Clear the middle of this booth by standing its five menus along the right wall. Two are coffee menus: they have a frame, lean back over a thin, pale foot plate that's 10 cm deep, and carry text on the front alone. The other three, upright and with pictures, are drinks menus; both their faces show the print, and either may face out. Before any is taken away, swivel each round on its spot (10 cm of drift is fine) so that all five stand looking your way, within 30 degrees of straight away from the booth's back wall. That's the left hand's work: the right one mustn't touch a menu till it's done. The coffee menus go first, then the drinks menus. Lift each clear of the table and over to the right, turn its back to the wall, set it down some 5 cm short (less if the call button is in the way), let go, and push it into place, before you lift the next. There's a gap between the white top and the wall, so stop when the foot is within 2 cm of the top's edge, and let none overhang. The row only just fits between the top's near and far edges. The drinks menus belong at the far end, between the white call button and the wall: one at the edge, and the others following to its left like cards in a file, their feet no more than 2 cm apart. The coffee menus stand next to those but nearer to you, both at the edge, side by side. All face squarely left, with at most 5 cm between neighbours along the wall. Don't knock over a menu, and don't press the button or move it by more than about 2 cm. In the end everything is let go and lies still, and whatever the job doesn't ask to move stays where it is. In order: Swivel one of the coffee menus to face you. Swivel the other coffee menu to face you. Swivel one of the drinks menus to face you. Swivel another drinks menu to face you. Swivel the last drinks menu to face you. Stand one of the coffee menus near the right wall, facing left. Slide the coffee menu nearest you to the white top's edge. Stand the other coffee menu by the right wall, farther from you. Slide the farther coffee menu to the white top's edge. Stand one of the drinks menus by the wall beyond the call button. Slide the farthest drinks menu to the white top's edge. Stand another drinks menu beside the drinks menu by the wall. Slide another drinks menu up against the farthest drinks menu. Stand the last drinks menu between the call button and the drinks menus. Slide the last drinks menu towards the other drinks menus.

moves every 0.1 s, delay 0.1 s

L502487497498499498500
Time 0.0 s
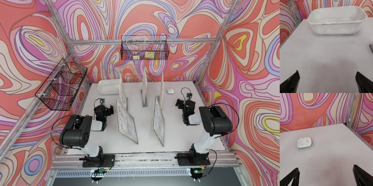C550 R588690398520530593597505478088 L422695384482541589598508516087

L504474494496499495500
L504459491494497492495
L505453490492497490495
L506458483488496489491
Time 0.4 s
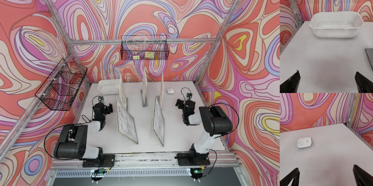C550 R588690398520530593597505478088 L423684383483542589598504517084

L507466475484496488493
L508465471485496488488
L508459470487495488491
L511456466489495488487
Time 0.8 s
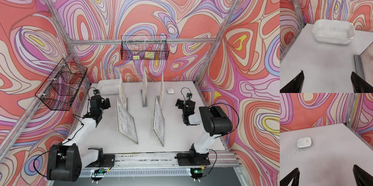C550 R588690398520530593597505478088 L424669380484548586598496520073

L514455462490495488491
L518460456490495488485
L520463452490494489489
L526470450490496490491
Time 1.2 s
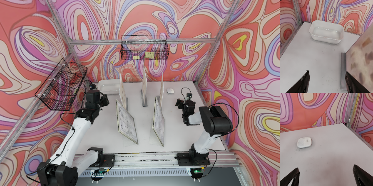C550 R588690398520530593597505478088 L430650372489553584596485522055

L529474451491497490500
L527482456491498491500
L522487462493498493500
L516490469494498494500
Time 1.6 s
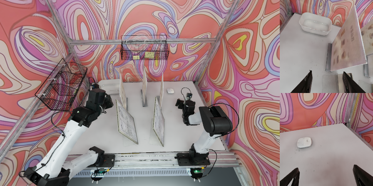C550 R588690398520530593597505478088 L445638358501560580595474517047

L509493477496497496500
L506495483497496497500
L507497488497496498500
L508498490497497498500
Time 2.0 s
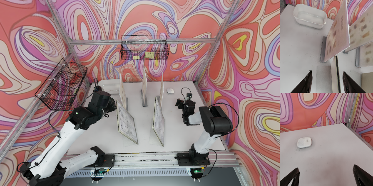C550 R588690398520530593597505478088 L452637351507563577594470516047

L505496492499496498500
L503496493499496498500
L501495494500497498500
L501493495500497498500
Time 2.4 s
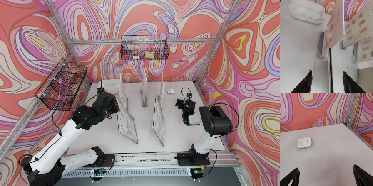C550 R588690398520530593597505478088 L456638349509566575594469517047

L502494496
L503494496500498499500
L500495497
L497494498501497500500
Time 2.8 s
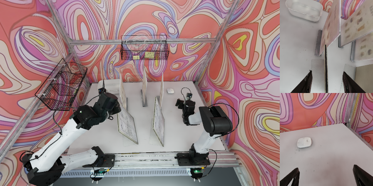C550 R588690398520530593597505478088 L459638347511567574593467516047

L495494499501497500500
L495493499502497501500
L495494499502497501500
L495494500502497501500
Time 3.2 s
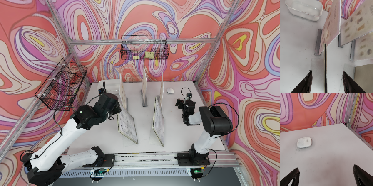C550 R588690398520530593597505478088 L459638347511567574593467517047

L495495500
L496497500
L498499500
hold
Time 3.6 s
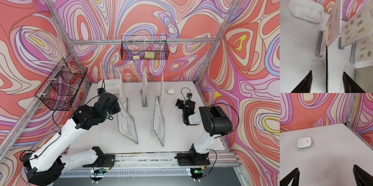C550 R588690398520530593597505478088 L458636347509566575592467519047

hold
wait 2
L502508509
L504517518
L507526526
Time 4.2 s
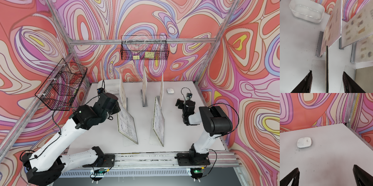C550 R588690398520530593597505478088 L457637348508565575592467519047

L509532530
L511527526500504499500
L510521521501504498500
L509511514502504498481
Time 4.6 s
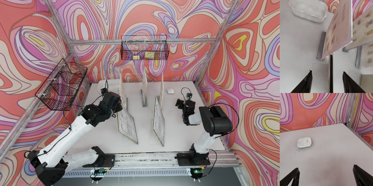C550 R588690398520530593597505478088 L457645354504567574593469522047

L507506509501504498481
L506504506500503498490
L504505504500503499500
L503506503
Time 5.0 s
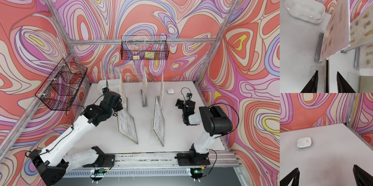C550 R588690398520530593597505478088 L459646357507566575592468520029

L503506502
L502506501499502500486
L501503500499501499486
L500501501500501499493
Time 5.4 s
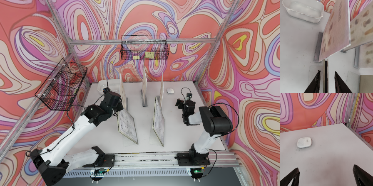C550 R588690398520530593597505478088 L460647358508566575593468519019

hold
hold
hold
L500499499500499500485
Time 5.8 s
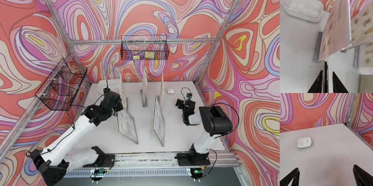C550 R588690398520530593597505478088 L460648358509566574593467518015

L500499499500499500485
hold
hold
hold
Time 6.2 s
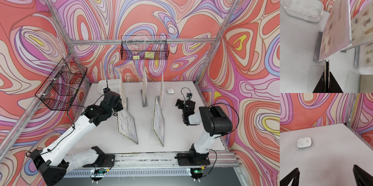C550 R588690398520530593597505478088 L460648358509566574593467518006

L500495500500502500496
L501491501500506500496
L507490501500514500496
L512489501501521500496
L517489499501526499496
L521489497501530499496
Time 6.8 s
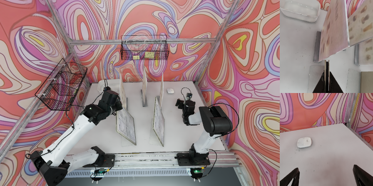C550 R588690398520530593597505478088 L460648359513567573594469512006

L525490494501532498496
L528491492501534497496
L530491490501535497496
L530492490500535496496
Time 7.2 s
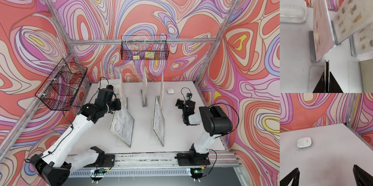C550 R588690398520530593597505478088 L462648359529567568595471488006

L530492490500535496496
L530492489500534496496
L530493487500534496496
L529493484499534496496
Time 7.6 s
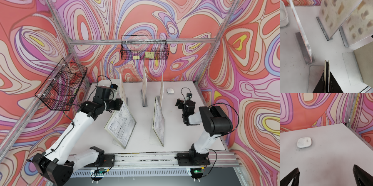C550 R588690398520530593597505478088 L467647359546567558589472463006

L528493483499534496496
L526493482498534497496
L525494479498534497496
L524494478497533496496
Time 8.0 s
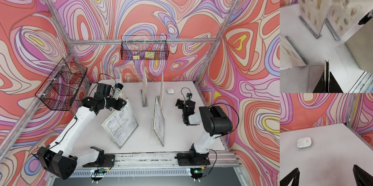C550 R588690398520530593597505478088 L472647358558568546577472443006

L523495475497533496496
L522496473496532496496
L521497471495532496496
L520498470494531496496
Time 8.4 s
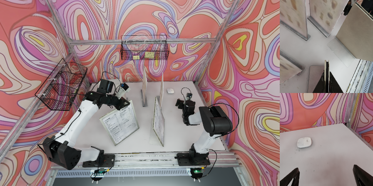C550 R588690398520530593597505478088 L478647355568568527556475421006

L519498469494531497496
L518499468493531497496
L517500468493530498496
L515500468492527498496
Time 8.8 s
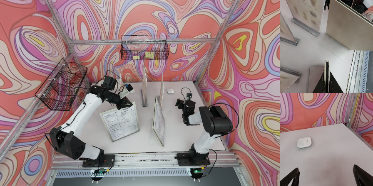C550 R588690398520530593597505478088 L483647353573568509534476409006

L511500471492521498496
L509501472492519498496
L508501474492517499496
L509502476492518499496
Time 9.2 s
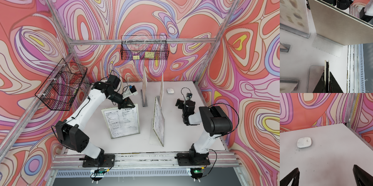C550 R588690398520530593597505478088 L486647349573568495516476404006

L507502479492514500496
L506502480492513500496
L506502480492512500496
L505502482492510500496
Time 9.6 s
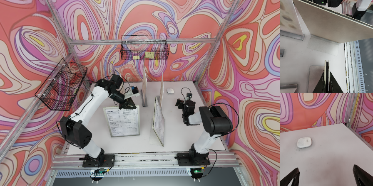C550 R588690398520530593597505478088 L488647347572568487505476403006

L503502483492507500496
L501502484492505500496
L501502485492504500496
L501502486492504500496
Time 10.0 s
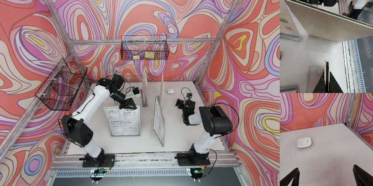C550 R588690398520530593597505478088 L489647347572568484501476403006

L501502486492504500496
L501502487492503501496
L501503489493502501496
L500502491493500501496
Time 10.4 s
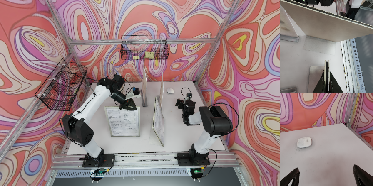C550 R588690398520530593597505478088 L489647345571567480497474403005

L498501494495499501496
L498500496497498501496
L498499499
L499498501
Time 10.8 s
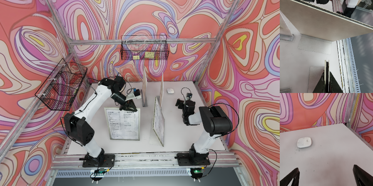C550 R588690398520530593597505478088 L489648343570567475496469405006

L499497502
L499497502
L499497502
L499497502
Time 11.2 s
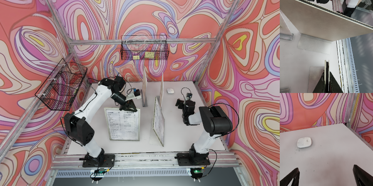C550 R588690398520530593597505478088 L489648343570567475497468405006

L500497501
L500497501
L500497501
L500497501
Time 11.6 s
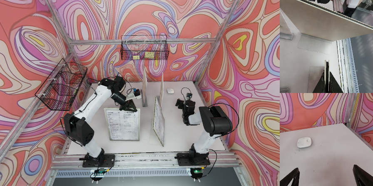C550 R588690398520530593597505478088 L489648343570567476498468405006

L500497501
L501497501
L501498501
L501498500
L501498501501501499540
L501498501501501499540
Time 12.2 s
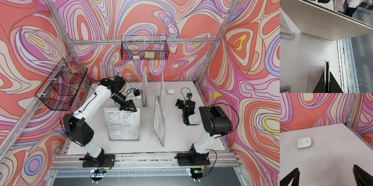C550 R588690398520530593597505478088 L489648343570567477499468405012

L501499501501501499528
L502501502
L502502503
L502502503
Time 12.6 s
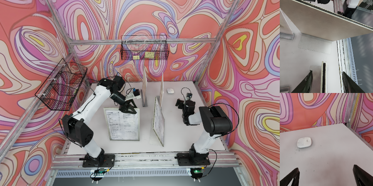C550 R588690398520530593597505478088 L489647342570567477499469405046

L502502503
L502502502
L502493506499493499500
L502485511499485500500
L502477514499478500500
L501471515500473500500
L498472517501471502500
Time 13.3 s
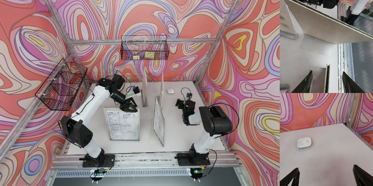C550 R588690398520530593597505478088 L490644344573566484510466406046

L496477520501470503500
L500484520500469505500
L503489519500468506500
L509490515501468506500
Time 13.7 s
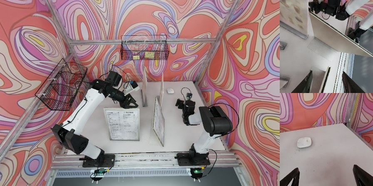C550 R588690398520530593597505478088 L490636347574567502533466412046

L512490514502466505500
L515492514502465504500
L516493515502463503500
L516496516503462502500
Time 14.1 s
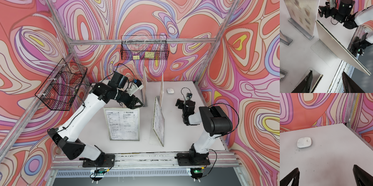C550 R588690398520530593597505478088 L497633346568571517554467423046

L515496516504461500500
L513496516505461499500
L511497516505460498500
L512499515506461497500
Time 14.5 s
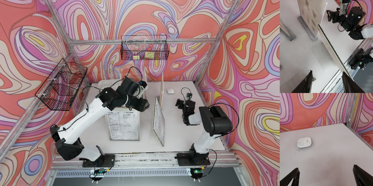C550 R588690398520530593597505478088 L505633343560573534573468439046

L513502515506462496500
L508502518506469497500
L506501518506473497500
L505499515507477497500
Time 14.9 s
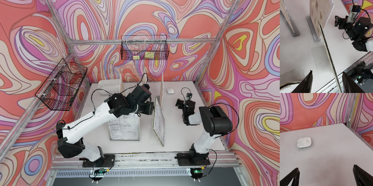C550 R588690398520530593597505478088 L510635342550573547585468459046

L506496512508480496500
L507494509508483496500
L504493512507485496500
L504494513507484496500
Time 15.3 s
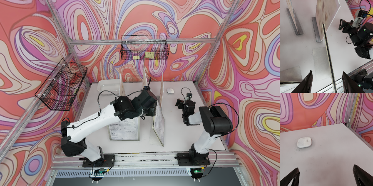C550 R588690398520530593597505478088 L513637341544572554590469469046

L504495513508483496500
L505496511508482497500
L504496511508483497500
L501494512507486497500
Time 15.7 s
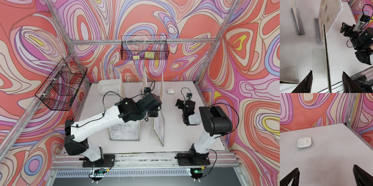C550 R588690398520530593597505478088 L515638341540571558592468476046

L497494512507489498500
L496492512507491498500
L496493511506492499500
L497493510506493499500
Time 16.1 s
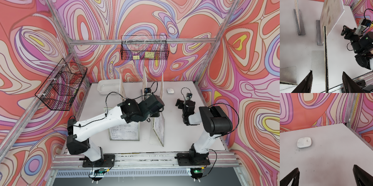C550 R588690398520530593597505478088 L516638342537570561593467481046

L497493510506493499500
L497495509505494500500
L498496507504496499500
L500497505503497499500
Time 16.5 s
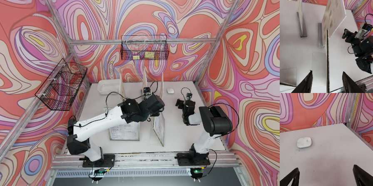C550 R588690398520530593597505478088 L515637343535568564593467484046

L500498503
hold
hold
hold
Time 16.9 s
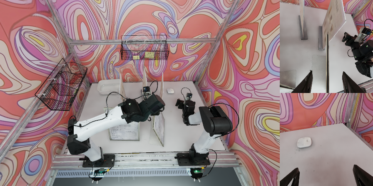C550 R588690398520530593597505478088 L515636345534566567593467486046

L500502499
L500502499
L500502499
L500502499
L500502499
L500502499
L500502499
L505510506
L511519513
L515527520
L517531524
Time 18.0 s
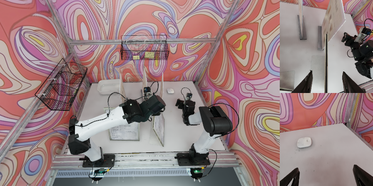C550 R588690398520530593597505478088 L517638346534566567593467486046

L513525523
L511517518
L508508511501502499482
L505503507501502499482
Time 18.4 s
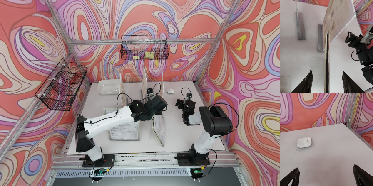C550 R588690398520530593597505478088 L520647351533567567594468486042

L502502505500502500490
L500503504
L499503504
L499503504
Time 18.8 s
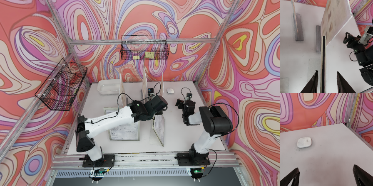C550 R588690398520530593597505478088 L521647352534566567593467485029

L499503503500500501486
L500503502500500501486
L500503501500500501492
hold
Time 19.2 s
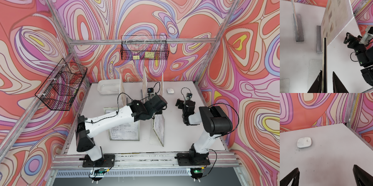C550 R588690398520530593597505478088 L521647353534566567593467485015

hold
hold
L499499500500500499486
L500499500500500499486
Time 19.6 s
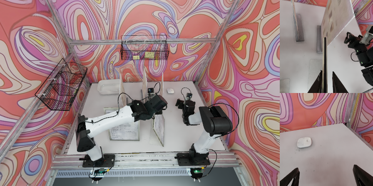C550 R588690398520530593597505478088 L521648353534566567593468485010

hold
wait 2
L503495500500503499496
L505491500500507499496
L511490500500514499496
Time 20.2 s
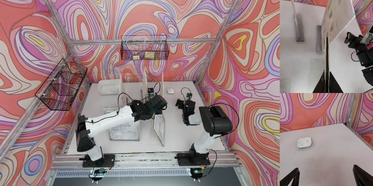C550 R588690398520530593597505478088 L521648353534566567593468484006

L516489499500521499496
L520490495500526499496
L523490491500529498496
L526491487500531498496
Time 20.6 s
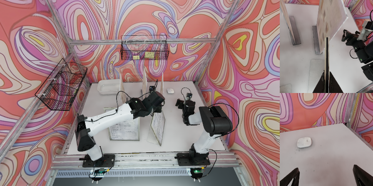C550 R588690398520530593597505478088 L523647356542567562591470471006

L527491483499532497496
L527492482499533497496
L526493481498533497496
L526493480498533497496
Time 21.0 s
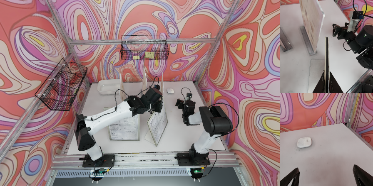C550 R588690398520530593597505478088 L527647355555567550581471449006

L526494478497533497496
L525494476497533498496
L523494474497533498496
L521494472497533498496
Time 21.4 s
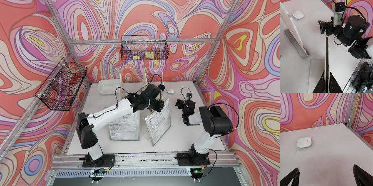C550 R588690398520530593597505478088 L533647353566567534565471430006

L518494471497533499496
L515495470497533499496
L513495470497533500496
L510497467497533500496
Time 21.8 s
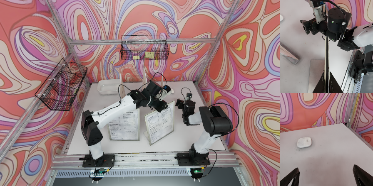C550 R588690398520530593597505478088 L538647349573567515544471415006

L508498466497532500496
L506499465496531501496
L505499468496529501496
L502499473496523501496
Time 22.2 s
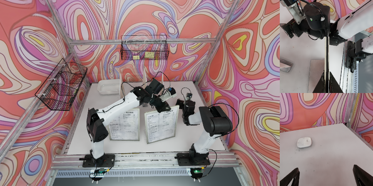C550 R588690398520530593597505478088 L541647344574567495520471407006

L500500474496519501496
L499500475496518501496
L500500477497518501496
L501499479497515501496
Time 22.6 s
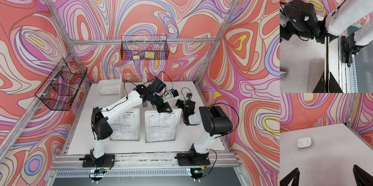C550 R588690398520530593597505478088 L543647341573566483505470405006

L500500479497515501496
L500500479498515501496
L500499482498512501496
L499499485498509501496
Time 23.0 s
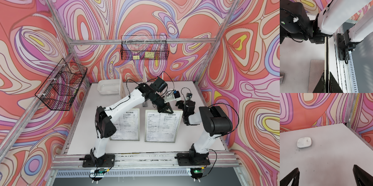C550 R588690398520530593597505478088 L543647339571566475496470405006

L497499487498506501496
L497499488498505501496
L498499488498505501496
L498499488498505501496
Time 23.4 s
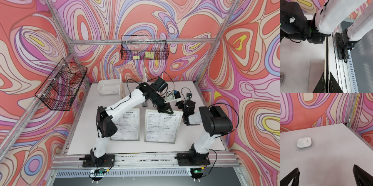C550 R588690398520530593597505478088 L543647338570566474493470405006

L498499490498504501496
L499499492498502501496
L499499493
L500500495
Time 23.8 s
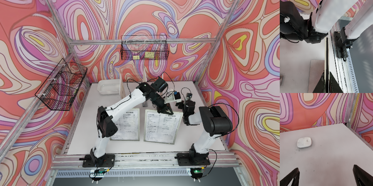C550 R588690398520530593597505478088 L543647337569566471489470405006

L500500496
L500500497
hold
hold
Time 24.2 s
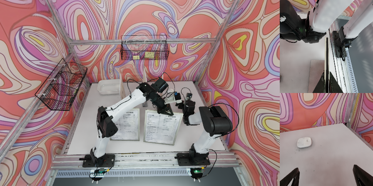C550 R588690398520530593597505478088 L543648336568566470489469406006

hold
hold
hold
L500498501
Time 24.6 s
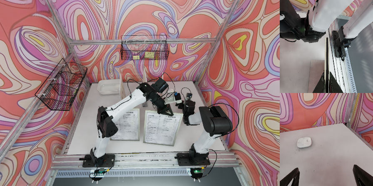C550 R588690398520530593597505478088 L543648335568567470489468406006

L500498501
L500498501
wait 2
L500498501501500500540
L500498501501500500540
L501498501502501499528
L502498502503501498500
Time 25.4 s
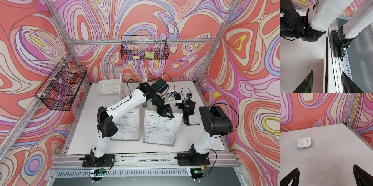C550 R588690398520530593597505478088 L543648335568567469491466406043

L502499503503501498500
L502499503503501498500
L502499503503501498500
L501499502502501499500
L492487507501501491500
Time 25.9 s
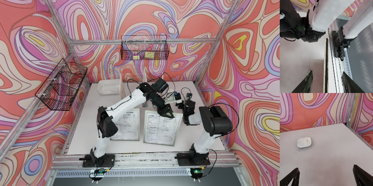C550 R588690398520530593597505478088 L543647335568567469491467406046

L482474511500501483500
L473467513498500480500
L469459519498498479500
L470459521500491486500
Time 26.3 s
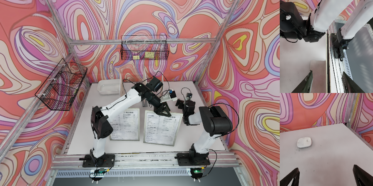C550 R588690398520530593597505478088 L539646337573561469488466407046

L470467520500486495500
L469476522499481502500
L466481527498477506500
L472491524498480507500
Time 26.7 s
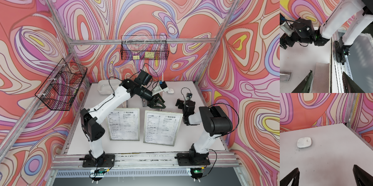C550 R588690398520530593597505478088 L529633344583553480496470405046

L469493526498479508500
L467493528499477508500
L470492525499480506500
L466490527500478506500
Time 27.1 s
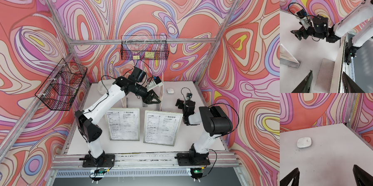C550 R588690398520530593597505478088 L521631352582558495516469406046

L464490529500477506500
L469492525500480506500
L466492527500478506500
L463493528500477507500
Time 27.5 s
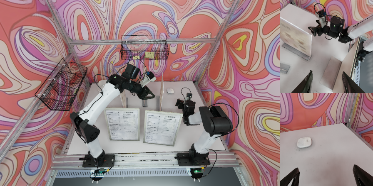C550 R588690398520530593597505478088 L514629360578561510534471410046

L467494523500480506500
L463493526501478506500
L461493526501476506500
L466494523501479505500
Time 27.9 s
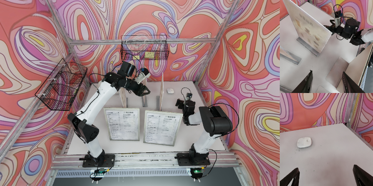C550 R588690398520530593597505478088 L506629367572565523550474418046

L463493525501477505500
L460493526501476505500
L465493522501479504500
L462493524501477504500
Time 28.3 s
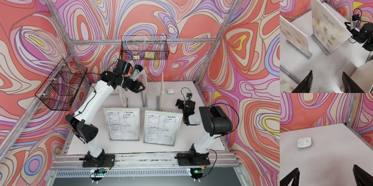C550 R588690398520530593597505478088 L499628374565568535564477427046

L460494525502476505500
L464494522502479504500
L460495524502477505500
L458496526502475505500
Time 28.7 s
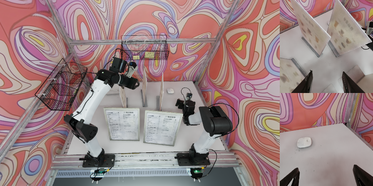C550 R588690398520530593597505478088 L490627381554570547577481440046

L463496522502478504500
L460499525501476504500
L458501528501475505500
L464500524501478504500
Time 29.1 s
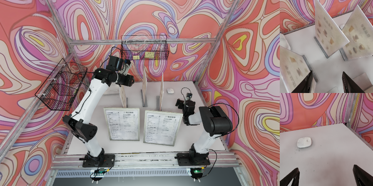C550 R588690398520530593597505478088 L481626386543570557587484453046

L461505527501476505500
L461510528500475505500
L466509525500478504500
L468509526500478504500
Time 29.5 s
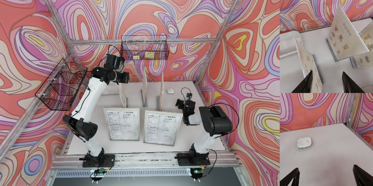C550 R588690398520530593597505478088 L472625392529570566595488470046

L472508525501479503500
L473508524501480503500
L476508519501483503500
L479507518502485503500
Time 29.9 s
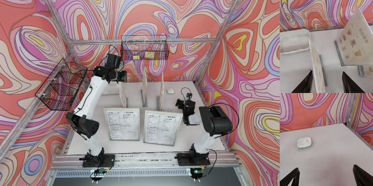C550 R588690398520530593597505478088 L466628398516571569599491487046

L483506517502486503500
L484507518502486502500
L486510517501487502500
L487509516501488502500
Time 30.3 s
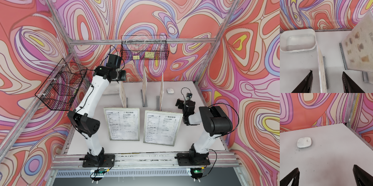C550 R588690398520530593597505478088 L463629401509571570600493494046

L487507515502488502500
L488507515502488502500
L489505513502490502500
L491503510501492502500
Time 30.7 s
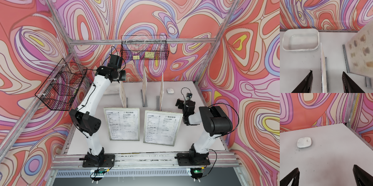C550 R588690398520530593597505478088 L462631404503571570600494502046

L492502509501494502500
L493501507501494501500
L492503505501495502500
L493504505500495502500
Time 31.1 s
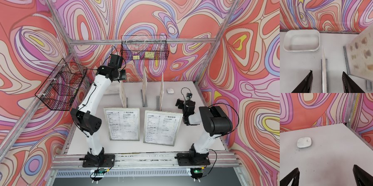C550 R588690398520530593597505478088 L461631405502570571600494503046

L494504504500496501500
L496504504500497501500
L497502502
L498500501
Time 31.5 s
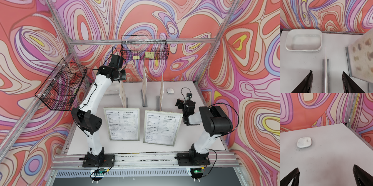C550 R588690398520530593597505478088 L460632406498570571600496507046

hold
hold
hold
hold
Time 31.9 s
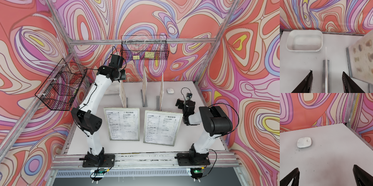C550 R588690398520530593597505478088 L460631406497570572600496508046

L499511508
L499520517
L498528523
L500530528
L501527524
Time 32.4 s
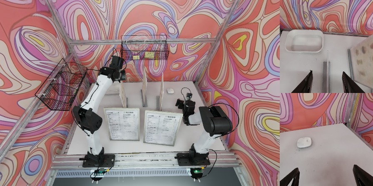C550 R588690398520530593597505478088 L459637410496570571599496510046

L503520519
L504510511501503499483
L504503506501503499483
L504501504501503499490
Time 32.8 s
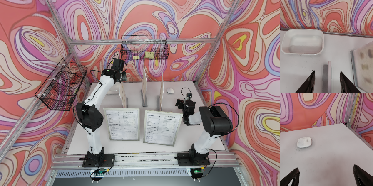C550 R588690398520530593597505478088 L458643416495570571599496510034

L504502502
L503503501
L503504500499503500500
L502504500498502500486
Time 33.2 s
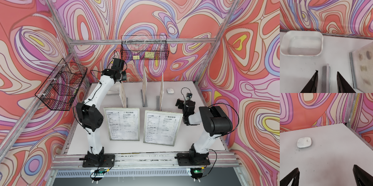C550 R588690398520530593597505478088 L459643416496569572599495510029

L501503500499501500486
L501501500499501500492
hold
hold
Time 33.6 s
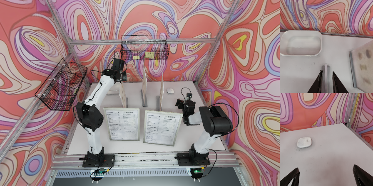C550 R588690398520530593597505478088 L459644416498570572600495508015

hold
L499499499500500500486
L499498499500500500486
L499498499
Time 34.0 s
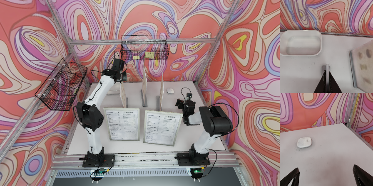C550 R588690398520530593597505478088 L459644417498570571600496508003

L500498499
L501498499
L501498499
L503496498500503500498
L505494496500507500498
L510494494500514500498
L515494491501520500498
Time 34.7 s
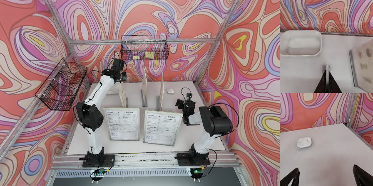C550 R588690398520530593597505478088 L459644417499570571600496505003

L519494487501525499498
L523494483501528499498
L525494479500530498498
L526495477500531498498
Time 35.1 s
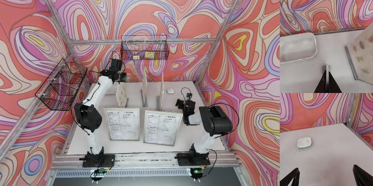C550 R588690398520530593597505478088 L462644415510570570599498488003

L525495474500531498498
L525496471500531498498
L524496469499531497498
L523496467499531497498
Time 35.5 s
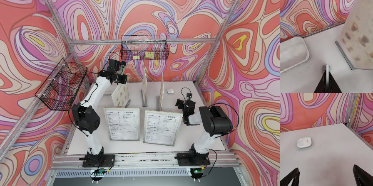C550 R588690398520530593597505478088 L468644411530571564591499459003

L521497465498531497498
L520497462498531498498
L519497459498531498498
L518497457497531498498
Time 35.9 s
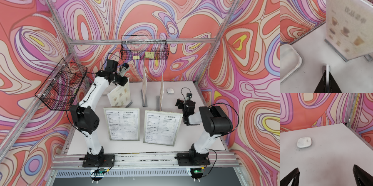C550 R588690398520530593597505478088 L472644405546570554577499436003

L516498455496531498498
L514498453496531498498
L513498453496531498498
L511498456496529498498
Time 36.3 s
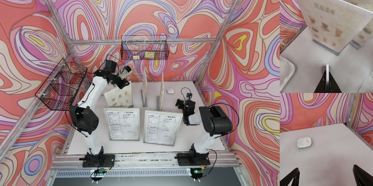C550 R588690398520530593597505478088 L475644397558571540556500417003

L509498465496522498498
L508498471497520497498
L507497475498519497498
L506497478498516497498
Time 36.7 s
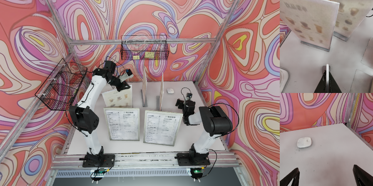C550 R588690398520530593597505478088 L477644389564572526539498408003

L506497479498515497498
L505497479498514497498
L505498480497513497498
L504498482497511497498
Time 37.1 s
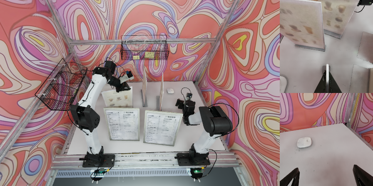C550 R588690398520530593597505478088 L477644384567572516525499403003

L504498483497510497498
L504498483497510497498
L503498485496508497498
L503498487496505497498
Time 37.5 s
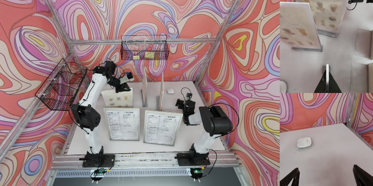C550 R588690398520530593597505478088 L478644382568572511516500401003

L503498489496503497498
L503498490496502497498
L503498491495502497498
L503498491495501497498
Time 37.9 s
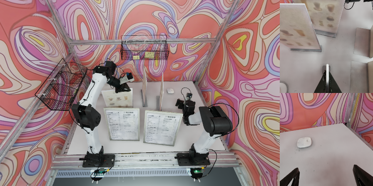C550 R588690398520530593597505478088 L478644381568572509513501401003

L503498493496501497498
L502498495498500497498
L502498498
L502498500
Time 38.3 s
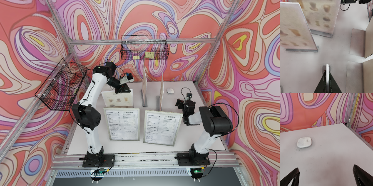C550 R588690398520530593597505478088 L478644379570572505512496401003

L501498501
L501498501
L500498501
L499498500
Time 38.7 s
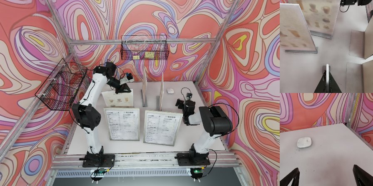C550 R588690398520530593597505478088 L478644379571570505512495401003

L499498500
L499498500
L499498500
L499498500
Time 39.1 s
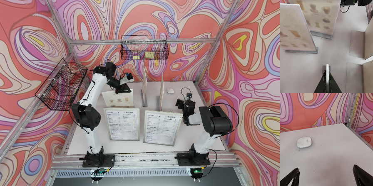C550 R588690398520530593597505478088 L479644379571570505512495401003

L499498500501500501540
L499498500501500501540
L499498500501500501529
L499501501500500501506
L500502501
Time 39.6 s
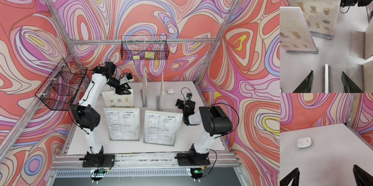C550 R588690398520530593597505478088 L478643379571570506512497401044

L499502501
L499503501
L499503501
L500491501499501493500
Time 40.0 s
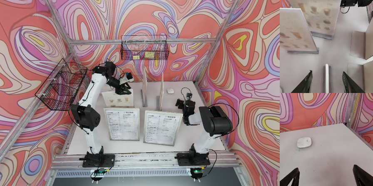C550 R588690398520530593597505478088 L478643379571570507512497401046

L502477501500501485500
L501470504500499480500
L501468506500498478500
L503471508500491486500
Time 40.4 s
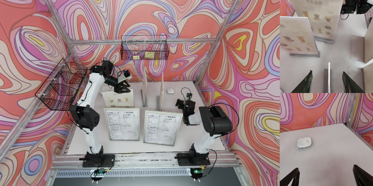C550 R588690398520530593597505478088 L477638380577563509514497401046

L504475508499485494500
L508479507498480499500
L509484509498477503500
L514491513497475505500
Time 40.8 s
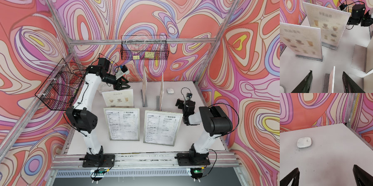C550 R588690398520530593597505478088 L477630382579558520528496404046

L516495518497473506500
L517499522498471505500
L517500522499470505500
L516499522501469504500
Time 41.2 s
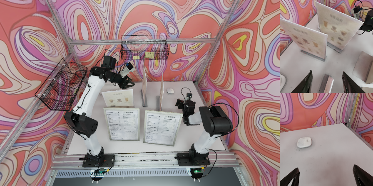C550 R588690398520530593597505478088 L484628384569564534548495412046

L516497521503468503500
L514498520504467502500
L513499518505467501500
L512500517506467500500
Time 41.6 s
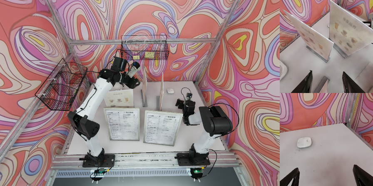C550 R588690398520530593597505478088 L492629387554568550569498428046

L511501516507467500500
L511502514508467499500
L511504514508467499500
L511511513508467499500
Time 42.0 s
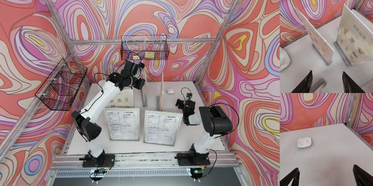C550 R588690398520530593597505478088 L498630388538566564585502448046

L511516514508467499500
L511523514508468499500
L510525513508470500500
L505520512507475500500
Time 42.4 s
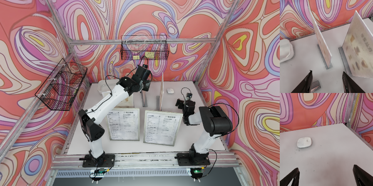C550 R588690398520530593597505478088 L503633388520562576596503472046

L504516510507479500500
L503511509507483499500
L504508507508485499500
L506508506507487499500
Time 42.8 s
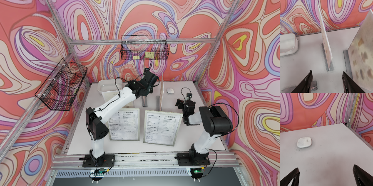C550 R588690398520530593597505478088 L505638389506560580599505489046

L506508506506489500500
L506509507507488500500
L507508507508486500500
L506506506509486500500
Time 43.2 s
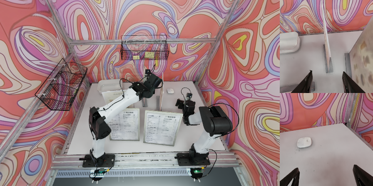C550 R588690398520530593597505478088 L507640389499557582600504498046

L505504505507489500500
L500504504505492501500
L499502505504494501500
L499502504503495501500
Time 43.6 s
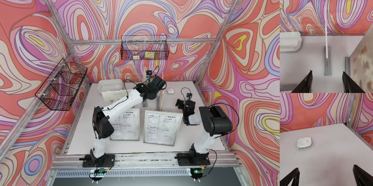C550 R588690398520530593597505478088 L508640390494553585600503505046

L500503503503496502500
L501505502502498502500
L501505501
L501504501
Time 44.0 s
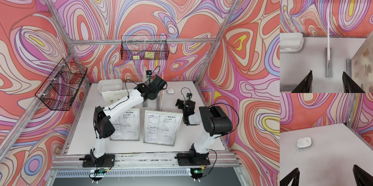C550 R588690398520530593597505478088 L508640390491551585600503509046

L501504501
L501505500
L501504500
L501503500
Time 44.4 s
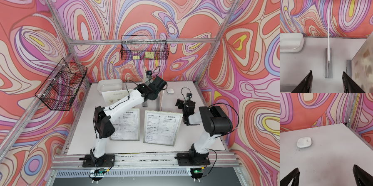C550 R588690398520530593597505478088 L508641391490550586600503509046

hold
hold
hold
L500503511
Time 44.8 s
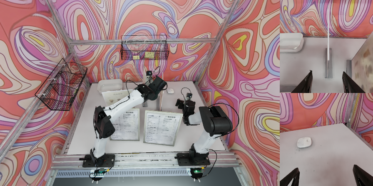C550 R588690398520530593597505478088 L508641391490550586600503509046

L499506523
L499509533
L498507539
L496502541
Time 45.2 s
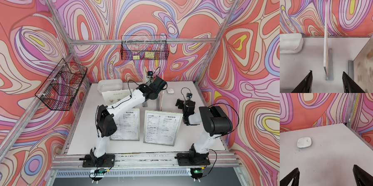C550 R588690398520530593597505478088 L508645396489551585599507509046

L497498540501502496500
L499496533501502496500
L500496527501502497500
L501495517501502497482
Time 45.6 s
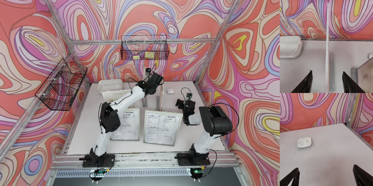C550 R588690398520530593597505478088 L507648407488551585599507510046

L501493509501502497482
L501491506501502497490
L500491505501501496500
L499491505501501496500
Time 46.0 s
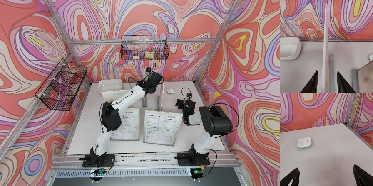C550 R588690398520530593597505478088 L507649409489551585599507509029

L499491505501501496500
L499492505501500497485
L499493503501500498485
L500497501500500499493
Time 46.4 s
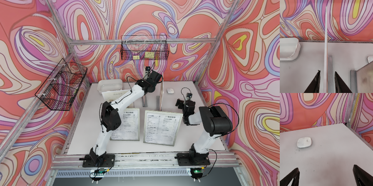C550 R588690398520530593597505478088 L507647410490551585600505508022

L500503500
L500504499
L499503500
L499503499499500501486
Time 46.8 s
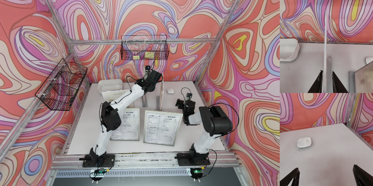C550 R588690398520530593597505478088 L507646411491550586600503508015

L499503499499500501486
L499502499
hold
hold
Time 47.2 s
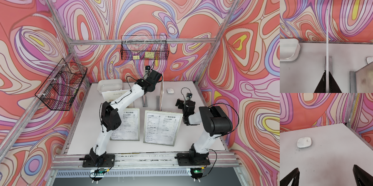C550 R588690398520530593597505478088 L507646411491550586600504508003

L500502499
L500500502500504500498
L500498504500507500498
L500497508500515500498
L501496511500522500498
L502496510500527500498
L506496509501530500498
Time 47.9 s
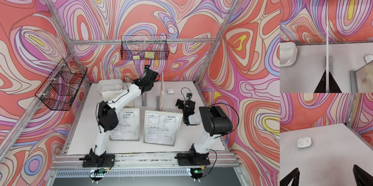C550 R588690398520530593597505478088 L505646413500550586600504498003

L509496504501532500498
L511496500500534500498
L510497496500535500498
L509498493500535500498
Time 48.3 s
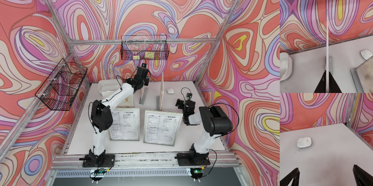C550 R588690398520530593597505478088 L502646418519550584597505475003

L509498488499535499498
L509499485499535499498
L509500481498535499498
L508500477498535500498
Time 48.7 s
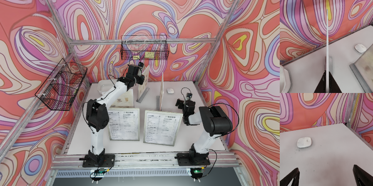C550 R588690398520530593597505478088 L499646420537550578589506455003

L506501474498535500498
L503501472498535501498
L500502469498536501498
L497502468497535501498
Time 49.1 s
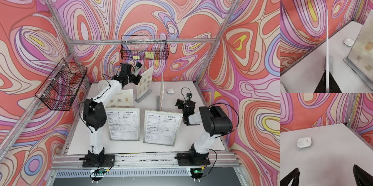C550 R588690398520530593597505478088 L497646419557550565573505432003

L493503469497534501498
L492504469497534501498
L494504468497532500498
L496504467497530500498
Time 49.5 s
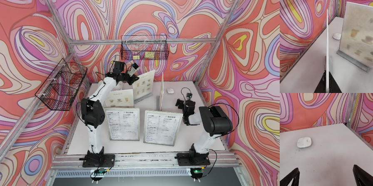C550 R588690398520530593597505478088 L492646414573551544549506413003

L500504469496523499498
L501504471496521499498
L501504473495518498498
L500504476495516498498
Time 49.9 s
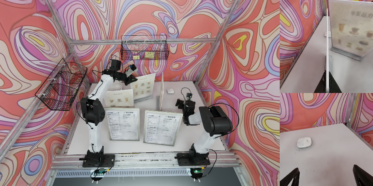C550 R588690398520530593597505478088 L489646410579552532533508406003

L499504478495515498498
L498503479495515498498
L499503481495513498498
L499503481495511498498
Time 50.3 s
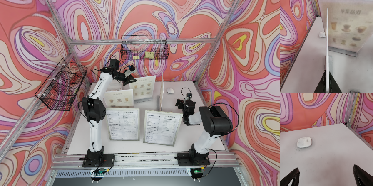C550 R588690398520530593597505478088 L487646408582552522521508403003

L500502480495510498498
L501501483495507499498
L502501485495505498498
L503502487495504498498
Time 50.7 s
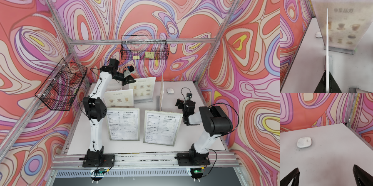C550 R588690398520530593597505478088 L486646406584552516513509401003

L503502488495503498498
L503502488495503498498
L503502488494503498498
L503502490495502499498
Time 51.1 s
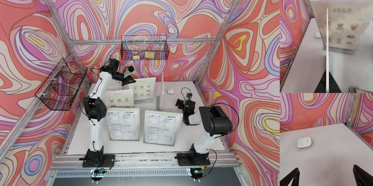C550 R588690398520530593597505478088 L486646405584552515512509401003

L503501491495502499498
L503501492495501499498
L502501494495501499498
L501501495496500499498
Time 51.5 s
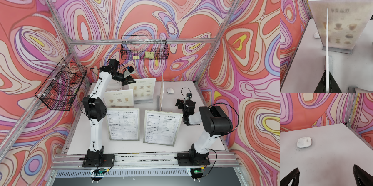C550 R588690398520530593597505478088 L486646405585551514511509401003

L500501496496500499498
hold
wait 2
L500501500499499500540
L500501500499499500540
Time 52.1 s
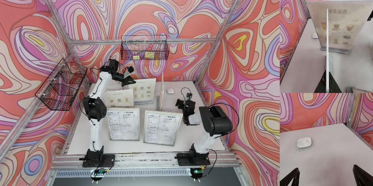C550 R588690398520530593597505478088 L486646403585551512510507401003

L500500503502500500530
L500494508508500500506
L501493509509501500500
L501493509509501500500
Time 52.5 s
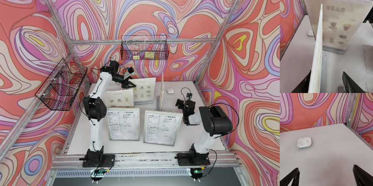C550 R588690398520530593597505478088 L486648401585552508511497401046

L500493508508501500500
L500496507507500501500
L488484502505500493500
L477471498503501486500
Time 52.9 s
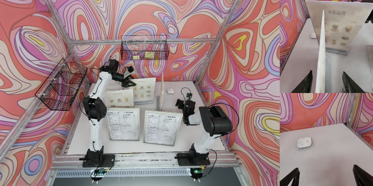C550 R588690398520530593597505478088 L486646402586551510511502401046

L467461495501500482500
L460451494502497480500
L472458493499492489500
L487466491495489498500
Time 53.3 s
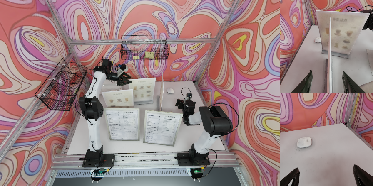C550 R588690398520530593597505478088 L476641405591538514515502401046

L504470491493485506500
L514478491490481510500
L523480489489477513500
L527480489489474513500
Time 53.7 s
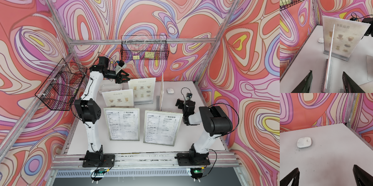C550 R588690398520530593597505478088 L477633403588542522526496404046

L529479490492472512500
L528481491493470510500
L517486495495474508500
L515487495497472506500
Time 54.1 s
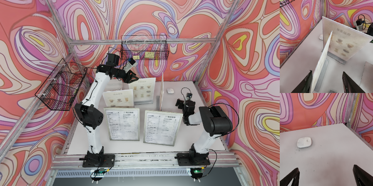C550 R588690398520530593597505478088 L490629398579553532542493409046

L517487493498471506500
L511486495500473504500
L516483489502473503500
L516484488502471502500
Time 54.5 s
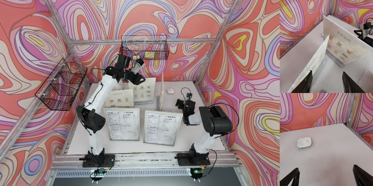C550 R588690398520530593597505478088 L501628393566561544560492420046

L509486492502473502500
L511489489503473501500
L511490487504471500500
L506490489504473500500
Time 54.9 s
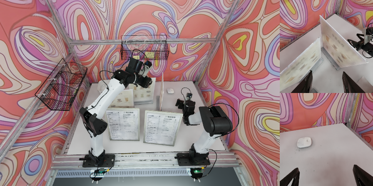C550 R588690398520530593597505478088 L511628387555564554573494432046

L508491485505473499500
L508494484506472498500
L507497485505472498500
L509499483506473498500
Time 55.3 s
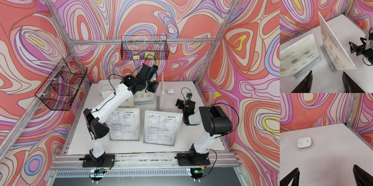C550 R588690398520530593597505478088 L518630381545564562583496444046

L509501484507472497500
L508507487507473498500
L508512490507476499500
L504512495507478500500
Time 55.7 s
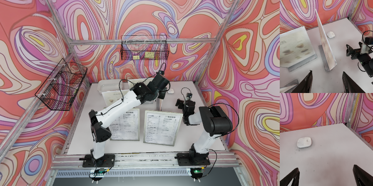C550 R588690398520530593597505478088 L528631371534561572592495461046

L501509498507481500500
L499506500507483500500
L497502500506485499500
L494497502506488499500
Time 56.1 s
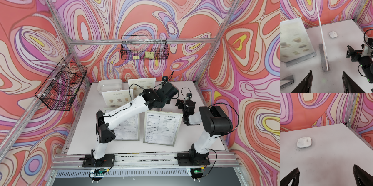C550 R588690398520530593597505478088 L533637368525559577596496471046

L493496504506488499500
L494497506507488499500
L496499506507487500500
L498502505507487500500
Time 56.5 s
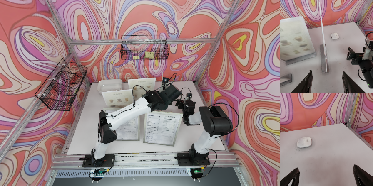C550 R588690398520530593597505478088 L533637368521557579597495478046

L498501505508487499500
L495499505507489500500
L492495505506491500500
L492493505506492500500
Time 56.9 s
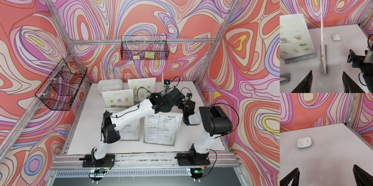C550 R588690398520530593597505478088 L535640368517555582598495483046

L492492504505493500500
L492493504505494500500
L493494503505494501500
L493496503504495501500
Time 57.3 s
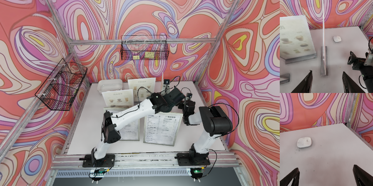C550 R588690398520530593597505478088 L535639368515553583599494486046

L495497502503497501500
L497499501
L498500501
hold
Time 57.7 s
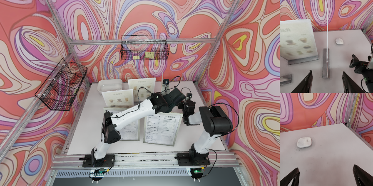C550 R588690398520530593597505478088 L534638369512550586599495489046

hold
hold
hold
L502504511
L504506523
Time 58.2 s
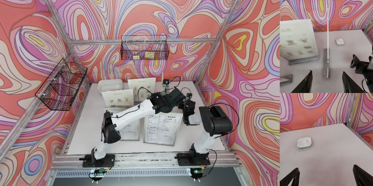C550 R588690398520530593597505478088 L534638369511550586599496490046

L507509532
L508511539
L508509541
L509506539499503498500
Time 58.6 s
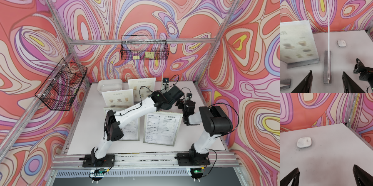C550 R588690398520530593597505478088 L534642378509550586600497491046

L509502531499503498500
L508501526500503498500
L506501515499503499482
L505500508499503499482
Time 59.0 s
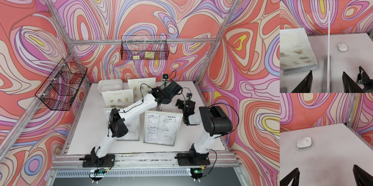C550 R588690398520530593597505478088 L535644387509550586600497492046

L504498505499503498490
L503498504499503499500
L502499504499503499500
L502498504
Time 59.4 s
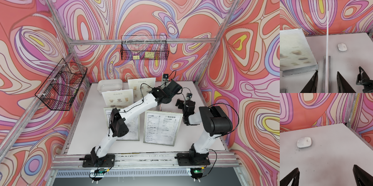C550 R588690398520530593597505478088 L536644388510551586599497490029

L502498504500502498485
L501498503500501498485
L501497501500500499493
L501498500
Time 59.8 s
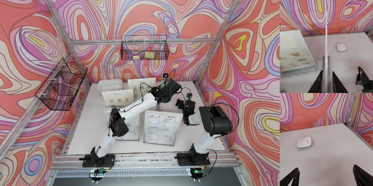C550 R588690398520530593597505478088 L537644389512551585599496489015

hold
L499504499
L498508499499500502486
L499507499499500502486
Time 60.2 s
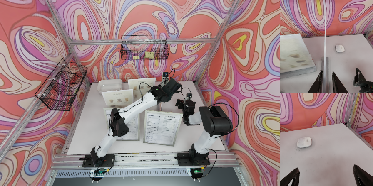C550 R588690398520530593597505478088 L537642389513550586599494489009

L499506499
L500505498
L500506498
L501506498
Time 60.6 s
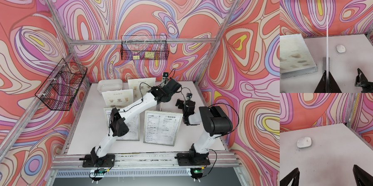C550 R588690398520530593597505478088 L536642389512549586599496489003

L500504498498502500498
L500503497499504500498
L499501497499508500498
L500499496499513500498
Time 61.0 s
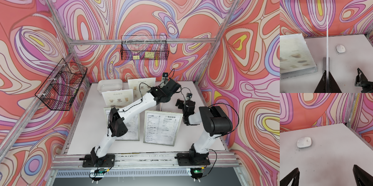C550 R588690398520530593597505478088 L536642389513549586599495488003

L502498495499518500498
L503497493500522501498
L502497491501526502498
L500497489501528503498
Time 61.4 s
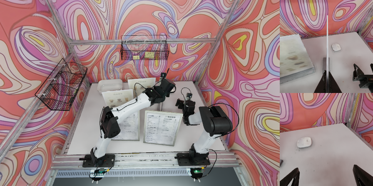C550 R588690398520530593597505478088 L535642388527549583596492474003

L495499489501530504498
L492500489501530505498
L489500489502529506498
L489501489502529507498
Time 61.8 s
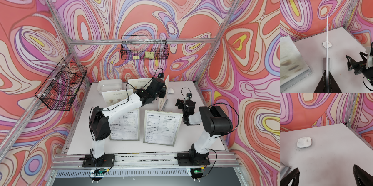C550 R588690398520530593597505478088 L533642385548548573586490450003

L489501489502529507498
L489502489502529506498
L489502488501529505498
L490503485501529505498
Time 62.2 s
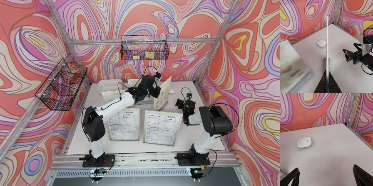C550 R588690398520530593597505478088 L528642385563549561572493431003

L491504484500529504498
L491504482499530504498
L490505482499531504498
L489505482498531504498
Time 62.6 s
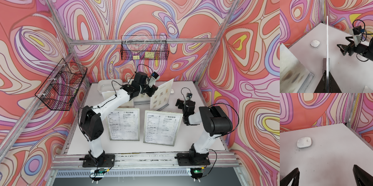C550 R588690398520530593597505478088 L525642385574548547556495417003

L490506484498531504498
L492507485497532504498
L494507486497530503498
L495506486496526503498
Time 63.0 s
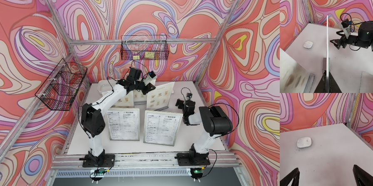C550 R588690398520530593597505478088 L521642385583549527533498406003

L496506485496520503498
L496506487496517502498
L496506489496516502498
L497505492496513502498
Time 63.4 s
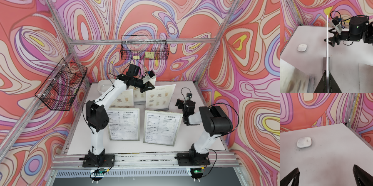C550 R588690398520530593597505478088 L519642385586550510512499401003

L497505494497511502498
L497505494498509502498
L498505494498507502498
L498505494498505502498
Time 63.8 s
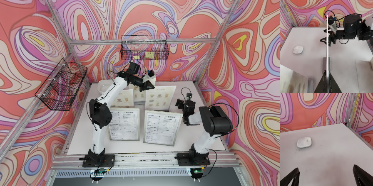C550 R588690398520530593597505478088 L519642386587550501502498400003

L498505495498503502498
L498505496497502502498
L498505497497501502498
L498505498497501502498
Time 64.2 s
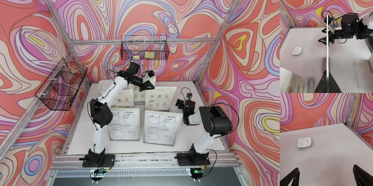C550 R588690398520530593597505478088 L519642385587550499499499400003

L498504498
L499504499
L498504499
L499504499
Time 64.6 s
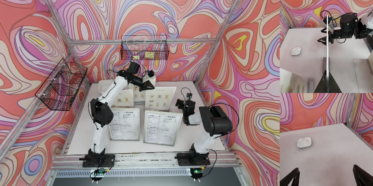C550 R588690398520530593597505478088 L519642385587550497498498400003

L499504499
L499504499
L499504500
L499504499
L499504499
L499504500
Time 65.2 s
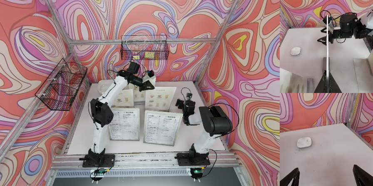C550 R588690398520530593597505478088 L519642385587550497498498400003

L499504500
R495492495497493501500 L499504500499499501540
R489485489493486501500 L499503500499499501540
R483481484490480502500 L502485503502500491530
R478484480487477501500 L507458507508501479506
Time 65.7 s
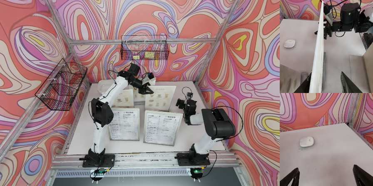C550 R587688397516531594598506481088 L517647383583555494500489401041

R473496477483474501494 L507441509511500472500
R471501475481473502494 L506422509514499468500
R477504480485479502491 L505417506518501471500
R484507487490486501494 L506422503520503476500
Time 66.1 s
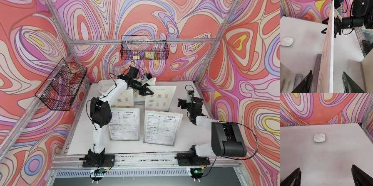C550 R582679391494540591600508504081 L518650385589546495506479402046

R482498484491484501500 L498425501519497484500
R479483479491481502500 L489428501516490490500
R474464476493477502491 L476422501516484493500
R477469482496481502491 L479426502518487493500
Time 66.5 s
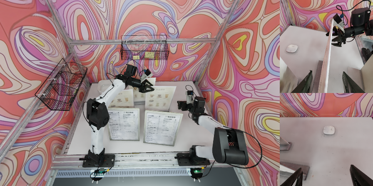C550 R577677386480547586598511517075 L517641386591541502511480403046

R474476477493480502495 L472427503518485494500
R473485473490480502494 L468436503516484495500
R470478471491478502494 L462441502514481497500
R473475475494481501500 L465443500514484497500
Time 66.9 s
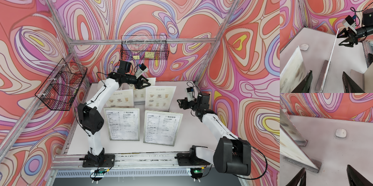C550 R571667381464550579593513534065 L509631387589542519528484405046

R470476474494480501491 L463442499515484496500
R467479473493480501491 L461444498515483497500
R468481474493481501495 L464448498514485497500
R465480473493480501494 L463446497515484497500
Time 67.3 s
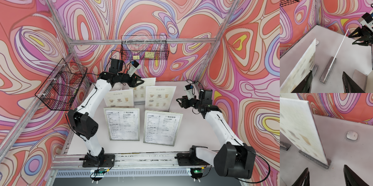C550 R564658376451552570586515548055 L497624387582546535545486412046

R464479472493480501494 L462446496516484497500
R466481474493481501500 L465449496516485497500
R465483474493481501500 L463447496516484497500
R464485474492481500500 L463447495517483497500
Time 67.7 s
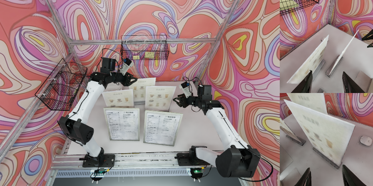C550 R555651371441553561578517561050 L487620387574548547558487420046

R466487475492482500500 L465450495516485497500
R465484474492481500500 L464449494517484497500
R465484473492481500500 L464448494517484497500
R465485474492482500500 L466450494517484498500
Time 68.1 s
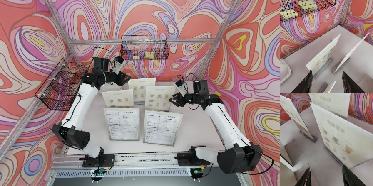C550 R543644366431557546565520573050 L475615385563548561573490432046

R464485472493481500500 L464449493517484498500
R464485471492481500500 L463449493517483498500
R466486473493482500500 L464450493517484498500
R466487471493481499500 L462449491518483498500
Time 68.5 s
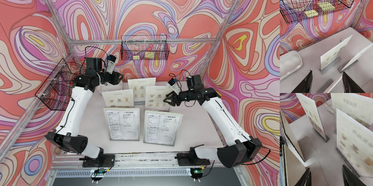C550 R532638360425559530551522583050 L464612384550549572584493446046

R465490469492480498500 L460448490519482499500
R470492472493482498500 L465449490518484499500
R470496471492481498500 L463449490518483499500
R470499470492480497500 L460450489518482500500
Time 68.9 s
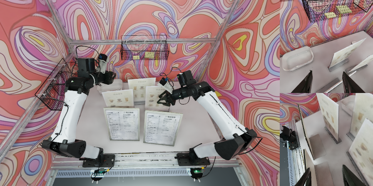C550 R521634354422561514536525590050 L453608382535548580592495462046

R475500474493483498500 L466449490519485499500
R478505475493483497500 L467446488520485500500
R483508477492484496500 L470445487520487500500
R483508478493484496500 L470446488520487500500
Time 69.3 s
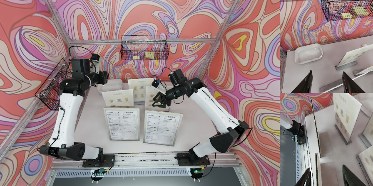C550 R513635349423564501524528593050 L444607381522548585597497476046

R488507481494488497500 L478447490520491500500
R496504484495492499500 L482446489521493500500
R499499487496495500500 L485446489521494500500
R500497490497496501500 L485446489521494500500
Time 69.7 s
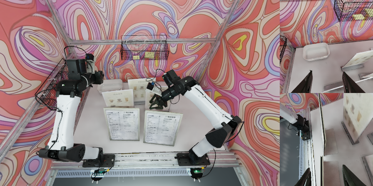C550 R509637346426567490515530594050 L436605380511548587599498489046

R499497491497496501500 L487446490520494500500
R499497491497497501500 L488448491520495501500
R499498491497497501500 L489448491520496501500
R499499493497497501500 L489449491520496501500
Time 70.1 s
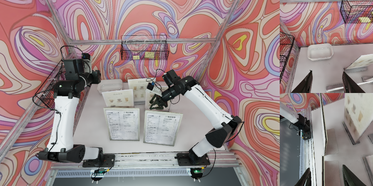C550 R509637345426567489514530594050 L433604379506546588600499494046

R499499495498498501500 L489449490520496501500
R499500497 L493448490520497501500
L495449490520498501500
L498449491520500501500
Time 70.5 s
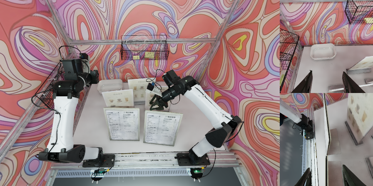C550 R509637343426566486511533594050 L430603379501546589600499499046

L499450491520500500500
L499450492519501500500
L499450492519501501500
L500453494518501501500
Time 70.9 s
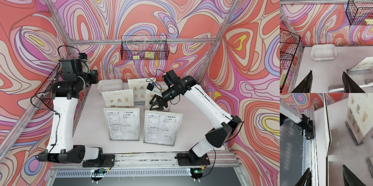C550 R508636343426565486511533594050 L429601378500544590600499500046

L501464498515501501500
L501477504511501501500
L501487508507501501500
L501494508504501501500
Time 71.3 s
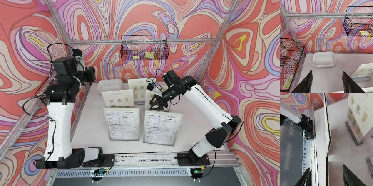C550 R508637343426565486511533594050 L429592375500533594600499501046

L501498507
L501502505
L501505504
L501505502
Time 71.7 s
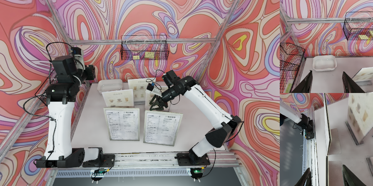C550 R509637343426566485511533594049 L429590376500529596600500500046

L501504501
L501504500
L501504500
L500503500
hold
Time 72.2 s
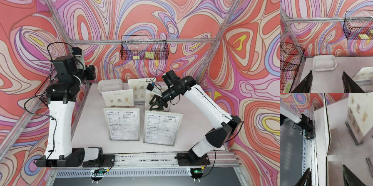C550 R508637343426565486511533594049 L429590377500530595600500500046

hold
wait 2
R499509497
R499518494
R498524492
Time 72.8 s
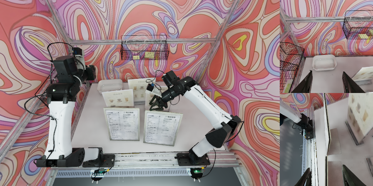C550 R508639343426566485511534593049 L429591377500530595600500500046

R497521493
R497514496504500502500
R498510499504501501500
R499504502504501501478
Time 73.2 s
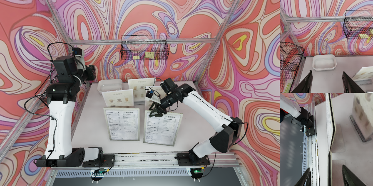C550 R508648339427566482510536593049 L429591377500531595600500500046

R499500503503501501478
R500497503502501500489
R501497502
R501497501
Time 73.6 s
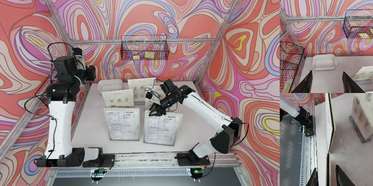C550 R508649339426566483509534593028 L429591377500531595600500500046

R501497502
R501497501501501500485
R501497501501501500485
R500497501501501500492
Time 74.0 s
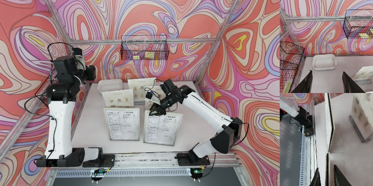C550 R508649339427566484510534593018 L429591377500531595600500500046

R500497501
R500497501
R500497500
R500498500501500501486
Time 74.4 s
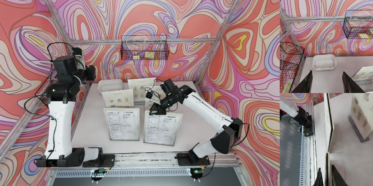C550 R508649339427566485511534594014 L429591377500531595600500500046

R500499500501500501486
hold
R499500500500500501495
R499500499500500501495
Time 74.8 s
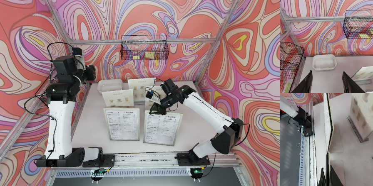C550 R508649339427566485511533594005 L429591377500531595600500500046

R499493499
R499487499
R500476499
R499466499
R498471497
R499485496496499501495
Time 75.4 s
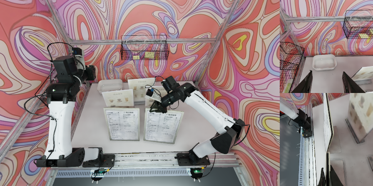C550 R508642341426567489512529595005 L429591377500531595600500500046

R500498494494499499495
R500501494494499499495
R498498496495499500495
R497496497497499501495
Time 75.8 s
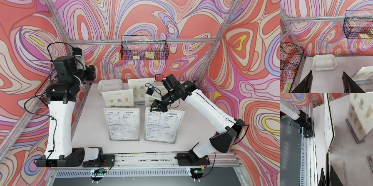C550 R508641340427567488512530595005 L429591377500531595600500500046

R497496498497499502495
R498495497498499502495
R498496497498499502495
R498496497498499502495
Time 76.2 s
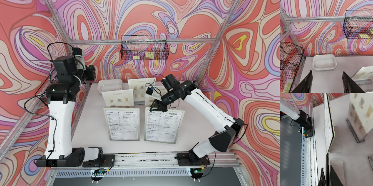C550 R508641340427568487512531594005 L429591377500531595600500500046

R498498497
R499499498
hold
hold
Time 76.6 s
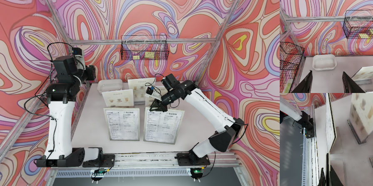C550 R508640340427566486511532594005 L429591377500531595600500500046

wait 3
R511498507500504500495
R522495514500509500495
R533492518501513499495
R541488520502515499495
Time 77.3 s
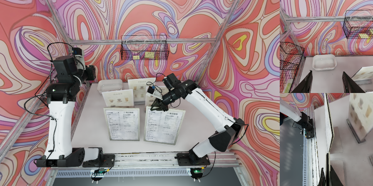C550 R511640342426566487515534593005 L429591377500531595600500500046

R542485515503515499495
R543482513503514499495
R543482512504514498495
R541484511503514498495
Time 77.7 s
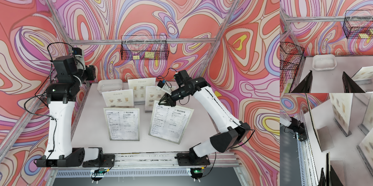C550 R523637350425566501531535589005 L429591377500531595600500500046

R541487511503514498495
R542488511503515497495
R542488511504515497495
R543490510504515497495
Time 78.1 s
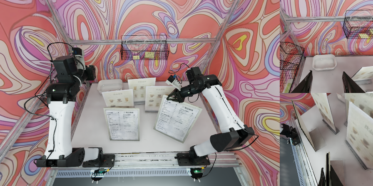C550 R534634356426566512544534583005 L429591377500531595600500500046

R544491510504516497495
R541493508504515497495
R541494508504515496495
R542495508503515496495
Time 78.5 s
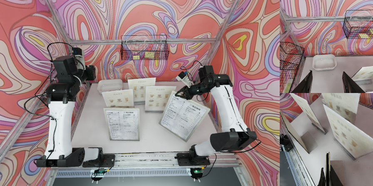C550 R549631362430566528560533573005 L429591377500531595600500500046

R542496508503515496495
R544496507502516496495
R544498507502517496495
R541498506501516496495
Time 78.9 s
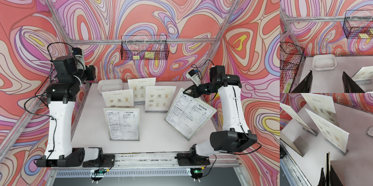C550 R562630366437566540572532561005 L429591377500531595600500500046

R543499504501517496495
R546498503501518496495
R544499502500517496495
R544499499500517496495
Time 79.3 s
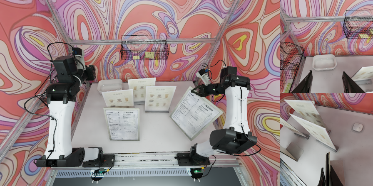C550 R575629368444566551582532548005 L429591377500531595600500500046

R545499496500517496495
R544500495500517496495
R545502492500517495495
R545503490500516495495
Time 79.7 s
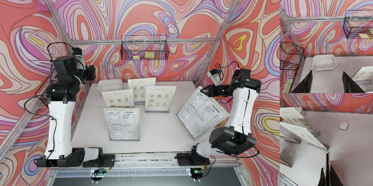C550 R588629368453566559588531535005 L429591377500531595600500500046

R544504489500515495495
R544509486500514495495
R541514484500513494495
R531515486500509495495
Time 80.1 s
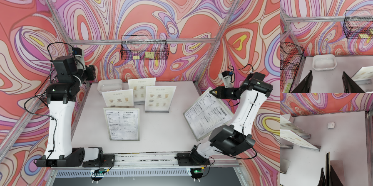C550 R603630365466566567594531518005 L429591377500531595600500500046

R527517485500507495495
R526518485501507495495
R526521485501507495495
R524520486501507495495
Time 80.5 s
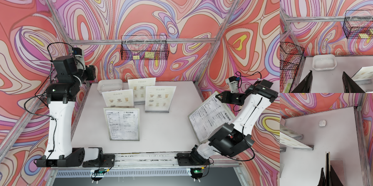C550 R613636361473567569595531507005 L429591377500531595600500500046

R516512491502504494495
R509512494502501495495
R503512495501500496495
R501514495501500497495
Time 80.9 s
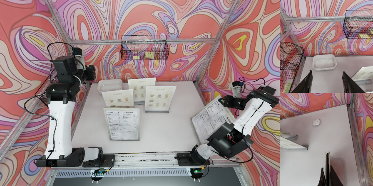C550 R618640359477567570595530502005 L429591377500531595600500500046

R500512495
R500510495
R500508496501500497495
R500508496
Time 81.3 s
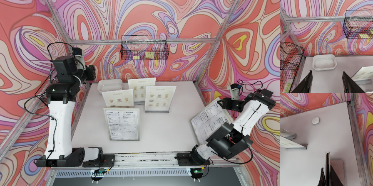C550 R618645358477568570595530502005 L429591377500531595600500500046

R499509496
R499508496
R499505496
R499502496
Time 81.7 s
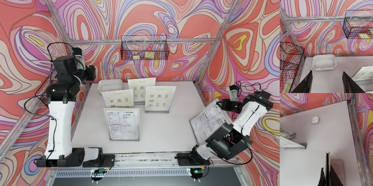C550 R618647358477568570595530502005 L429591377500531595600500500046

R500501496
R499501496
R499501496
R499501496
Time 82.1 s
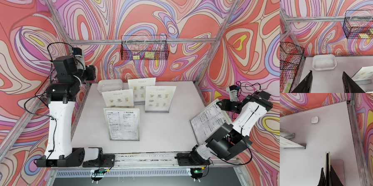C550 R618647358478568570596529502005 L429591377500531595600500500046

R500501498
hold
hold
hold
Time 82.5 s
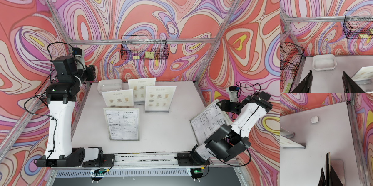C550 R617647357478567571596528503005 L429591377500531595600500500046

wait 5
R501501500499500500540
R501501500499500500540
R501502500499500500540
R501503499498500500516
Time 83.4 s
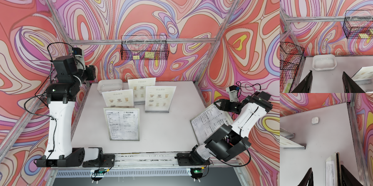C550 R617647357478567571596528503043 L429591377500531595600500500046

R502503499498501500509
R502503499
R501503499
R501503499
R506489505498509500500
R510476511498517501500
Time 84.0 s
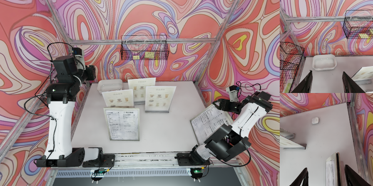C550 R617647357478566571596528503059 L429591377500531595600500500046

R514464517499521499500
R515460519500522497500
R509468515500514491500
R503479512500505485500
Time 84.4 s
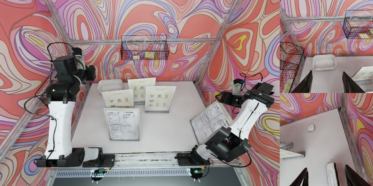C550 R619636362491567574596527488059 L429591377500531595600500500046

R493491508498497481500
R487494505498492478500
R482500501497489476506
R481508498495487475506
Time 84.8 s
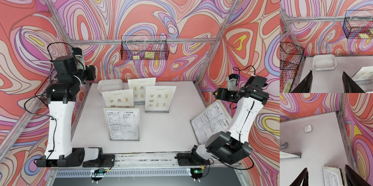C550 R614633365498569572599512491060 L429591377500531595600500500046

R481519494492486476509
R483525493490485477506
R486530491489485477507
R487532489489485477505
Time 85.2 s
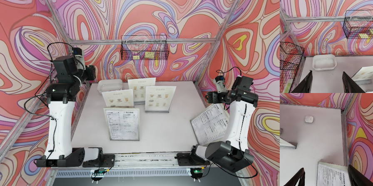C550 R606637364500573568600495506070 L429591377500531595600500500046

R490534488489485477506
R492534488489485477500
R495534488489485477506
R496536488489485477505
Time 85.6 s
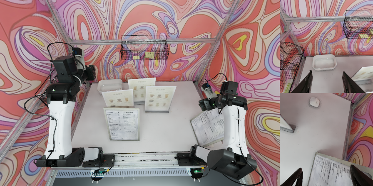C550 R599648359502581558595479524077 L429591377500531595600500500046

R498536488489485477506
R499536488489485477500
R501536488489485478500
R501537487489485478500
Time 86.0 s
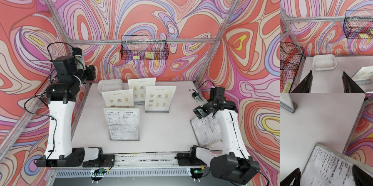C550 R594662354510588547582467546084 L429591377500531595600500500046

R501537485488485478500
R500536485488484479500
R501535484489484479500
R502535484489484479500
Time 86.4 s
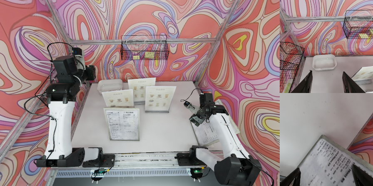C550 R591675348517591537566461564084 L429591377500531595600500500046

R503535483490484479500
R504533485490484479500
R506533486491484479500
R506532488491483479500
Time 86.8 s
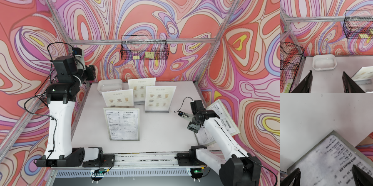C550 R589687341527592530547461579084 L429591377500531595600500500046

R508529489491484480500
R509525492492486482500
R509521494494489484500
R508514496496492488500
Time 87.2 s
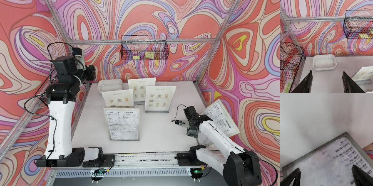C550 R590696337535590526530463588084 L429591377500531595600500500046

R508511496496493489500
R508510497496494490500
R508512495495494490500
R508512494494495490500
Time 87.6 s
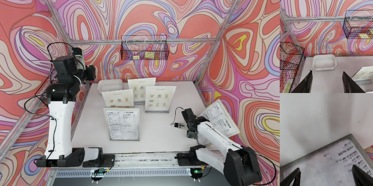C550 R591700337540588526521464591084 L429591377500531595600500500046

R508510494495495490500
R508510494495495491500
R508510493495495491500
R507508494496496492500
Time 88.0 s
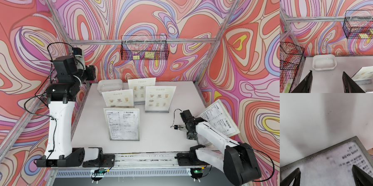C550 R591704335544587524515466593084 L429591377500531595600500500046

R506505495496496493500
R506503496497497494500
R506502496497498494500
R506502495497498494500
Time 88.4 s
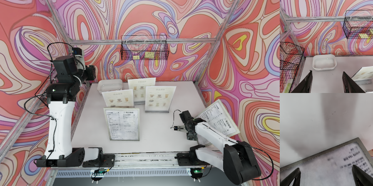C550 R592705335545586524513467594084 L429591377500531595600500500046

R506502495497498495500
R505502495498499496500
R504501497498499497500
R502500498
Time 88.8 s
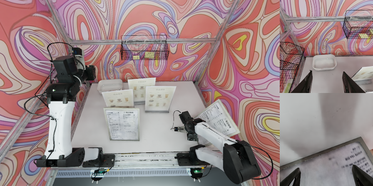C550 R593705334548585523510468594084 L429591377500531595600500500046

hold
hold
hold
R508501500
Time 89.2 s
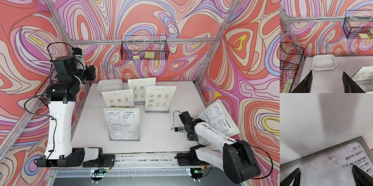C550 R593705334549584523509468594084 L429591377500531595600500500046

R516501500500499500500
R522501501500498500500
R521500504500496501500
R518500507500494502500
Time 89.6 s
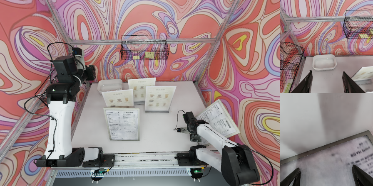C550 R599706333551584521510470595084 L429591377500531595600500500046

R517500508501493502500
R519501505501494502500
R518500504501495501500
R512500504501496501500
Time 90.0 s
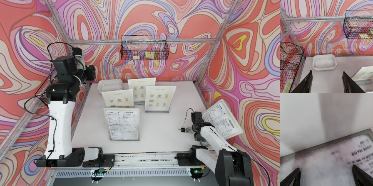C550 R606706333550584522509470595084 L429591377500531595600500500046

R509500504501497501500
R509500504
R510500503
R510500503502500501500
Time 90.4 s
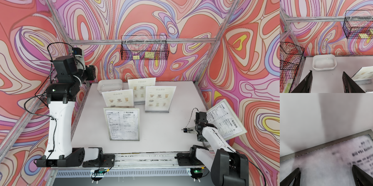C550 R610706333549584522507471595084 L429591377500531595600500500046

R507500503
R507500503
R507500502502501501500
R508500502
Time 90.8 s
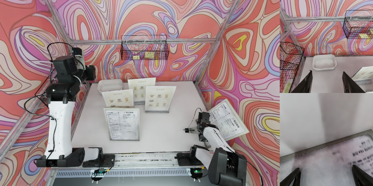C550 R612706333549584522508471595084 L429591377500531595600500500046

R505500502
R503500502
R501500503
R501500503
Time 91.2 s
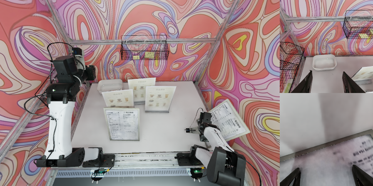C550 R614706333549584521508471595084 L429591377500531595600500500046

R501500503
R501500503
R501500503
R501500502
hold
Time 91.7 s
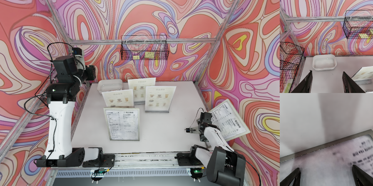C550 R614706333549584522509470595084 L429591377500531595600500500046

hold
hold
hold
R484489498500501501500
R468479496499501502500
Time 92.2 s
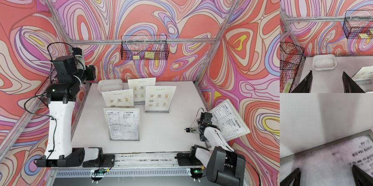C550 R614706333549584522509470595084 L429591377500531595600500500046

R457473495497502508500
R458471492495505512500
R467479485492508514500
R464483484490508516500
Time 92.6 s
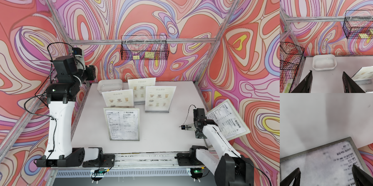C550 R603699336543586526506468595084 L429591377500531595600500500046

R460484486490506518500
R457481490491505518500
R457479493492504518489
R456479494492504518489
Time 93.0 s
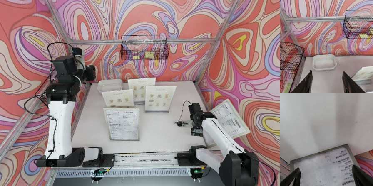C550 R590692337529594520513476596082 L429591377500531595600500500046

R456478496492503517494
R467485494493503513500
R467484494493503513494
R465483494492503513494
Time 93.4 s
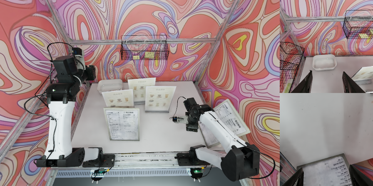C550 R579686339516597516516481597073 L429591377500531595600500500046

R458477498492501514500
R467482496494502512500
R467483494493502512494
R465482492492502512494
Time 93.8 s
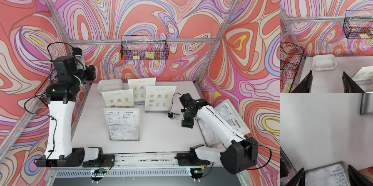C550 R569681341506599514517485598069 L429591377500531595600500500046

R457477496491501513500
R467482495493502511500
R468482493492502511494
R466481491491502511494
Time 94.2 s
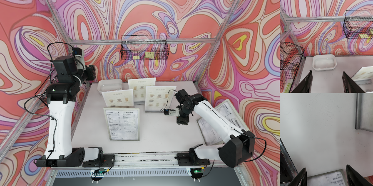C550 R558675343495599510518491598062 L429591377500531595600500500046

R458476494491501513500
R467481493492501510500
R468481492492502511491
R465480491491502511491
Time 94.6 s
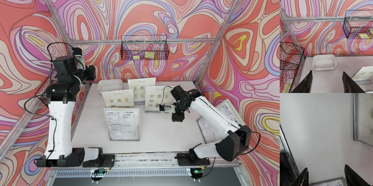C550 R548670344485599507518496598056 L429591377500531595600500500046

R458475494491501513495
R467481493492501510500
R468481492492501510500
R465479491491501510500
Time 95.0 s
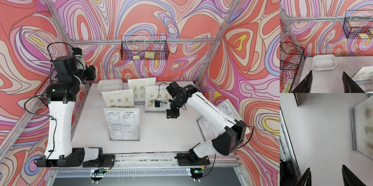C550 R538664345475597503518501598049 L429591377500531595600500500046

R457474493491501513500
R467480492492501510500
R461477492491501512500
R452471494491501515500
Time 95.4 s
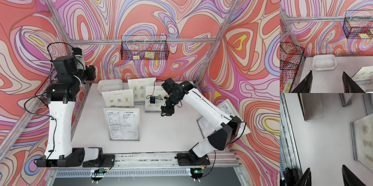C550 R528658346466594500517506598049 L429591377500531595600500500046

R445467496491501517500
R447469494490501517500
R452471493490501516500
R466479492492501512500
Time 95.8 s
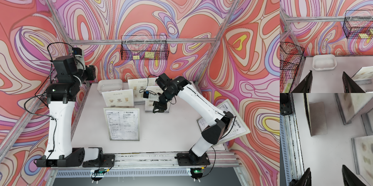C550 R513650348454589496516512598049 L429591377500531595600500500046

R465479493492500512500
R462478494492500512500
R454474496492499514500
R464481494493499511500
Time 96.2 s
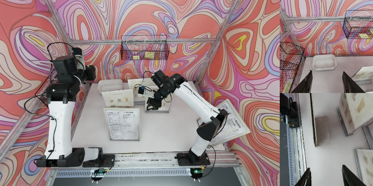C550 R503644349445583493515518597049 L429591377500531595600500500046

R464483493493498511500
R461483493493498512500
R456481494493497513500
R463484494494497511500
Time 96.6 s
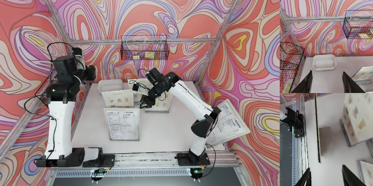C550 R493640349437577490512522597049 L429591377500531595600500500046

R468488493493497509500
R472491492493497508500
R472492492494497507500
R474494491494497507500
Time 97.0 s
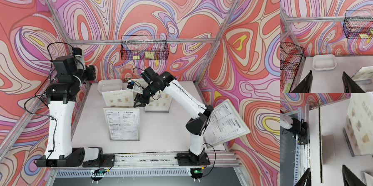C550 R485639350433573486509526596049 L429591377500531595600500500046

R478493492495497506500
R481493492495498506500
R482492493496498505500
R482493492496497505500
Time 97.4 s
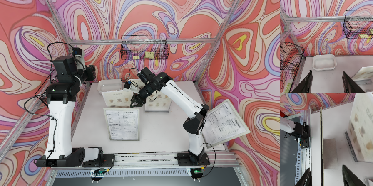C550 R480639349430570484507529595049 L429591377500531595600500500046

R482494492496497505500
R484495492496497504500
R487495492496498504500
R489494492497498504500
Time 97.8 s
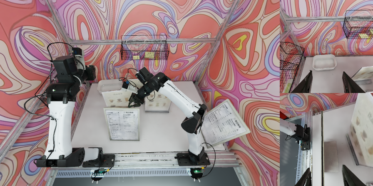C550 R477639349429569483506530595049 L429591377500531595600500500046

R492494492497498503500
R493495491497498503500
R493496491496498502500
R493496491496498502500
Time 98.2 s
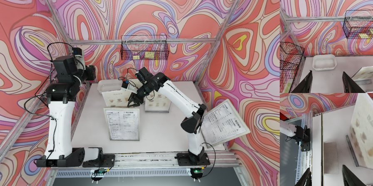C550 R476638350428568483506530595049 L429591377500531595600500500047

R494496492497498502500
R497498495
R499499498
hold
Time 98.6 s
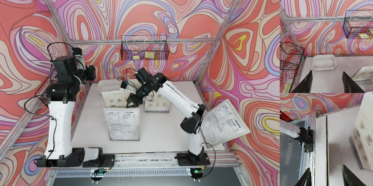C550 R475637347428566480504533594049 L429591377500531595600500500047

hold
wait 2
R491509500
R482519498
R475528495
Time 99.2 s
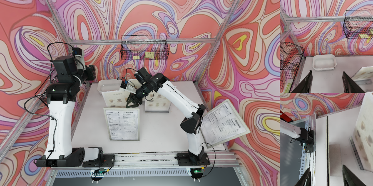C550 R474637347427565480503533594049 L429591377500531595600500500047

R474532494
R481521500
R486515504503503500500
R489513505503503500500
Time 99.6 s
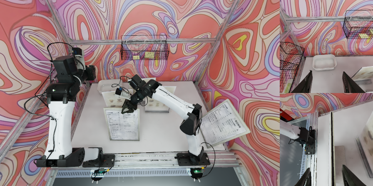C550 R467646343428565476501536593049 L429591377500531595600500500047

R493513504503502499478
R496511503502502498478
R498507504502502499489
R500507505502502498500
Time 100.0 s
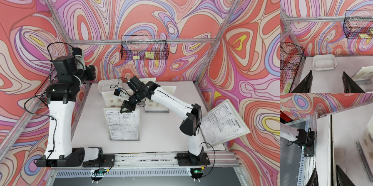C550 R464647343427565477501535594028 L429591377500531595600500500047

R500507505502502498500
R501508504502502498500
R501507504501502498486
R501505502501501498486
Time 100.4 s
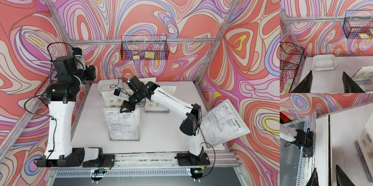C550 R464648343427565478502534594028 L429591377500531595600500500047

R500499501501501500492
hold
hold
hold
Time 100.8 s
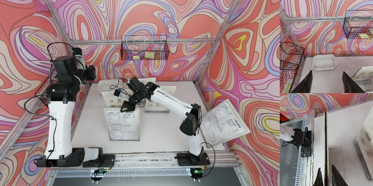C550 R464649344428566480504533594014 L429591377500531595600500500047

R501499499500500500486
R501499499500499500486
hold
R501499500500500500495
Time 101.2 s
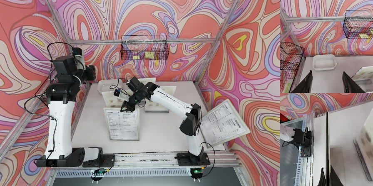C550 R464649344428566480503533594005 L429591377500531595600500500047

R501499500499500500495
R501493499
R501486499
R502476499
R502466499
R502468497
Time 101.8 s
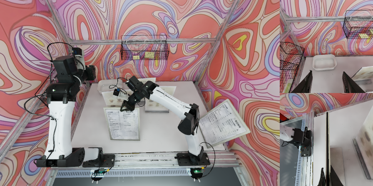C550 R464649345429568480504533594005 L429591377500531595600500500047

R501471495500499504495
R501474494500498506495
R498474494500498508495
R495473496501497509495
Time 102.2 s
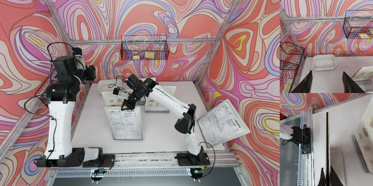C550 R466648345433572480508533594005 L429591377500531595600500500047

R495473496501497510495
R495475496501498509495
R495480496500498508495
R497482496500498507495
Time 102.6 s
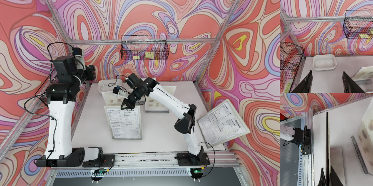C550 R465645345432571480507533594005 L429591377500531595600500500047

R497484496500498506495
R498486498501499505495
R500489499501500504495
R501492500
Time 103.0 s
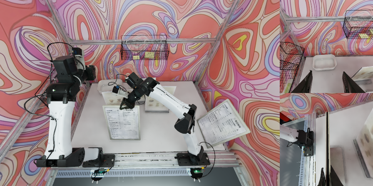C550 R464643344429567479504534594005 L429591377500531595600500500047

R502494499
R502497498
R502501499
R501505500
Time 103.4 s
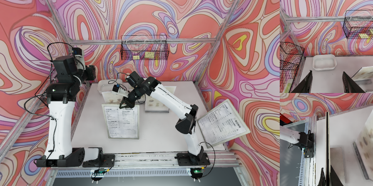C550 R464640344427566480503533594005 L429591377500531595600500500047

R501506501
R500505501
R500503501
R500502501
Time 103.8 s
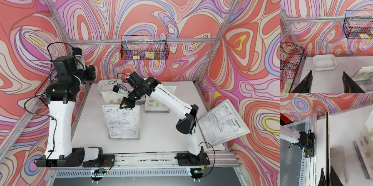C550 R464641344428566479503533594005 L429591377500531595600500500047

R500502501
R500502501
hold
R500502500
R511499501500503499495
R523497502501506499495
R536491502501510499495
R544482505503513501495
R544478508505515502495
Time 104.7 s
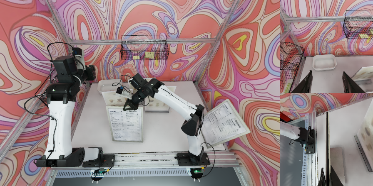C550 R471642342429568480508536593005 L429591377500531595600500500047

R542481509506516502495
R541487509505516500495
R541493509503516498495
R527498510502512497495
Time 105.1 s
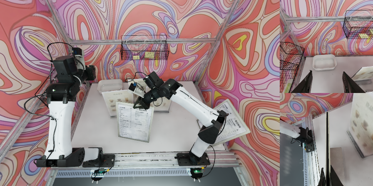C550 R487635342425566492520534592005 L429591377500531595600500500047

R528499510502512497495
R533500508502513497495
R542501506501515496495
R547497506502517496495
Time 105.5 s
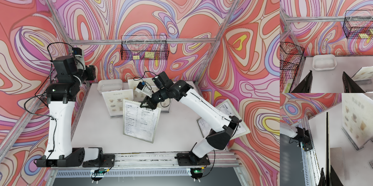C550 R496634342425566500530534589005 L429591377500531595600500500047

R547495507503517496495
R546498506502517496495
R546503507501517495495
R547505508500518495495
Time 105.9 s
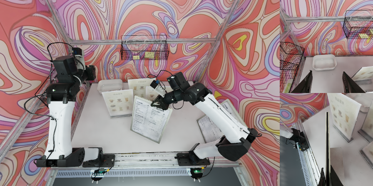C550 R510629342425565512541532586005 L429591377500531595600500500047

R545505508500517494495
R545505509500518495495
R545506509500518495495
R545507509499517495495
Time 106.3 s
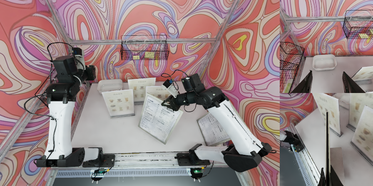C550 R526627342429565526556531577005 L429591377500531595600500500047

R545508509498517495495
R545508508498517495495
R542509507499515496495
R542509505499515496495
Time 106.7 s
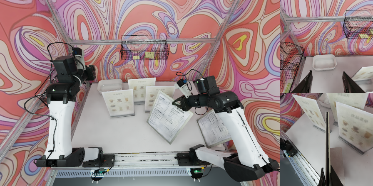C550 R541627343436566540571530563005 L429591377500531595600500500047

R542509504499514497495
R536508503498512498495
R536509503498512498495
R537509504497512498495
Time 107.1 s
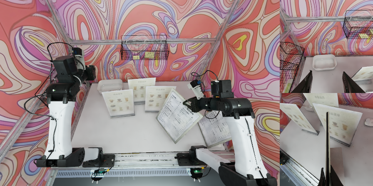C550 R556627344447566553583528548005 L429591377500531595600500500047

R534509503497510499495
R536508506497512498495
R537507507498512499495
R532505507498510500495
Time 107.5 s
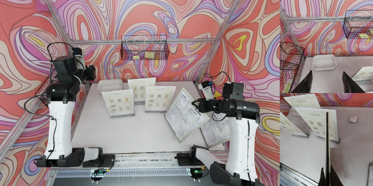C550 R569628344458566562591528532005 L429591377500531595600500500047

R533503512498511500495
R534501517499512500495
R530500518499510501495
R530498528500510500495
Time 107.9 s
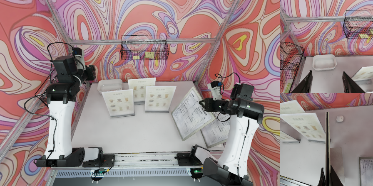C550 R580628346469567568595527516005 L429591377500531595600500500047

R529496538501510499495
R530495543501511499495
R527496550500510498495
R522498553500508498495
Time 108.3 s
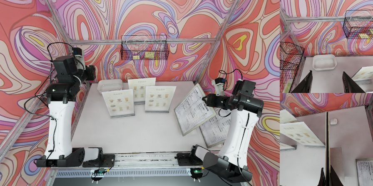C550 R586628354474566570595529508005 L429591377500531595600500500047

R518498554501507497495
R516500555501506497495
R516499556501506497495
R516498555502505496495
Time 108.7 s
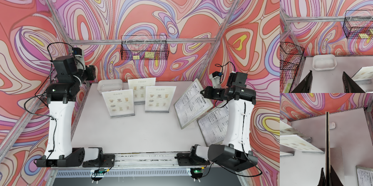C550 R588629366474567570595531506005 L429591377500531595600500500047

R517499556502505496495
R518500556502504496495
R517500554502503496495
R523502553502503495495
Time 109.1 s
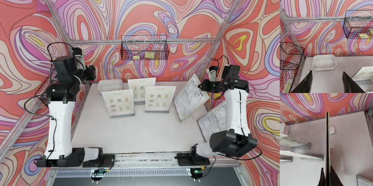C550 R590631381474568569595532504005 L429591377500531595600500500047

R527504551502502495495
R527503543502502495495
R534504536502502495495
R541505531502501495495
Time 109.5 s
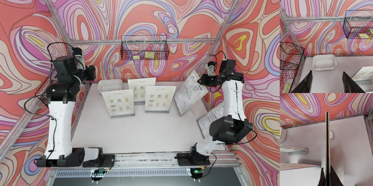C550 R594633394474568568595532504005 L429591377500531595600500500047

R546503525503501495495
R545504519503500495495
R540505513502499496495
R535503510503499496495
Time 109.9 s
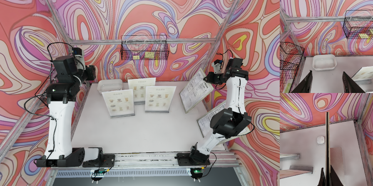C550 R608634400479567571596529501005 L429591377500531595600500500047

R526508508502498497495
R518516505501497498495
R510522501501497499495
R506528497500497499495
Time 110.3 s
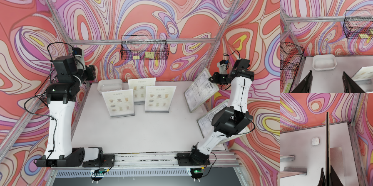C550 R616635400480567572596528500005 L429591377500531595600500500047

R503520496
R502506494502498497495
R502495495505498496495
R503495495506498496495
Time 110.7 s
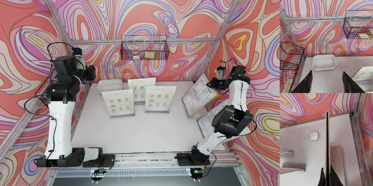C550 R616645397478570568595531500005 L429591377500531595600500500047

R503498496504499497495
R502503498502499498495
R501505500502498498495
R501506500502498498495
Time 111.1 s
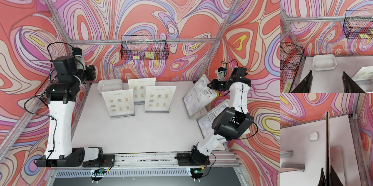C550 R617645396478568570595530500005 L429591377500531595600500500047

R501505500502498498495
R502502500502499498495
R502499501503499497495
R502499501502499498495
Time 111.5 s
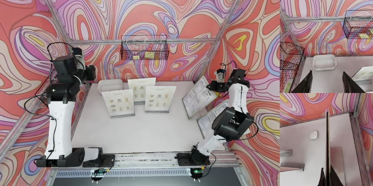C550 R616648395478569569595531501005 L429591377500531595600500500047

R502499501
R502498501
R502498501
R502499501
R502498501
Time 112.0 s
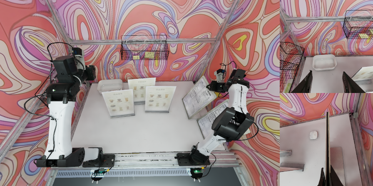C550 R616648395478568570595530501005 L429591377500531595600500500047

R502499501
R501499501
hold
hold
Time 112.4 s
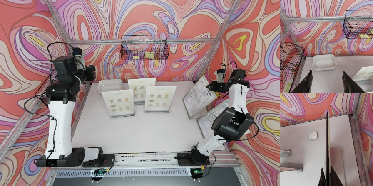C550 R617648395478568570596529502005 L429591377500531595600500500047

hold
hold
R500500501500500500540
R500500501500500500540
R501503499498501500540
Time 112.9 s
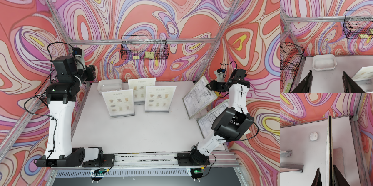C550 R616645396477565572596529504031 L429591377500531595600500500047

R503514496494502500516
R503520495492503501509
R503521495491503501500
R503520495491503501500
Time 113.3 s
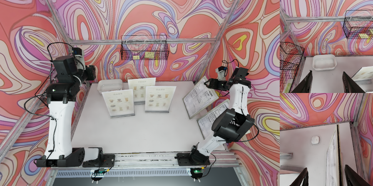C550 R616642397477562575596527507059 L429591377500531595600500500047

R504519496492502501500
R508498497494502501500
R511476497495501502500
R510464495497499493500
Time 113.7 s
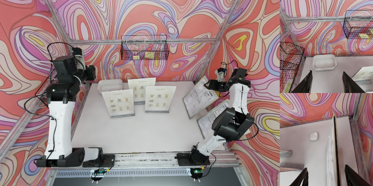C550 R617645396478567570596529502059 L429591377500531595600500500047

R506464490499496484500
R495482486496493480500
R491492487494491477500
R484494491495488475508
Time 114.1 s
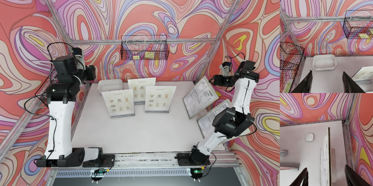C550 R620635394486571569599517503059 L429591377500531595600500500047

R482492494497487474508
R481493495499485473508
R481496496499485473500
R482503498498484474506
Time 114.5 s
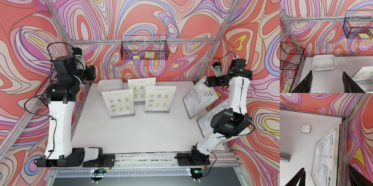C550 R614637393493577563599496516069 L429591377500531595600500500047

R484508503497484474500
R487512505497484475508
R488514506497484475506
R489515507497484475507
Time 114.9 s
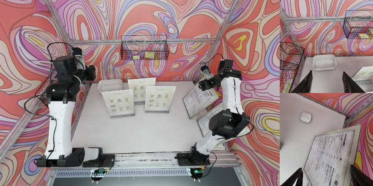C550 R607644393500583556591478534077 L429591377500531595600500500047

R490515508497484475500
R491517508496484476506
R492520508495484477500
R493524507494484478500
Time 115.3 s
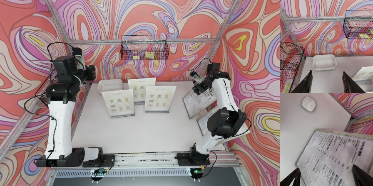C550 R601653394509587549578464551085 L429591377500531595600500500047

R492529507493484478500
R492534507491484479500
R492537507490484479500
R493540507490485480500
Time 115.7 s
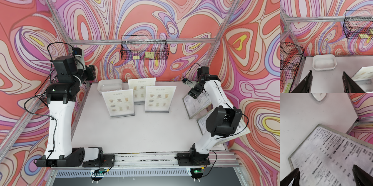C550 R597663394518589542561456566086 L429591377500531595600500500047

R493542506489485480500
R494542506490485480500
R495541507492485481500
R498530506495489485500
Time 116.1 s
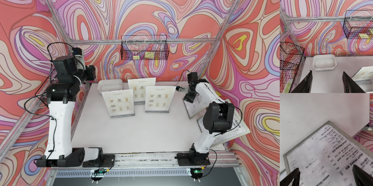C550 R594678394528590533542457580086 L429591377500531595600500500047

R499530505495490486500
R498531505496490487500
R497536503495490487500
R497536501494491488500
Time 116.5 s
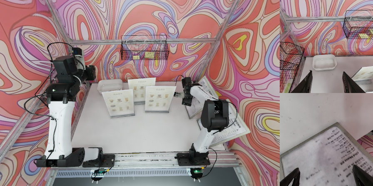C550 R593689394536588530528459587086 L429591377500531595600500500047

R499528501496493490500
R500521502498494491500
R501516501499495493500
R500514501499495494500
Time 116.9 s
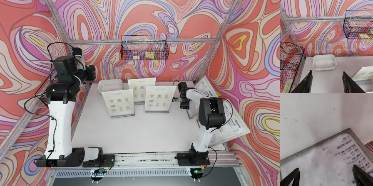C550 R592698393540587528520462590086 L429591377500531595600500500047

R500513501498496494500
R499512500498496495500
R499512500498496495500
R499513498497497495500
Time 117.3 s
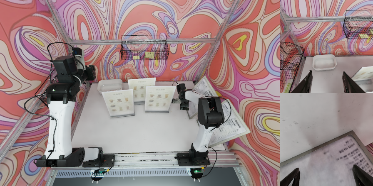C550 R592701393543586529516461591086 L429591377500531595600500500047

R499513498497497495500
R499510498497497496500
R499507498498497497500
R500504499499498498500
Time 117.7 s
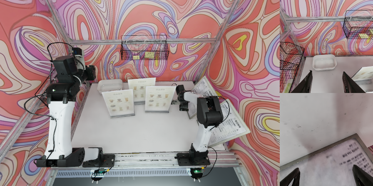C550 R592704393545585528514463592086 L429591377500531595600500500047

R500504499499498498500
R500503498498498498500
R500503498498498498500
R500503498
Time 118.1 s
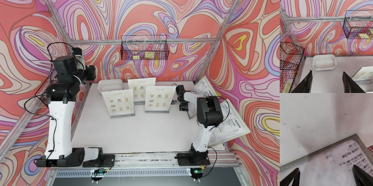C550 R592704393545585529513462592086 L429591377500531595600500500047

R499503498
R499502499
hold
hold
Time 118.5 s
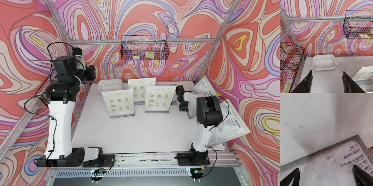C550 R592705392546584528511464592086 L429591377500531595600500500047

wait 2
R508500501
R517500501
R523500502
R527500502
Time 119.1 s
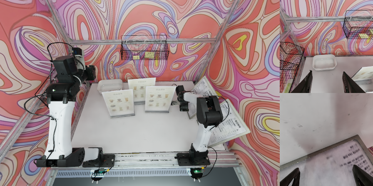C550 R594705393546584528510464593086 L429591377500531595600500500047

R525500502501499501500
R522499503501497501500
R522499502
R524497501501499501500
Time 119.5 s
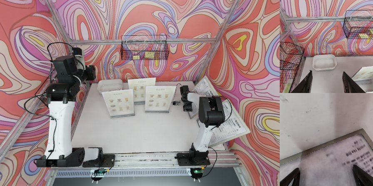C550 R601706393546584528509464593086 L429591377500531595600500500047

R520497501
R517496500
R515497500
R515497500502501501500
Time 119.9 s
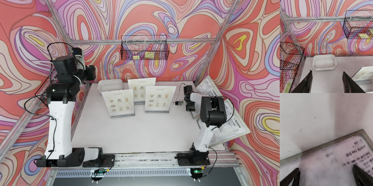C550 R606706393546584528509465593086 L429591377500531595600500500047

R516496499
R513496499
R513496499
R513496499
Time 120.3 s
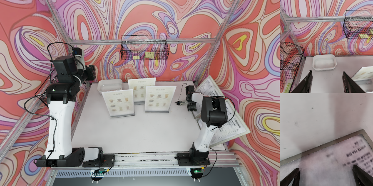C550 R609706393546584528509464593086 L429591377500531595600500500047

R514496499501502501500
R512496499
R509496499
R507496499
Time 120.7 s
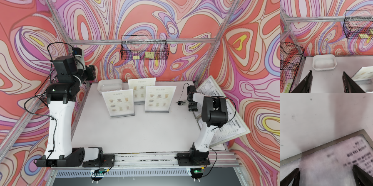C550 R611706393546584528509464593086 L429591377500531595600500500047

R506496500
R506496500
R504496500
R502496501
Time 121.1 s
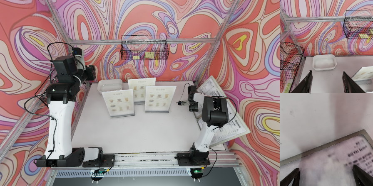C550 R612706393546585527510464593086 L429591377500531595600500500047

R500496501
R500496502
R500496501
R500496501
R500496501
R500496501
R500496501
R500497502
R500498502
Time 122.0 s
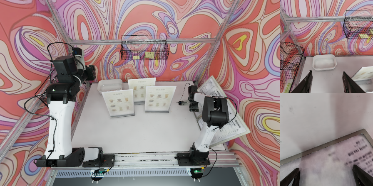C550 R612706393546585527511464593086 L429591377500531595600500500047

R499499502
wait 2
R483489500
R467479499500500501500
R458474502502500509500
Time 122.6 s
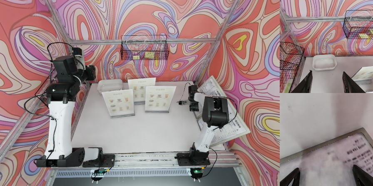C550 R612704393546585527511464593086 L429591377500531595600500500047

R455477503503499517500
R459483503503500524500
R459489503502499527500
R455488507502498529493
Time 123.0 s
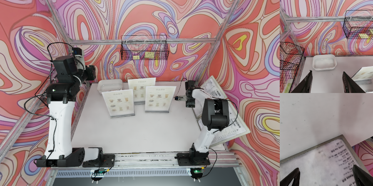C550 R600694396535587534513460591086 L429591377500531595600500500047

R453484511503497530493
R452479514504497531487
R452478516504497531491
R451478517503496531489
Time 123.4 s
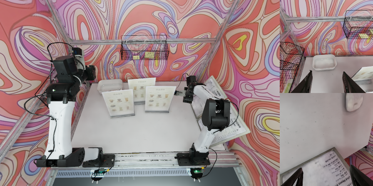C550 R589686401512591540522458588074 L429591377500531595600500500047

R450479517502495532494
R449481517501495532491
R448485516499494532494
R447486514498493532491
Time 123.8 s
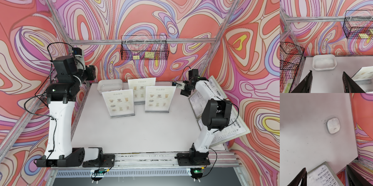C550 R578673409487586549530457585062 L429591377500531595600500500047

R446484514497492533494
R445480512497491533491
R445477511497490533494
R445475508496489532494
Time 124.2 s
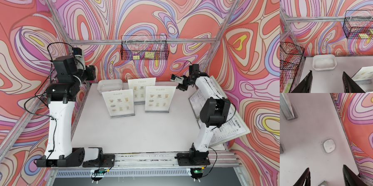C550 R568664414465579551535461585052 L429591377500531595600500500047

R445473506496489532500
R446472502495488532500
R446471498494486532500
R447469495493485531500
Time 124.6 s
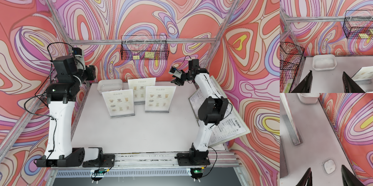C550 R555649417440563549538468587047 L429591377500531595600500500047

R448469493492483530500
R448472488491482528500
R448475485490480527500
R450484482489480524500
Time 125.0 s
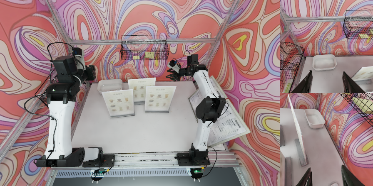C550 R544637417423548542534475591047 L429591377500531595600500500047

R454491483489481520500
R461498486489483516500
R467503489490485513500
R473508491490487511500
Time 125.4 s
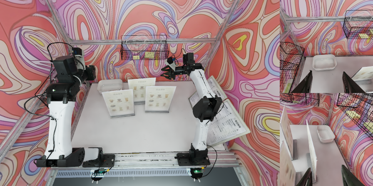C550 R532629412410535527523484596047 L429591377500531595600500500047

R476512492490489509500
R479512493491490508500
R480512495492491507500
R482512496492491506500
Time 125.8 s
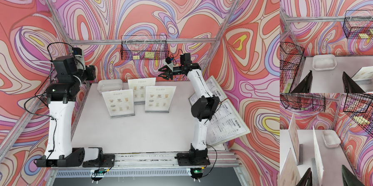C550 R526628409407530519516489598047 L429591377500531595600500500047

R482513497492492506500
R482513497492492506500
R484514496493493505500
R487514498493493505500
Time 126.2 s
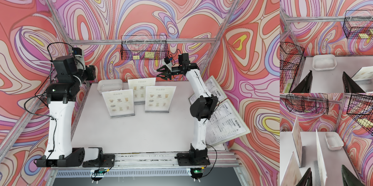C550 R523628408405528514512491599047 L429591377500531595600500500047

R490515500494494504500
R491515500494495504500
R491514500494495503500
R492513500494495503500
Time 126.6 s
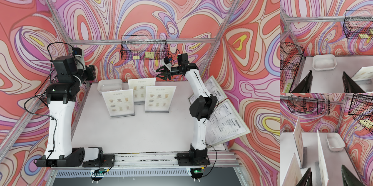C550 R522628407405527513511492599047 L429591377500531595600500500047

R493513501495496503500
R495509500496498502500
R498502498
R499497499
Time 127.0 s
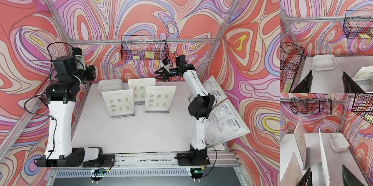C550 R520632408404525508508498600047 L429591377500531595600500500047

R500495499
R500496499
R500496499
R500497498
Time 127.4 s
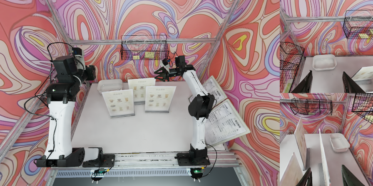C550 R520632408403524507507498600047 L429591377500531595600500500047

R500496498
R501496498
R501494498
R501494498
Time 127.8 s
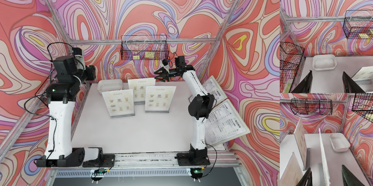C550 R520633408403524507507499600047 L429591377500531595600500500047

R501496498
R501498499
hold
R500502501
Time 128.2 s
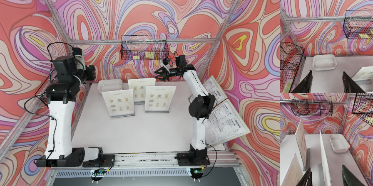C550 R520631407403524508507497600047 L429591377500531595600500500047

R500503502
R500503501
R492512503
R483522505501500499500
R475529506
R472528508
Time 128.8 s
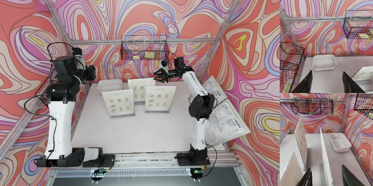C550 R519634407403524507507499600047 L429591377500531595600500500047

R478520508504502500500
R484512508504502501500
R493501508505503501481
R497494507505502501481
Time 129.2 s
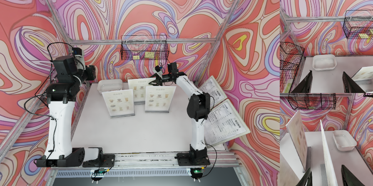C550 R510646407403526504505502600047 L429591377500531595600500500047

R500493505504502500490
R500494503503502500500
R500494503503502500500
R500494502503502500500
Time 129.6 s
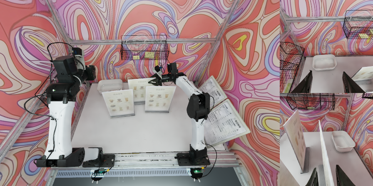C550 R509645408403525506506500600028 L429591377500531595600500500047

R500496502502501500485
R500499501501500500485
R500502501500500500492
R500503501
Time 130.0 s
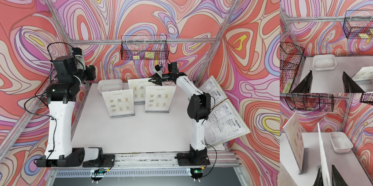C550 R510644408403524508507497600014 L429591377500531595600500500047

R500502501
R500502500
R500503500499500500486
R500503500499500500486
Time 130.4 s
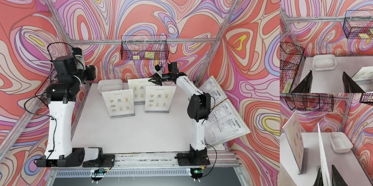C550 R509643408403524508507496600009 L429591377500531595600500500047

R500503500
R501502500
R500502500
R500502500
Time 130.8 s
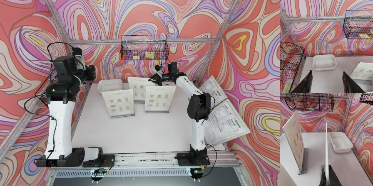C550 R509644409403524508507497600003 L429591377500531595600500500047

R501494500
R501486500
R500473500
R500461500
R499465500
R499476499502498502498
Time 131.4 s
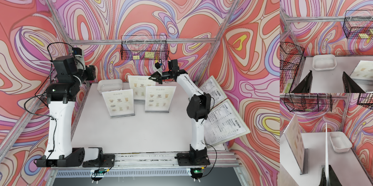C550 R510638409404526509509498600003 L429591377500531595600500500047

R499490498
R499495499
R499492500502498502498
R498490501503498502498
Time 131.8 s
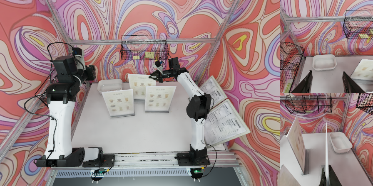C550 R510636408404527509509501600003 L429591377500531595600500500047

R498489500504498502498
R499490499503498502498
R499494498502498502498
R499496498501498502498
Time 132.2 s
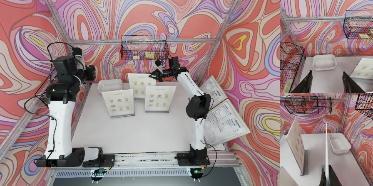C550 R510635409404527509509499600003 L429591377500531595600500500047

R499497498501498502498
R499497498
R499498499
hold
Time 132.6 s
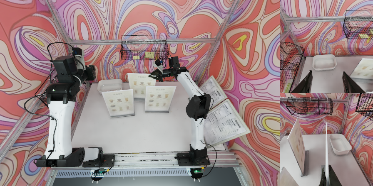C550 R509634409404525508508499600003 L429591377500531595600500500047

hold
hold
hold
hold
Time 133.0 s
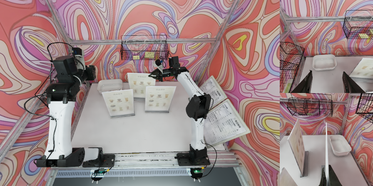C550 R509633409403524508507497600003 L429591377500531595600500500047

R501502500
R501502500
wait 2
R513497503499503499498
R525493507499506500498
R536487508500509500498
R545480509501512500498
R547472506502513500498
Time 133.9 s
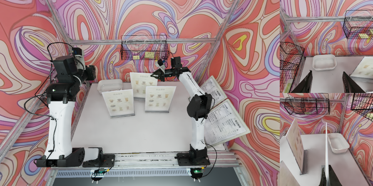C550 R513635411404525510510499599003 L429591377500531595600500500047

R531467499504509500498
R529465494505510500498
R533469493505512499498
R540472494504515499498
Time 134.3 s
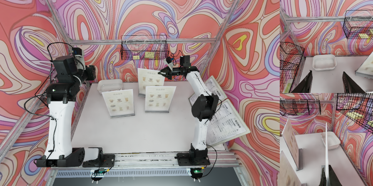C550 R527631414405524521521499598003 L429591377500531595600500500047

R532475498504513499498
R537478498505515498498
R538481495505515498498
R543484490503517498498
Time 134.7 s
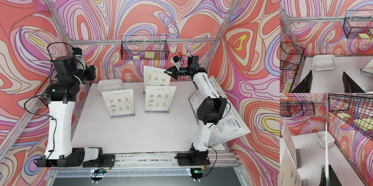C550 R539628412408524532533499595003 L429591377500531595600500500047

R531482492504513499498
R534481493505514498498
R536483492506515498498
R542487489504517498498
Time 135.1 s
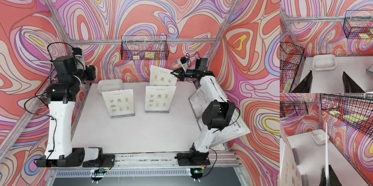C550 R549627409412524542543500590003 L429591377500531595600500500047

R532486492503514498498
R535484495505516497498
R538485496505518497498
R542488493504520498498
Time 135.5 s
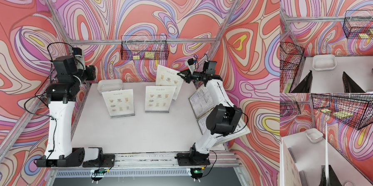C550 R560627406418524552554500584003 L429591377500531595600500500047

R547486498503524498498
R551484504504527497498
R545484515504530497498
R541484522504531497498
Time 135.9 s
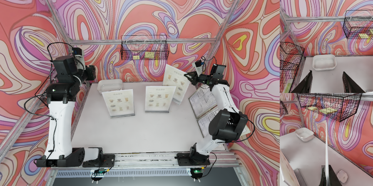C550 R573627405430525567569501572003 L429591377500531595600500500047

R535484534504533497498
R532483541505534498498
R529483548506533498498
R528486554506531498498
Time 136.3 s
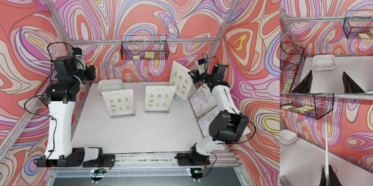C550 R580627411447528580584501555003 L429591377500531595600500500047

R529486550506528498498
R533483548507526498498
R534479546508525497498
R533475544510523497498
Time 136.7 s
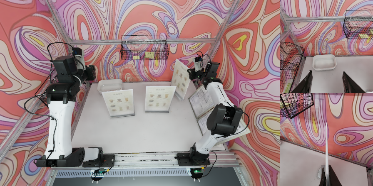C550 R584632424464532588593502537003 L429591377500531595600500500047

R537477541510521497498
R541480537510520497498
R539479531510518497498
R544478526510517497498
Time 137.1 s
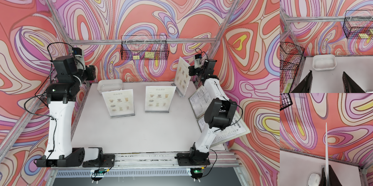C550 R590635436476532592597501525003 L429591377500531595600500500047

R550476522510516497498
R555473520511516497498
R555472517512515496498
R550472513512514496498
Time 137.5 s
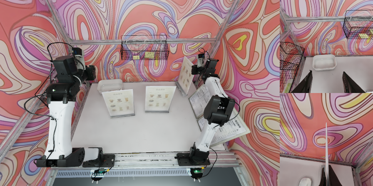C550 R602637442485532593599501515003 L429591377500531595600500500047

R545470512513513495498
R533478508512510496498
R523485505511509496498
R516491498510507496498
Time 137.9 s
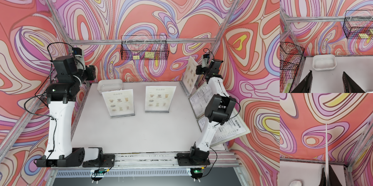C550 R611639444490531595599501510003 L429591377500531595600500500047

R513496492509507496498
R512488491508507497498
R512489488506507497498
R513492488504507498498
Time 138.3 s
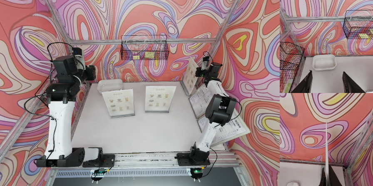C550 R612642443491527596600499510003 L429591377500531595600500500047

R513494487503507498498
R513494489502508499498
R513496491501508499498
R513498493500508499498
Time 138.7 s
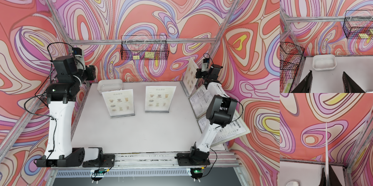C550 R612643441491524597599498510003 L429591377500531595600500500047

R514501494500508499498
R514504494499508499498
R514506494499508499498
R514506495499508499498
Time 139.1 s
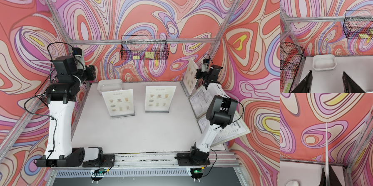C550 R611643440491523597599497510003 L429591377500531595600500500047

R515506496498508500498
R515506497498508500498
R515506497498508500498
R515506497498508500498
R515506497498508500498
R514506498498507500498
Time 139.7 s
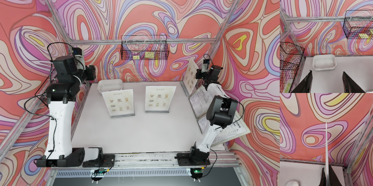C550 R611643439491522597599497510003 L429591377500531595600500500047

R513506498498507500498
R511506498498506499498
R509506498497505499498
R507506499497503499498
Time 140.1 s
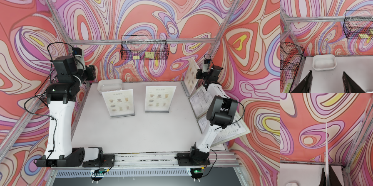C550 R613643439495522597600499506003 L429591377500531595600500500047

R505506499497502499498
R503506499
R502506499
R501505500
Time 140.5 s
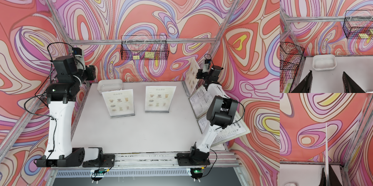C550 R614643439497522597600498504003 L429591377500531595600500500047

R501505500
R501505500
R500505500
R499504500
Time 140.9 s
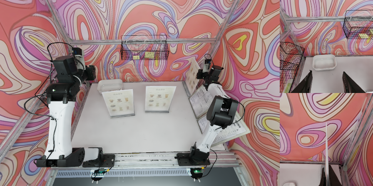C550 R615643439497523597600497503003 L429591377500531595600500500047

R499504501
R499504501
R499504501
R499504501
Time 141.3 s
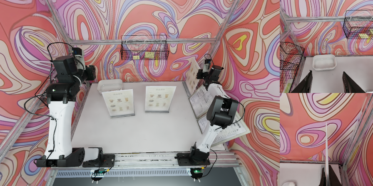C550 R615643439498524597600497503003 L429591377500531595600500500047

R499503501
R499503501
R499503501
R499503501
R499503501
R499503501
R499503500500499501540
R499503501500499501540
R498499501501499500529
R494490502505498499505
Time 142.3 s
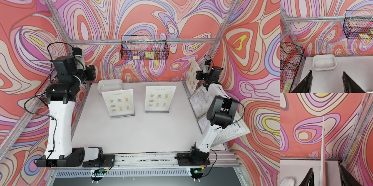C550 R616647438499528596600498502041 L429591377500531595600500500047

R493485502506498499500
R495484502506498499500
R496483502506498499500
R497485501505499499500
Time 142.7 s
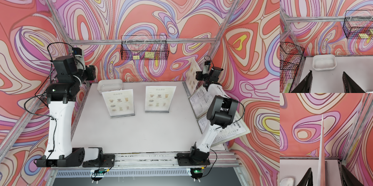C550 R617648438499528596600498501045 L429591377500531595600500500047

R495475500504507500500
R494465499502515500500
R493455498501520499500
R495445495502523498500
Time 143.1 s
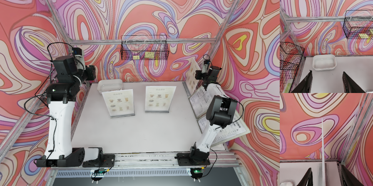C550 R615645440505527596600497496045 L429591377500531595600500500047

R501449493503518491500
R505462491502514484500
R505479493499509479500
R502486496497507475500
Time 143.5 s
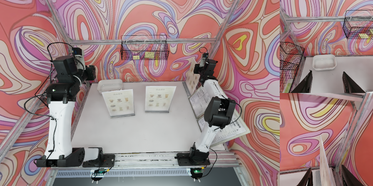C550 R612632440520521596598488482045 L429591377500531595600500500047

R496488499496504472500
R494489501497503471500
R492494504496502471509
R492501507494502471509
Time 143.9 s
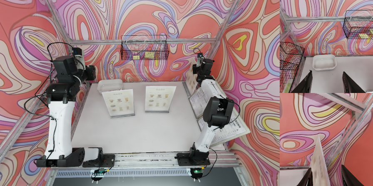C550 R610631441526519595592467481045 L429591377500531595600500500047

R491513510491502472510
R491524514489502472506
R491534517487502473512
R491537518486502473509
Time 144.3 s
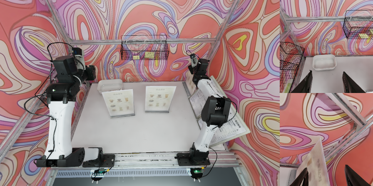C550 R606630443530515594580442484059 L429591377500531595600500500047

R492537517486502473510
R493534516487502473506
R495533514487503473509
R497532513487503474506
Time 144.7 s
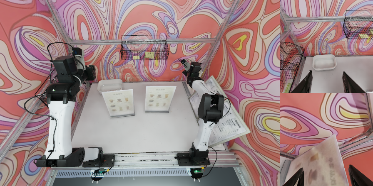C550 R602644448534521592560420496074 L429591377500531595600500500047

R499532512487503474512
R500533512487503474509
R502533511487504474505
R502534510486504475500
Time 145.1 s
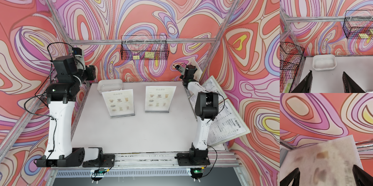C550 R600656451540524589539408507086 L429591377500531595600500500047

R504535508485504476500
R505535507485504476500
R507538505484504477500
R508541504484504477500
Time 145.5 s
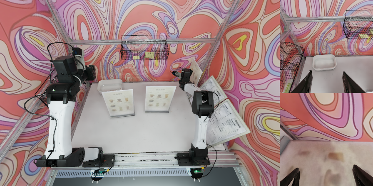C550 R601668453547527584518404521086 L429591377500531595600500500047

R506530503488503483500
R507531503489503486500
R508532503489504489500
R509536504489504490500
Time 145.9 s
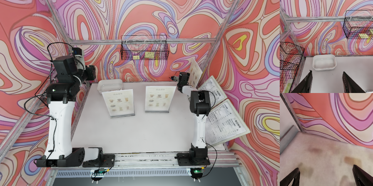C550 R603679454552530580502406534086 L429591377500531595600500500047

R507529502491503492500
R508528500492503494500
R509522501494504496500
R511523501494504497500
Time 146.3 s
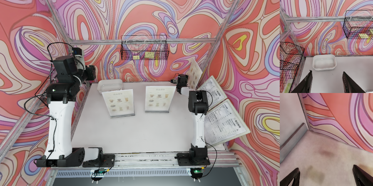C550 R604687454555533577497409541086 L429591377500531595600500500047

R511524501494504497500
R510523500494504498500
R509520500495503498500
R509518499495503498500
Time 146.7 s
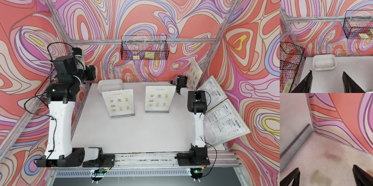C550 R605692455557534575496410544086 L429591377500531595600500500047

R510517498495504498500
R511518499495504498500
R511519499495504498500
R510517498495503498500
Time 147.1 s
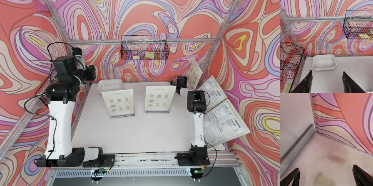C550 R605695455557534574496411545086 L429591377500531595600500500047

R508514497495503498500
R507511498496503499500
R507511498496503499500
R506511498496503499500
R506511498496503499500
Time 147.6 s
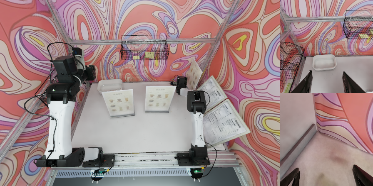C550 R606696455558535574495411545086 L429591377500531595600500500047

R506511497496502499500
R504509497497501499500
R503504498
hold
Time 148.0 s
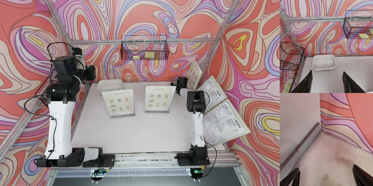C550 R608698455560536572496412548086 L429591377500531595600500500047

hold
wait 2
R508500500
R516499501
R522499501
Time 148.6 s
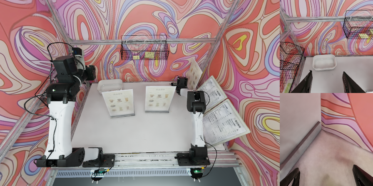C550 R609698455560536571495413549086 L429591377500531595600500500047

R524499502
R521498503
R517498505502497501500
R519497505502497501500
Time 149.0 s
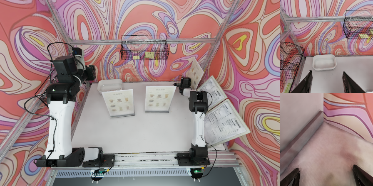C550 R617699454561537569496414550086 L429591377500531595600500500047

R521496504502498501500
R518495504503498501500
R516494503503499500500
R512494504503499500500
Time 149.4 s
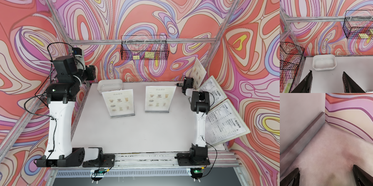C550 R623700453561538570496414551086 L429591377500531595600500500047

R510494504503499500500
R511494504503499500500
R510494504503499500500
R511494504503499500500
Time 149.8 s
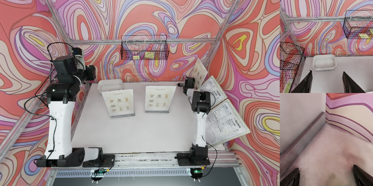C550 R625700453561538570496414551086 L429591377500531595600500500047

R512494504503499500500
R511494504503499500500
R508494504503499501500
R505494503503499501500
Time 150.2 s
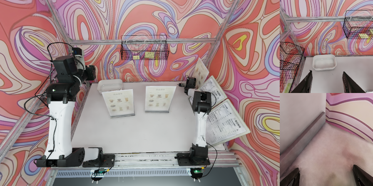C550 R627700454561538570496414551086 L429591377500531595600500500047

R503494504503499500500
R502494503503499500500
R502494503503499500500
R502495503503499500500
R502495503
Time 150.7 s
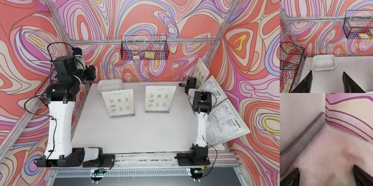C550 R628700454560538570496414551086 L429591377500531595600500500047

R501496502
R501497502
R500498501
hold
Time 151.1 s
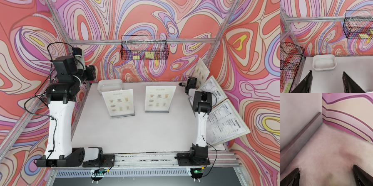C550 R629698454560537571495413549086 L429591377500531595600500500047

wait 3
R484491499499500501500
R468481498499500502500
R460475494498496509500
R453468491497492516500
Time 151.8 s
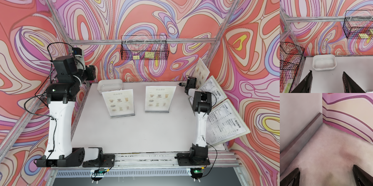C550 R627699454560538571496413550086 L429591377500531595600500500047

R454459486498490522500
R458457482498489525500
R459462477497488527492
R458470473495487528492
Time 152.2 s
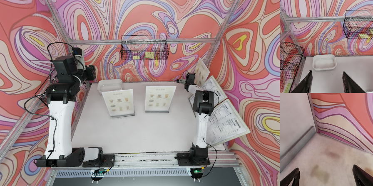C550 R616687453547546575506413550085 L429591377500531595600500500047

R457474469494487529490
R457472467494487529494
R457468464495487530491
R459466462495487530494
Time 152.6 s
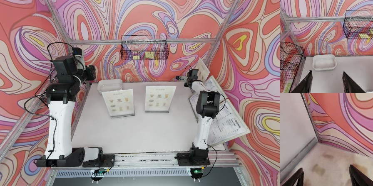C550 R606678448528555579518417552074 L429591377500531595600500500047

R460465459495488530491
R460466458495488530494
R457468456494487531489
R456469454493487531491
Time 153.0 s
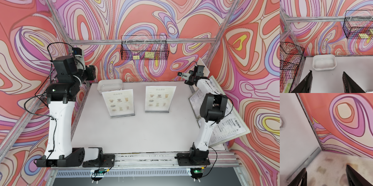C550 R597664439502559580534424555061 L429591377500531595600500500047

R456469452493487531489
R456468450492487531494
R456468449492487531494
R456467448491487531500
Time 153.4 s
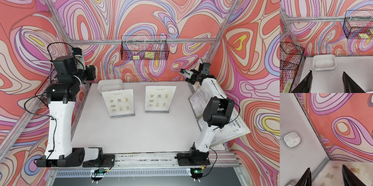C550 R589654430481559579545434560049 L429591377500531595600500500047

R456467446490487531500
R456467444490487531500
R457467442489487531500
R458468441489487531500
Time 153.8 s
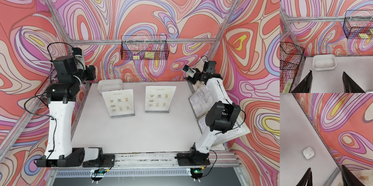C550 R579641418456553573554450568046 L429591377500531595600500500047

R459471443488486530500
R460474444488486529500
R468483455489488523500
R468486456488488523500
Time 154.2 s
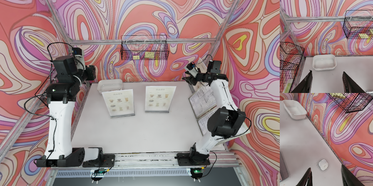C550 R571632406438544565556467576046 L429591377500531595600500500047

R469487457488487522500
R473490461489489519500
R473492462489489518500
R474496464489489517500
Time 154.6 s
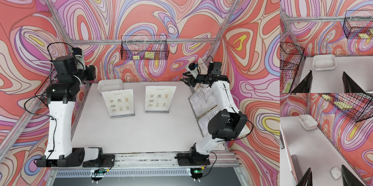C550 R565629399426537557553480582046 L429591377500531595600500500047

R475498466489489516500
R477500469490490515500
R480501472491491513500
R481500475492492511500
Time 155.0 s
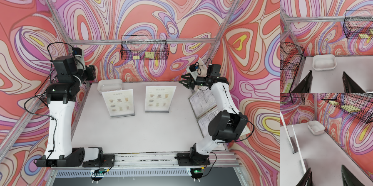C550 R562630394419532549549492587046 L429591377500531595600500500047

R482498477493492510500
R482497478494492509500
R481499478494492509500
R481500478493492509500
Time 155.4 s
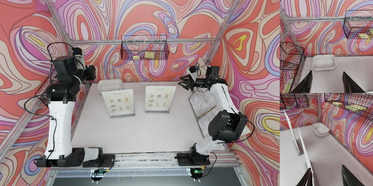C550 R560631392416529545546497589046 L429591377500531595600500500047

R484499480494493508500
R486496481495495506500
R488496483496495505500
R488497483496496505500
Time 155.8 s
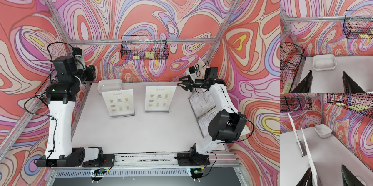C550 R559632391414527542544500590046 L429591377500531595600500500047

R488496483496496505500
R488496483496496505500
R490494486497496504500
R494496490498497503500
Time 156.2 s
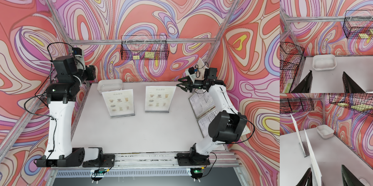C550 R557632389412525540542503591046 L429591377500531595600500500047

R498500494497499502500
R499502498
R500502499
hold
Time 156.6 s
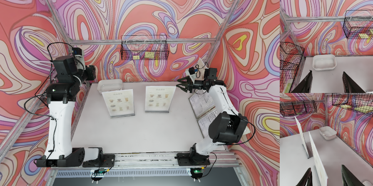C550 R556631387411524538541506591046 L429591377500531595600500500047

hold
hold
R493509500501495499500
R485518499501490499500
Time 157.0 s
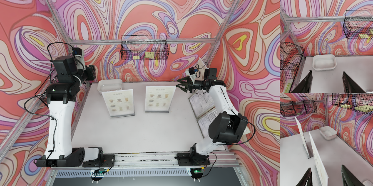C550 R555631387411524538540506591046 L429591377500531595600500500047

R479527499501485499500
R477532501501482499500
R479532503502482500500
R479529502503483500500
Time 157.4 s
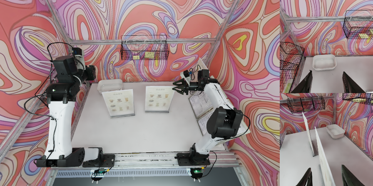C550 R550637386407525527529507595046 L429591377500531595600500500047

R482522501503486501500
R485517502502488501500
R492510502502492501481
R497505502502496501481
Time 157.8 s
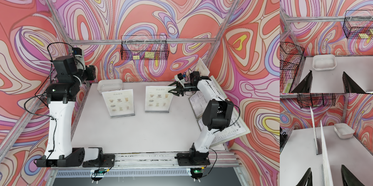C550 R543645387404526511513506599042 L429591377500531595600500500047

R500503500501498501490
R500502501
R500502502
R500502502
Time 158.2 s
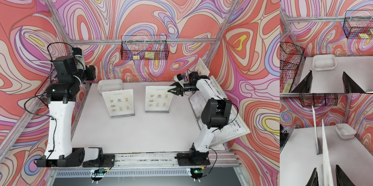C550 R542646386404526510511504599028 L429591377500531595600500500047

R500502503499499501486
R501502503499500501486
R501502502499500501492
hold
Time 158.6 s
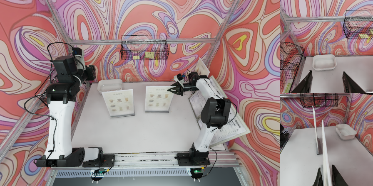C550 R542646387404525509510504599015 L429591377500531595600500500047

hold
hold
R501502501499500500486
R501502501499500500486
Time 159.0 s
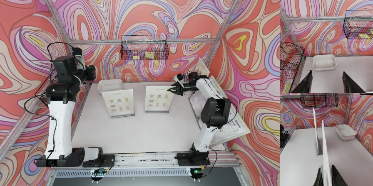C550 R542646387403524509510505599009 L429591377500531595600500500047

hold
hold
hold
hold
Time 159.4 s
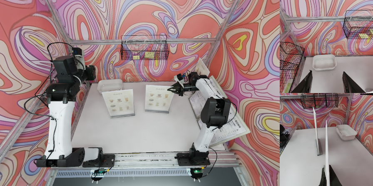C550 R542646386403524508510505599003 L429591377500531595600500500047

R500494500
R500486500
R500473499
R500461498
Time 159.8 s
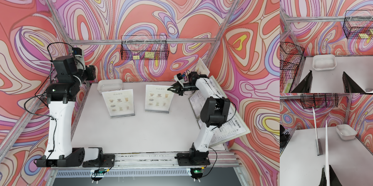C550 R542646387403525508510506599003 L429591377500531595600500500047

R499464496
R498472494
R498483493
R499486494
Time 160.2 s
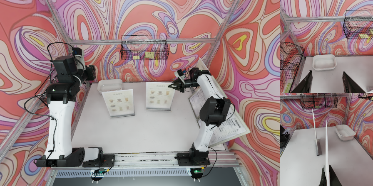C550 R543640388404527509510505599003 L429591377500531595600500500047

R499486495502500503498
R499486496503500503498
R498486496503500503498
R498486497503500503498
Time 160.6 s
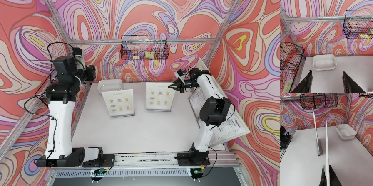C550 R543640388404527508510508599003 L429591377500531595600500500047

R498486497503500502498
R499487497503500502498
R499487497503500502498
R499489497503500502498
R499493499
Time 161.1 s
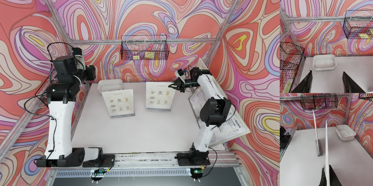C550 R543638387404527508510506599003 L429591377500531595600500500047

R500497500
hold
R500503501
R500503501
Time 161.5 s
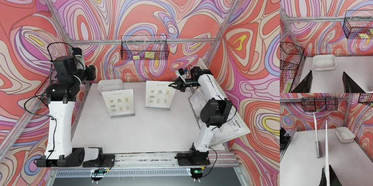C550 R542636387404525509510504599003 L429591377500531595600500500047

R500503501
R500503501
R500503501
R500503501
R500503501
R500503501
R510498504499505500498
R520494507499510500498
R530488511499516500498
R537479514501520500498
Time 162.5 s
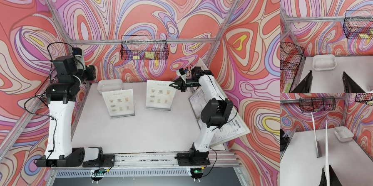C550 R545636388404525513515507599003 L429591377500531595600500500047

R532477514503518499498
R532479518504518499498
R534483523503520498498
R530490522501518498498
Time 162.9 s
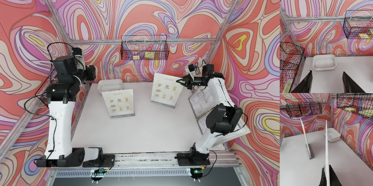C550 R556628391407522531533506594003 L429591377500531595600500500047

R535491525502522496498
R539491527504525495498
R532493523504522495498
R536492526505524495498
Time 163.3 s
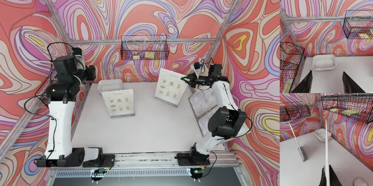C550 R565627395413522545548509587003 L429591377500531595600500500047

R539492529505527495498
R544495534505531495498
R547495538505534495498
R547492543506536494498
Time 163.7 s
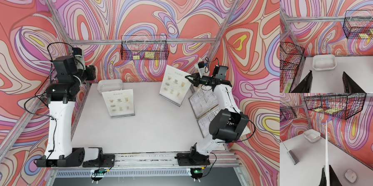C550 R573628401424523560564512576003 L429591377500531595600500500047

R545489546506537494498
R544486550507537494498
R543486554507538495498
R535487546508531495498
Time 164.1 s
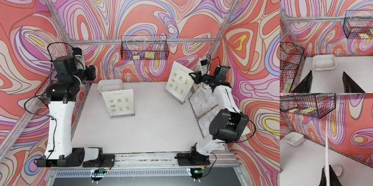C550 R582629410443526578582512556003 L429591377500531595600500500047

R534487550508530495498
R535483553509531495498
R534478549511529494498
R535479550512528493498
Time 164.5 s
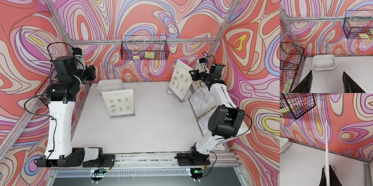C550 R586633420457530585590514541003 L429591377500531595600500500047

R537481550512529494498
R535479543513525494498
R537481540513524494498
R540481537513523494498
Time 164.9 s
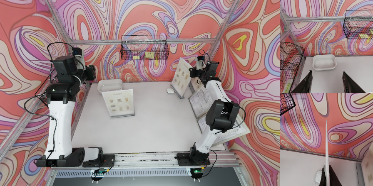C550 R591637432473533590596513524003 L429591377500531595600500500047

R543476536515523493498
R545474532517522493498
R539478524516519493498
R533482518516516493498
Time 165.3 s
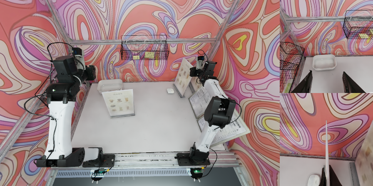C550 R597641439482534592598512515003 L429591377500531595600500500047

R528486509516514494498
R526492502514513494498
R525490501513512494498
R523490497510512495498
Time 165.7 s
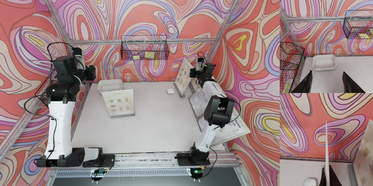C550 R599644441484529595599510513003 L429591377500531595600500500047

R522492495508512495498
R522495493506512496498
R522495494505512496498
R522497496504512496498
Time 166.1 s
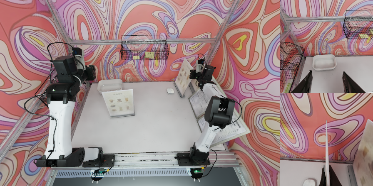C550 R599645439485525595599509513003 L429591377500531595600500500047

R522499498504512496498
R521502498503512496498
R522504499503513496498
R522506499502513496498
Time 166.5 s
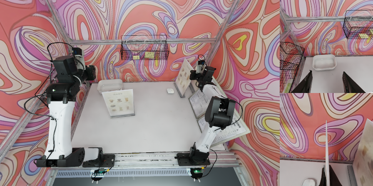C550 R599646438485524596599509514003 L429591377500531595600500500047

R522505499502513497498
R522504500501512497498
R522504500501512497498
R522504501501512497498
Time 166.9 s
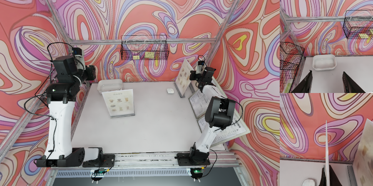C550 R599646438485523596599508514003 L429591377500531595600500500047

R522504501501513497498
R522504501501513497498
R521504501501512497498
R519504501500511497498
R517504501500509497498
R515504501499508496498
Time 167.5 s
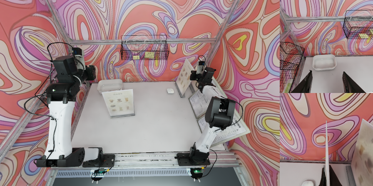C550 R601646438488522597599509510003 L429591377500531595600500500047

R512504501499506497498
R509504500499505497498
R505504500499502498498
R501504500
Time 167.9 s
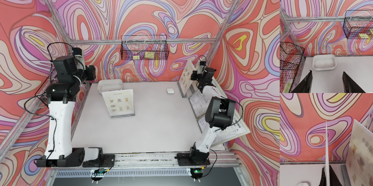C550 R604646438495522597600506503003 L429591377500531595600500500047

R499504500
R498503501
R499503500
R499503500
R499503500
R499503500
R499503500
R499503500
R499503500
R499503500499500501540
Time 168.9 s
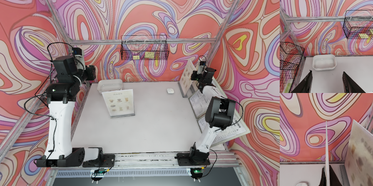C550 R604646438496522598600505503003 L429591377500531595600500500047

R499503500499500501540
R499502501500500501529
R497499502501500502505
R496498502
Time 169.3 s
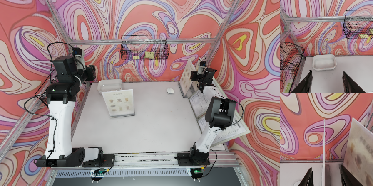C550 R605647437496523597600504503043 L429591377500531595600500500047

R496497501
R498497501
R499496501
R500478500501500501500
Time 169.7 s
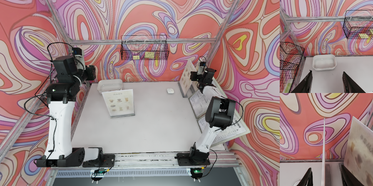C550 R605648437496524597600505503045 L429591377500531595600500500047

R501459500500500501500
R502447499499500496500
R503443497499500491500
R500463493496500484500
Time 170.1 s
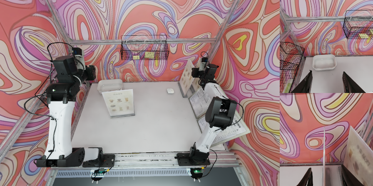C550 R606637439497522597600504503045 L429591377500531595600500500047

R497481491492500478500
R491491492491498474500
R485489493493496472500
R481490496494495471509
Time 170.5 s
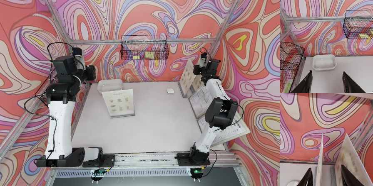C550 R606633438501528596599487503045 L429591377500531595600500500047

R480493497495494470509
R480497499494494470510
R481501501494493470506
R482506503493493471512
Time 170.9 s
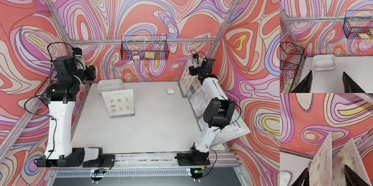C550 R599634438503534594592462511057 L429591377500531595600500500047

R483514506492493471509
R484522507490494471510
R484526507489495471506
R487526507489496472509
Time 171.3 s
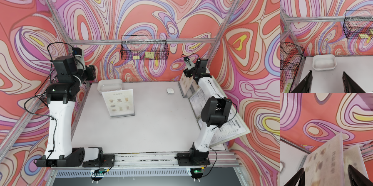C550 R594639440505539592580443519070 L429591377500531595600500500047

R489525507489496472506
R492526507489497472509
R495528507488497473506
R497531508488497473506
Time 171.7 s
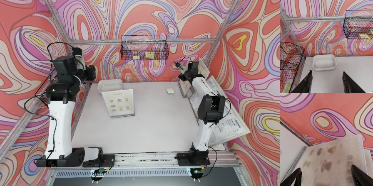C550 R588652443513548586560426532082 L429591377500531595600500500047

R498533509487497473500
R500535509487498474500
R501535510488498475500
R502524507491498480500
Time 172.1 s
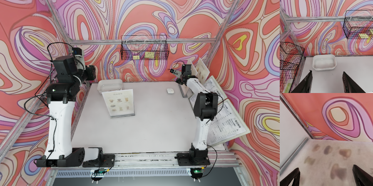C550 R587666446524555580540419544086 L429591377500531595600500500047

R504524508491498482500
R505523510492498482500
R504523510493498483500
R503530509492498484500
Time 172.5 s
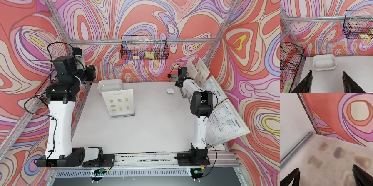C550 R589678448532559574525419553086 L429591377500531595600500500047

R503532509492498484500
R504529511493499485500
R503517509495499488500
R504512508497499490500
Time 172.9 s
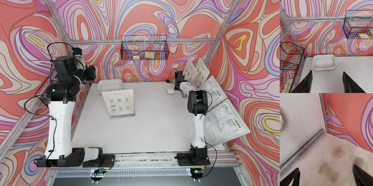C550 R590691449539561569515422561086 L429591377500531595600500500047

R503507507498499491500
R503506508498500492500
R503507507498500493500
R502507505498499494500
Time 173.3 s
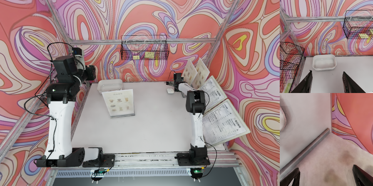C550 R592697450544561566509424564086 L429591377500531595600500500047

R501505504498499494500
R500503504498499495500
R500504504498499495500
R500504505498499495500
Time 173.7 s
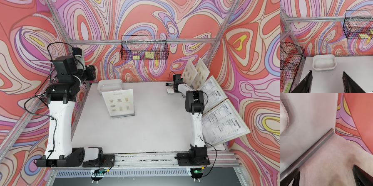C550 R593701451547561565506425566086 L429591377500531595600500500047

R500503505499499495500
R499500504499499496500
R499497504
R498495504
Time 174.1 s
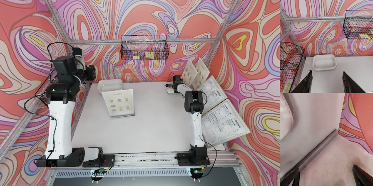C550 R594704451548560563504426567086 L429591377500531595600500500047

R497495504
R498496503
R497497502
R498498501
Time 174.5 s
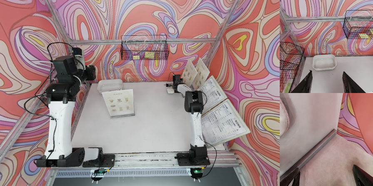C550 R594703452549560564503426567086 L429591377500531595600500500047

R498499500
hold
hold
hold
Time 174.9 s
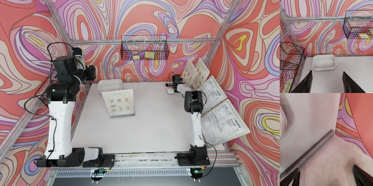C550 R594702452549559564502426567086 L429591377500531595600500500047

hold
hold
hold
hold
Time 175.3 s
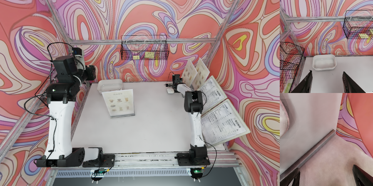C550 R594703452549559564502426567086 L429591377500531595600500500047

R507500501
R515500501
R522500501
R525500502
R527500503
R525499503
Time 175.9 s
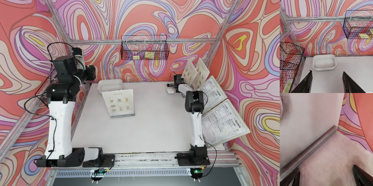C550 R598703452550560563501427568086 L429591377500531595600500500047

R521499504502498502500
R521499503502498501500
R518499503
R517500502
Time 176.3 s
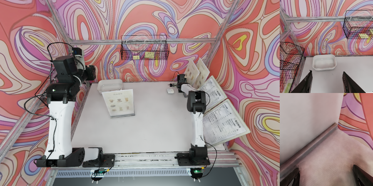C550 R603703452549560563502427568086 L429591377500531595600500500047

R515501501
R514501501
R515501500
R513502500
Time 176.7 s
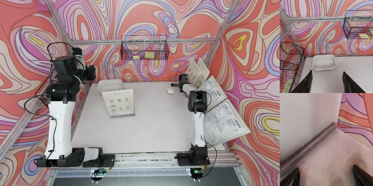C550 R607702453549560564501427568086 L429591377500531595600500500047

R514502500
R514502500
R512502500
R511502500
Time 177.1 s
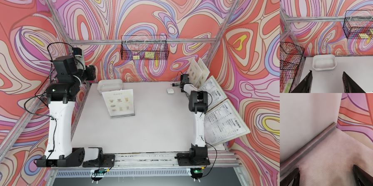C550 R610702453549560564501427568086 L429591377500531595600500500047

R508502500
R507502500
R506502500
R506502500
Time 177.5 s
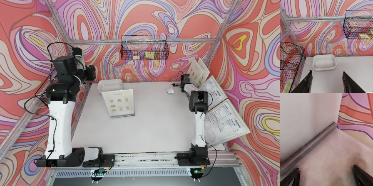C550 R610702453549560564501427568086 L429591377500531595600500500047

R506503499
R504503499
R502503499
hold
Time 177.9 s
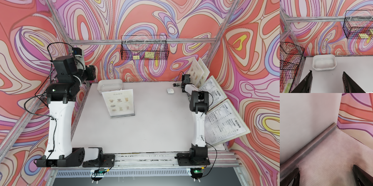C550 R612703453548559564501426567086 L429591377500531595600500500047

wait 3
R482490498499500501500
R465480497499500502500
R457475491497498507500
R449467488496496512500
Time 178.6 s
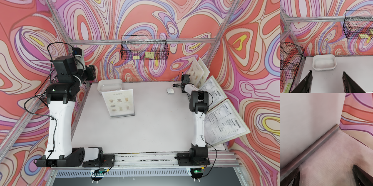C550 R609704452548562563502428569086 L429591377500531595600500500047

R454458487498495514500
R459449485499495516500
R459448484500495518500
R458453482499495518500
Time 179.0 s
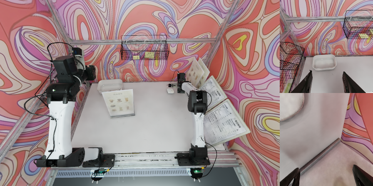C550 R597701447537571560506433574086 L429591377500531595600500500047

R452457480498494518490
R450459478497493518490
R450459476496493519494
R462462481498495515500
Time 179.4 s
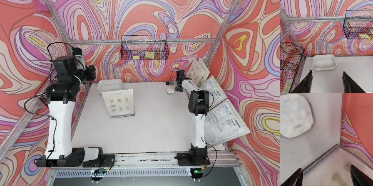C550 R585694442523578559511438578077 L429591377500531595600500500047

R463461480499495515494
R461458479499495515494
R455455475498494517500
R461459478499495514500
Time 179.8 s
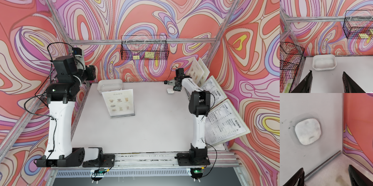C550 R578690438512582556515443580071 L429591377500531595600500500047

R460459477499494515494
R460459476498494516494
R457457472497494517500
R463460477498495514500
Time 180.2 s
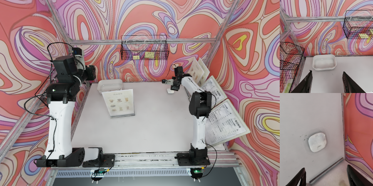C550 R568684433499584554517447583066 L429591377500531595600500500047

R461458476499495515493
R459457474499495516493
R456455470497494517500
R463459474498495514500
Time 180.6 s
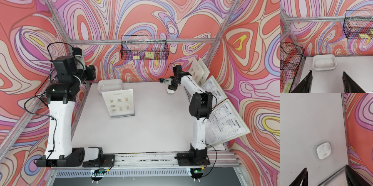C550 R558678427485586549519454586060 L429591377500531595600500500047

R462460473497494515494
R461459471497494516494
R457456468497494518500
R464457472498495515500
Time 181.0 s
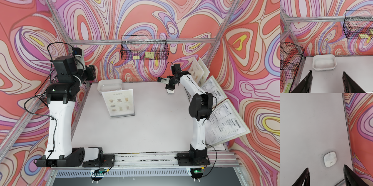C550 R548674421473585544520460590054 L429591377500531595600500500047

R462455471498495515494
R462456470497494516494
R458455467496493517500
R465458471497494515500
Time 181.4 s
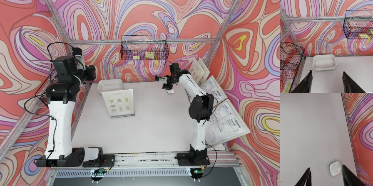C550 R539668416461583540520466592049 L429591377500531595600500500047

R464455470497494515500
R463454468496494516500
R459451465496493518500
R466456469497494515500
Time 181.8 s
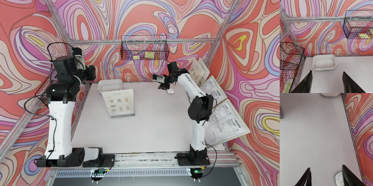C550 R530663411450580534519472594049 L429591377500531595600500500047

R466454468496494515500
R465453467496494516500
R460451464495493518500
R467459467495494515500
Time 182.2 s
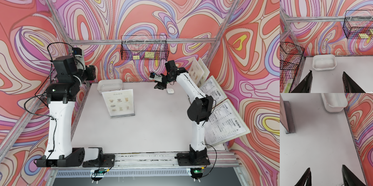C550 R520656406439574528517477596049 L429591377500531595600500500047

R467456467495493515500
R467452466495493516500
R463449464494491518500
R469458467495492515500
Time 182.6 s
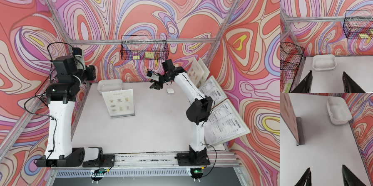C550 R511649400430568522514483598049 L429591377500531595600500500047

R468460466494492515500
R467462466493491515500
R463458465493490517500
R458457465493488518500
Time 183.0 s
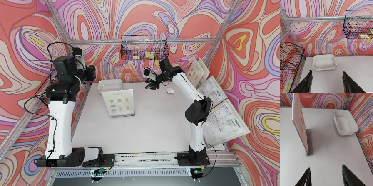C550 R502643394421560513509490599049 L429591377500531595600500500047

R459463467493488517500
R462470471492489515500
R472480478493491511500
R476486482493492509500
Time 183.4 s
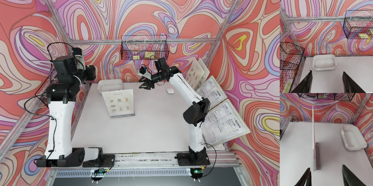C550 R491635387413549503500495600049 L429591377500531595600500500047

R480489484494493508500
R480488484494493508500
R481488483495493507500
R483490484495494506500
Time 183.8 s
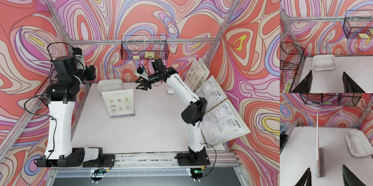C550 R486635385411545497496500600049 L429591377500531595600500500047

R485491485495494506500
R486490486495494505500
R486492486495494505500
R486494486495494504500
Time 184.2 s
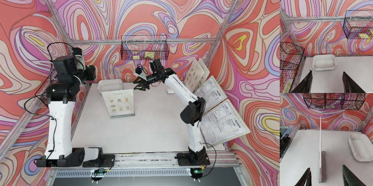C550 R484634384409542493493501600049 L429591377500531595600500500047

R489492486496495504500
R492490487497496504500
R494489489498497503500
R495491489497497503500
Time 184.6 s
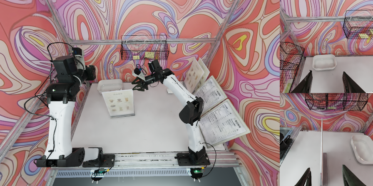C550 R481635383409540491491503600049 L429591377500531595600500500047

R496491488497497502500
R496491488497497502500
R497492489498497502500
R499493492
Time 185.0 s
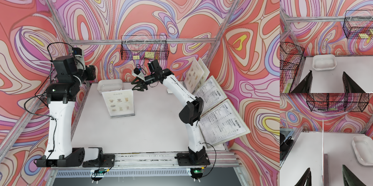C550 R480635382409539489490504599049 L429591377500531595600500500047

R500494495
R502495497
R502496498
R502496498
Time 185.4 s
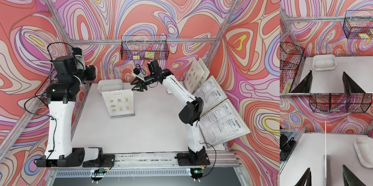C550 R480634381408538487488506599049 L429591377500531595600500500047

R502496499
R502496499
R501496499
R501496499
R501496500
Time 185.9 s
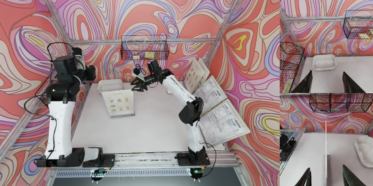C550 R480634380408538487488506599049 L429591377500531595600500500047

R501497500
hold
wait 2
R490510500
R481521499
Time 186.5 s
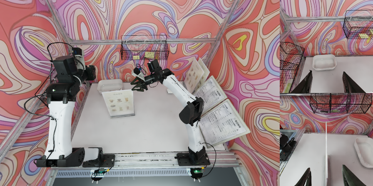C550 R480633380408537487488506599049 L429591377500531595600500500047

R472531498
R468536499
R477525504503503501500
R483519507503503501500
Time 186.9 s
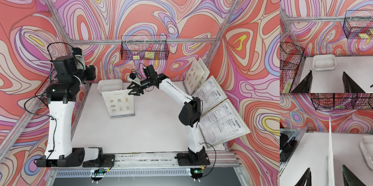C550 R474641377409538483485508599049 L429591377500531595600500500047

R486515508503504501500
R490509508503503501478
R492509505502502500478
R495506505502502500489
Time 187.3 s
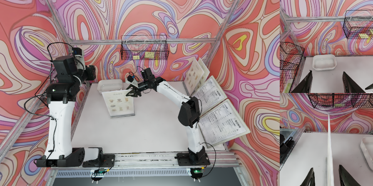C550 R469645377408537485486507599033 L429591377500531595600500500047

R497507506
R497508505
R497509505
R498508504500502498486
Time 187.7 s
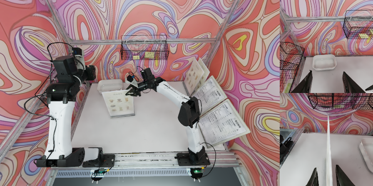C550 R469645377408537486487505599028 L429591377500531595600500500047

R498505503500501499486
R498505502500501499492
R499504501
R499504500
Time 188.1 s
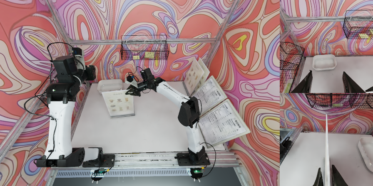C550 R469646378408537488488505599014 L429591377500531595600500500047

R499504500
R500503500499500499486
R500503500499500500486
R500502500
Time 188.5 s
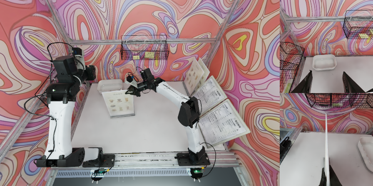C550 R468646378408538488489505599003 L429591377500531595600500500047

R500502500
R500502500
R500495500
R500487500
R500474500
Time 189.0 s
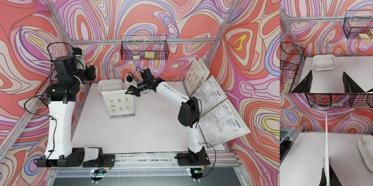C550 R468646378408538488489505599003 L429591377500531595600500500047

R500461500
R501464498
R501469496502498503498
R502478494502497503498
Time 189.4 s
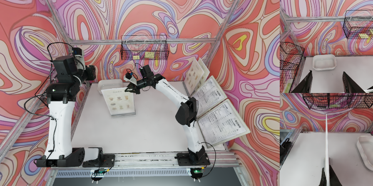C550 R468642379409540489491507599003 L429591377500531595600500500047

R501481495502497504498
R499480497503497505498
R498479498504497506498
R498479498504497506498
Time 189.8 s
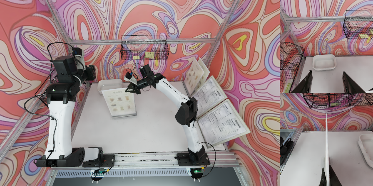C550 R469641379410542488491510599003 L429591377500531595600500500047

R499484498503497505498
R499489498502498504498
R499493498502498503498
R500496499
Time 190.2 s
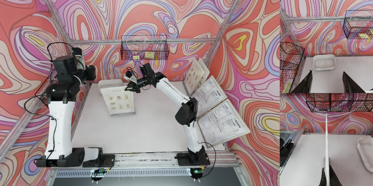C550 R468638378409539488490507599003 L429591377500531595600500500047

R500497500
hold
hold
hold
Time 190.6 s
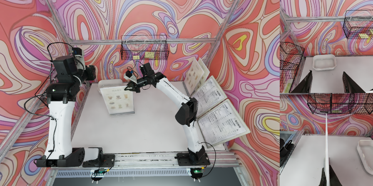C550 R468637378408538487488506599003 L429591377500531595600500500047

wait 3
R514497503500504499498
R526494507500508499498
R538488509500511500498
R546475513502514501498
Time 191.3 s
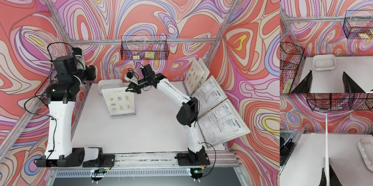C550 R470640378409539487489508599003 L429591377500531595600500500047

R547467516505516502498
R532471511505513502498
R531478510503513501498
R534485511501514500498
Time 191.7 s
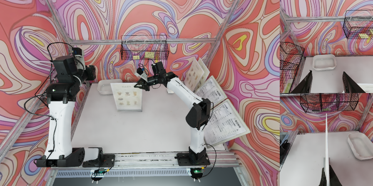C550 R484634382407538499501506600003 L429591377500531595600500500047

R540488512500516499498
R533488511500514499498
R536485512502516499498
R537485511502516500498
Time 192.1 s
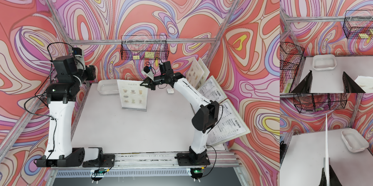C550 R495631385408538510513507599003 L429591377500531595600500500047

R544488510501518499498
R533488508501514500498
R536489511502515499498
R537491511502516500498
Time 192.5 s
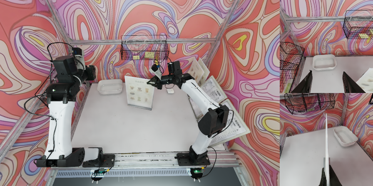C550 R507629387410538521525507597003 L429591377500531595600500500047

R544494511501519499498
R535494509501516499498
R536491511502516499498
R538492511502517500498
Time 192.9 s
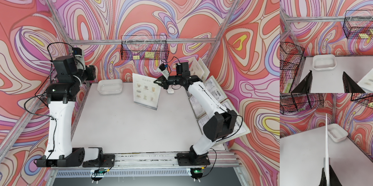C550 R518628389413538533538507592003 L429591377500531595600500500047

R545494511501519500498
R536495510501516499498
R537493511502517499498
R539494512502518499498
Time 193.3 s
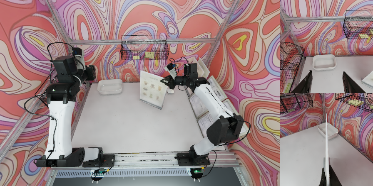C550 R530628391419538544550507586003 L429591377500531595600500500047

R546496511501520499498
R537495510501517499498
R539494511502518499498
R540494512502518499498
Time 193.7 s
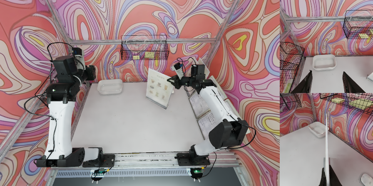C550 R541628393426538555561507579003 L429591377500531595600500500047

R547495512502520500498
R538495511502517499498
R539494512503518499498
R541493513503519499498
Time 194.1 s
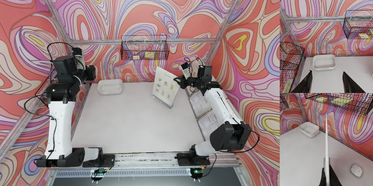C550 R552628394433538564571507570003 L429591377500531595600500500047

R546494513502521500498
R552493518502524499498
R552492523503525499498
R548492524503524499498
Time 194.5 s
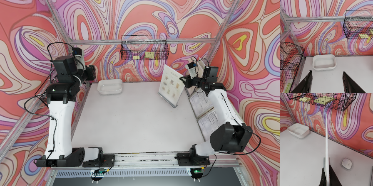C550 R563629397443539572580508559003 L429591377500531595600500500047

R544492530503524499498
R543493537502524499498
R543493543502524499498
R542491549503524499498
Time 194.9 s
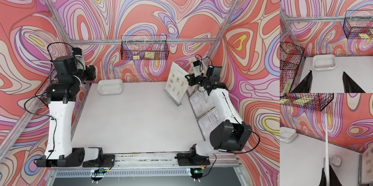C550 R574629404458540582590508542003 L429591377500531595600500500047

R540488550505524499498
R536486548506522498498
R533487548506521498498
R531488549506521498498
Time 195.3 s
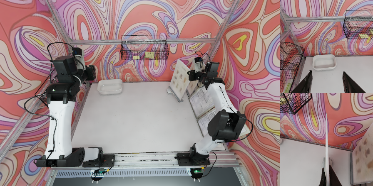C550 R582631416471542586595508529003 L429591377500531595600500500047

R526488539506518499498
R522490538506517499498
R520490538506516499498
R519487542508515498498
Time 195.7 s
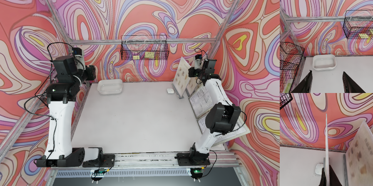C550 R588634427482542589598507517003 L429591377500531595600500500047

R518487542509515498498
R516495531509513498498
R514501522508511499498
R512506512507509499498
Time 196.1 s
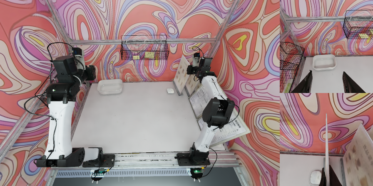C550 R590636437489541591599506510003 L429591377500531595600500500047

R511512507506508499498
R510508505505508499498
R510502502505508499498
R510493502507508498498
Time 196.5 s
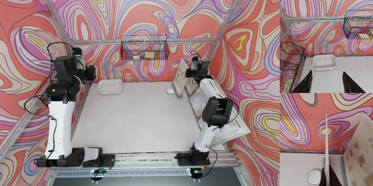C550 R591644438489542590599507509003 L429591377500531595600500500047

R510496500506507498498
R509496498504507499498
R509497498503507499498
R509499498502507499498
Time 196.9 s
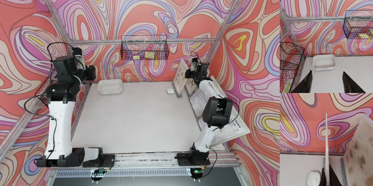C550 R591646438490539592599506509003 L429591377500531595600500500047

R509502498501507499498
R509504498501508499498
R510506497500508499498
R510505498500508499498
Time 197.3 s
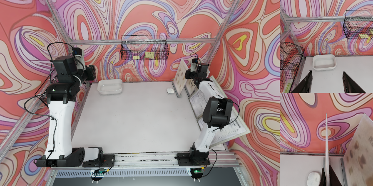C550 R591646438490537592599506509003 L429591377500531595600500500047

R509505499499507500498
R509506500499507500498
R509506500499507500498
R510506500499508499498
R510506500499508499498
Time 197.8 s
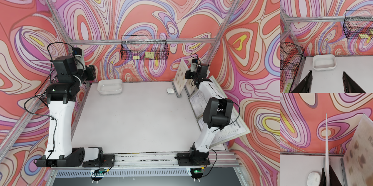C550 R591646437490537593599506509003 L429591377500531595600500500047

R509506500499507500498
R507505500498505499498
R506506500498504499498
R504506500498502499498
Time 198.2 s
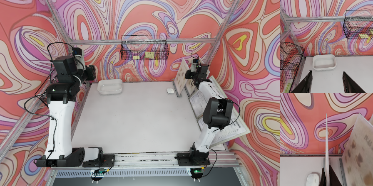C550 R592646437493536593600507505003 L429591377500531595600500500047

R503506500
R503505500
R502505500
R502505500
R502505500
R502505500
R501505500
R500505500
R500504500
R500505500
R500504500
R500504500
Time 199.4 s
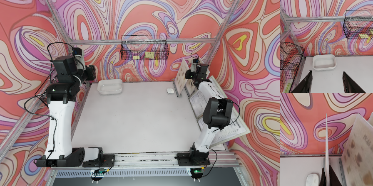C550 R592646438495536593600506503003 L429591377500531595600500500047

R500504500
R501504500
R501504500
R501504500
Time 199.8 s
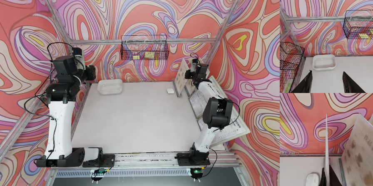C550 R592646438494536593600505504003 L429591377500531595600500500047

R501503500
R501504500
R501503500499501501540
R501503500499501501540
R500501500500500501530
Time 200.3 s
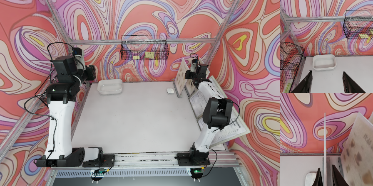C550 R592647437495537593600504503016 L429591377500531595600500500047

R497493501503499502505
R497489501504499502500
R496489501504499502500
R497489501504499501500
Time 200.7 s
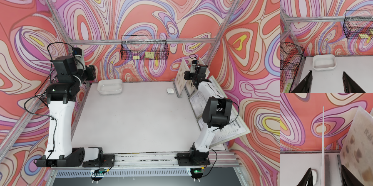C550 R593650437497540591600504502045 L429591377500531595600500500047

R497490501503499501500
R498474499
R499457498500499502500
R501444498501499497500
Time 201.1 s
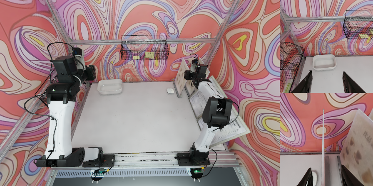C550 R593649438497539592600504502045 L429591377500531595600500500047

R503445498501499493500
R502476496497498485500
R501501497493497479500
R497516499492497474506
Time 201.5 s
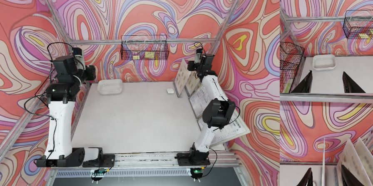C550 R593626438497531595600497504045 L429591377500531595600500500047

R494516500493496472506
R486515502494495470509
R480517502494494470506
R479521502493494469509
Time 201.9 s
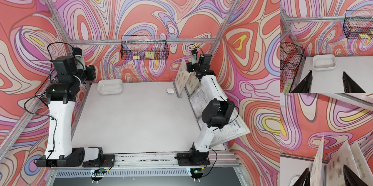C550 R592627438501533594597476507053 L429591377500531595600500500047

R480526501492494469506
R482531501491495469509
R483533501491496469506
R485535502491497469512
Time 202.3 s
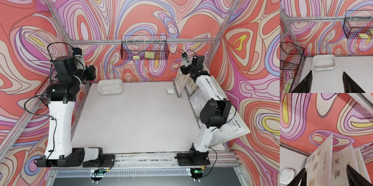C550 R584631438504537593586452516064 L429591377500531595600500500047

R487537503491497470509
R492541505490499470510
R495545507490500470506
R498548510490502469509
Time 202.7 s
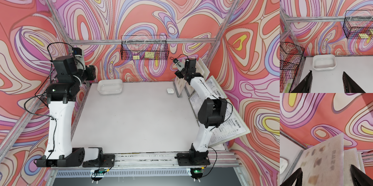C550 R578641439511541590567429524079 L429591377500531595600500500047

R500550512490503469506
R502550515491504470500
R504550516493504472500
R504540513495504477500
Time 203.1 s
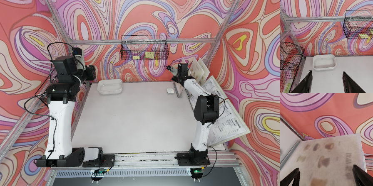C550 R577655443523544587546416530086 L429591377500531595600500500047

R504539513495504479500
R503537514496504480500
R502541516496504480500
R502546515495504481500
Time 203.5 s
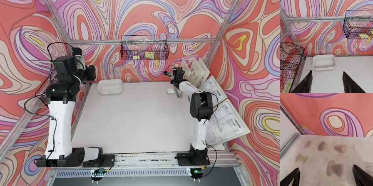C550 R578667447534542584530410533086 L429591377500531595600500500047

R502545514495504482500
R502540512496504484500
R502526510499504487500
R502520508499503489500
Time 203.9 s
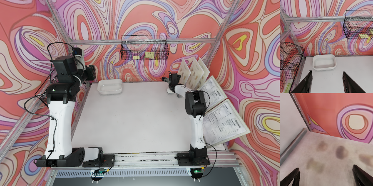C550 R579684450542542580517409539086 L429591377500531595600500500047

R503515507500503490500
R503515507499503491500
R502517506498503492500
R501518504498502492500
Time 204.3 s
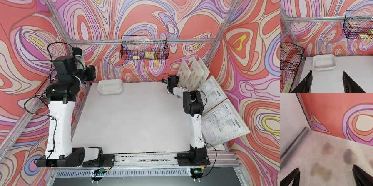C550 R581689452547539579511408538086 L429591377500531595600500500047

R501515503498502493500
R500514502498502494500
R500513502498502494500
R500514502497502495500
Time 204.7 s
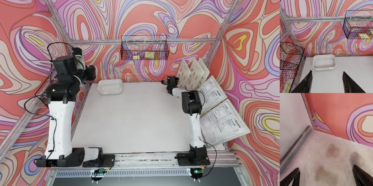C550 R581692453549537578508408539086 L429591377500531595600500500047

R500514502497502495500
R499512501497501495500
R499510500498501496500
R498508500498501497500
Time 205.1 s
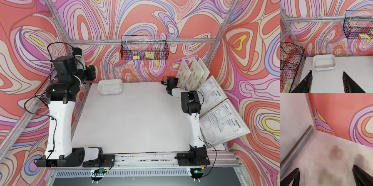C550 R582695454551537578506408539086 L429591377500531595600500500047

R498508499498501497500
R498508499498501497500
R498509499498501497500
R498508499498501498500
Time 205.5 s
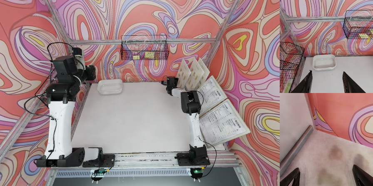C550 R582695454552536578505408539086 L429591377500531595600500500047

R498505499
hold
R500498500
hold
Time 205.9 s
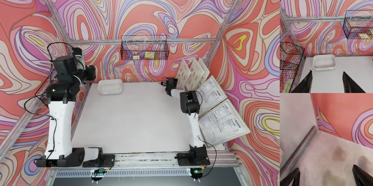C550 R581697454553536577504409540086 L429591377500531595600500500047

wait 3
R509500500
R518500501
R524500501
R527500501500498500500
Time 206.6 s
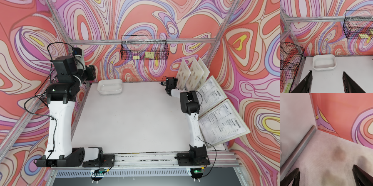C550 R582697454553536577503409541086 L429591377500531595600500500047

R529499500
R525499499
R517497499
R517494499
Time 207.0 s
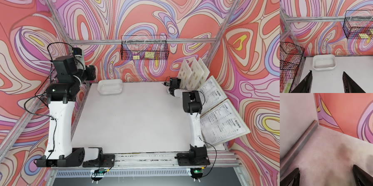C550 R589698454553537576503409542086 L429591377500531595600500500047

R517491499
R518491498
R519490497
R516490497
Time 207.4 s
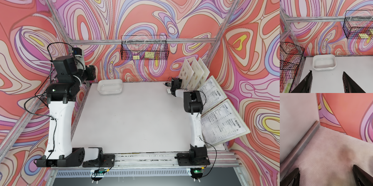C550 R592699454552538577503409542086 L429591377500531595600500500047

R516489497502501500500
R515487498
R516487498
R515487498
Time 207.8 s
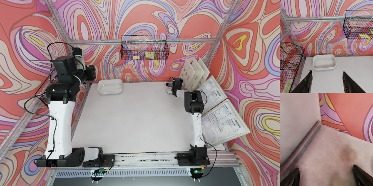C550 R595700454552538576503410543086 L429591377500531595600500500047

R513486498
R510487498
R508486498
R508486498
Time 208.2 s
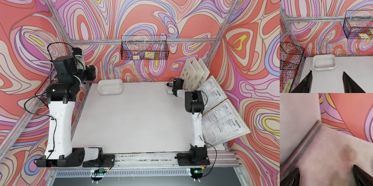C550 R596700454552538576503410543086 L429591377500531595600500500047

R508487498
R508486499
R506486500
R503488501
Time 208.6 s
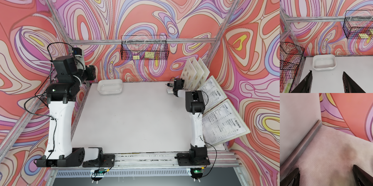C550 R598699453552538576503410543086 L429591377500531595600500500047

R499492501
R497498501
R497502500
R497504500
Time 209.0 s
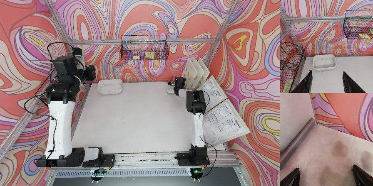C550 R599696454553536577503409540086 L429591377500531595600500500047

R497504500
R498504500
R499503499
R499503499
R499503499
R500502500
R500502500
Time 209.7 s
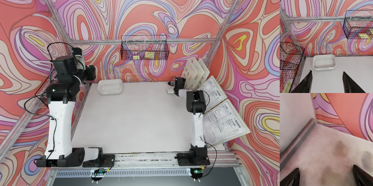C550 R599696453553536577503409541086 L429591377500531595600500500047

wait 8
R488493499
R476485498
R470471489499501501500
R467455481
R471439473503501501500
R478435467504501501500
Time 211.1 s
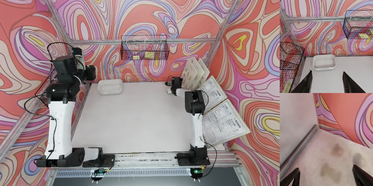C550 R590692450552538576502410544086 L429591377500531595600500500047

R488456476502502501500
R495481486
R499501493
R500509495497502500500
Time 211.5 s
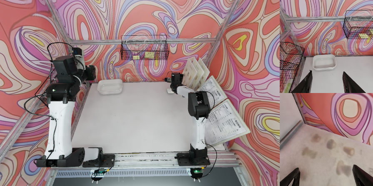C550 R586675444552535578503408539086 L429591377500531595600500500047

R500507497
R499505498
R499504499
R498503499
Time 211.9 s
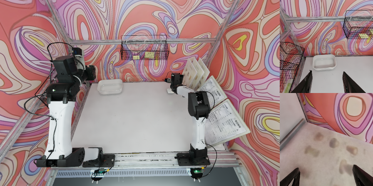C550 R587676443553536577504409540086 L429591377500531595600500500047

R498503500
R499502500
hold
hold
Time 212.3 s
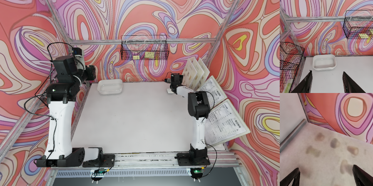C550 R586677443553536576504409541086 L429591377500531595600500500047

hold
hold
hold
hold
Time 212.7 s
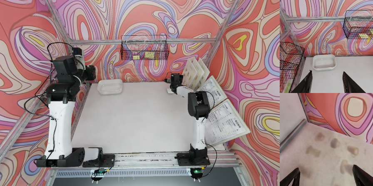C550 R586677443553537576504409541086 L429591377500531595600500500047

hold
hold
hold
hold
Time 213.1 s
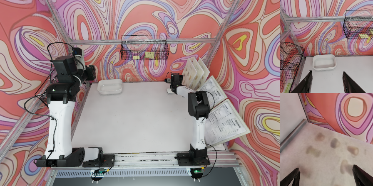C550 R586677443553537576504409541086 L429591377500531595600500500047

hold
hold
hold
hold
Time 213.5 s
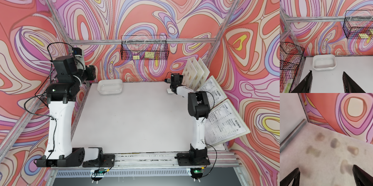C550 R586677443553537576504409541086 L429591377500531595600500500047

done
